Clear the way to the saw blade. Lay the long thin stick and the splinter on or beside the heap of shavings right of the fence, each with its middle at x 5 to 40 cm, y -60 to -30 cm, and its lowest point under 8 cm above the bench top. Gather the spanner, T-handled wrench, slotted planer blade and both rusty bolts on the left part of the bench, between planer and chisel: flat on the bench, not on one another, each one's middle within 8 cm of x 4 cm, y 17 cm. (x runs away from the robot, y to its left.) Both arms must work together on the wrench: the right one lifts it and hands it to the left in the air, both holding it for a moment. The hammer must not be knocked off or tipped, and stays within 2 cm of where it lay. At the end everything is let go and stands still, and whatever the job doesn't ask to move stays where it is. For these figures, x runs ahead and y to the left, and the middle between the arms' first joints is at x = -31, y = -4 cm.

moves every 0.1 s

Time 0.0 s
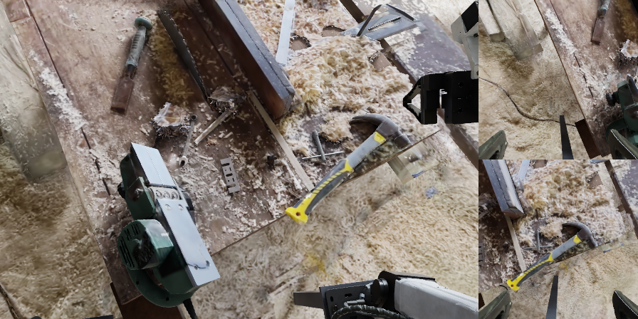C568 R581606315494588548599500513093 L407605294497588548600498509093

L511507502499501499460
L521513503498503498460
L532519505497504497477
L535518506498502496500
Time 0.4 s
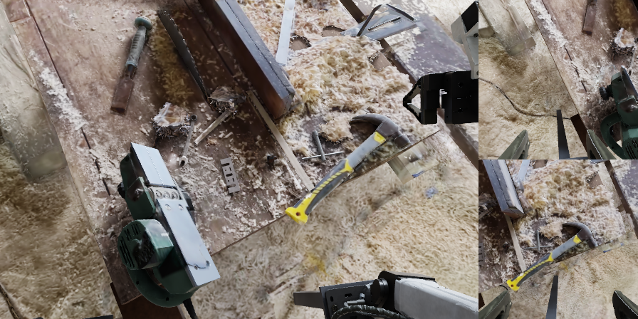C568 R581606315494588548599500513093 L414612295502591542600496503053

L533514507499500497500
L533513508500499497500
L533514509499498497500
L535516509498497497500
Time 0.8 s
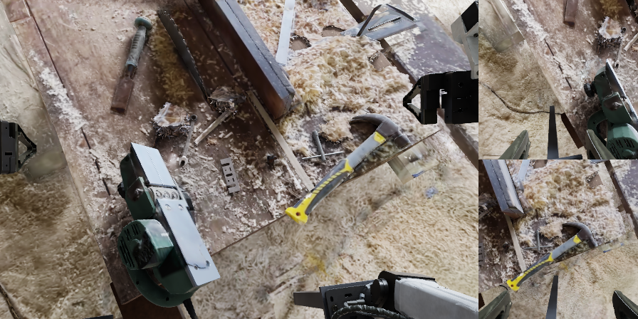C568 R581606315494588548599500513093 L427618296507592537600493499052

L523511508499496498500
L523513510499496498500
L526516511498495499500
L534519512496496499500
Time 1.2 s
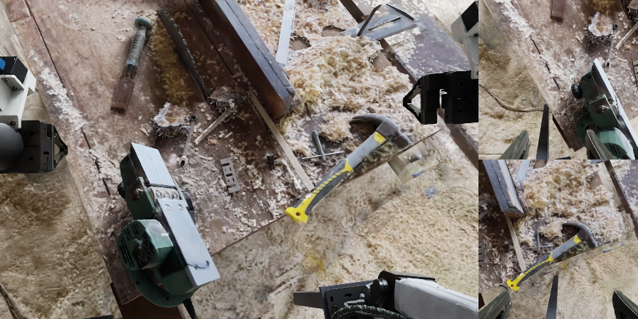C568 R581606315494588548599500513093 L436622298508594534600491499052

L526515510497496499500
L524515510498494499500
L526515509498494500500
L533519510497494501500
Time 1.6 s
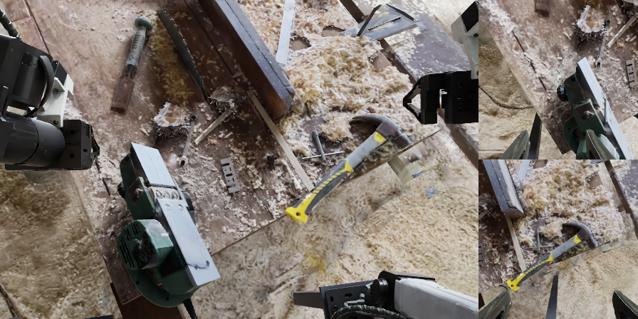C568 R581606315494588548599500513093 L446627299508595530600491501052

L526516509497495500500
L524516509498493501500
L526515509499492501500
L532519510499492502500
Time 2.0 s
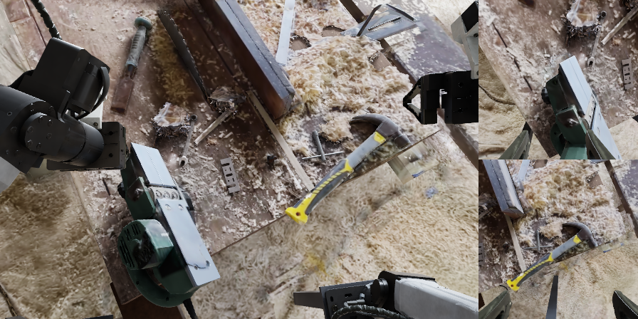C568 R581606315494588548599500513093 L456634301506597525600492504052

L526514509499493501500
L525513511501492501500
L527511512502491501500
L534514513502490502500
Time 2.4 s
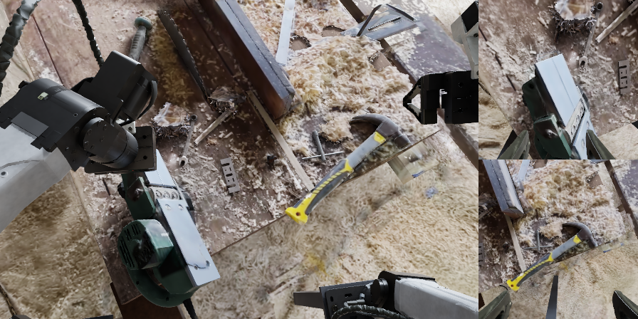C568 R581606315494588548599500513093 L465640302503597522600495508052

L527511511501492501500
L526512511502491501500
L527512511502490501500
L534515512502490502500
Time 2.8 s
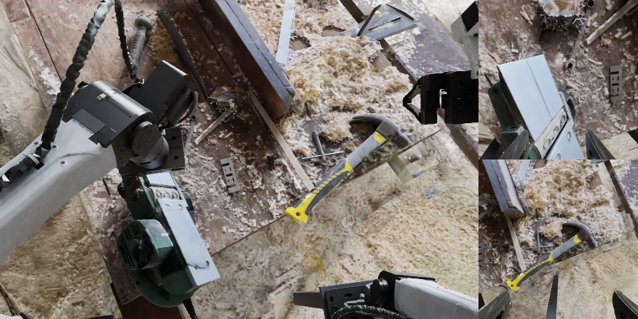C568 R581606315494588548599500513093 L475646304500598521599496514052

L527512509502493502500
L526513509502492502500
L526513510503491503500
L533516512503490503500
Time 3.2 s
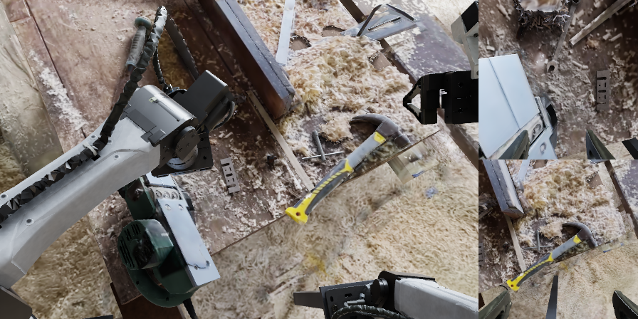C568 R581606315494588548599500513093 L485651306498598521598498519052

L525514508502492503500
L524516506502492503500
L524516508503491503500
L528518510503491503500
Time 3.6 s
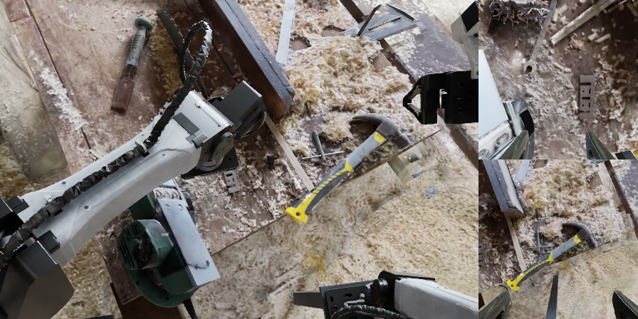C568 R581606315494588548599500513093 L494657307495597522597499525052

L519515506502493503500
L514514504501495503500
L511511504502496503500
L513511506502498502500
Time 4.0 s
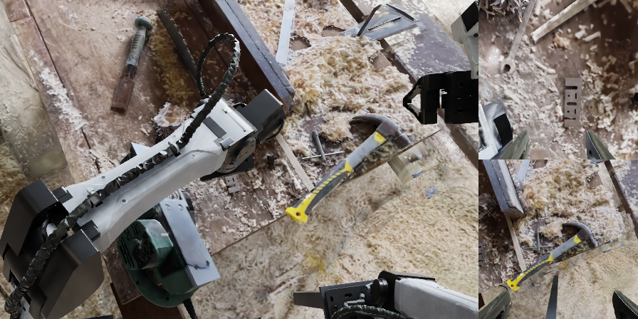C568 R581606315494588548599500513093 L500662308493597522596500528052

L511512504501499503500
L507509502501499503500
L505507503
L503507503
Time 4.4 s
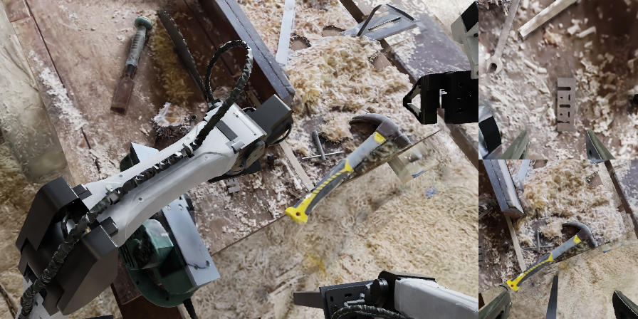C568 R581606315494588548599500513093 L503665308493597522596501528052

L504508503
L504510503502500502500
L505510503
L504510503
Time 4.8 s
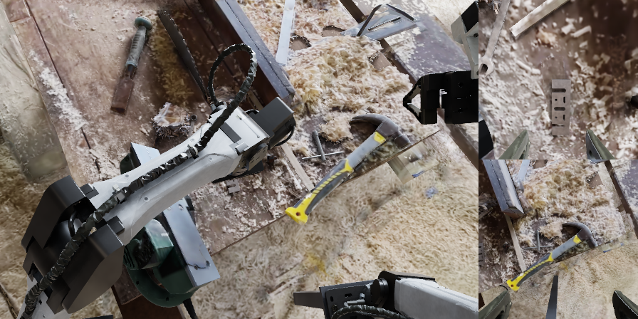C568 R581606315494588548599500513093 L505667309494597523596500528052

L501509502
L499508501500500503500
L498506501500500503500
L498505501500500503500
L498505501500500503500
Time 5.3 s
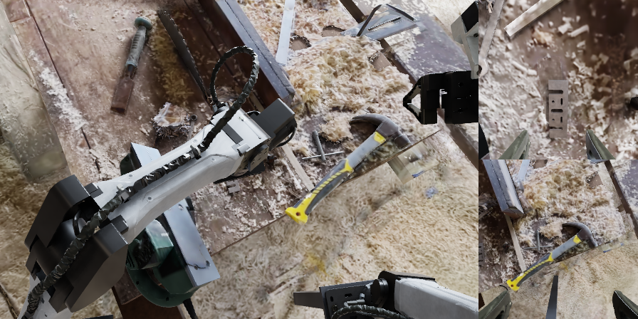C568 R581606315494588548599500513093 L505668309494597523596500527052

L498505501500499503500
L498503501
hold
L499498500
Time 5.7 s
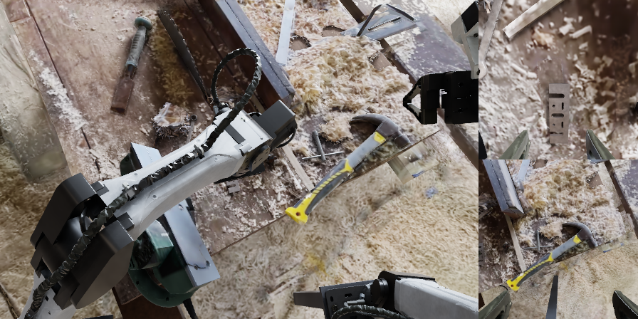C568 R581606315494588548599500513093 L505670310492597523596501528052

L500498500
hold
hold
hold
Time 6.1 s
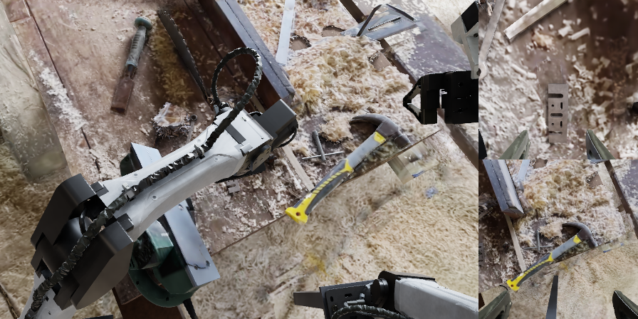C568 R581606315494588548599500513093 L505669310492597524596501528052

hold
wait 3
L500509499
L501518499
L501524499
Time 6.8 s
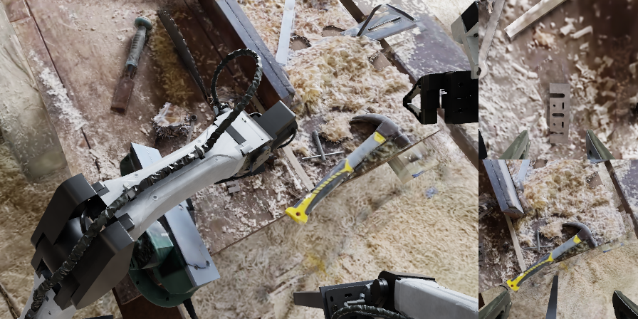C568 R581606315494588548599500513093 L505671309491597523596502528052

L500528499
L501525500
L501521501
L502517502
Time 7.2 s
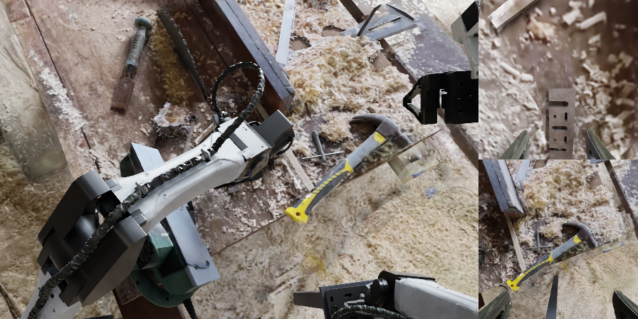C568 R581606315494588548599500513093 L505677309490597523596503528052

L501515501
L501514500
L500513500
L500511500
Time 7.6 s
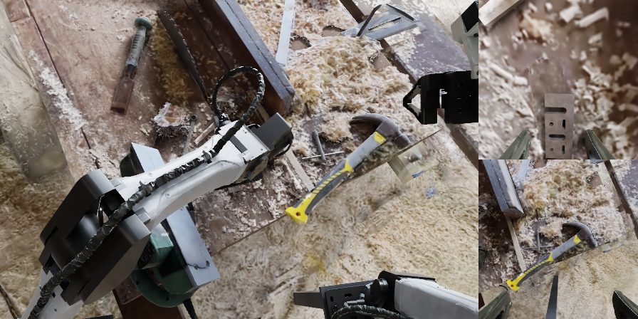C568 R581606315494588548599500513093 L505679310491597523596502528052

L499509499
L498509498
L498509498
L498509498500501501460
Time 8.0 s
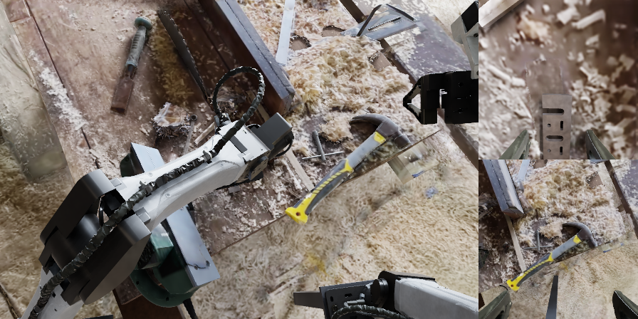C568 R581606315494588548599500513093 L506679310492597524596501528043

L498509498500500501460
L496509496499500502467
L494509495497500502478
L495509495497500501478
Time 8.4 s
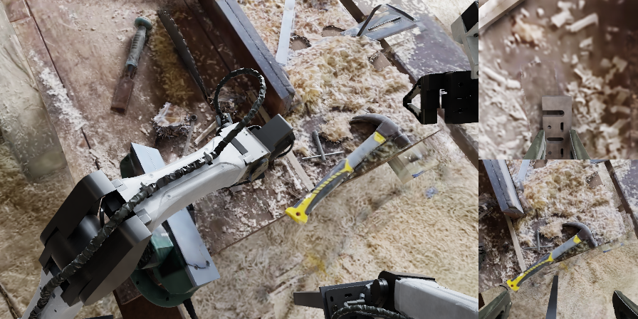C568 R581606315494588548599500513093 L506679310492596526596500528024

L495508495497500501478
L495498495497500501490
L495488495497500502490
L495478495497500501490
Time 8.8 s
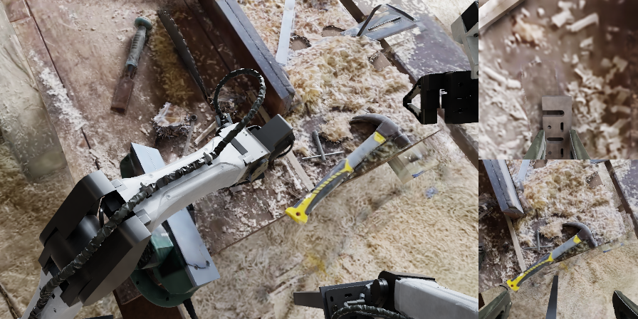C568 R581606315494588548599500513093 L506679310491596525596501528024

L496467495
L500468499
L504472502
L503478502501500497490
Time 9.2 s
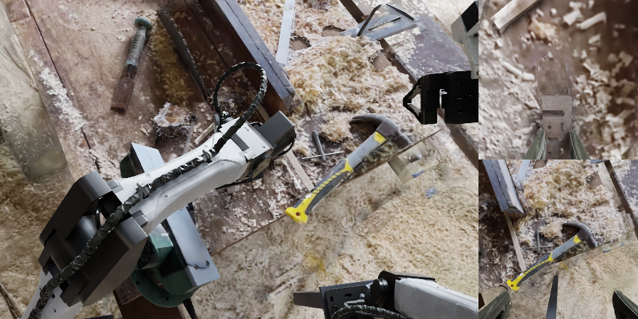C568 R581606315494588548599500513093 L504676309488597523596505528024

L503480502501500497490
L504480503502500496490
L505480504502500496490
L506481504502500496490
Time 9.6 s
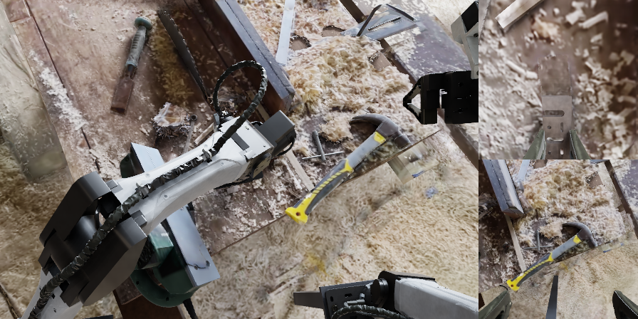C568 R581606315494588548599500513093 L504675309488597522596505528024

L505483502502501496490
L503487501501501497490
L501492500
hold
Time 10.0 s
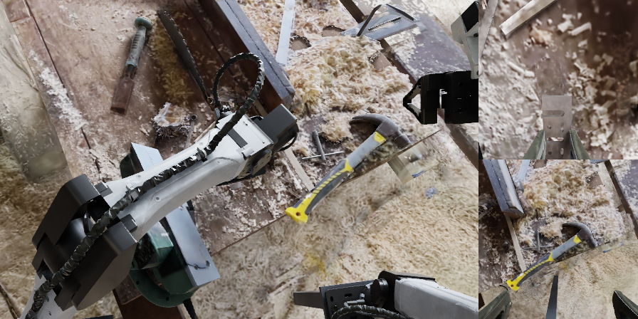C568 R581606315494588548599500513093 L506671309492597524596502528024

L500502499
L500503500
L500502500
L500502500
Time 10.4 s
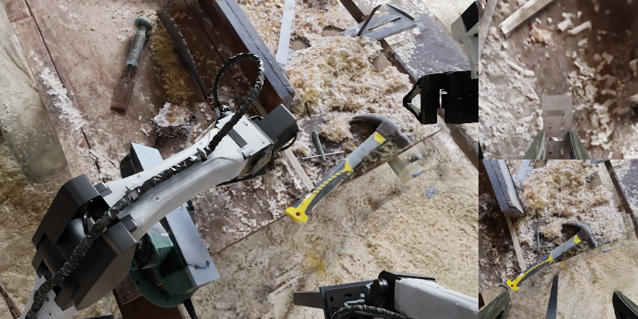C568 R581606315494588548599500513093 L506671309492597524596502527024

L500502500
L500502500
L500502500
L500502500
L500502500
R496507500500498500460 L489498505500498500490
R491514500500497500460 L478494509500496500490
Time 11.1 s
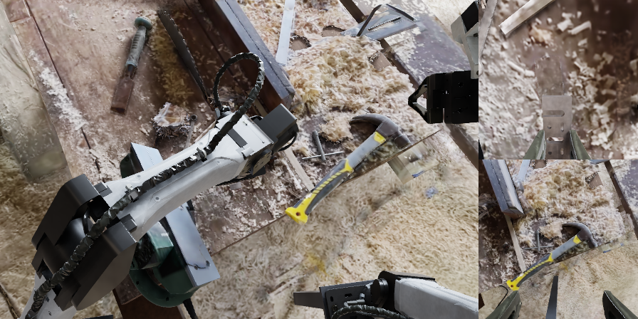C568 R580607315493588548599500513066 L505671309491597523596502527024

R488521499500495500470 L466491515500494500490
R485522499500494500491 L459487520500492500490
R486519500502494500495 L461486522501493499490
R484520502502494500500 L463487522500494499490
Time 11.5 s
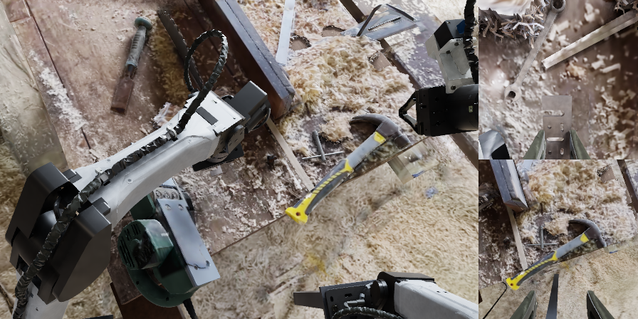C568 R576615314491589546598501518047 L493668317490597523593502536024

R483522502502493500500 L464491520499495500490
R481524502502493500500 L464492522499495500490
R487516503502495500500 L474492515499496500490
R486516503503495500500 L476490517500496500490
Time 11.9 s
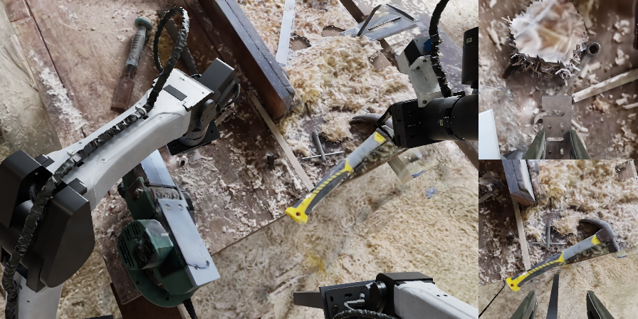C568 R571622314488589545597501525047 L481667324487597521591503542024

R485517503503494500500 L475489520501496499490
R481524500502493500500 L470490525500496500490
R486517501502495500500 L476494519500497500490
R487517501500496500500 L472497519499496500490
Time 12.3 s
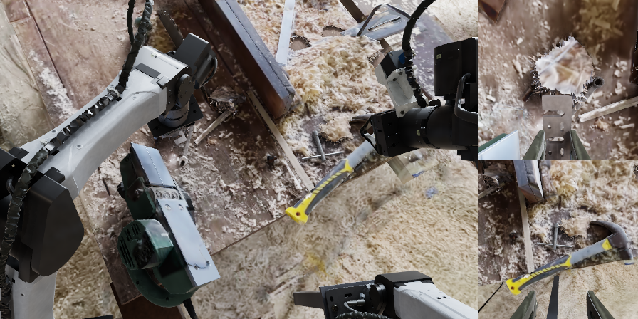C568 R566629314485589544595501532047 L473662331488597523588500547024

R486518502499497500500 L470504516497497501490
R482524499497496499500 L465504519497496501490
R487521499497498499500 L474506515497497501490
R487523500495499499500 L469510510497497501490
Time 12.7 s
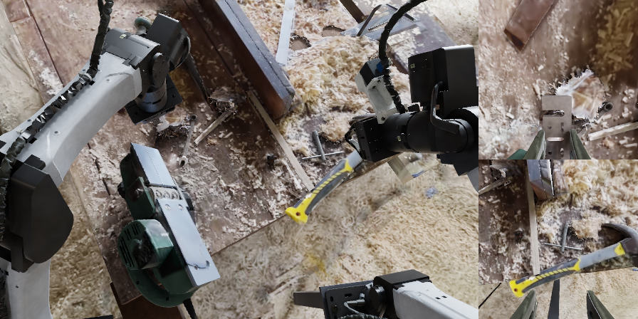C568 R561634313482589541593501537047 L463659337487597522586499552024

R487525501494500498500 L466513504497497502490
R484531499492499497500 L460514503497497501490
R489525498494500498500 L471511502498498501490
R490524498494500497500 L469506499501498500490
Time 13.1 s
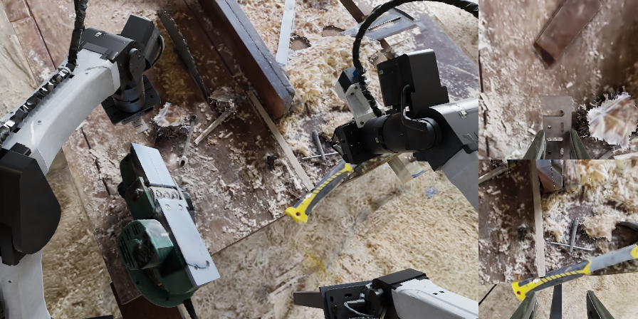C568 R557641313483592535592502539047 L451664337484597517583504555024

R489525498494500497500 L469504495503498499490
R485531498493500496500 L464505489503498499490
R490527497494501497500 L475500496504498499490
R490527497494501496500 L474502497505498499490
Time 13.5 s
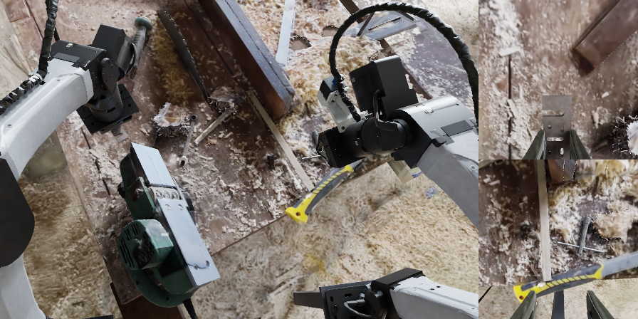C568 R552647313484594530591502541047 L441666332484597515581505558024

R488528498494500496500 L474507494505498499490
R488529498494500495500 L475510489503499499490
R489532496494500495500 L478512492504499499490
R491528497496500496500 L482512498505499499490
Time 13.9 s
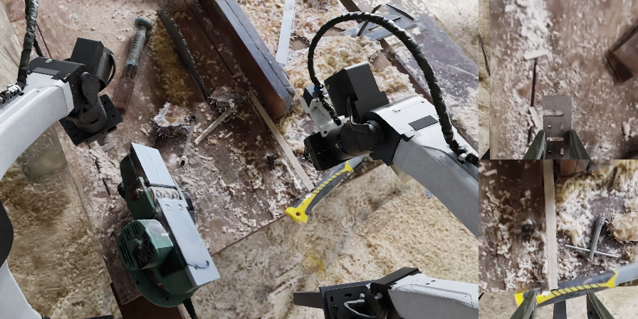C568 R547655313487596525590501543047 L433670327483598514580505559024

R493524497497500497500 L488512499505500499490
R494523498498500497500 L493512502505501499490
R496521497 L497511505505501499490
R496520497498500498500 L499509506505501499490
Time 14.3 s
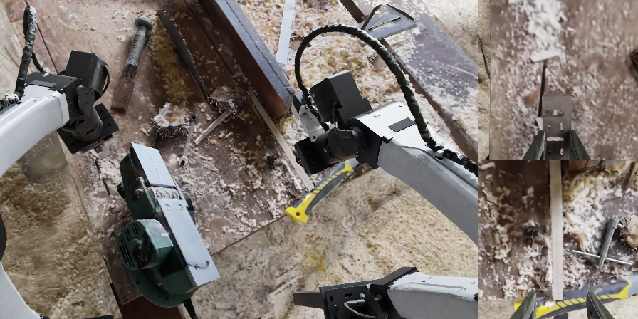C568 R545660313487596524590501544047 L431675326483597515581504559024

R498517497 L500507506504500499490
R499516497498500498500 L500508505503500499490
R500516496 L499509503
R500517495 L499511501
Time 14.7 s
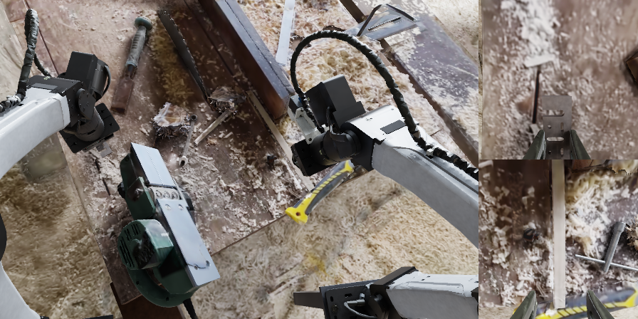C568 R544663313487596524589501545047 L431676327484597518581502559024

R500517495498499498500 L499513500
R500514495 L499512500
R501511495 L499510500
R501509495498500498500 L498510500
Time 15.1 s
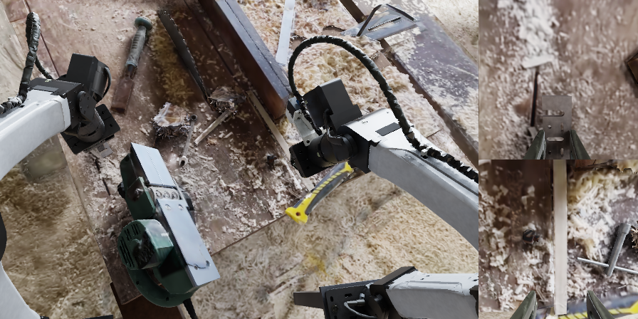C568 R543665313487596525589501545047 L431677328484597519581502558024

R502509495497500498500 L498510499
R503509494497500498500 L498510499
R503508494497500498500 L498510498
R502505496 L499509498
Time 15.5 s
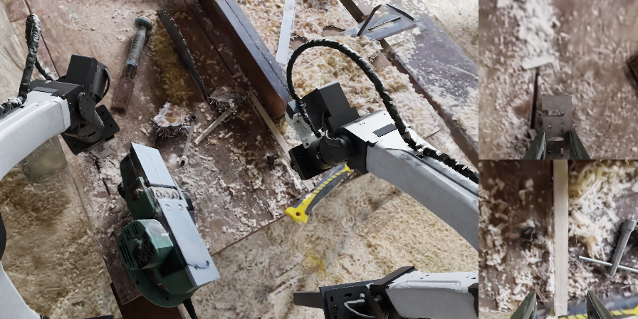C568 R544667312488597523589501545047 L431678328484597519581501559024

R501502498 L499507499
L500505500
L500503500
hold
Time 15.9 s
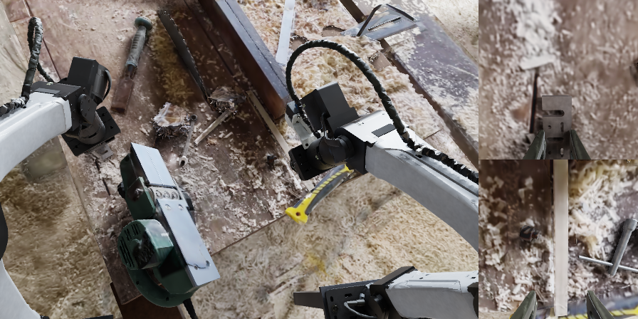C568 R544667312488597522589500545047 L431679327484597519581502559024

hold
hold
R500509499 L500500500500500500516
R499519500 L500500500500500500516
R499524501 L499486501499501500514
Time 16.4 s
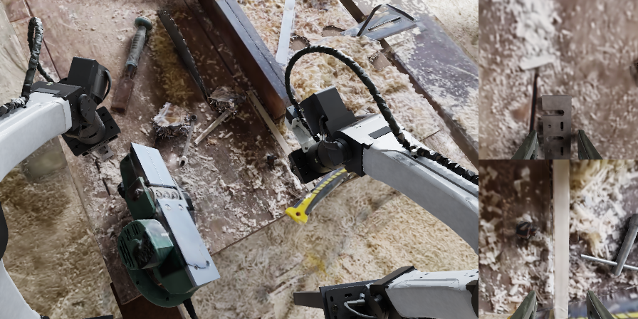C568 R545671311489597520589500545047 L431679327484597519581502559038

R498522504 L498472502498502500500
R496515507503501501500 L498461501495508500500
R495511509504501502500 L499455500492514499500
R496509508504500502500 L500467495492513499500
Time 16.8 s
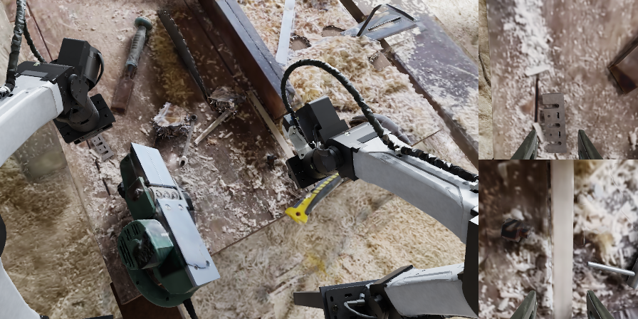C568 R545677310490598520589500545047 L430670331486597518585502553038

R497508507503500502500 L500481491492509500500
R497507506503500501500 L501494487493505500500
R497506507503500501500 L501496490495503500500
R498503506 L501495495
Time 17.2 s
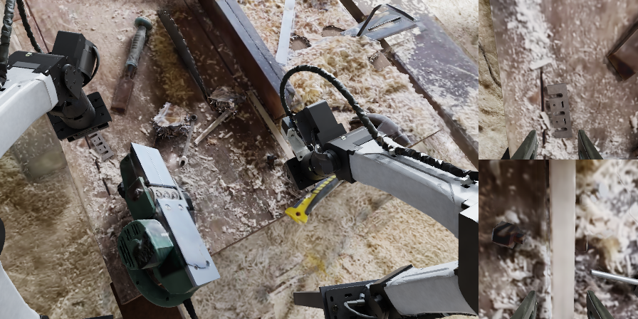C568 R544680311490597520589500545047 L430668328487598513588505548038

R498501505 L501495498
R498499505 L501495500
R498499504 L501495501
R498499503501500501460 L501497501
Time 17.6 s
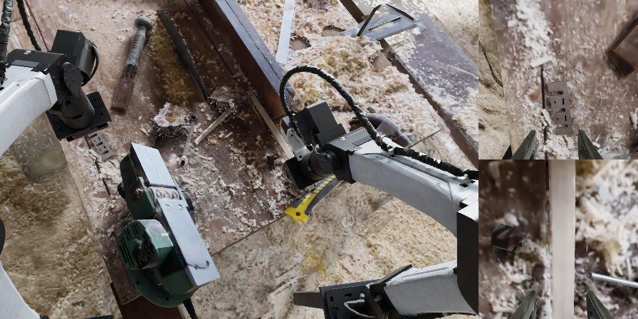C568 R544680311489597521589500545037 L430667328487598512588505547038

R499499503501500501460 L501498501
R499499503501500501475
R499499502501500501486
R499500502501500501486
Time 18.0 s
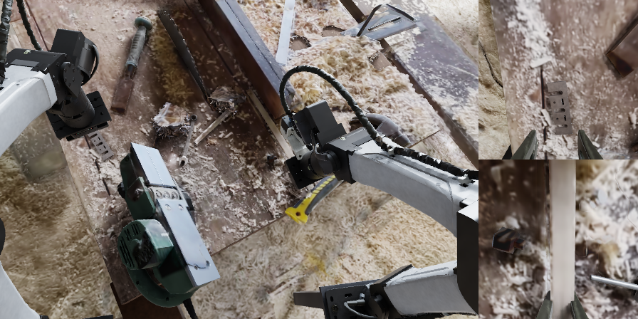C568 R544680312489597522589500545016 L430667328488598512588505547038

R499500501500500500486
R500492500
R500486500
R500481500
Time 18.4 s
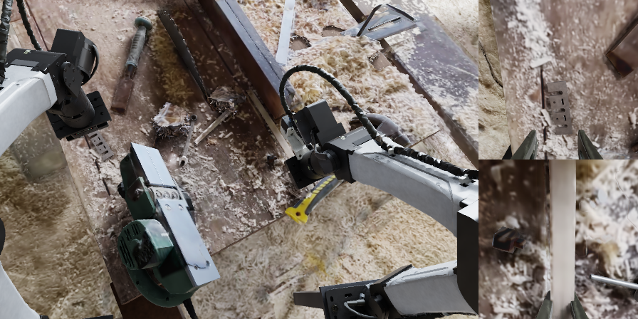C568 R544679312489597521589500545016 L430667328488598512588505547038

R499477502
R499477502
R499478502
R499480501
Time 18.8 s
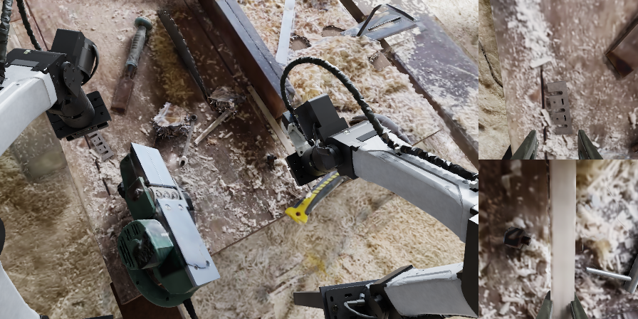C568 R544676312490597521589500545016 L430667328488598512588505547038

R499480501
R499479502
R499480503
R499484502
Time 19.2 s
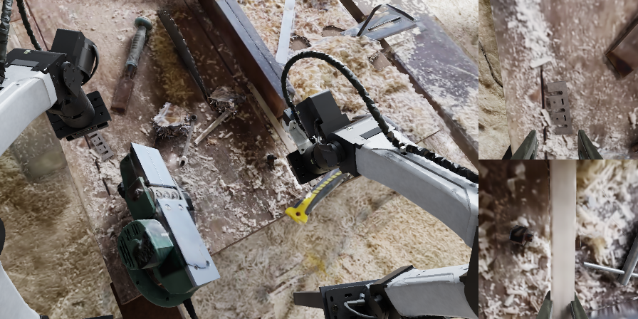C568 R544673312490597521589500545016 L430667328488598512588505547038

R499487502
R499488502
R499488503
R498488503503500502490
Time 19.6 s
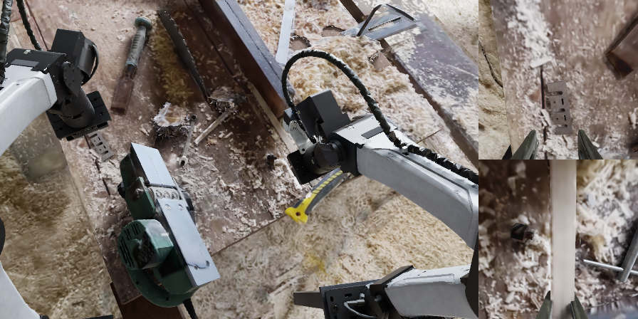C568 R544672312490597521589500545016 L430667328488598512588505547038

R498489503503500502490
R499493502
R500498501
hold
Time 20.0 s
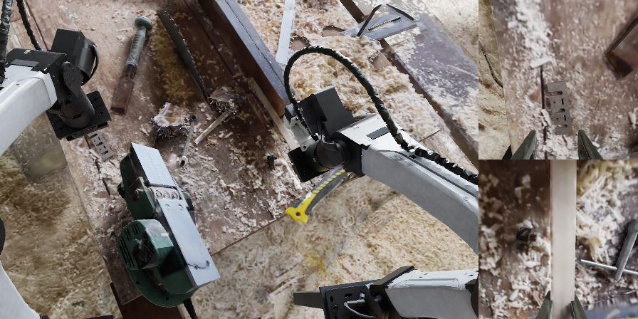C568 R544670312489597523589500545016 L430667328488598512588505547038

hold
hold
R495490501505497502490
R491480503511494504490
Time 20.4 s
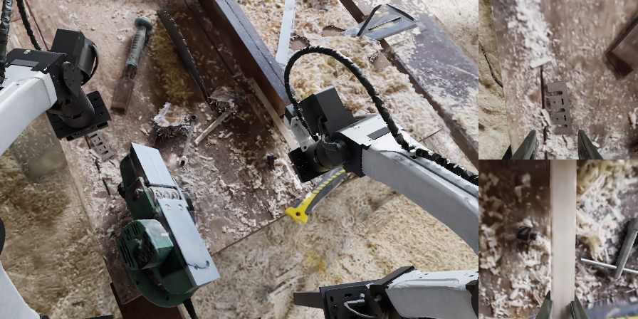C568 R543668312488596524589500545016 L430667328488598512588505547038

R488466507516498506490
R487461510518502507490
R490470509514504506490
R501480518511513505490
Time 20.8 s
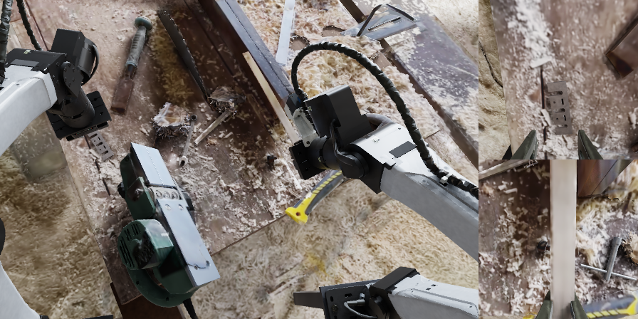C568 R540657314481590539589499546016 L430667328488598512588505547038

R508485527510519506490
R515491534509525507490
R518494539510528508490
R521499541509529507490 L507499500499502500500
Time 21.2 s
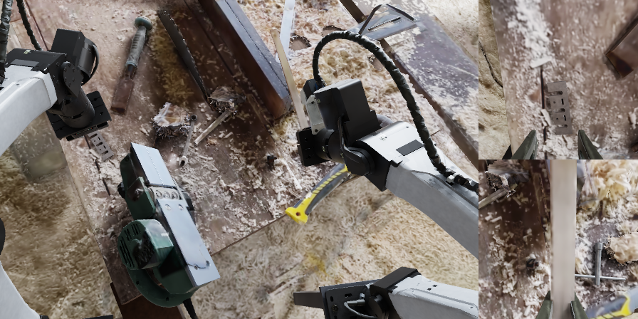C568 R544655321485586548597503526016 L430666328488598512588505547038

R520505540507529507490 L514498500498505499500
R521508539505530507490 L521498501496509498500
R521507539505531507490 L528501500494512498500
R521506539505531507490 L530505498491515498500
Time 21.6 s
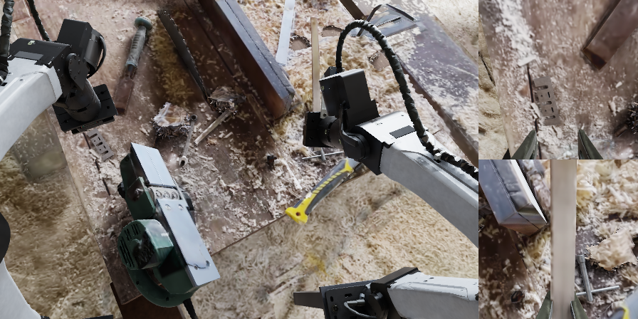C568 R550658330494585552600508499016 L436662330490598514591503541038

R521507538504531507490 L529512496488516498500
R522509537502531506490 L527516494487516499500
R523510537500531505490 L526516493487516499500
R523511536499531504490 L525515492487516499500
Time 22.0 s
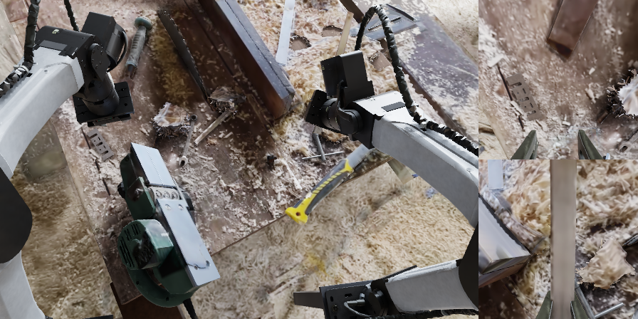C568 R555660341504585552595514471016 L445662332494599509596504527038

R524514533497531503490 L525514492488517498500
R526518532492528501490 L523515491488516499500
R527521533487525499490 L521516490488515499500
R524520525487519497490 L517516490489513499500
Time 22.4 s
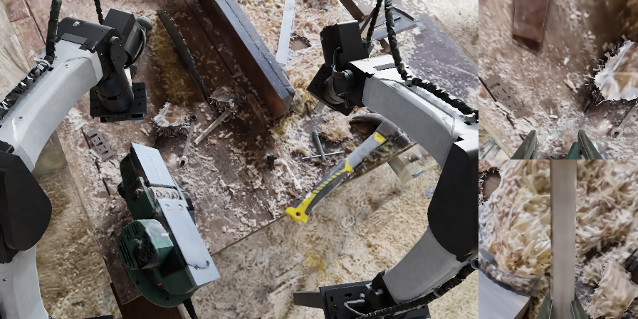C568 R561663355513588545583515447016 L452662332496600504599503512038

R521523518485516496490 L516516489489512499500
R517525509483513495490 L515516489490512499500
R515525509483512496490 L515516491491511500500
R514528500486509495490 L516517490491512500500
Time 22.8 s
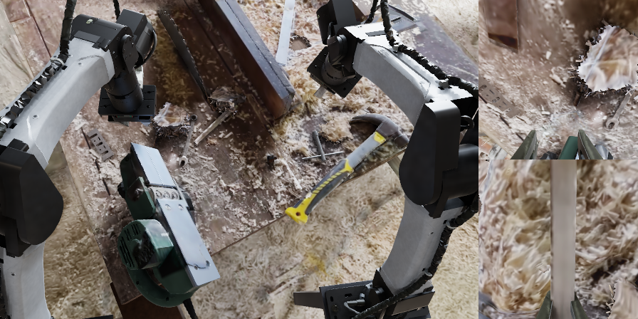C568 R563667363517593533577509437016 L456662331497600500600503502038

R512528491488507495490 L515517491491511500500
R510526488491504496490 L513517491491510500500
R508523493494503496490 L510517491492508500500
R507518497496503496490 L506517491492506500500
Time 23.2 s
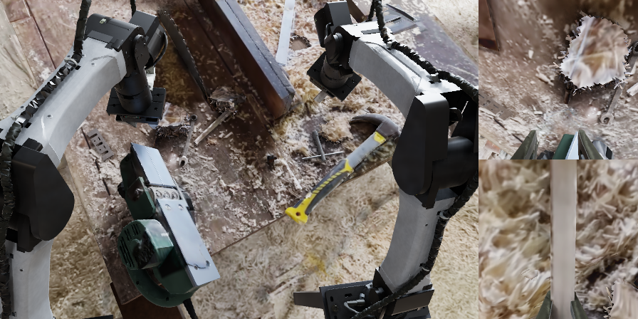C568 R564671361519594527575504434016 L460663330498600497600502493038

R507519497497503496490 L505518492493506500500
R507520497497502496490 L506520493493506500500
R507521498497502496490 L507521493493506500500
R507523497497502496490 L508522493493506500500
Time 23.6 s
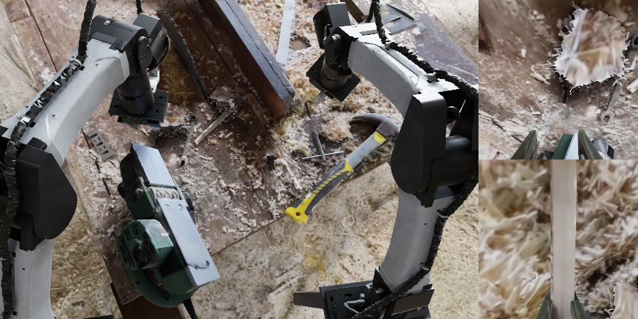C568 R564673361519595526575503434016 L461664329498600495599502489038

R507523496497502496490 L506519494494505500500
R507520496497502496490 L504517495494504500500
R508517496497502496490 L503515495495503500500
R507517496497502496490 L502515495495502500500
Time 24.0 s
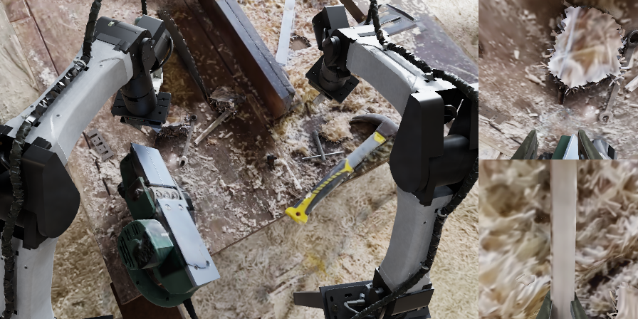C568 R564674361519595526575503433016 L462665329498600495599501487038

R507516496497502496490 L502516495495502500500
R507516496497502496490 L502516495495501500500
R507515496497501497490 L501514495495501501500
R505509497 L501510496496501501500
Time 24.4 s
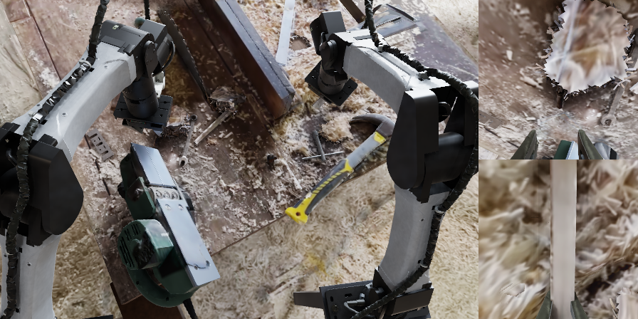C568 R565678360522595523574499433016 L462668328498600491599501486038

R503503499 L501504497
R502500500
L500497500
L500497501
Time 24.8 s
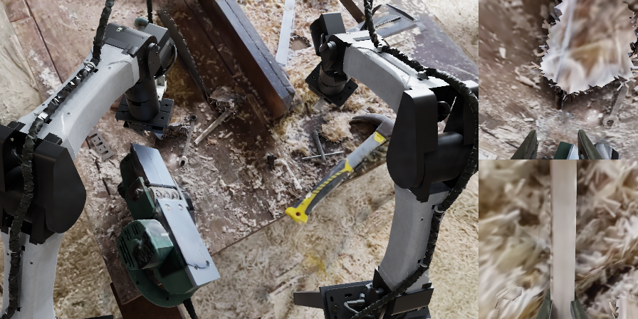C568 R566678360522595523574499432016 L462669327497599489599501485038

L500498501
L500498501
hold
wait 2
R500499500500500500518 L500509500
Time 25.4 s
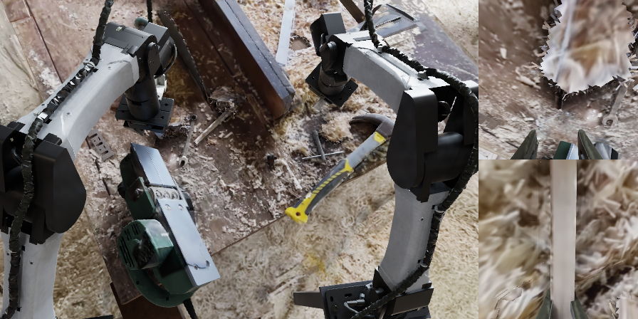C568 R566678360522595523574499432016 L462669328498599489599501485038

R500499500500500500518 L501519499
R500485500500498500515 L501526499
R499471500500497501500 L501527500
R499460501501489501500 L502522504
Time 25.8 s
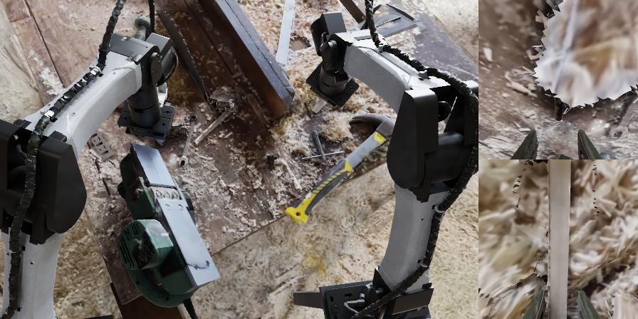C568 R566677360523595522574497433032 L462674326497599488599501485038

R498450503503482502500 L502521504
R497456503504484503500 L501520503
R495464504504489503500 L501519502
R494476503503493503500 L501517502
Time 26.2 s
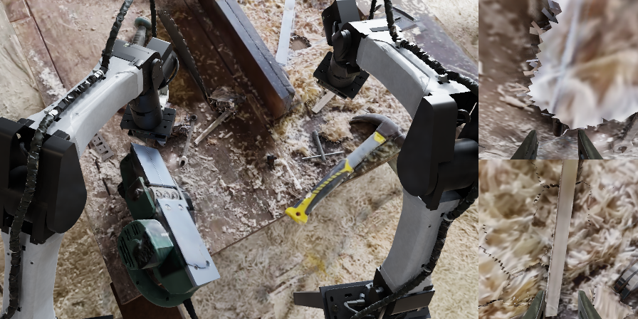C568 R568669360521594525581498442032 L463678327498599490599501485038

R493484502502495503500 L500517501
R493485502502497503500 L500515499
R494484503503497503500 L499513498
R494484504503498503500 L499511498
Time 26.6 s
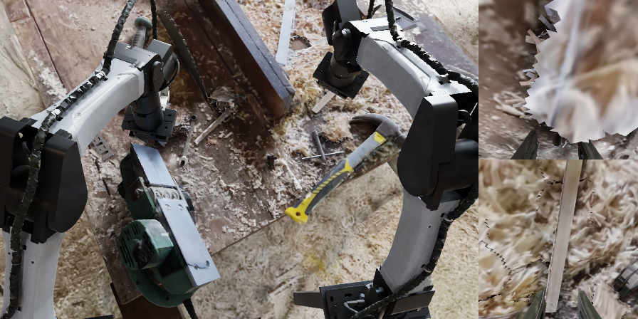C568 R567668360519595525583498444032 L463679328498600490599501485038

R496486504503499502500 L499510498
R497490503503500501500 L499509498499499500462
R499497501 L499509498500499500462
R499502499 L499508498499499500484
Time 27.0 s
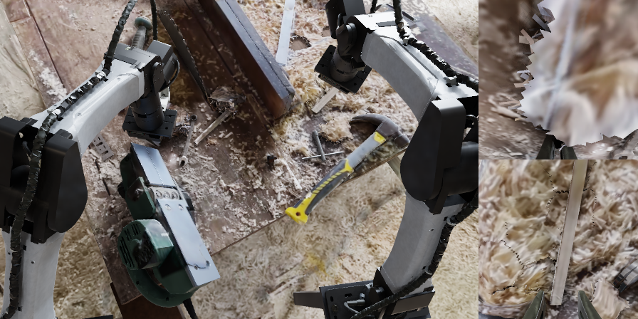C568 R566664361517594528583501445032 L463680328499600491599499485008

R500504499 L498508498499500501493
R501504499 L498508498499500501493
R501504499 L498508497499500501493
R501504498 L498503497
R501504498 L498498497
R501503498 L492497497
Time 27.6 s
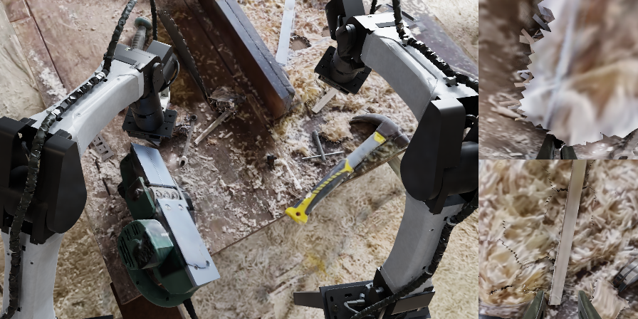C568 R566665361517594528583501445032 L463680328499600491599499485008

L486497498
L481494498
L478491497
L479491498
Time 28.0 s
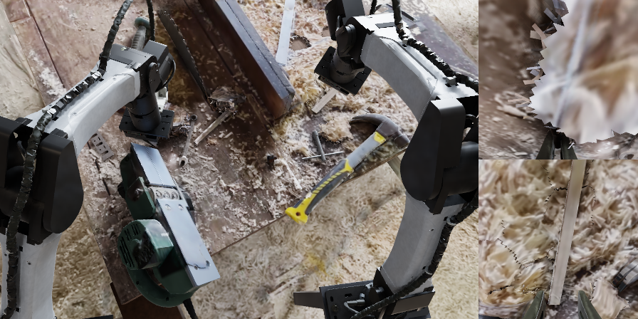C568 R566665360517595527583501445032 L461680327500600490599499484008

L481487499
L485483499
L487481498
L489478499
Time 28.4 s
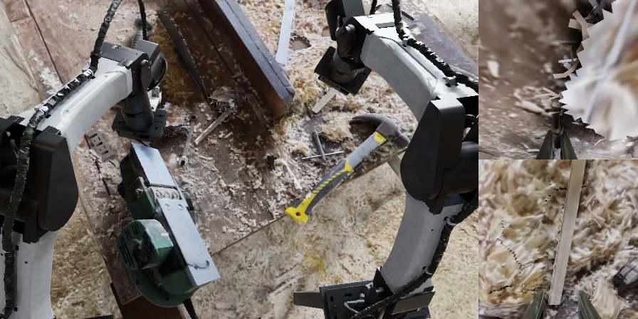C568 R566665360517595527583501444032 L458679327499599488599499485008

L490476501
L491473503
L491471505503500501493
L492472506504500501493
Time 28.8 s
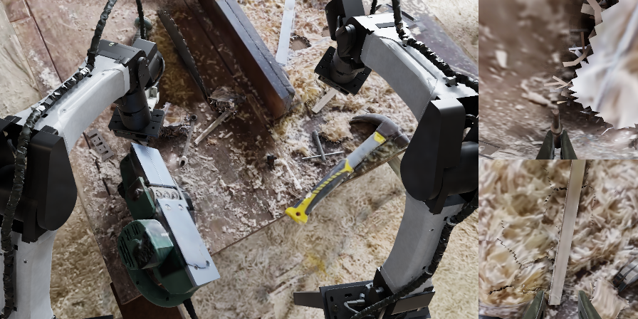C568 R566665360517595527583501444032 L457678326499599486599499485008

L493475506504500500493
L494478504503500501493
L494479504504500500493
L495479505504500500493
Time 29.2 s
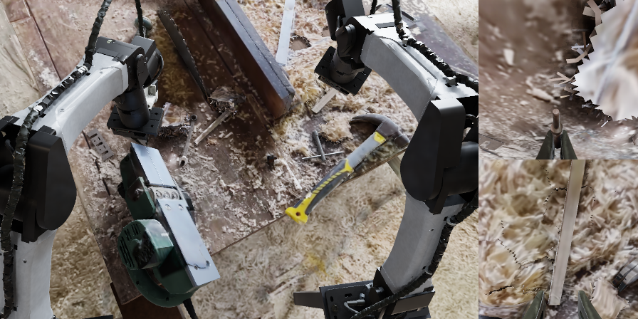C568 R566665360518595528583501444032 L456677326499599486599499484008

L495480505504500500493
L496481504504500500493
L498483504504500500493
L499489502
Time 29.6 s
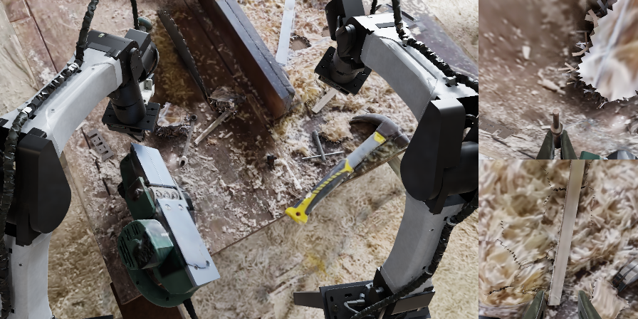C568 R566665360518594528583501444032 L455672327499599489599500485008

L500497501
L500503500
L500504500
L500504500
L500504500
L500504500
L500504500
L500504500
L500504500
L500504500
R497501488501493501506 L488495501498496501493
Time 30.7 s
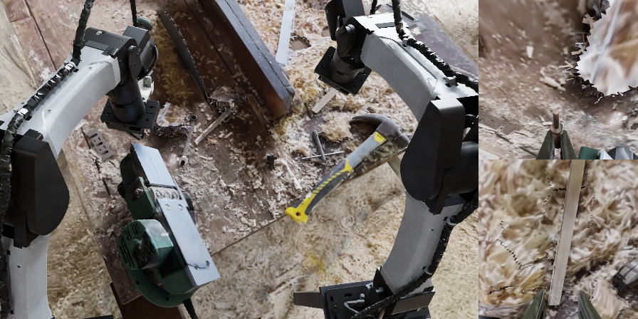C568 R566666360518594528583501444033 L455671328499600490599500485008

R494502475502486501506 L476487502497492501493
R492498469504481501500 L464486494497492501493
R488487478507479503500 L458491483496494501493
R484484488510478504500 L459494473495498501493
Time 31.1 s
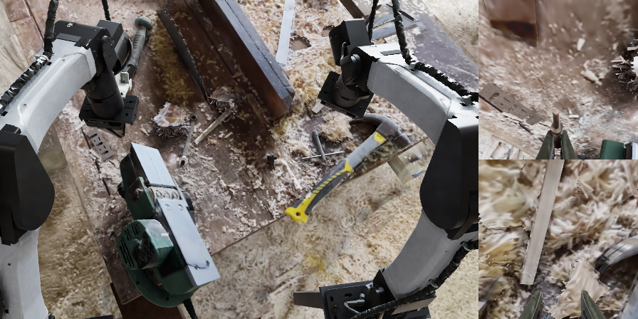C568 R567668348516595528590498456037 L444670326499599486600500493008

R483488489509477504500 L464492473
R483493485508477503500 L466492477503504499493
R483493485508477502500 L467498478505505499493
R481492483509474502500 L467507484506502499493
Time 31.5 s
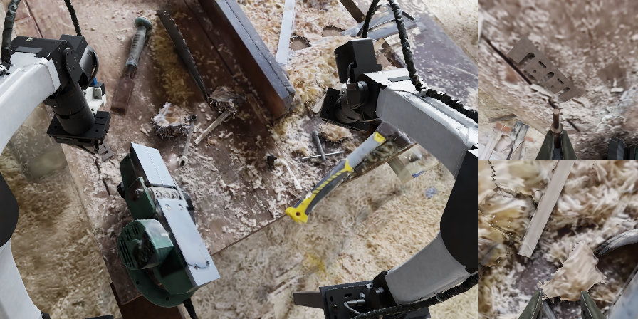C568 R566668340509593534596500473037 L431669316499599483600500493008

R481491483509473502500 L470512491507500499493
R483491489508477502500 L480509498507499500493
R483492490508478502500 L490510503507500500493
R483494491508479502500 L498508506507501500493
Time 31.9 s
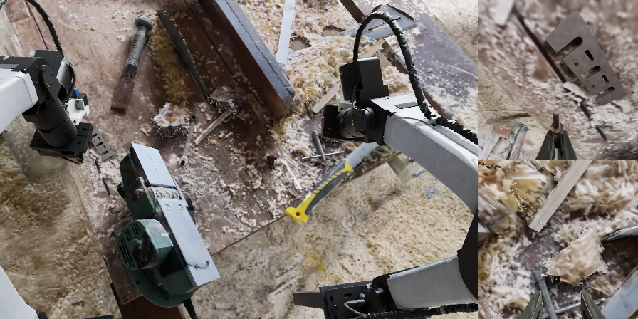C568 R564668333503592540600500492037 L424675314500599485600500495008

R484496487507479502500 L500508505506501500493
R485494492507482502500 L501506504505501500493
R485494496507485502500 L501505503504501500493
R486495498507487502500 L502504502503501500493
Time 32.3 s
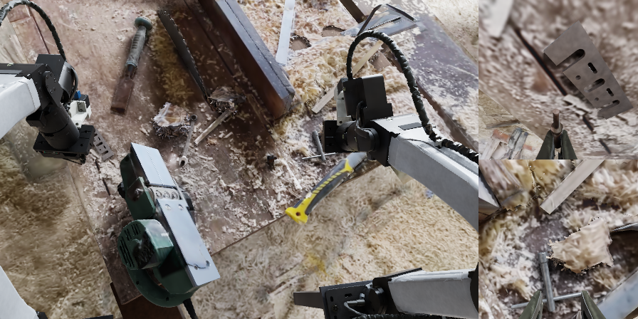C568 R562669329498590543600499506037 L424677315499599488600500494008

R486497498506488502500 L502504501
R488497498505488502500 L502505500
R487497498505489502500 L501506498
R488497498505489502500 L502507498
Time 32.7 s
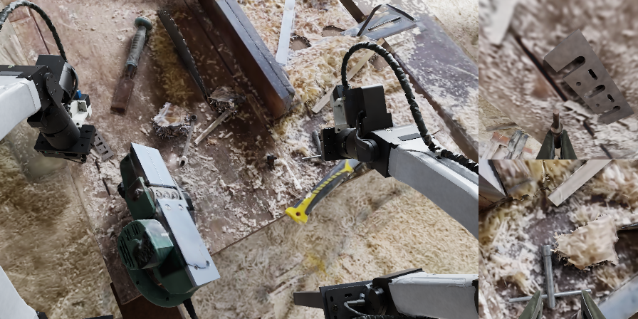C568 R562671326496589545599497513037 L424678316499599489600500494008

R488496499505490503500 L502506497
R489494502504492503500 L502505498
R489492504504494503500 L502505497
R490492505504495503500 L502504497
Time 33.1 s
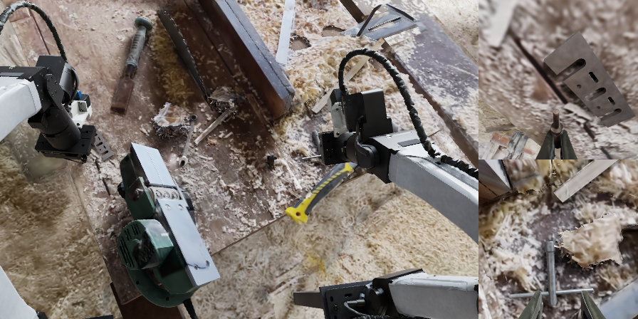C568 R561671326495589546599497517037 L424678316499600490600500494008

R490493504503496503500 L502504497
R490493504503496503500 L502504496
R492494503502496503500 L501503497
R495496502502497502500 L501501498
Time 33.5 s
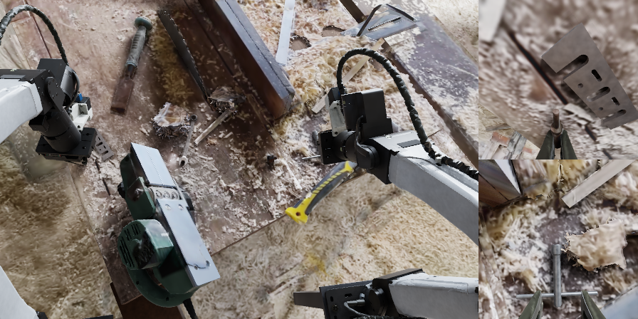C568 R559670326492588548598498520037 L424680315499599489600500494008

R497497502
R499498501
hold
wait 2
R500510500 L500499500500500500516
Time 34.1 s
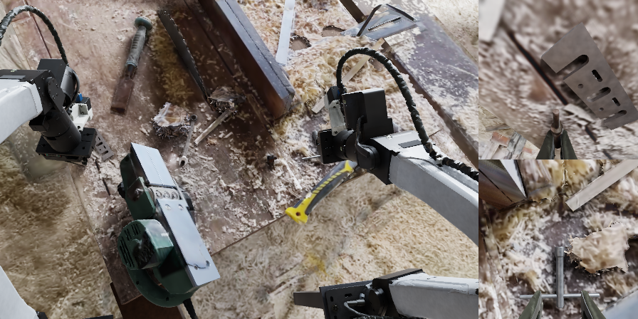C568 R559669327490587549598499521037 L424680315499599489600500494009

R500520500 L500499500500500500516
R500527499499499500500 L502485500502501499513
R501531499 L503472499503501499500
R500527500 L503461500510503498500
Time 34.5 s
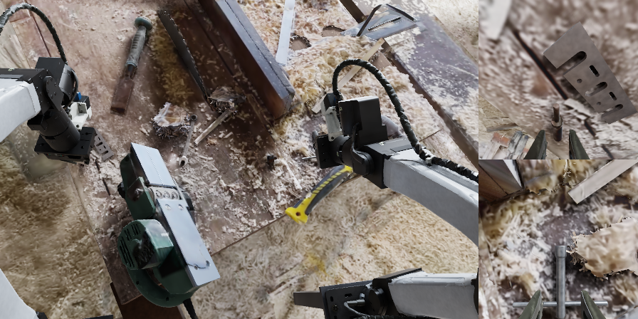C568 R558675326490587548598499522037 L424677315499600491600500494022

R500522502 L502454502517506497500
R501518502 L502466501514505497500
R501517501 L501482503508503497500
R502516500 L502497506503502497500
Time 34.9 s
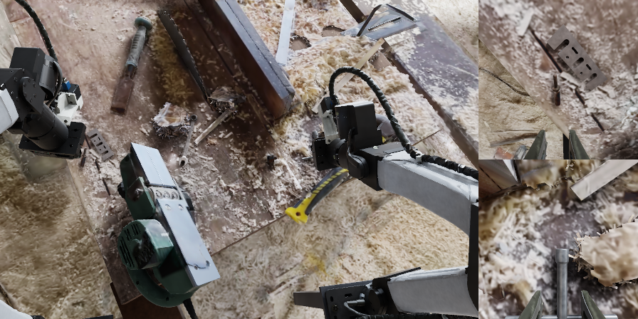C568 R558679327489586549597499522037 L424666314499600504599501489022

R502516499 L502503504
R502513498 L502503503
R502511497 L502503503
R503510496 L502503502
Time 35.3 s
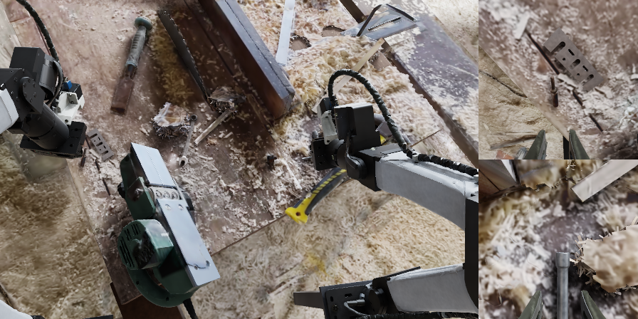C568 R558680328489586550597499522037 L425666315501600505599500488022

R503511496497501499500 L501503502
R503511495497501499464 L500503501
R503510495497501499464 L499502501
R504510493496501499484
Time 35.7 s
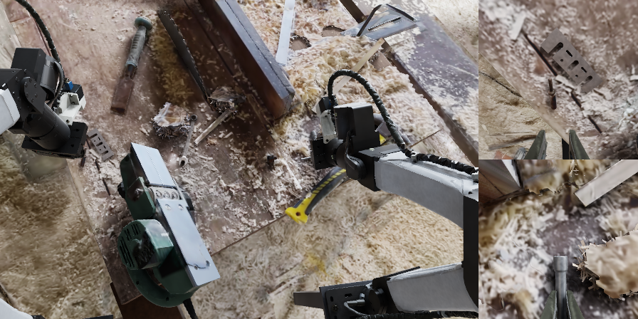C568 R557680328487585551597500523011 L425667315502600504599498488022

R505510492495501498491
R504510492495501498491
R503509492495501498491
R504501492495501498491
R504494492496501498491
R504489493496501498491
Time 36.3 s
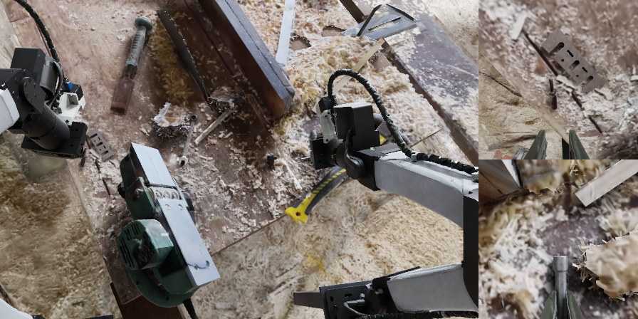C568 R557680328488585551597500523011 L425667315502600504599498488022

R504489493496501498491
R504486496
R503483499
R502480501
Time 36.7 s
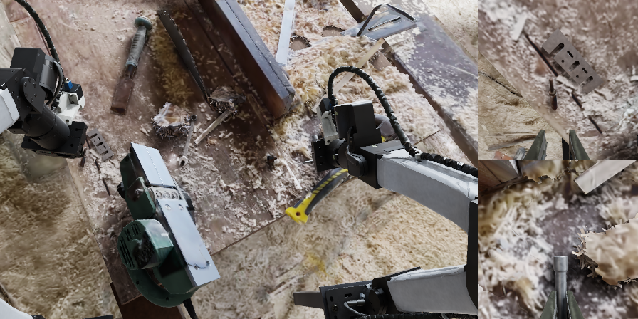C568 R558680325489588546597500523011 L425667315502600504599498488022

R501479502
R500476505503501500491
R500474508505501501491
R500473511506501501491
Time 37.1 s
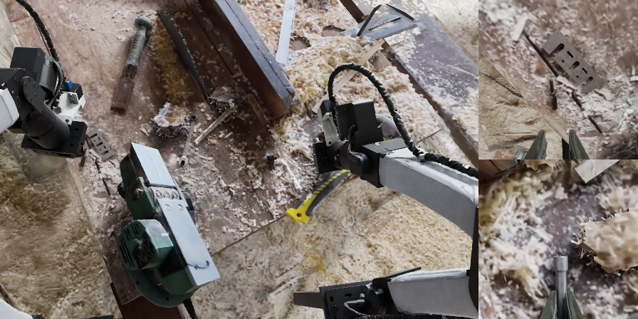C568 R558679323490590543597500523011 L425667315502600504599498488022

R499474511507501501491
R498476512507501501491
R498478512507501501491
R499479513507501501491
R499479513507501501491
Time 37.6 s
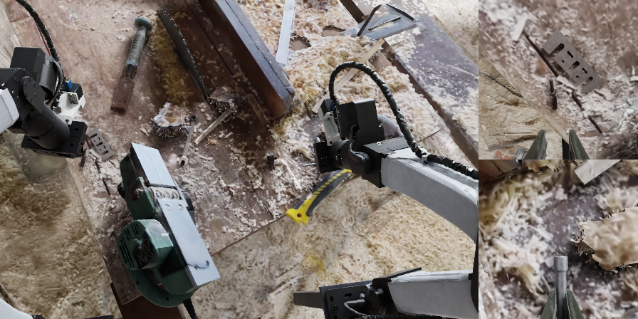C568 R559678323490590543597500523011 L425667315502600504599498488022

R499479513507501501491
R499481512506501501491
R499487509505501501491
R500494505
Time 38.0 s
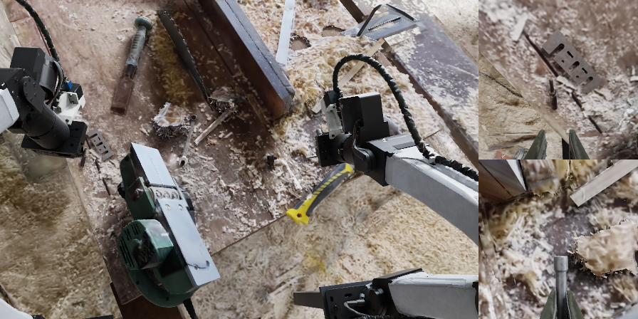C568 R558673326489587547597500523011 L425667315502600504599498488022

hold
hold
hold
R490494500497500504491 L504494501505502498512
R480487499493501508491 L509488501511505495512
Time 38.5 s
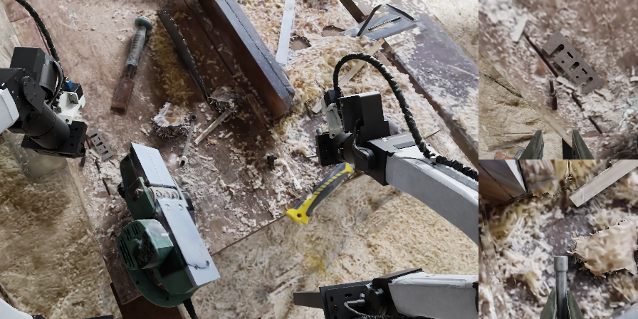C568 R558671327489587547598500522011 L425667315502600505599498487031

R469481499488502514491 L513483501517508492506
R460481495484503517491 L517476501521510489500
R457488488480504519491 L518471505525511488500
R457494482476504519491 L519472508527512488500
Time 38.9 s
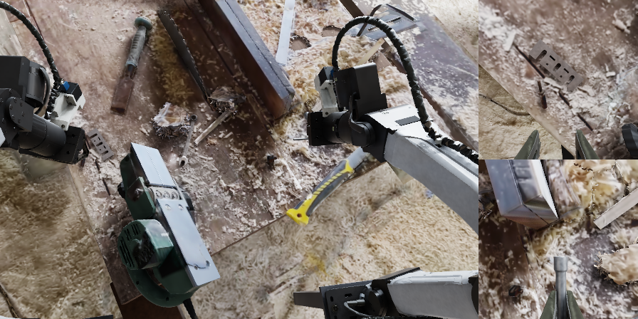C568 R547661330477588542597516518011 L428662314512597521597493479034

R458495481475505520491 L520475508527513489500
R459493483475506520491 L520475509527513489500
R459492483476507520491 L520475510528513490500
R459491484476507519491 L520474510529513490500
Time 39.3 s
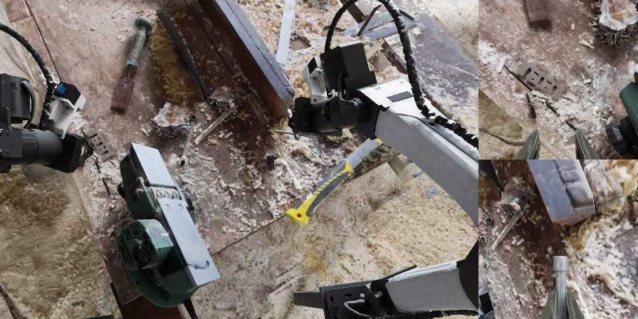C568 R535656329463588529593536507011 L433657314524589539594489467034

R459490484475507519491 L520473510530514491500
R460489485475507519491 L520471510531514491500
R460488485475508519491 L520469511531514492500
R460488485474507518491 L520468510531514492500
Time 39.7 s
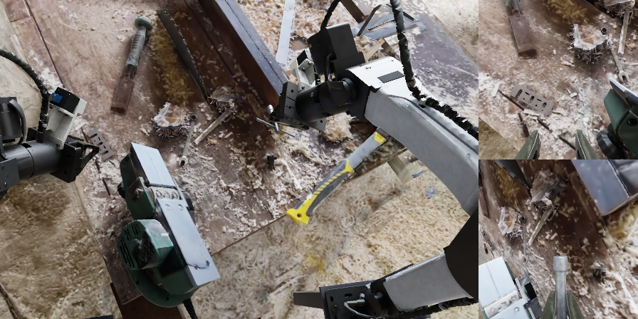C568 R524650329450585518585552492011 L437653314535576555589491455034

R459488485474507518491 L520467510532515493500
R459487486474506518491 L519467509532515494500
R460487485473506518491 L519466508533516495500
R459486486473505518491 L519464507533516496500
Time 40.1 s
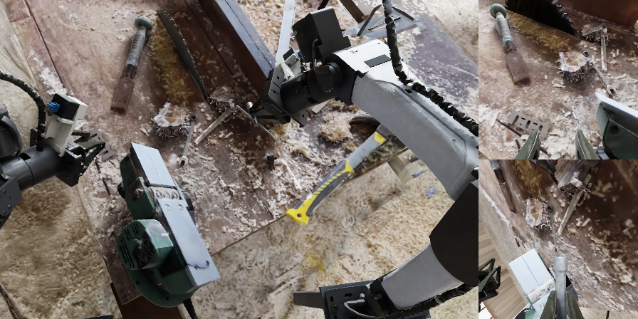C568 R513644328437578507574562476011 L441649316546559566583498444034

R458485486473504517491 L520463506534516496500
R458484486473503517491 L520462505534516497500
R457483486472502517491 L520461504534517497500
R457483487472502517491 L519460503534517498500
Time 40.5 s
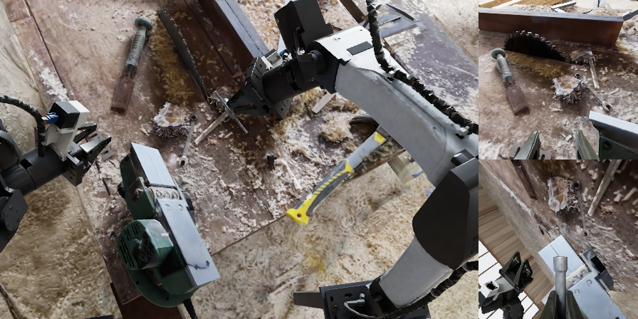C568 R501637327426567497562567459011 L446643317557540572575511435034

R456482488471500516491 L519462502534517498500
R455480488471499516491 L520466500532517499500
R454478489472497516491 L520469498531518500500
R457480487473496515491 L520468497530517500500
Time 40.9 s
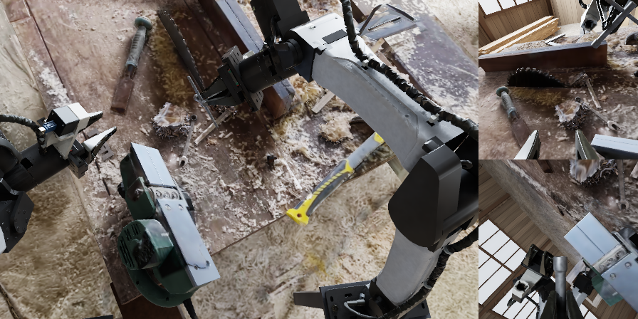C568 R488630326417554485552565445011 L450637319567521571566526429034

R466485489478496512491 L517472496525514500500
R471488490480495511491 L516475494522513501500
R474489492483495509491 L516478493520513501500
R475490494485494509491 L515480494519512501500
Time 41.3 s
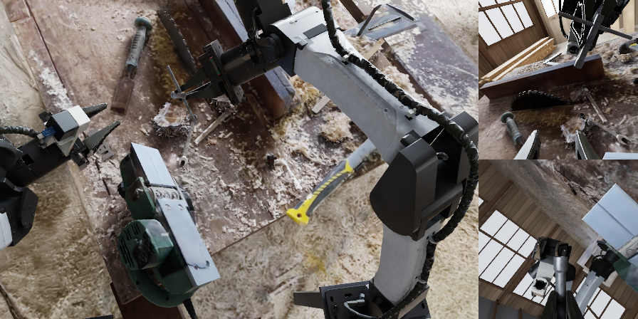C568 R480625325413544476548560436011 L453633320574510566559537428034

R477492493487494508491 L513482495517511501500
R484497492489495506491 L511482495514508501500
R487499493490495505491 L512481495514508501500
R488500494491495505491 L512482496513508501500
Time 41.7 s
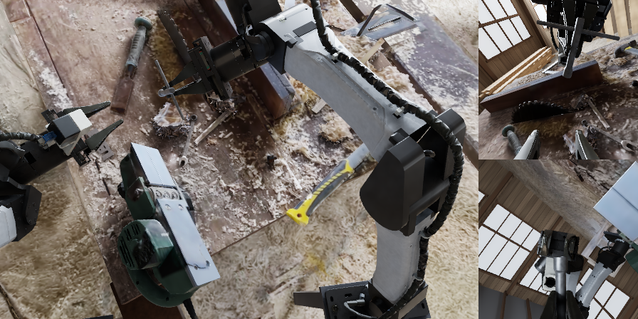C568 R476622325412538472546558433011 L455631320578505562555544428034

R487500495492495505491 L512485497512508501500
R487501494492494504491 L511486497512508501500
R487500494492494504491 L511486497512508501500
R487500494492494504491 L512486496512508501500
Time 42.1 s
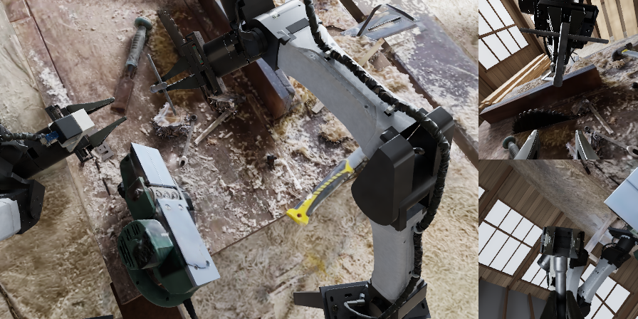C568 R472620325411535470546558433011 L456630321581501558551548428034

R491503492492495503491 L510487495510506500500
R493506492492495502491 L509488494509505500500
R495507493493496502491 L506489495507504500500
R496507494494496502491 L506491495505503500500
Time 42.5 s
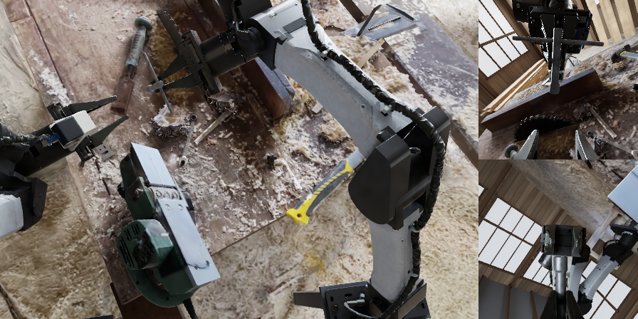C568 R472619325411534469546557432011 L457629321583499556549551429034

R496508494494496502491 L505492495505503500500
R496508494495496502491 L505492495504502500500
R496508495496496501491 L504493496503502500500
R497507496497498501491 L503496497
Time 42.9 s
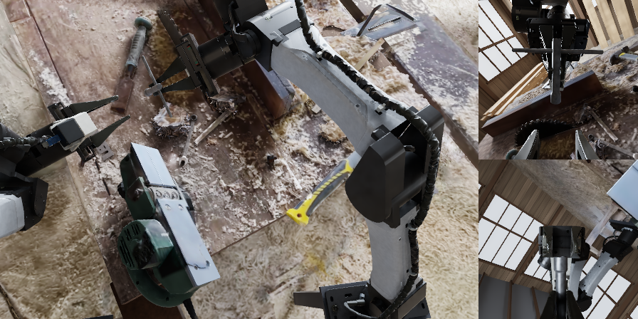C568 R471621324412531465547555431011 L458627320584498555547553430034

R499504498 L501497498
L501497498
R501496500 L500498499
R501496500 L500498499
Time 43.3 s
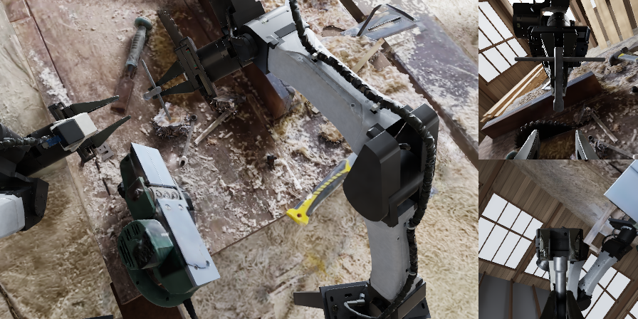C568 R470622323412530464547554430011 L459627320584497554547554430034

R501497500 L500498499
R502497500
R502497500
R501497500
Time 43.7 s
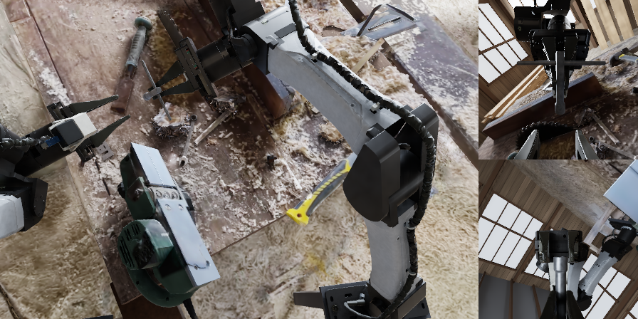C568 R470622323412530464547554430011 L459626320584497554547554430034

R501496500
R501496500
R501497500
R501497500
R501496500 L508503506500501500500
R501496500 L515504510501502499500
R501497500 L518504513
R501498500 L514504516
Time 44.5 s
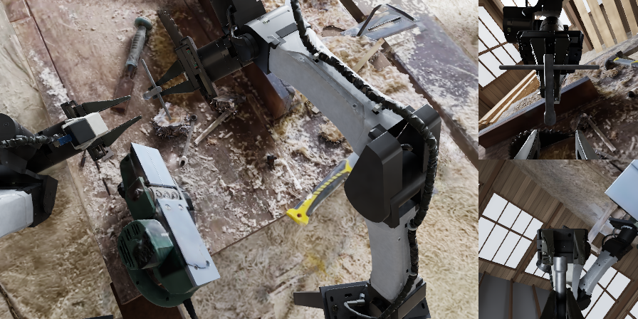C568 R470621323412530464547555430011 L464627321586497550544554428034

L510502516
L507500515502498499500
R500502501 L506501514
L503502512
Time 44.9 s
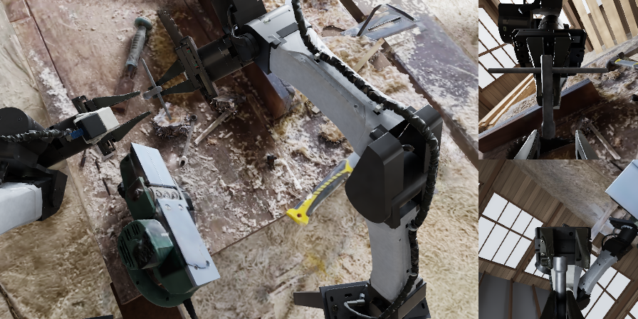C568 R470621323412530464547555431011 L467627323587496550544554428034

L503502511
L504501512
L505501513
L504502512
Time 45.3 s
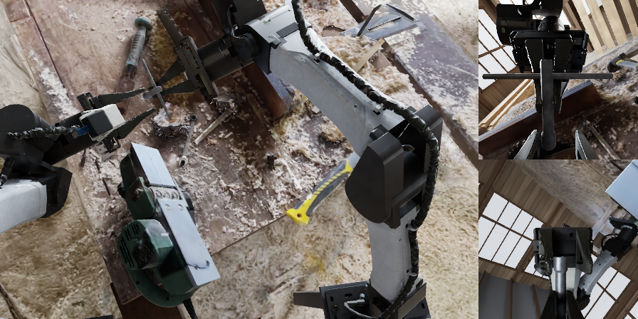C568 R470621323412530464547555431011 L469626324587495550544555429034

L501503510
L499505509499497500500
L499505508499497500466
L499505508499498501466
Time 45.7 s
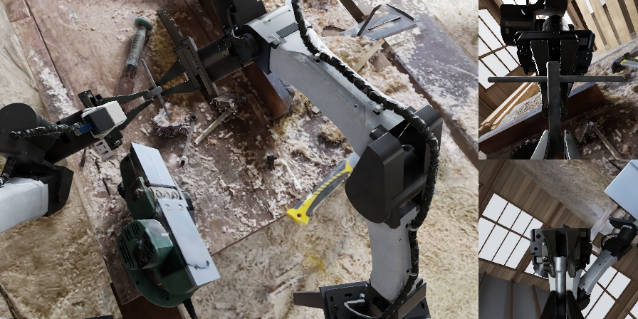C568 R471621323412530464547554430011 L469626325585494552546555430012

L499506507499498501487
L501507504499500501491
L501507503499500501491
L500507502499500501491
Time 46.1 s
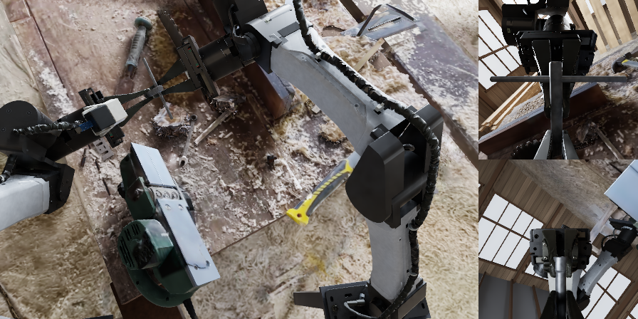C568 R471621323411531465546555430011 L470626326586494551546556430010

L499507501
R498500499 L499506501
R498500499 L499506500
R498500499 L499506500
R499500499 L499506500
R499500499 L500506500
L500506500
R499499499 L500505500
R499500498 L500505500
R499499498 L500505500
R499499498 L500504500
R499499499 L500503500
R499499498 L500503500
R499498498 L500503500
R499498498 L500502499
R499498498 L500502499
R499498498 L500502499
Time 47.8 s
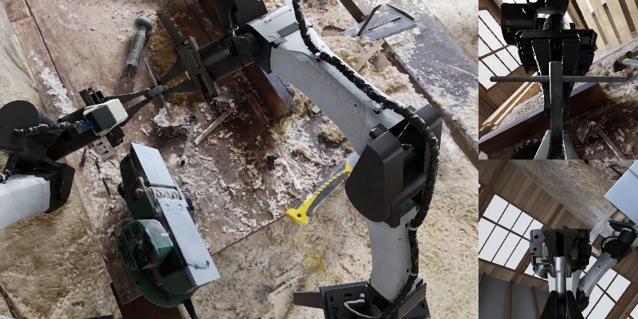C568 R471622324412531465547555431011 L470626327586494552545556431010

R499498499 L500502499
R499498498 L500502499
R500498499 L500502499
R500498499 L500502499
R500498498
R500498499499499500521 L500502499
R500498499499499500521
R500498499500499501517
R500498499502498502500 L500494501
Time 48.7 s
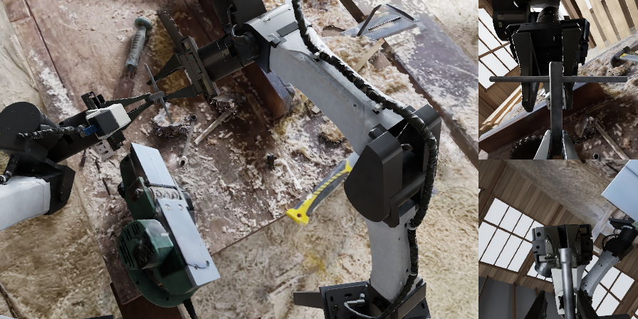C568 R471622323412532465547552428029 L469629326586497552544557431010

R500498500503498502500 L500493502498500497491
R500498499503498502500 L500493502498500497491
R509495503503498502500 L500494502498500497491
R519491507502499502500 L500494502
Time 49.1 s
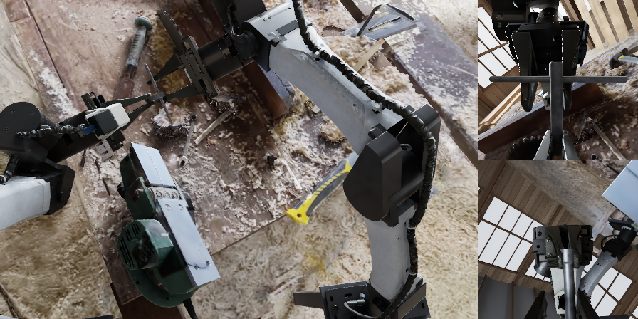C568 R471621324412532465547553430030 L470629326586497551544556429010

R525493510504501498500 L491497497496495499491
R528497512505504495500 L482501492494492500491
R525510513507507489512 L474509488489487502491
R525526515507511481512 L470504487491484503491
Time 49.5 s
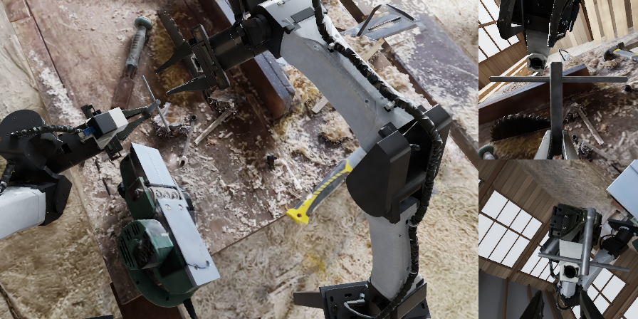C568 R475617325412532466547559434038 L466637323582508557549541423010

R526534518509514476507 L468496491493482504491
R528538520511515473500 L469497494494482505491
R529540521512515471500 L469502496492483506491
R529543521511515469500 L469504497490483506491
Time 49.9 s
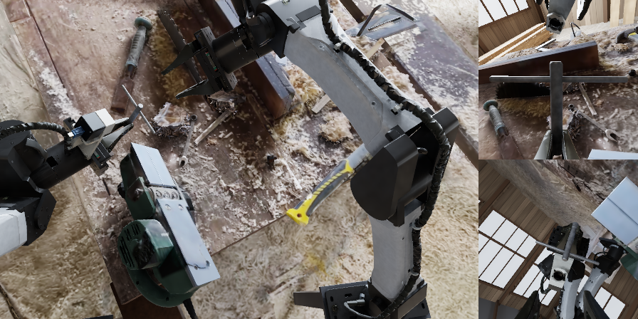C568 R478622328416548476551558436041 L457643320570523568562528427010

R530544521511514468500 L469504498489484507491
R531543521511513467500 L469503498489484507491
R530541519511512467500 L470502499489485507491
R530542519511511467500 L470499501490486507491
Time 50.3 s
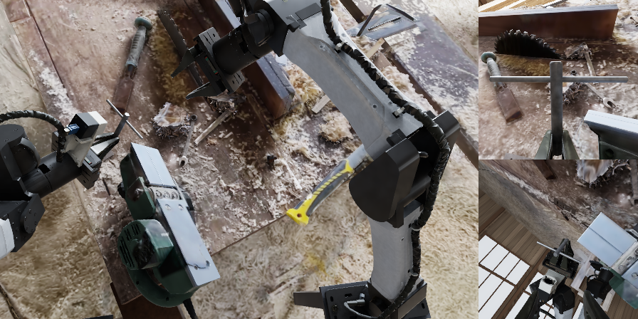C568 R481627331425565488557555439041 L448652317556545569573514432010

R532548519509511466500 L470494503491486507491
R533552521509511465500 L470491504491486507491
R534555521508511464500 L471491503491487507491
R535556521508511463500 L472492503490487507491
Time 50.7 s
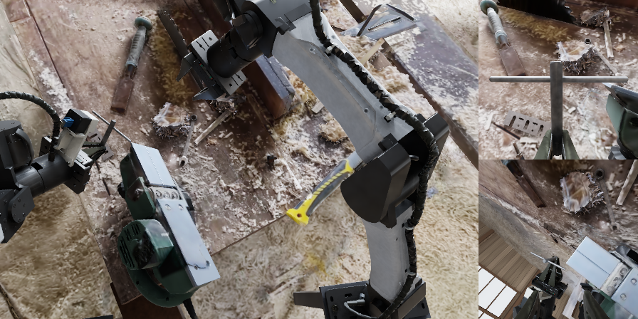C568 R483634333439580499565548441041 L440659315543563564581504442010

R536554520508510463500 L472494502490487507491
R537551520509510463500 L473497501489487507491
R539549520509509463500 L474501498488487508491
R540548519510509463500 L475504496486488508491
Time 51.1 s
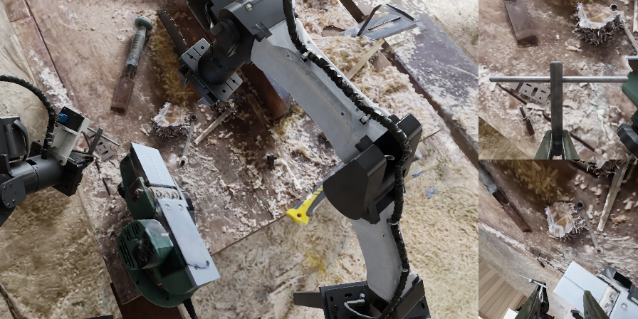C568 R485642336458590508572539443041 L433664311530579553588498453010

R541548519510509463500 L480505491486489508491
R541547518511509463500 L485505487485491508491
R541545519512508463500 L497504482485495509491
R541544519513508463500 L506504480484498510491
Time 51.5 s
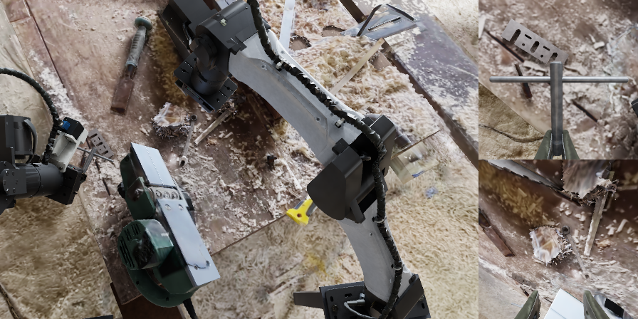C568 R487650338478596517579528445041 L429670302519592533592495462010

R541542519513508464500 L515503483486502511491
R541538518513508466500 L515503488489502510491
R539532517511508470500 L511500495494502508491
R539530517512508471500 L505501504500500506491
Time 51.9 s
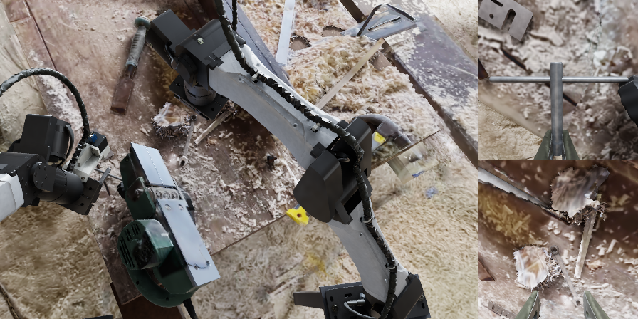C568 R489658339495597526583518447041 L434675295510598515592497461010

R538530516512508472500 L502502509503501503491
R537530515511508472500 L502504511504501501491
R535528514509508475500 L502502512505501500491
R535526513509507477500 L503500513507502500491
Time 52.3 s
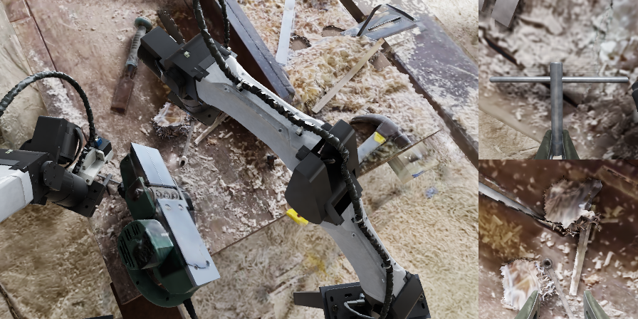C568 R490663340506595531584512447041 L434678293507599510592497462010

R535521513509507478500 L503499514508502499491
R534518513510507478500 L503501515509502499491
R532518512510507479500 L503502514508502499491
R532521511509506478500 L503504513507502499491
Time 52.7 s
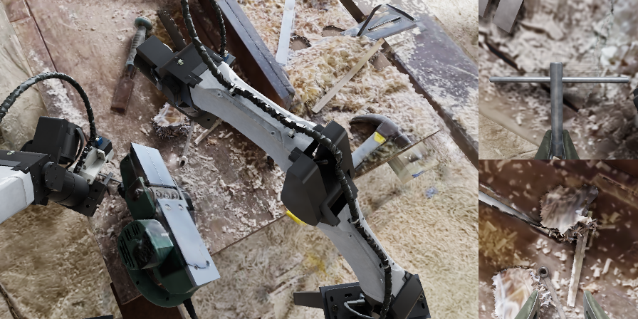C568 R491665341512593536584509447041 L435678294507599512592498462010

R532519511508506480500 L503503511507502499491
R533517511507506482500 L502503510506502499491
R533514511506507483500 L502502509505502499491
R533513510505507484500 L502502508505502499491
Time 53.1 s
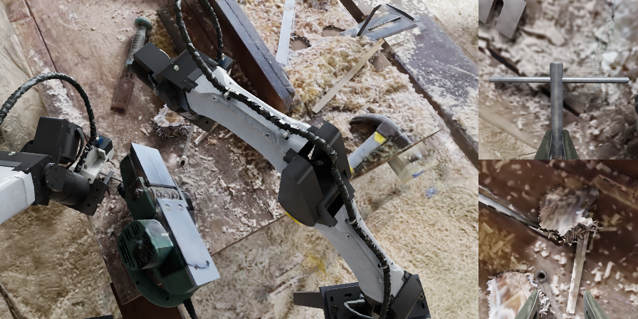C568 R491667341515592537585508447041 L435679295507599513592498462010

R532511510505506484500 L502501508505502499491
R532511510505506484500 L502501508505502499491
R530510509505505485500 L502501506504502500491
R525507507504504487500 L502500506503502500491
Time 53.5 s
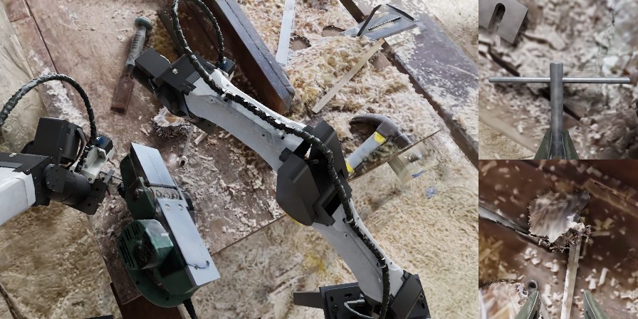C568 R494670341522590537584503445041 L435679296508599515592499462010

R520501507504503490500 L501500505503502500491
R513496508505502494500 L501499503
R508493507504501496500 L501499502
R504494505503500498500
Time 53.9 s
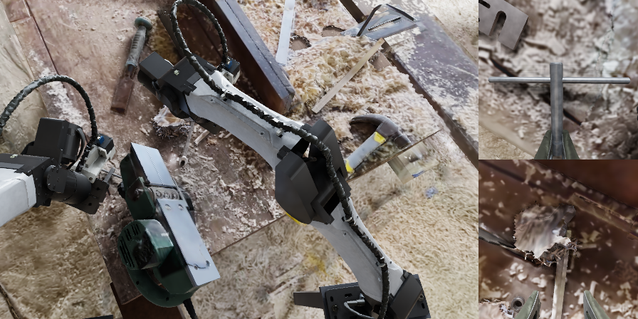C568 R498671342529587539582498443041 L435679297508598517592499461010

R500495502
R498496502
R498497501
R497497501
R498498500
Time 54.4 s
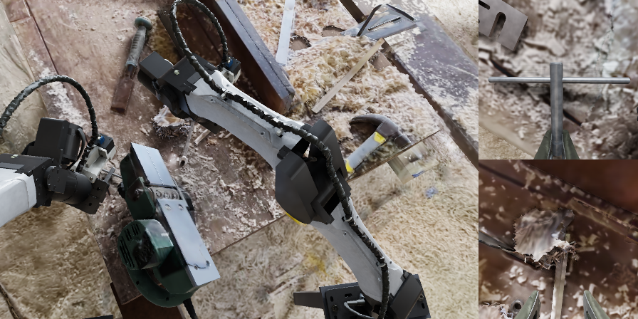C568 R499670343530587540582498443041 L435679297508598517592500460010

R498498500
hold
hold
R497508497502503503500 L500499500500500500516
R496516495503507504500 L500499500500500500516
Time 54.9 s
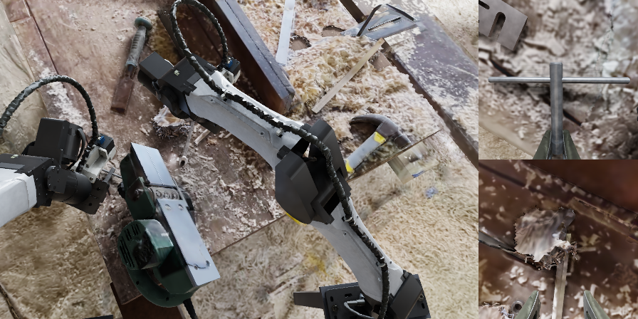C568 R499672343530587540582498442041 L435679296508598517592500460018

R496520495504508505500 L500487500500500500514
R493515499505508507500 L501475502
R492512501505506507500 L501461503
R491508501505503506500 L501450508503499499500
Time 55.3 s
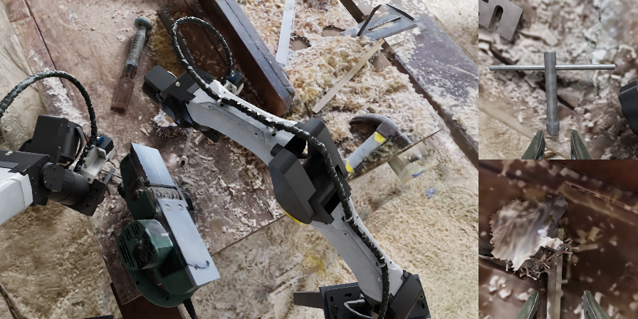C568 R500679342531587539578500437041 L435674295508599515591499459025

R492507500504502504500 L500461508503499499500
R493505500503501503500 L499477503
R493506499502501504500 L499491500
R494508499501501503500 L499494502
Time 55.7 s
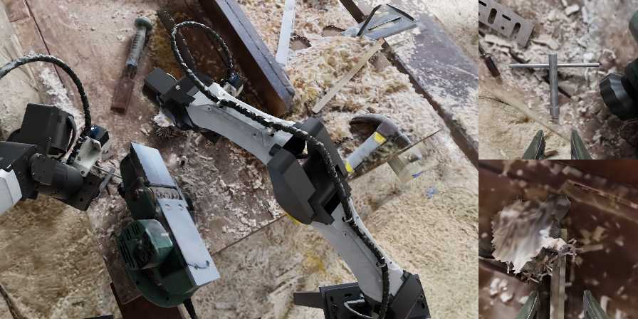C568 R499680343531586541577503437041 L435668295508599515591499459025

R494509498500501503500 L500493505
R495508498500501503500 L500493507503499500500
R495509497 L500493508503499500500
R495509496 L500494507503499500500
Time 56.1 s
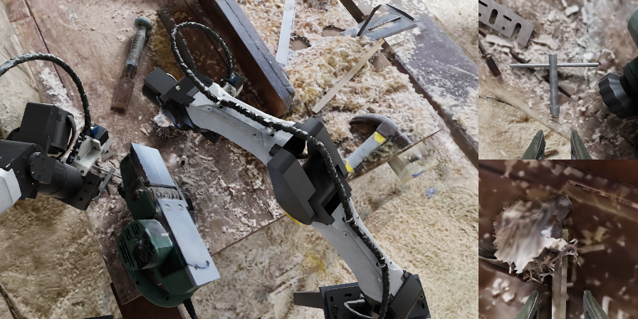C568 R499680343531586542577503436041 L436667296508599515591499459025

R495508496499500503460 L500496505
R496509497499500503460 L499498502
R495507497499500503480 L499499502
R494507494498500503490 L500499502
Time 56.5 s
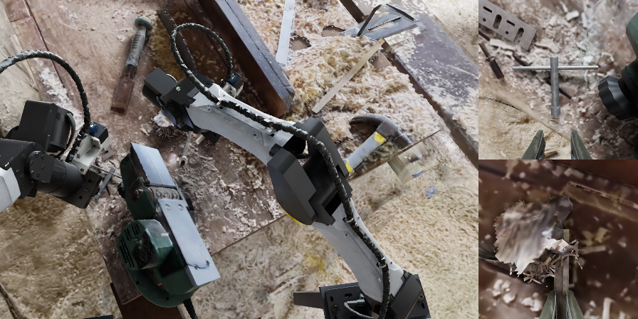C568 R499680343530585543577504436011 L436667296508598516591499459025

R496507495498500502490 L500499502
R496507495498500502490 L500499502
R496502495498500502490 L500499502
R496498495498500502490
R496497488498500502490
R496496481498500502490
R498494474498500502490
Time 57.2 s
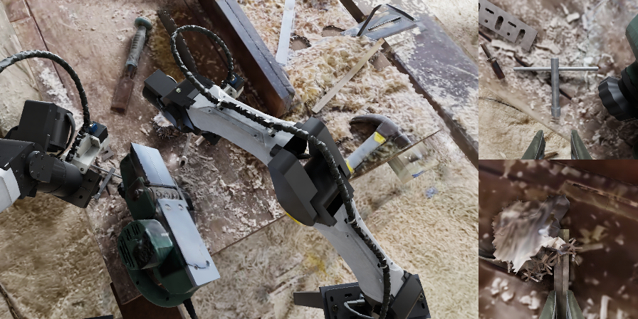C568 R499680342530585543577505436011 L436666297508598517592500460025

R499491471
R498491477
R499486486
R500482492
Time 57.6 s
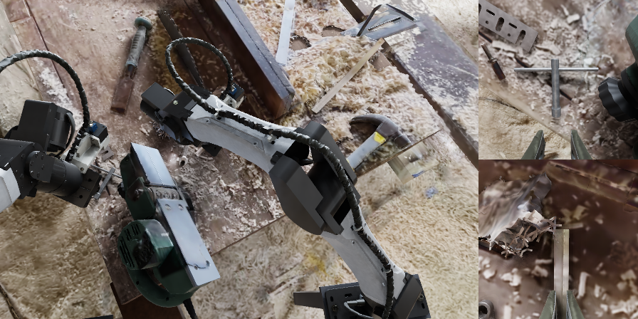C568 R499680335531586541577503436011 L436666297508598517592500460025

R501480493
R501478493
R502476493
R502476493
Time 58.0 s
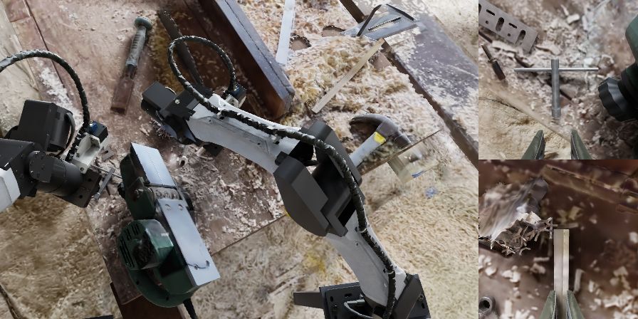C568 R500678335530586541577504436011 L436666297508598517592500460025

R503476492
R502479493
R502482493
R501485494
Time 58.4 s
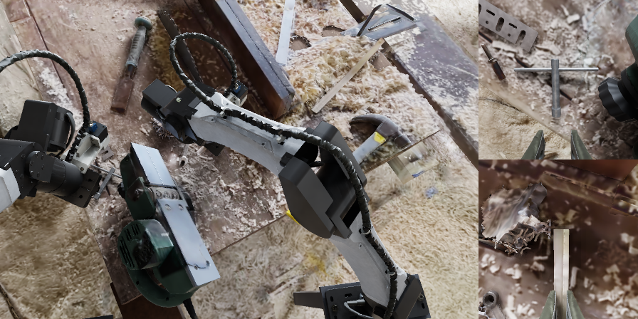C568 R500676334530586541576504436011 L436666297508598517592500460025

R501486495
R500485495
R500485495
R500487496
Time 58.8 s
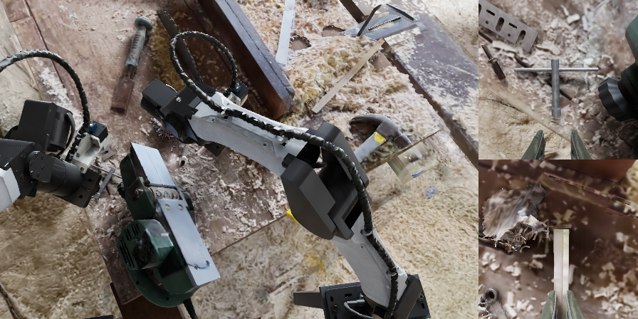C568 R501674333529586541577504436011 L436666297508598517592500460025

R500491498
R500497499
hold
R500502500
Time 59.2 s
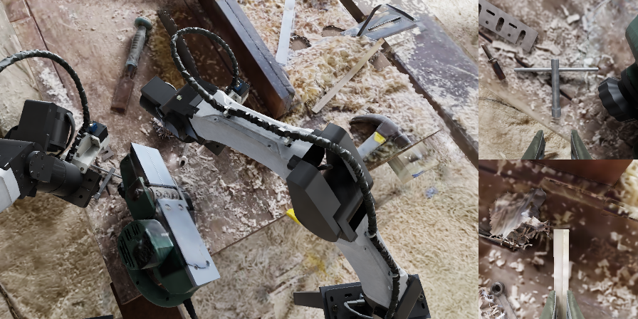C568 R501672333529586541577505436011 L436666297508598517592500460025

R500502500
R499502501
R499502501
R499502501
R499502501
R499502501
R499502501
R499502501
R509498496500501500490 L502493504500500500510
R519494492500503501490 L503487508500501500510
R533493487500505501490 L504480511499502500506
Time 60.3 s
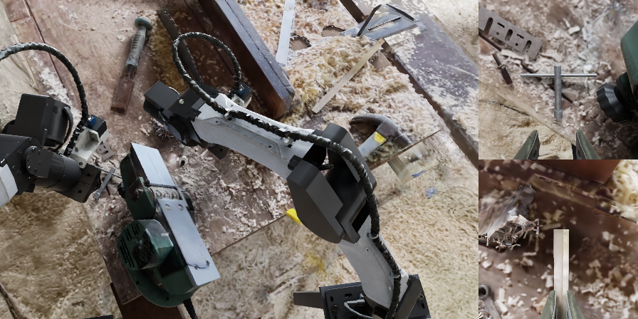C568 R504673330531587539576501436011 L436662300508598520592501460035

R538487488502506503490 L504481509497502500500
R537484491504506505490 L504486503495503501500
R539487498504507505490 L506488501493503501500
R541493502504506504490 L508487502492504502500
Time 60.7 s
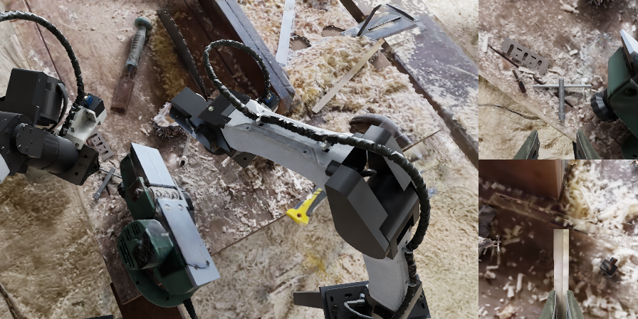C568 R517670325533587538573502431011 L437654305509597522591501459036

R543496504503506504490 L509485505493505502500
R531497504503504503490 L506493501493504501500
R529495509503503503490 L508495499492504501500
R531495513502503503490 L511496501492505502500
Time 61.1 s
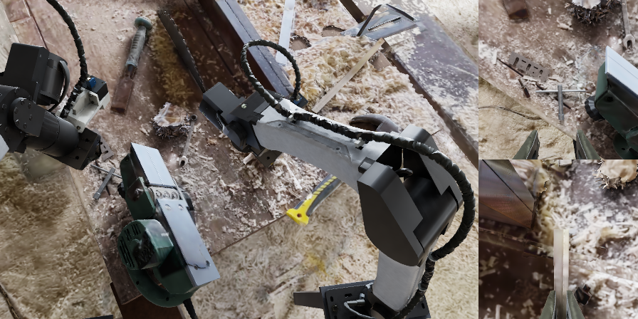C568 R528670326534587536568505427011 L440647309509597522590501456036

R540496514501504502490 L516491507493507502500
R532495512501503502490 L512495504494506502500
R531495514502503502490 L513499503493504502500
R531496516502503502490 L516503503492503502500
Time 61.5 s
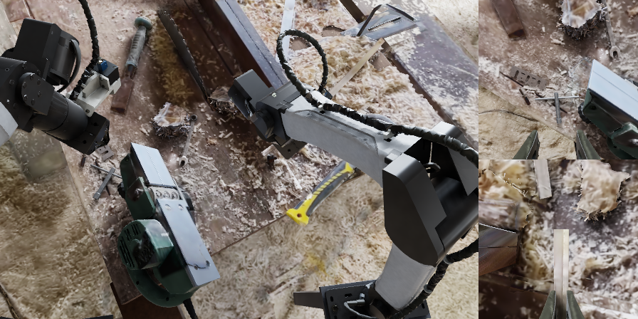C568 R540670330535587534563505422011 L445642314510597521588501452036

R537496518501503501490 L522502507492503502500
R531496515501503501490 L517504504493502501500
R530495516501502501490 L517508503492499501500
R531495517501502501490 L519511503491496502500
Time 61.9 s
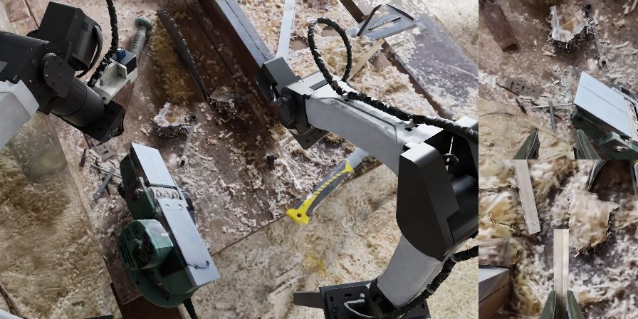C568 R550670335537588532558505419011 L452640318510598519587500450036

R536495521501502501490 L525512507491495502500
R530494517 L520513503492496502500
R529494520502501500490 L518516501492495502500
R528493523502501500490 L518519501492493503500
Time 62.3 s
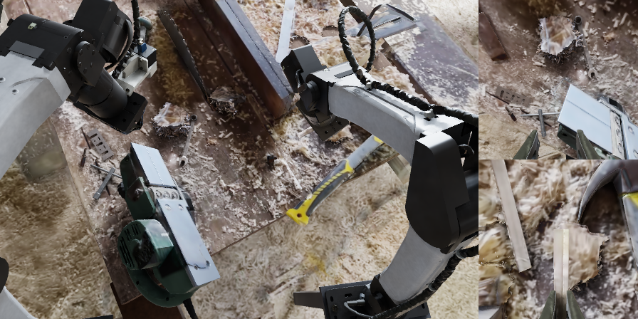C568 R561669339538588529554504416011 L459641321510598516588499453036

R532493528503502501490 L523521505492493503500
R527495524 L518520502493494503500
R528501523500501499490 L517523500493493503500
R528505523499500499490 L516524500493492503500
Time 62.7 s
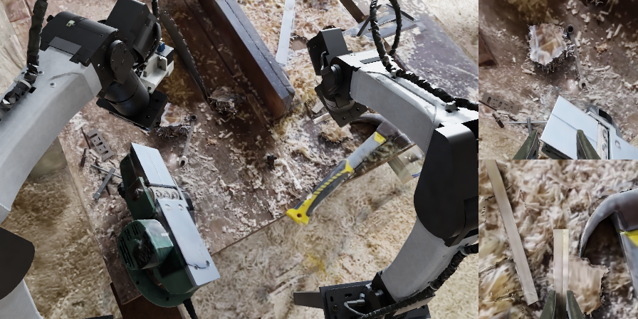C568 R570666347539587530550507414011 L467644323509599514590498457036

R532506528499500499490 L521526504493491503500
R527505521 L517525502493493503500
R529506522500500499490 L516529500493492504500
R529507524 L516532499493490504500
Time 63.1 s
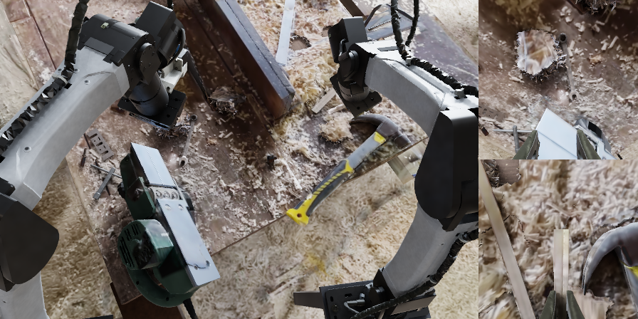C568 R579667353540587528548506412011 L473649325507599512593497464036

R526508525500499499490 L516531500494490504500
R527512524 L516535500494490504500
R523515520 L513535501495490504500
R516515516 L509530502497491503500
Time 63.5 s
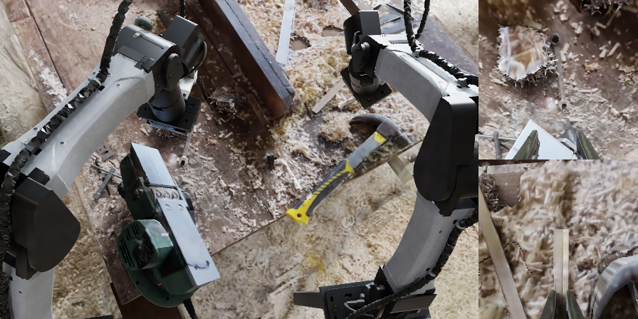C568 R587670358541587527547505412011 L479656325505600508596498472036

R510517512 L507529502498492503500
R505516510 L504527501498493503500
R503516508 L502529499497494504500
R503516506 L500531497495495504500
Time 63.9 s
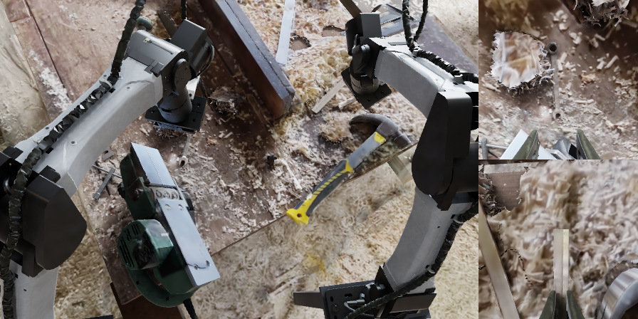C568 R588673360541587528548506412011 L481658327505599511597497478036

R504517503 L498532495495496505500
R504518501 L498531495495497504500
R504519500 L497530494495497504500
R504518500 L498530495495497504500
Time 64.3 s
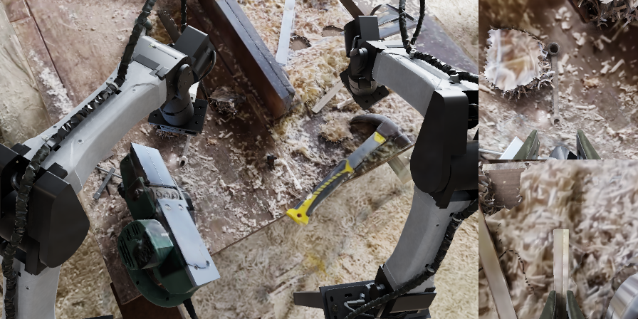C568 R588675361541587529548506412011 L481662327504599511598498481036

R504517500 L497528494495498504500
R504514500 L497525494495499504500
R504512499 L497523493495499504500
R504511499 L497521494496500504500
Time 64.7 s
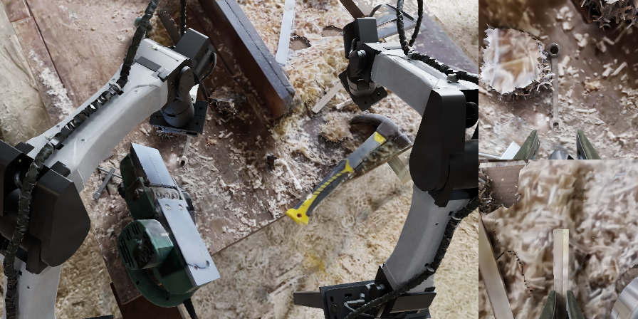C568 R588676361541587529548507412011 L481663328504599511598497483036

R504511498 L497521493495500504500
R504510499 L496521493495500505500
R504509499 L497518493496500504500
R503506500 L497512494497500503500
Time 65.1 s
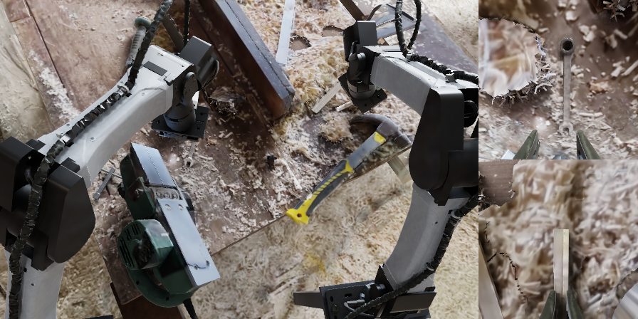C568 R589678361541587528548506413011 L481668326501600507598500482036

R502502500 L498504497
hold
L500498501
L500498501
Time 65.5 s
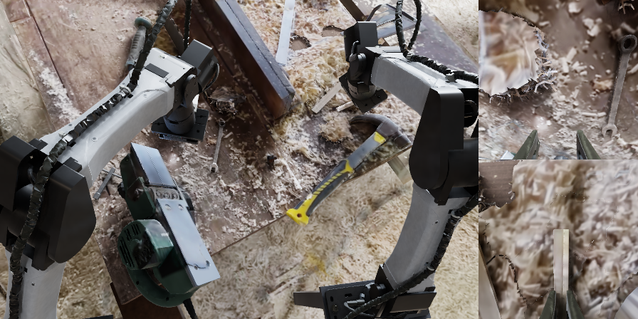C568 R589679361541587529549506413011 L481669325500600506598501483036

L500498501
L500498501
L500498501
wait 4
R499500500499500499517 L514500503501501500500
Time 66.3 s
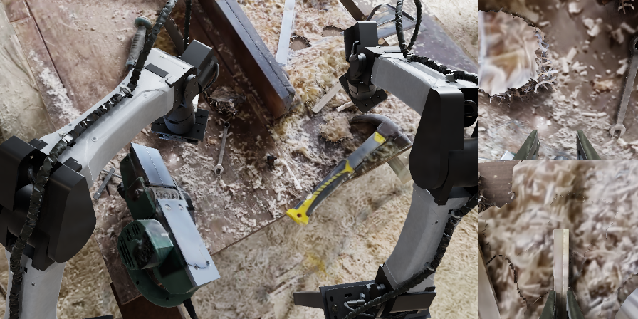C568 R589679361541587529549506413012 L481668326500600507598501483036

R500500500499500499517 L528502506502502500500
R500488500500500499514 L540504507504501500500
R500475500 L545508502503499500500
R499472500 L532507499502498501500
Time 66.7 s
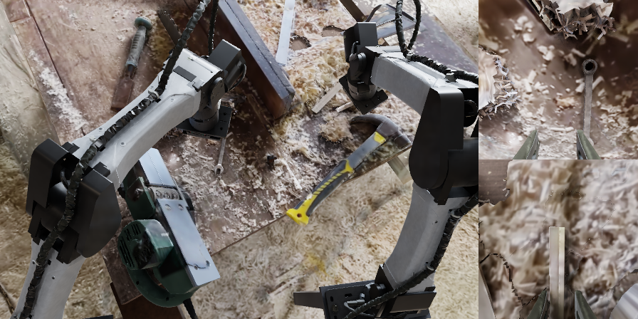C568 R589679360541587526549503413026 L494669329503599512598500480036

R499459497502500500534 L522507501502496501500
R499449492503499500534 L515508501501496501500
R499439488504499500518 L514509503501496501500
R500433487506499500500 L510515502501497501500
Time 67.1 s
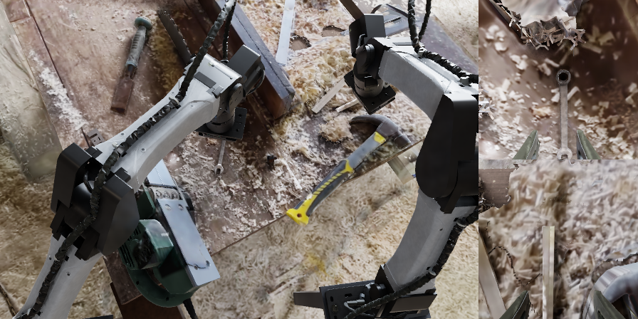C568 R589670356541588525549502413059 L500671330503599514599500483036

R500436484505500500500 L507520500501497501500
R499451487504500499500 L505517498
R499467492 L503520499
R499478498 L501521500
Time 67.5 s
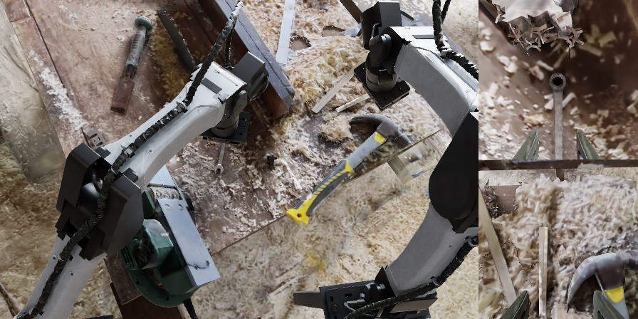C568 R589660352541588526549503413059 L502675329502599515599500485036

R500481501503500499500 L500523500
R499481503504500500500 L501521500
R499481504505500500500 L502517502
R498481505505500500500 L501517501
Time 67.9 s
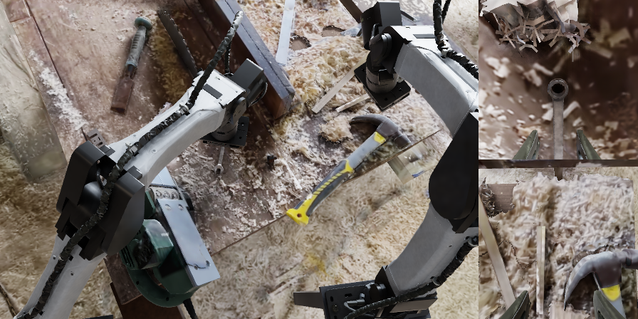C568 R590659352541588525549502413059 L502679330502599515599500485036

R499482504505500500500 L500514500
R500485503504500500500 L500513499
R500490501 L500511499
R500497501 L499511499
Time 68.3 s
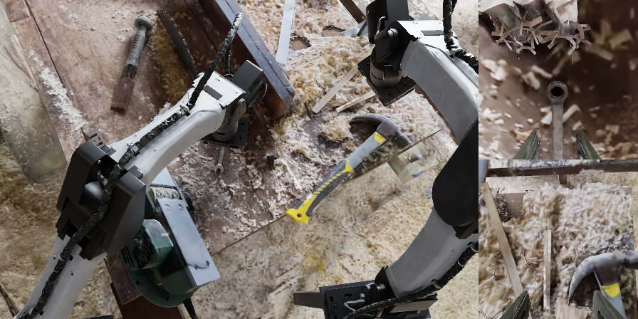C568 R589655353541587529549506413059 L502679330502599516599500485036

L499511499499500501464
R501503500 L500511499499500501464
R501503500 L498511497499500502486
R500503500 L498511497499500502493
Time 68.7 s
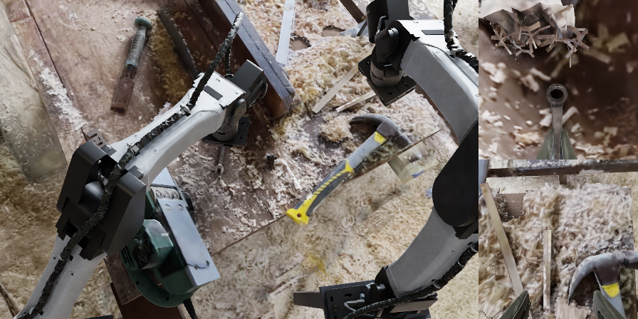C568 R589654353541587528549506413059 L502679330503599517599500485008

R500503500 L498510497499500502493
R500503500 L498510497498500502493
R501503500 L498502497
R501503500 L498495497
R500503500 L498490497
R500503500 L498489497
R500502500 L498485497
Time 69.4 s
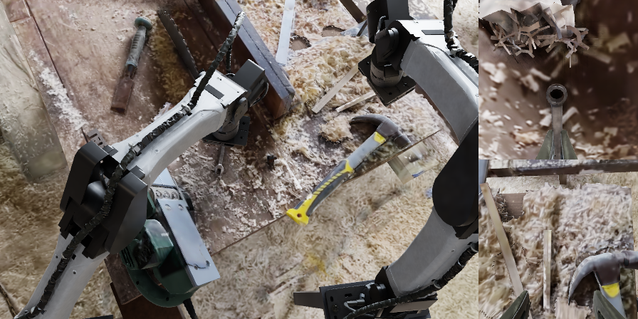C568 R589654353541587529549506413059 L502679330502599516599501485008

R501502500 L498482497
R501502500 L499479498
R500502500 L500477499
R500502500 L501476500
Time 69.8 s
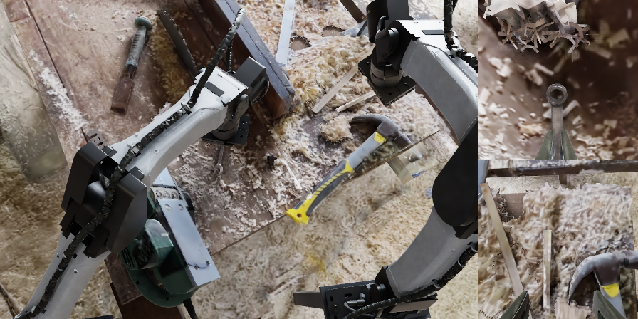C568 R589655353541587528549506413059 L502677330500599514599502485008

R500502500 L500477499
R501502500 L500479499
L499482499
L500484499
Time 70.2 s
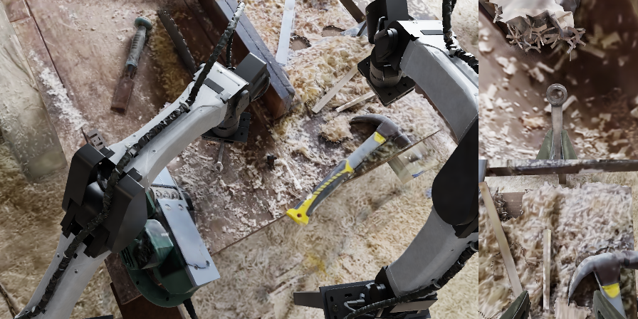C568 R589655353541587528549505413059 L502675330500599514599502485008

L500486499
L500486499
L501486500
L501486500
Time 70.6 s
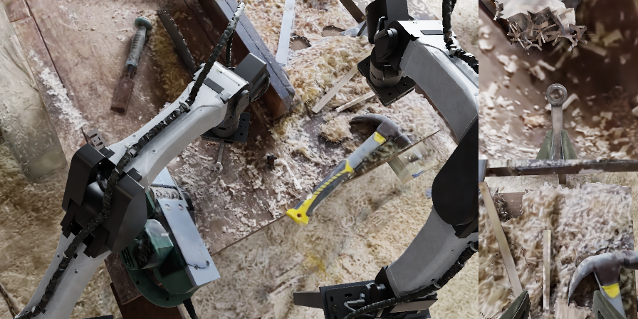C568 R589655353541587528549505413059 L501674329500599514599502485008

L501487500
L501490500
L500492500
L501492500
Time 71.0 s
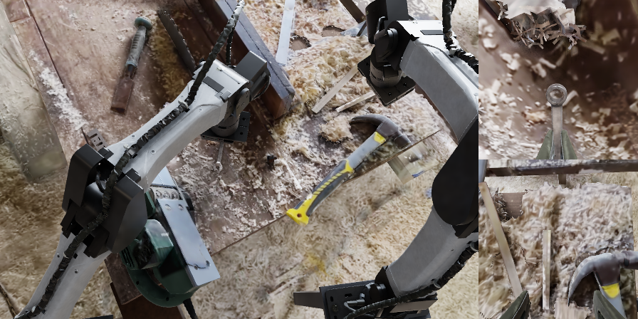C568 R590655353541587528549505413059 L501673329500599513599502485008

L501492501
L501493501
L501494502
L501494502
L501494501
L501494501
L501495501
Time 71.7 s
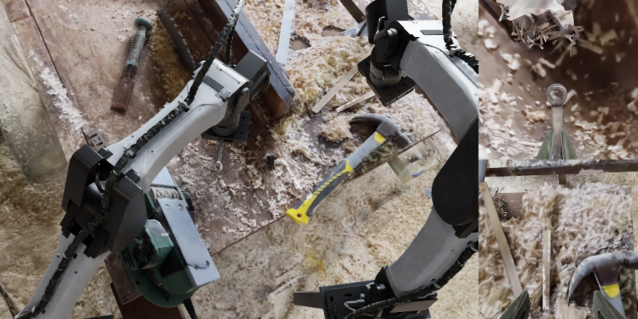C568 R590655353541587528549505413059 L501673329500599514599502485008

L501496501
hold
hold
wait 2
L490494506504497497493
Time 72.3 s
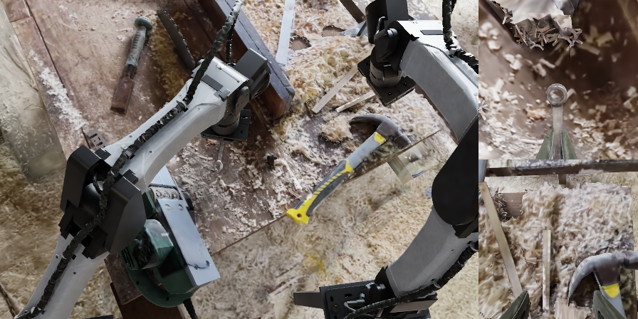C568 R590655353541587528549505413059 L502672329501599515599501485008

L479488511508495494493
L468483517510492493493
L464479527513490491493
L463482535515488491493
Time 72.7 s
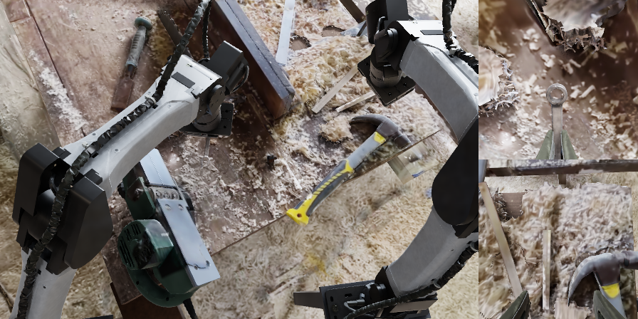C568 R590655353541587528549505413059 L492665331505597523600497492008

L476494525510492494493
L477498522508492495493
L473499522507491496493
L465498521507489496493
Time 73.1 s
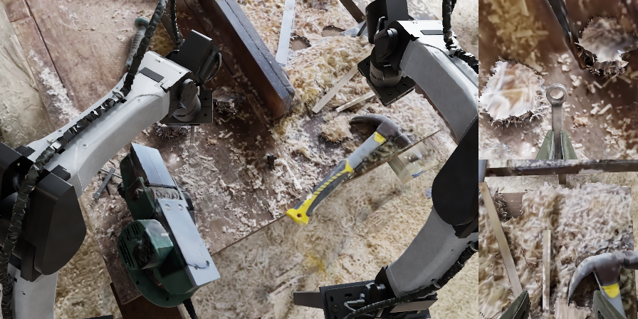C568 R590655353541587528549505413059 L483663337507595531600493501008

L469496520506490496493
L466495521506489497493
L465497519504489497493
L460500518503488498493
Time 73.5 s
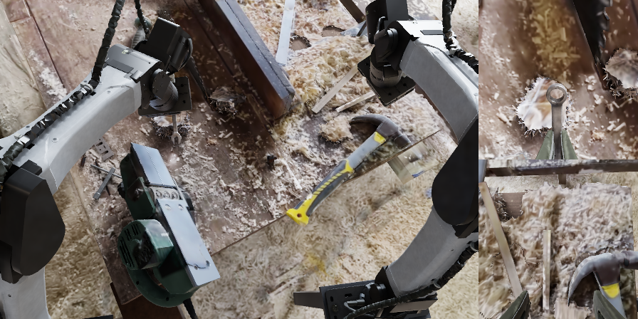C568 R590655353541587528549505413059 L472660343506593536599490512008

L467502514502490498493
L464503512501490499493
L462505509499489499493
L457505508498488500493
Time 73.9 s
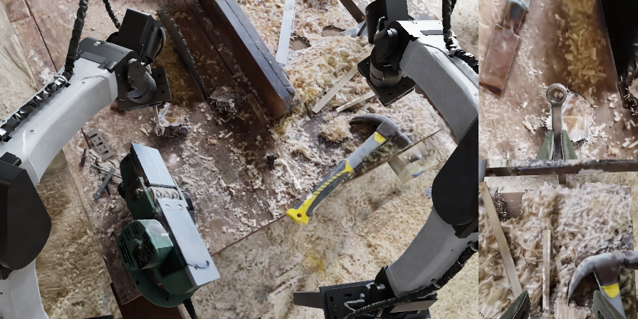C568 R590655353541587528549505413059 L461660346502593538597488523008

L463506506498489500493
L463510497496489500493
L463514489493489501493
L460517483491489501493
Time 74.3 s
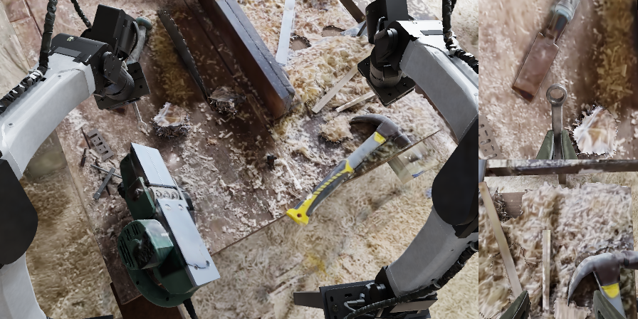C568 R590655353541587528549505413059 L450661347498594535593489534008

L467520473489490501493
L473524464488492502493
L483523462488494502493
L491523466488496502493
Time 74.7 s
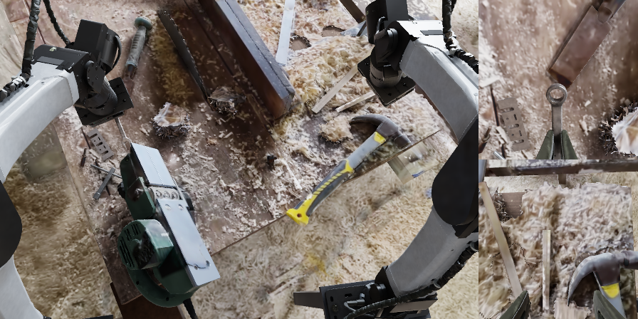C568 R590655353541587528549505413059 L441666338494597525590494543008

L497523472489498502493
L499523475489499502493
L500524480491499502493
L499524486492500501493
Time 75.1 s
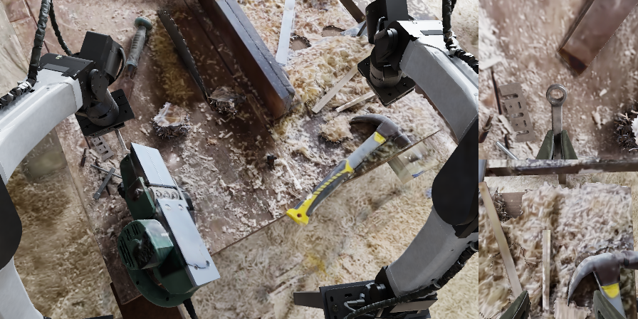C568 R590655353541587528549505413059 L442670332493598519590498544008

L498524490494499501493
L497525492494500501493
L497524493494500501493
L498525494495500501493
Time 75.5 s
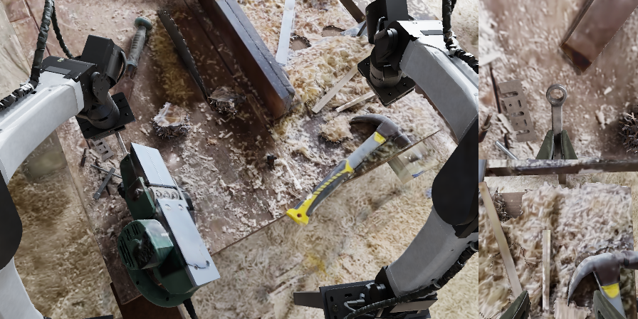C568 R590655353541587528549505413059 L442671332493598518590499544008

L498528494495500501493
L498531494495500501493
L498531494494500501493
L498528494494500501493
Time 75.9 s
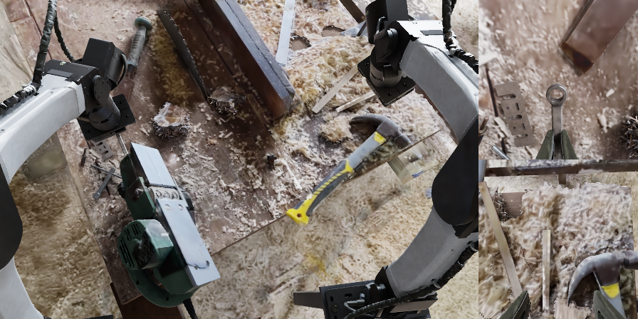C568 R590655353541587528549505413059 L442673332493598518590498544008

L498527494494500501493
L498525493494500501493
L498524493494500501493
L497524493494500501493
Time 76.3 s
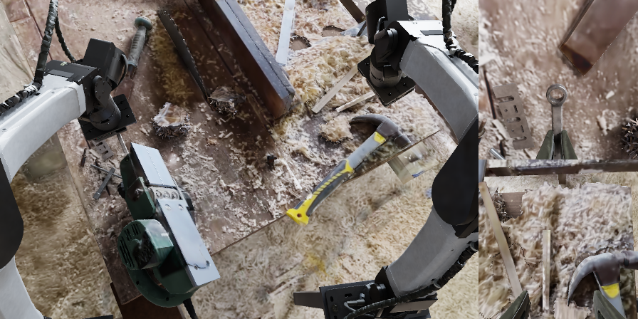C568 R590655353541587528549505413059 L442673332493598518590498544008

L497524492494500501493
L498521493495500501493
L498513495496500501493
L499504500
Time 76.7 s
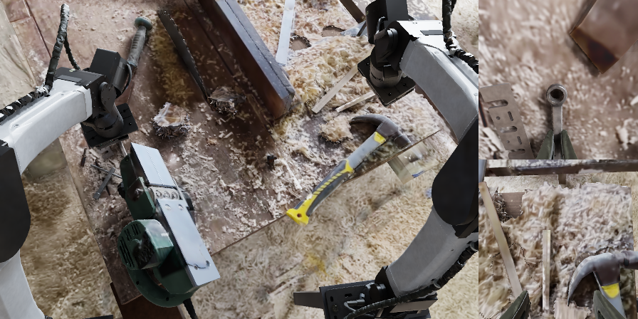C568 R590655353541587528549505413059 L441679330492599513590502544008

L500499502
L500499502
L500499501
L500499501
L500499501
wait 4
L500499500500500500515
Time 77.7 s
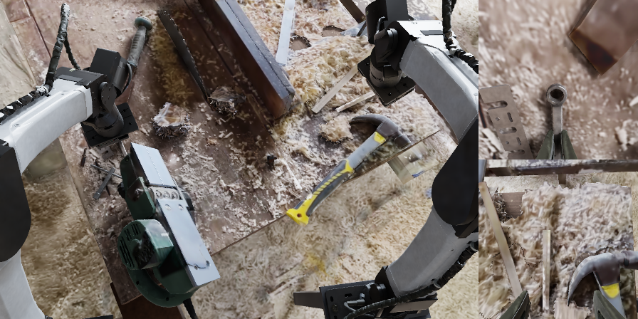C568 R590655353541587528549505413059 L441679330492599513590502544009

L500499500500500500515
L500499500500500500513
hold
hold
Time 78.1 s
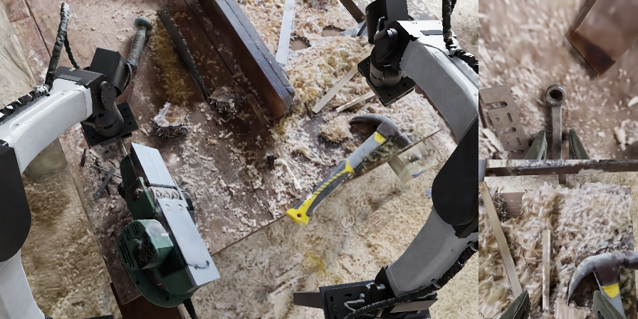C568 R590655353541587528549505413059 L441679330492599513590502544022

hold
L500486499
L500472499500501499500
L513458503501509498523
L526449505502516497523
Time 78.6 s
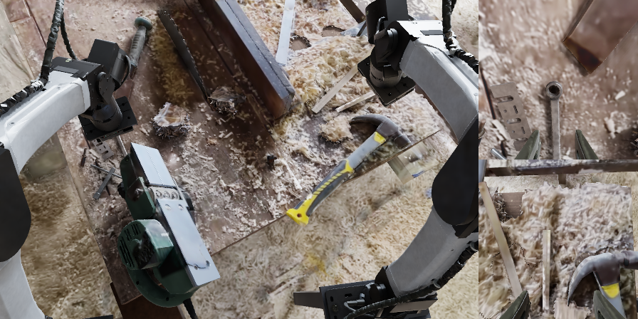C568 R590655353541587528549505413059 L442673332492599513591502542039

L538454505502522496512
L546464503501526495500
L537479497499521496500
L537491495498522496500
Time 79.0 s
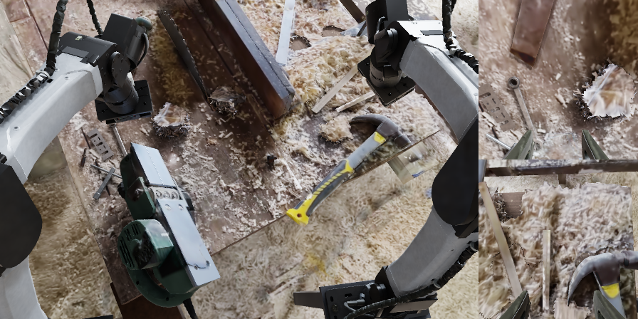C568 R590655353541587528549505413059 L454662335498598519598498521045

L539502494498523497500
L532505495498519497500
L538506495499521496500
L541504496501524495500
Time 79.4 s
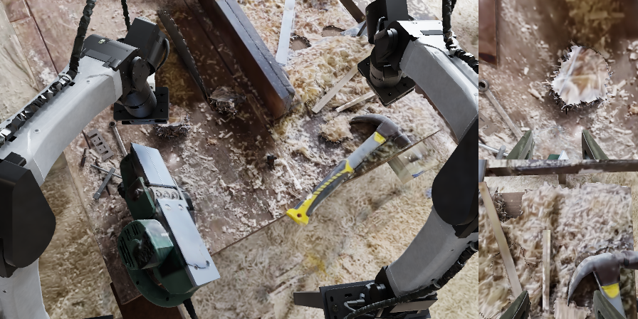C568 R590655353541587528549505413059 L464663333502599517600497502045

L546503496502527495500
L551503495503529494500
L553502496504530494500
L552501496504530493500
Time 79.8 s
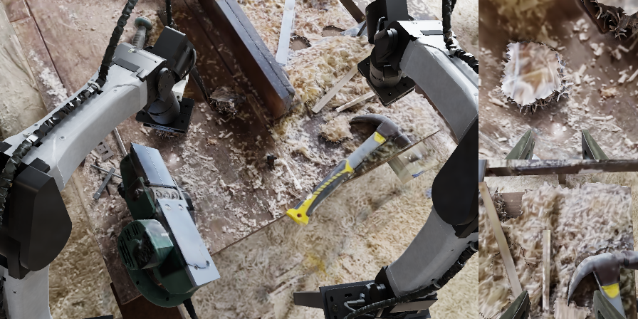C568 R590655353541587528549505413059 L477664331509598516597495475045

L551500496505530493500
L550499495505530493500
L550499494505530493500
L551499493506530493500
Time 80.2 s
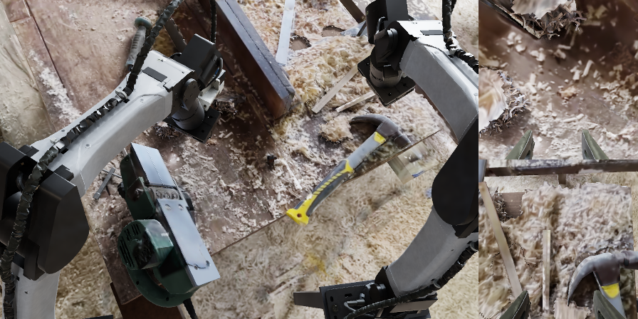C568 R590655353541587528549505413059 L491665328516597515585494448045

L551498492506530493500
L552498491506531493500
L553497491506531492500
L552497491506531492500
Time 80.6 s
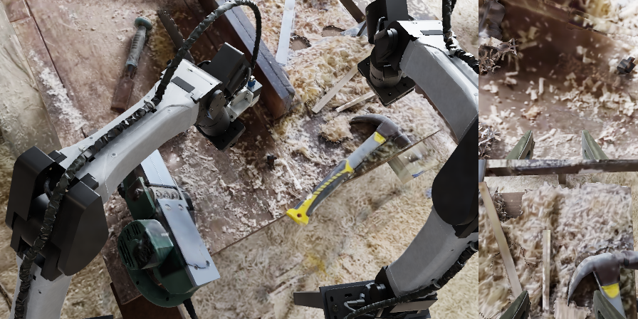C568 R590655353541587528549505413059 L504665325524596514567494426045

L552498489506530492500
L550498489506529492500
L538498491504522493500
L534499492504520493500
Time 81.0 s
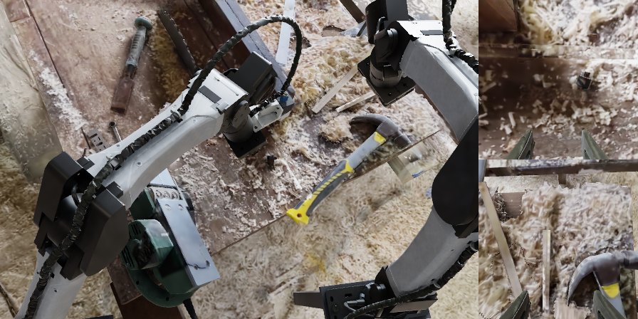C568 R590655353541587528549505413059 L517665322530595511546496411045

L531499493503518494500
L531499494503517494500
L529500493503515494500
L521500491501511495500
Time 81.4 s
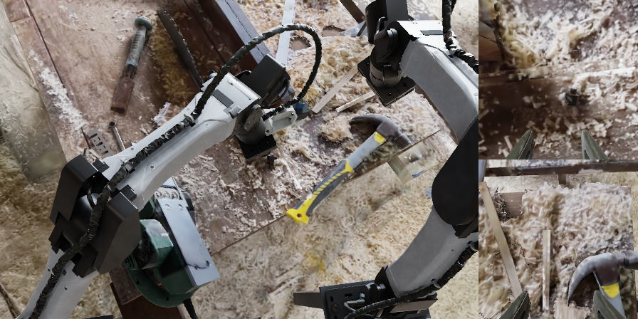C568 R590655353541587528549505413059 L523666321533594511534499406045

L517502492500510495500
L516503495500508495500
L517504496500508495500
L518504495501508495500
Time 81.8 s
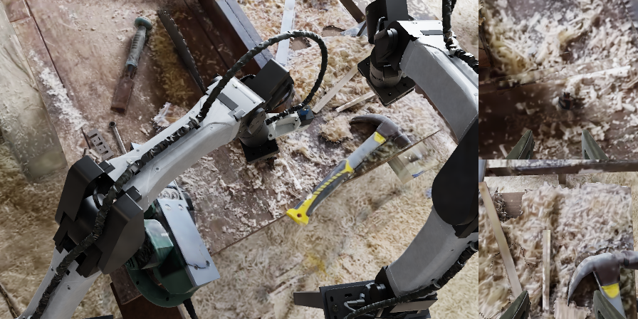C568 R590655353541587528549505413059 L525667320534594509529499404045

L519503495501509494500
L520502495501509494500
L517502497501507494500
L515501498500505494500
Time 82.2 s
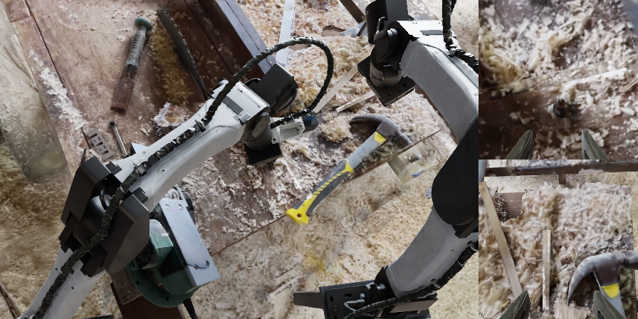C568 R590655353541587528549505413059 L527669319535593508524500403045

L513498498500504494500
L512498498500504495500
L512498498500503495500
L512498498500503495500
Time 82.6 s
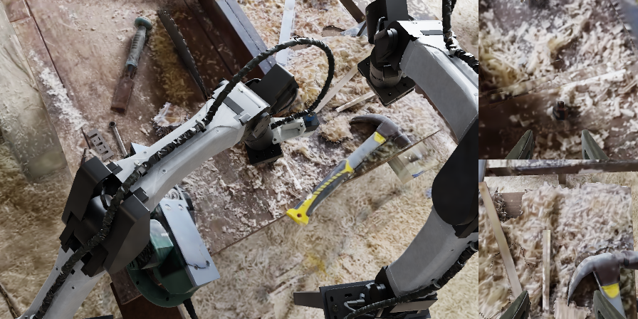C568 R590655353541587528549505413059 L528669319536593508522500403045

L510498498500503495500
L507499499500502497500
L504500499
hold
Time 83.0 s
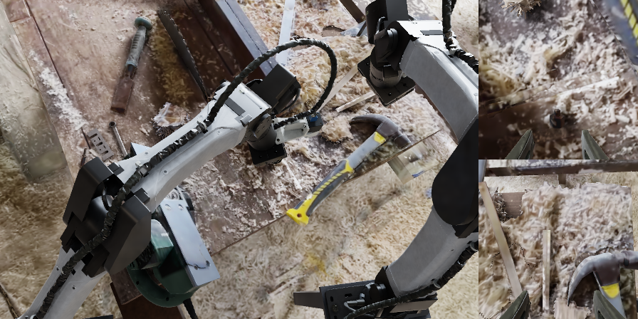C568 R590655353541587528549505413059 L530668318539592507520499402045

hold
hold
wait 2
L499509501
L499519502
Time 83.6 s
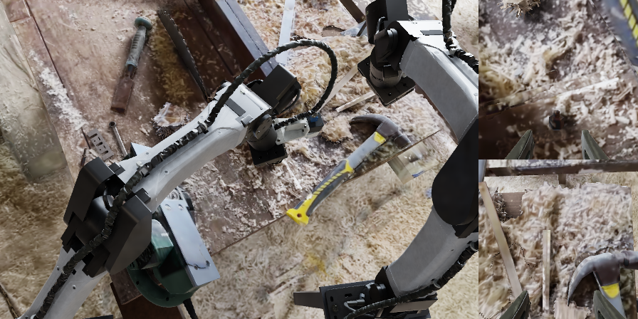C568 R590655353541587528549505413059 L531669319540591508520499402045

L499525501
L497530499
L497527499
L498523500
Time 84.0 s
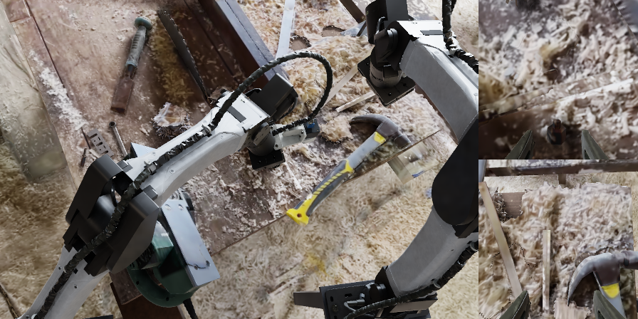C568 R590655353541587528549505413059 L530675318539592507520499402045

L498518501
L498516500
L497516499
L496516498
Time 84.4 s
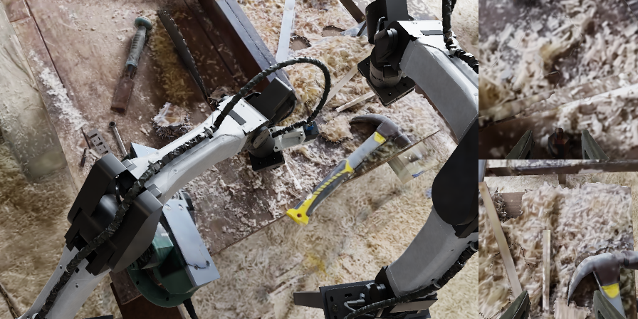C568 R590655353541587528549505413059 L531678319540591508520500402045

L496513498
L496511498
L496509498
L495509497
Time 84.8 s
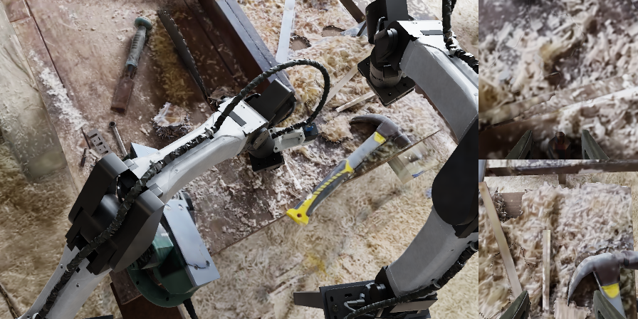C568 R590655353541587528549505413059 L531679319541591508520500402045

L495509497498500502460
L495509497498500502460
L494509496498500502476
L494509496498500502484
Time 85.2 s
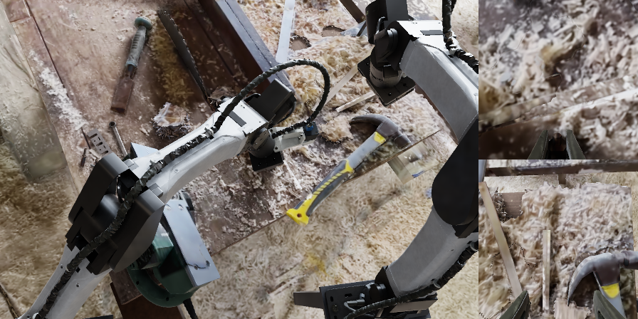C568 R590655353541587528549505413059 L532679320541591509520500402018

L494509496498500502484
L494508496498499503484
L494498496498499503490
L494488496498499503490
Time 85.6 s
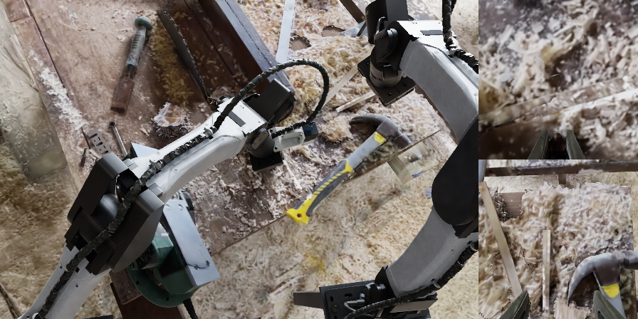C568 R590655353541587528549505413059 L532679319542590509520500402018

L494477496498499503490
L494467496498499503490
L497468499
L499474501
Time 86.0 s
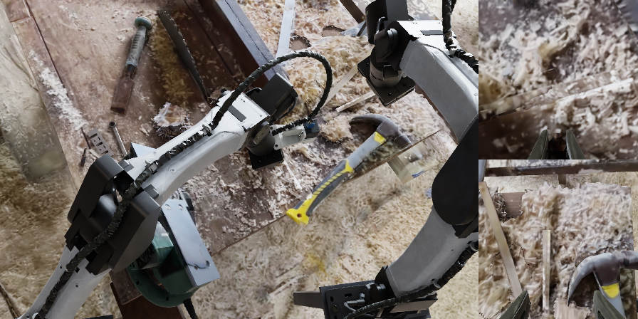C568 R590655353541587528549505413059 L530675318539592506520498402018

L498482501
L500482502
L501482503503499498490
L502483504503500498490
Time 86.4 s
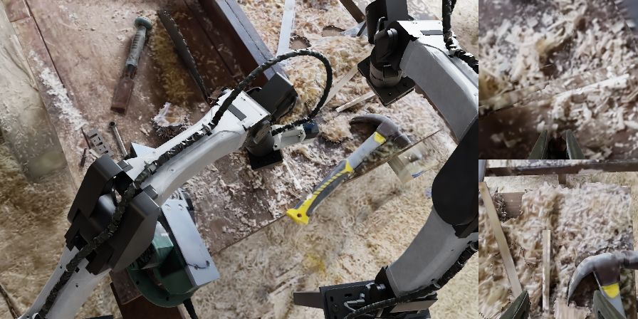C568 R590655353541587528549505413059 L530675317538592504520497402018

L502485504503500498490
L502485504503500498490
L502487504503500498490
L501489502
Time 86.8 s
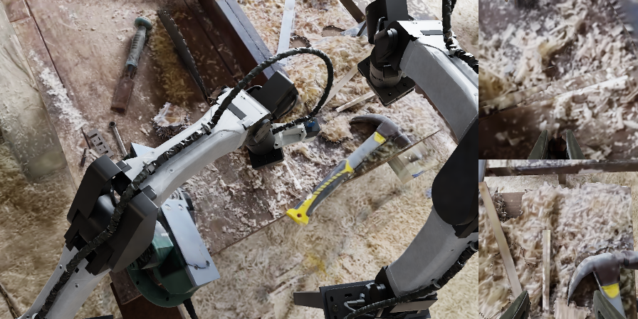C568 R590655353541587528549505413059 L530673318538592506520498402018

L501491502
L500494501
hold
L500502500
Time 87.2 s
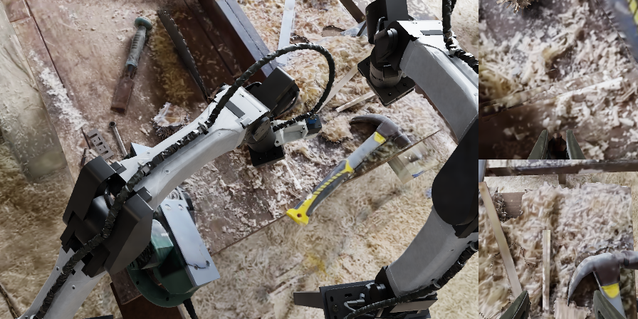C568 R590655353541587528549505413059 L530670318540592507520499402018

L500503500
L500503500
L500503500
L500503500
L500503500
L500503500
L500503500
L500503500
L487498498499498501490
L475492496499496501490
L464486492499495501490
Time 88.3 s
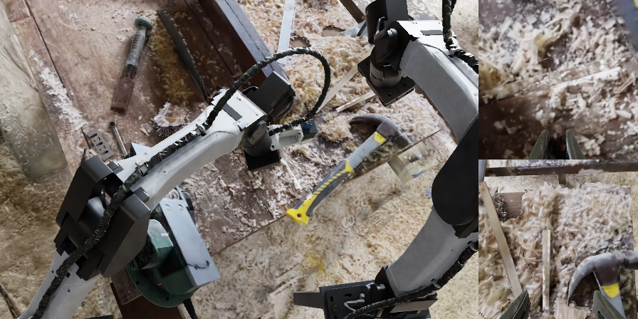C568 R590655353541587528549505413059 L526672315537593505521497402018

L460475496501494500490
L460471500502493498490
L473479502502495498490
L473485499501495499490
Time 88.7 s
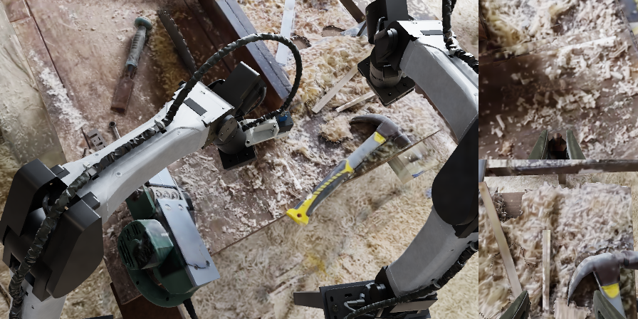C568 R590655353541587528549505413059 L514663315538592509527498404018

L470489496499495500490
L461488491498494501490
L468486495499495500490
L467482495500495500490
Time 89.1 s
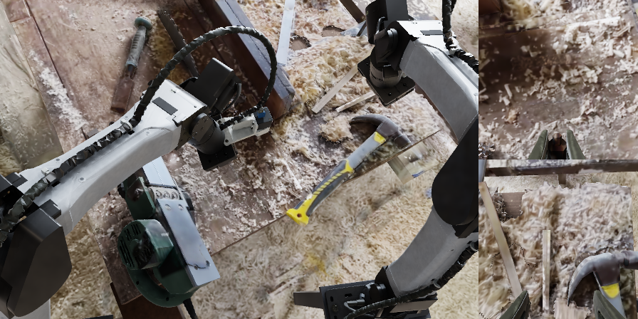C568 R590655353541587528549505413059 L504659314537592511533498405018

L466484492499495500490
L460486488498494501490
L466488491498495501490
L466487490498494501490
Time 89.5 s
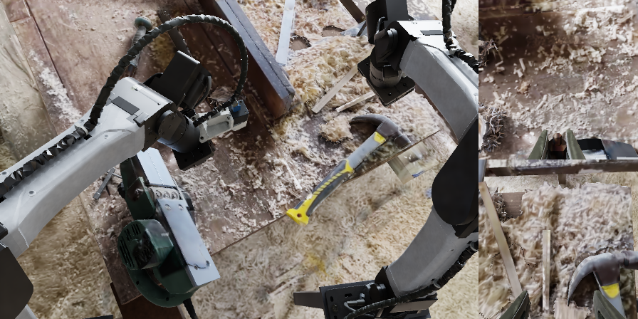C568 R590655353541587528549505413059 L493653312537592514538499408018

L464488488497494501490
L458489485496493502490
L465490488496494501490
L465490488497494501490
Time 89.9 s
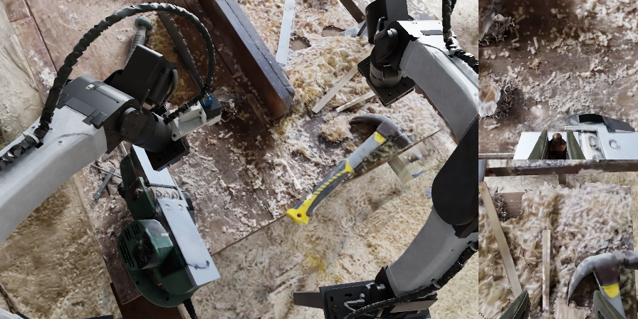C568 R590655353541587528549505413059 L482648311535592518545500411018

L464492486496493501490
L458492484495492501490
L466493487496493501490
L465495487496492500490
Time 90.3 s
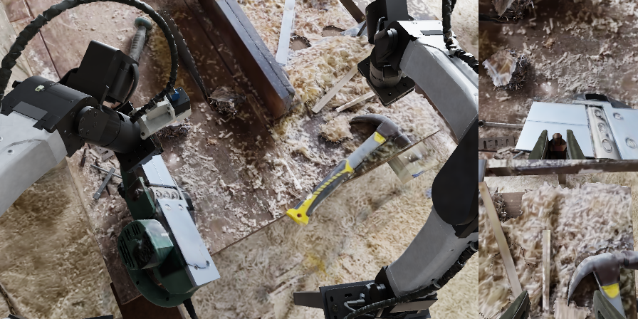C568 R590655353541587528549505413059 L470644309534592521553500415018

L463500486496492500490
L457502485495490500490
L466501488496492500490
L469507490497492499490
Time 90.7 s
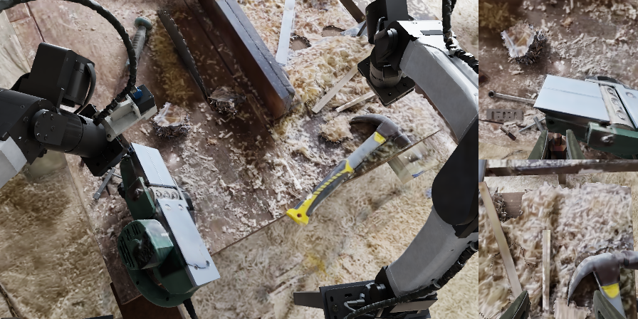C568 R590655353541587528549505413059 L457643307530592524562500422018

L468515490497491499490
L463521491497489499490
L471515496498491498490
L476518501500492498490
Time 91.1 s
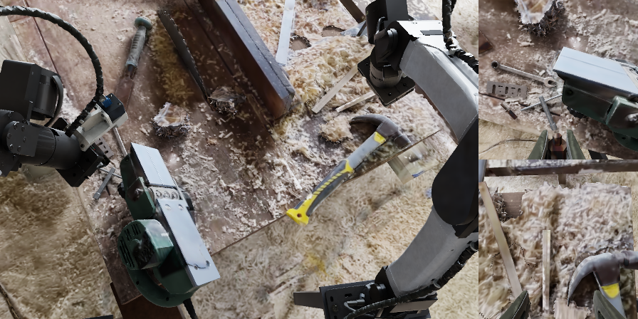C568 R590655353541587528549505413059 L446648305527593525571498430018

L478523502501493498490
L474531501501491498490
L479525502502493498490
L481525505503494498490
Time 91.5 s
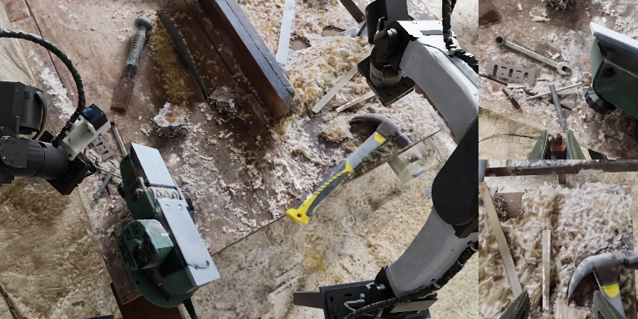C568 R590655353541587528549505413059 L437657304524593526578498437018

L482526507504494498490
L480530507504493497490
L483533506503494497490
L488531507503496497490
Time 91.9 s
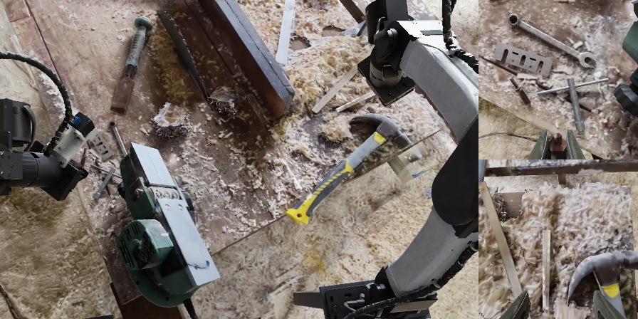C568 R590655353541587528549505413059 L430665304522592532582500443018

L493529507502498498490
L497526505
L500523504
L501521503
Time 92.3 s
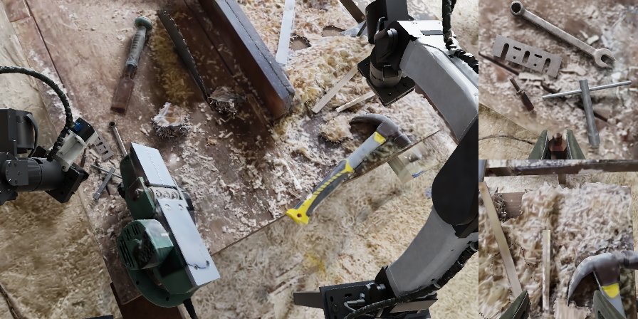C568 R590655353541587528549505413059 L429672306521592534583502444018

L501519501
L502515500499500497490
L502515499498500497490
L502516498498500497490
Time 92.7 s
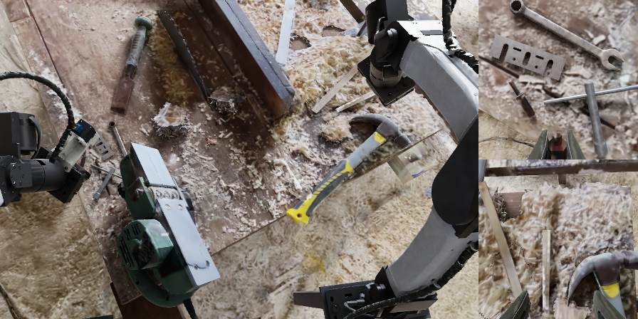C568 R590655353541587528549505413059 L428674307521591536583503444018

L503518497497500497490
L503519496497500497490
L503515497497500497490
L503512497497500497490
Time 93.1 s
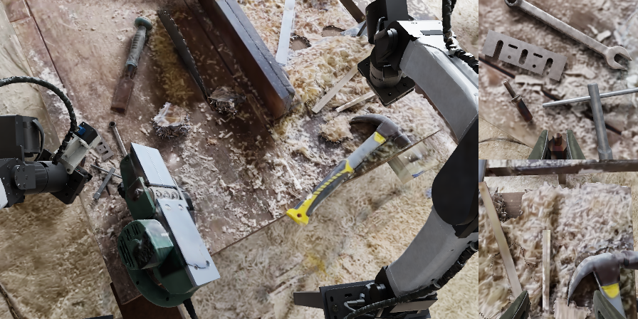C568 R590655353541587528549505413059 L428676307521591535583503444018

L503510496497500497490
L503509496497500497490
L503510495497500497490
L503510495496500497490
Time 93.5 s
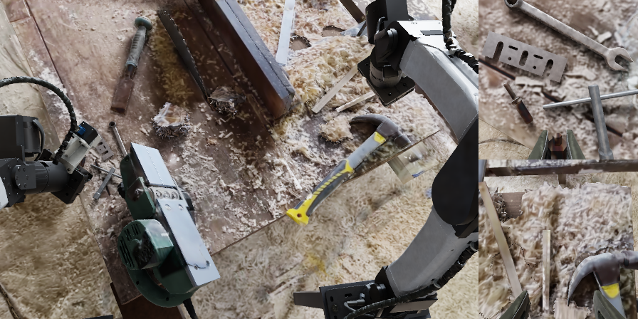C568 R590655353541587528549505413059 L428677307521591535583502444018

L503509495497500497490
L502505497
L501502498
hold
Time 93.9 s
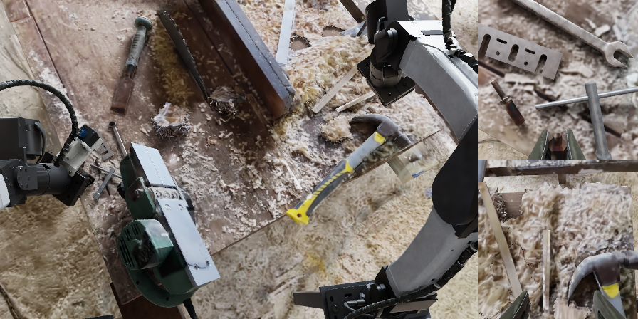C568 R590655353541587528549505413059 L429679306523591533583499444018

hold
hold
L500500500499500501515
L500500500500500501515
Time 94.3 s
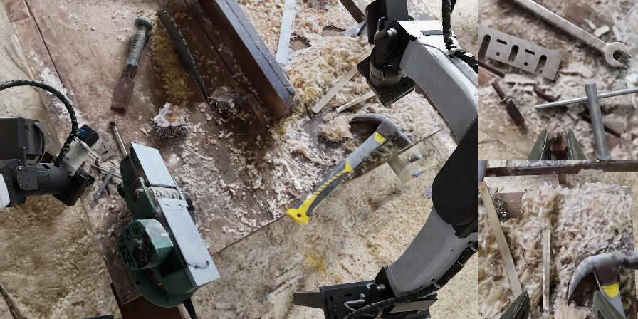C568 R590655353541587528549505413059 L429679306524591533583499444025

L500500500500500501513
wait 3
L499487499
L498474499
L498455495499499500529
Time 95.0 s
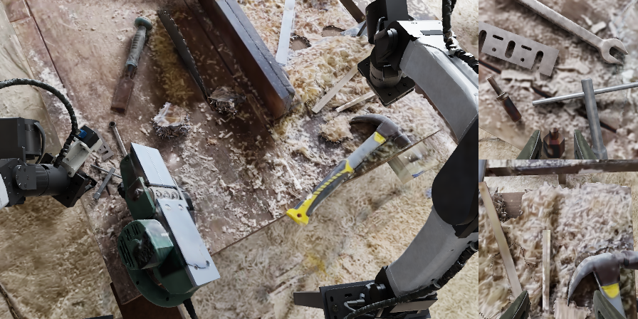C568 R590655353541587528549505413060 L429677305524592532583498444038

L497437494500499500529
L499435490501499501515
L499442483
L500467481496499500500
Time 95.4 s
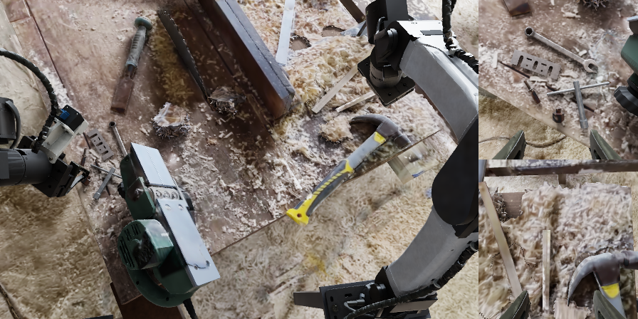C568 R590655353541587528549505413060 L429658305523590536583501444060

L499484485495499500500
L499494489496499500500
L498495493
L498493497
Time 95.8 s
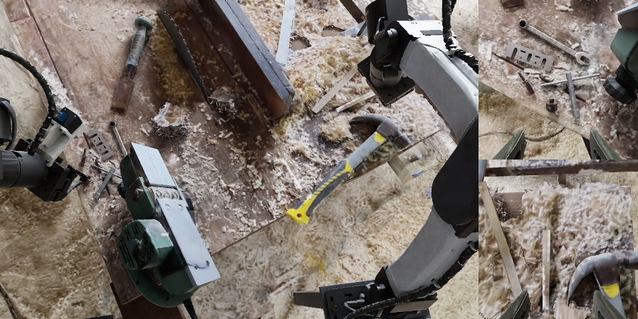C568 R590655353541587528549505413060 L429657302524592532583498444060

L498493499
L498492500
L498493501
L499494502
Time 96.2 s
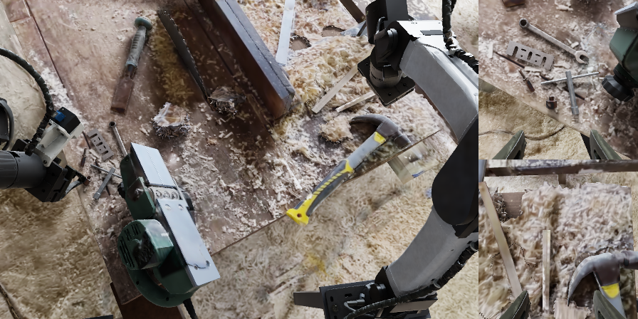C568 R590655353541587528549505413060 L429656302523592533583498445060

L499497502
hold
hold
hold
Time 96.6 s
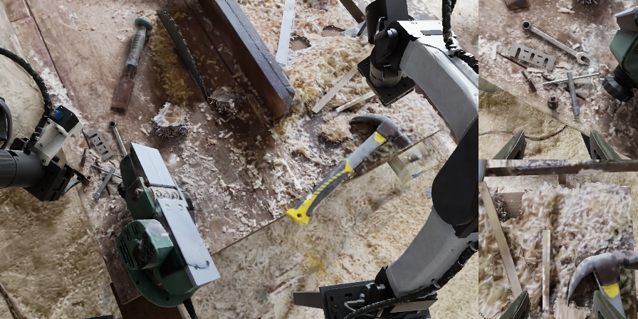C568 R590655353541587528549505413060 L429655302523591533584499445060

hold
hold
hold
hold
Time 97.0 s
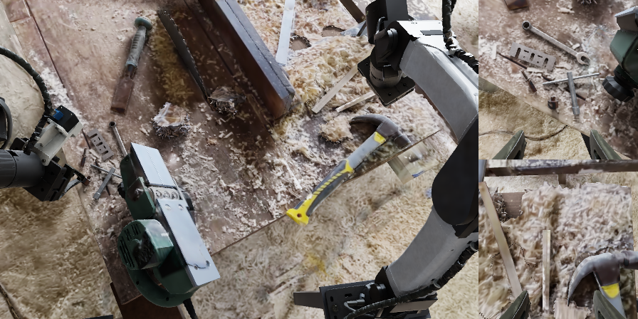C568 R590655353541587528549505413060 L429655302523591533584499445060

hold
hold
hold
hold
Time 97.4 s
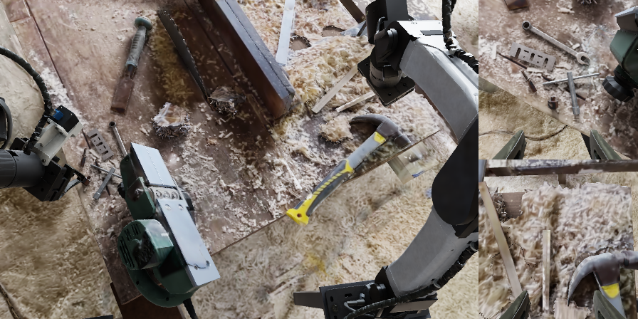C568 R590655353541587528549505413060 L429655302523591533584499445060

hold
hold
hold
hold
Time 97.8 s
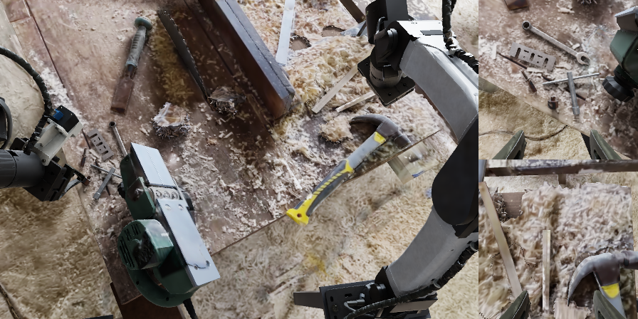C568 R590655353541587528549505413060 L429655302523591533584499445060

done
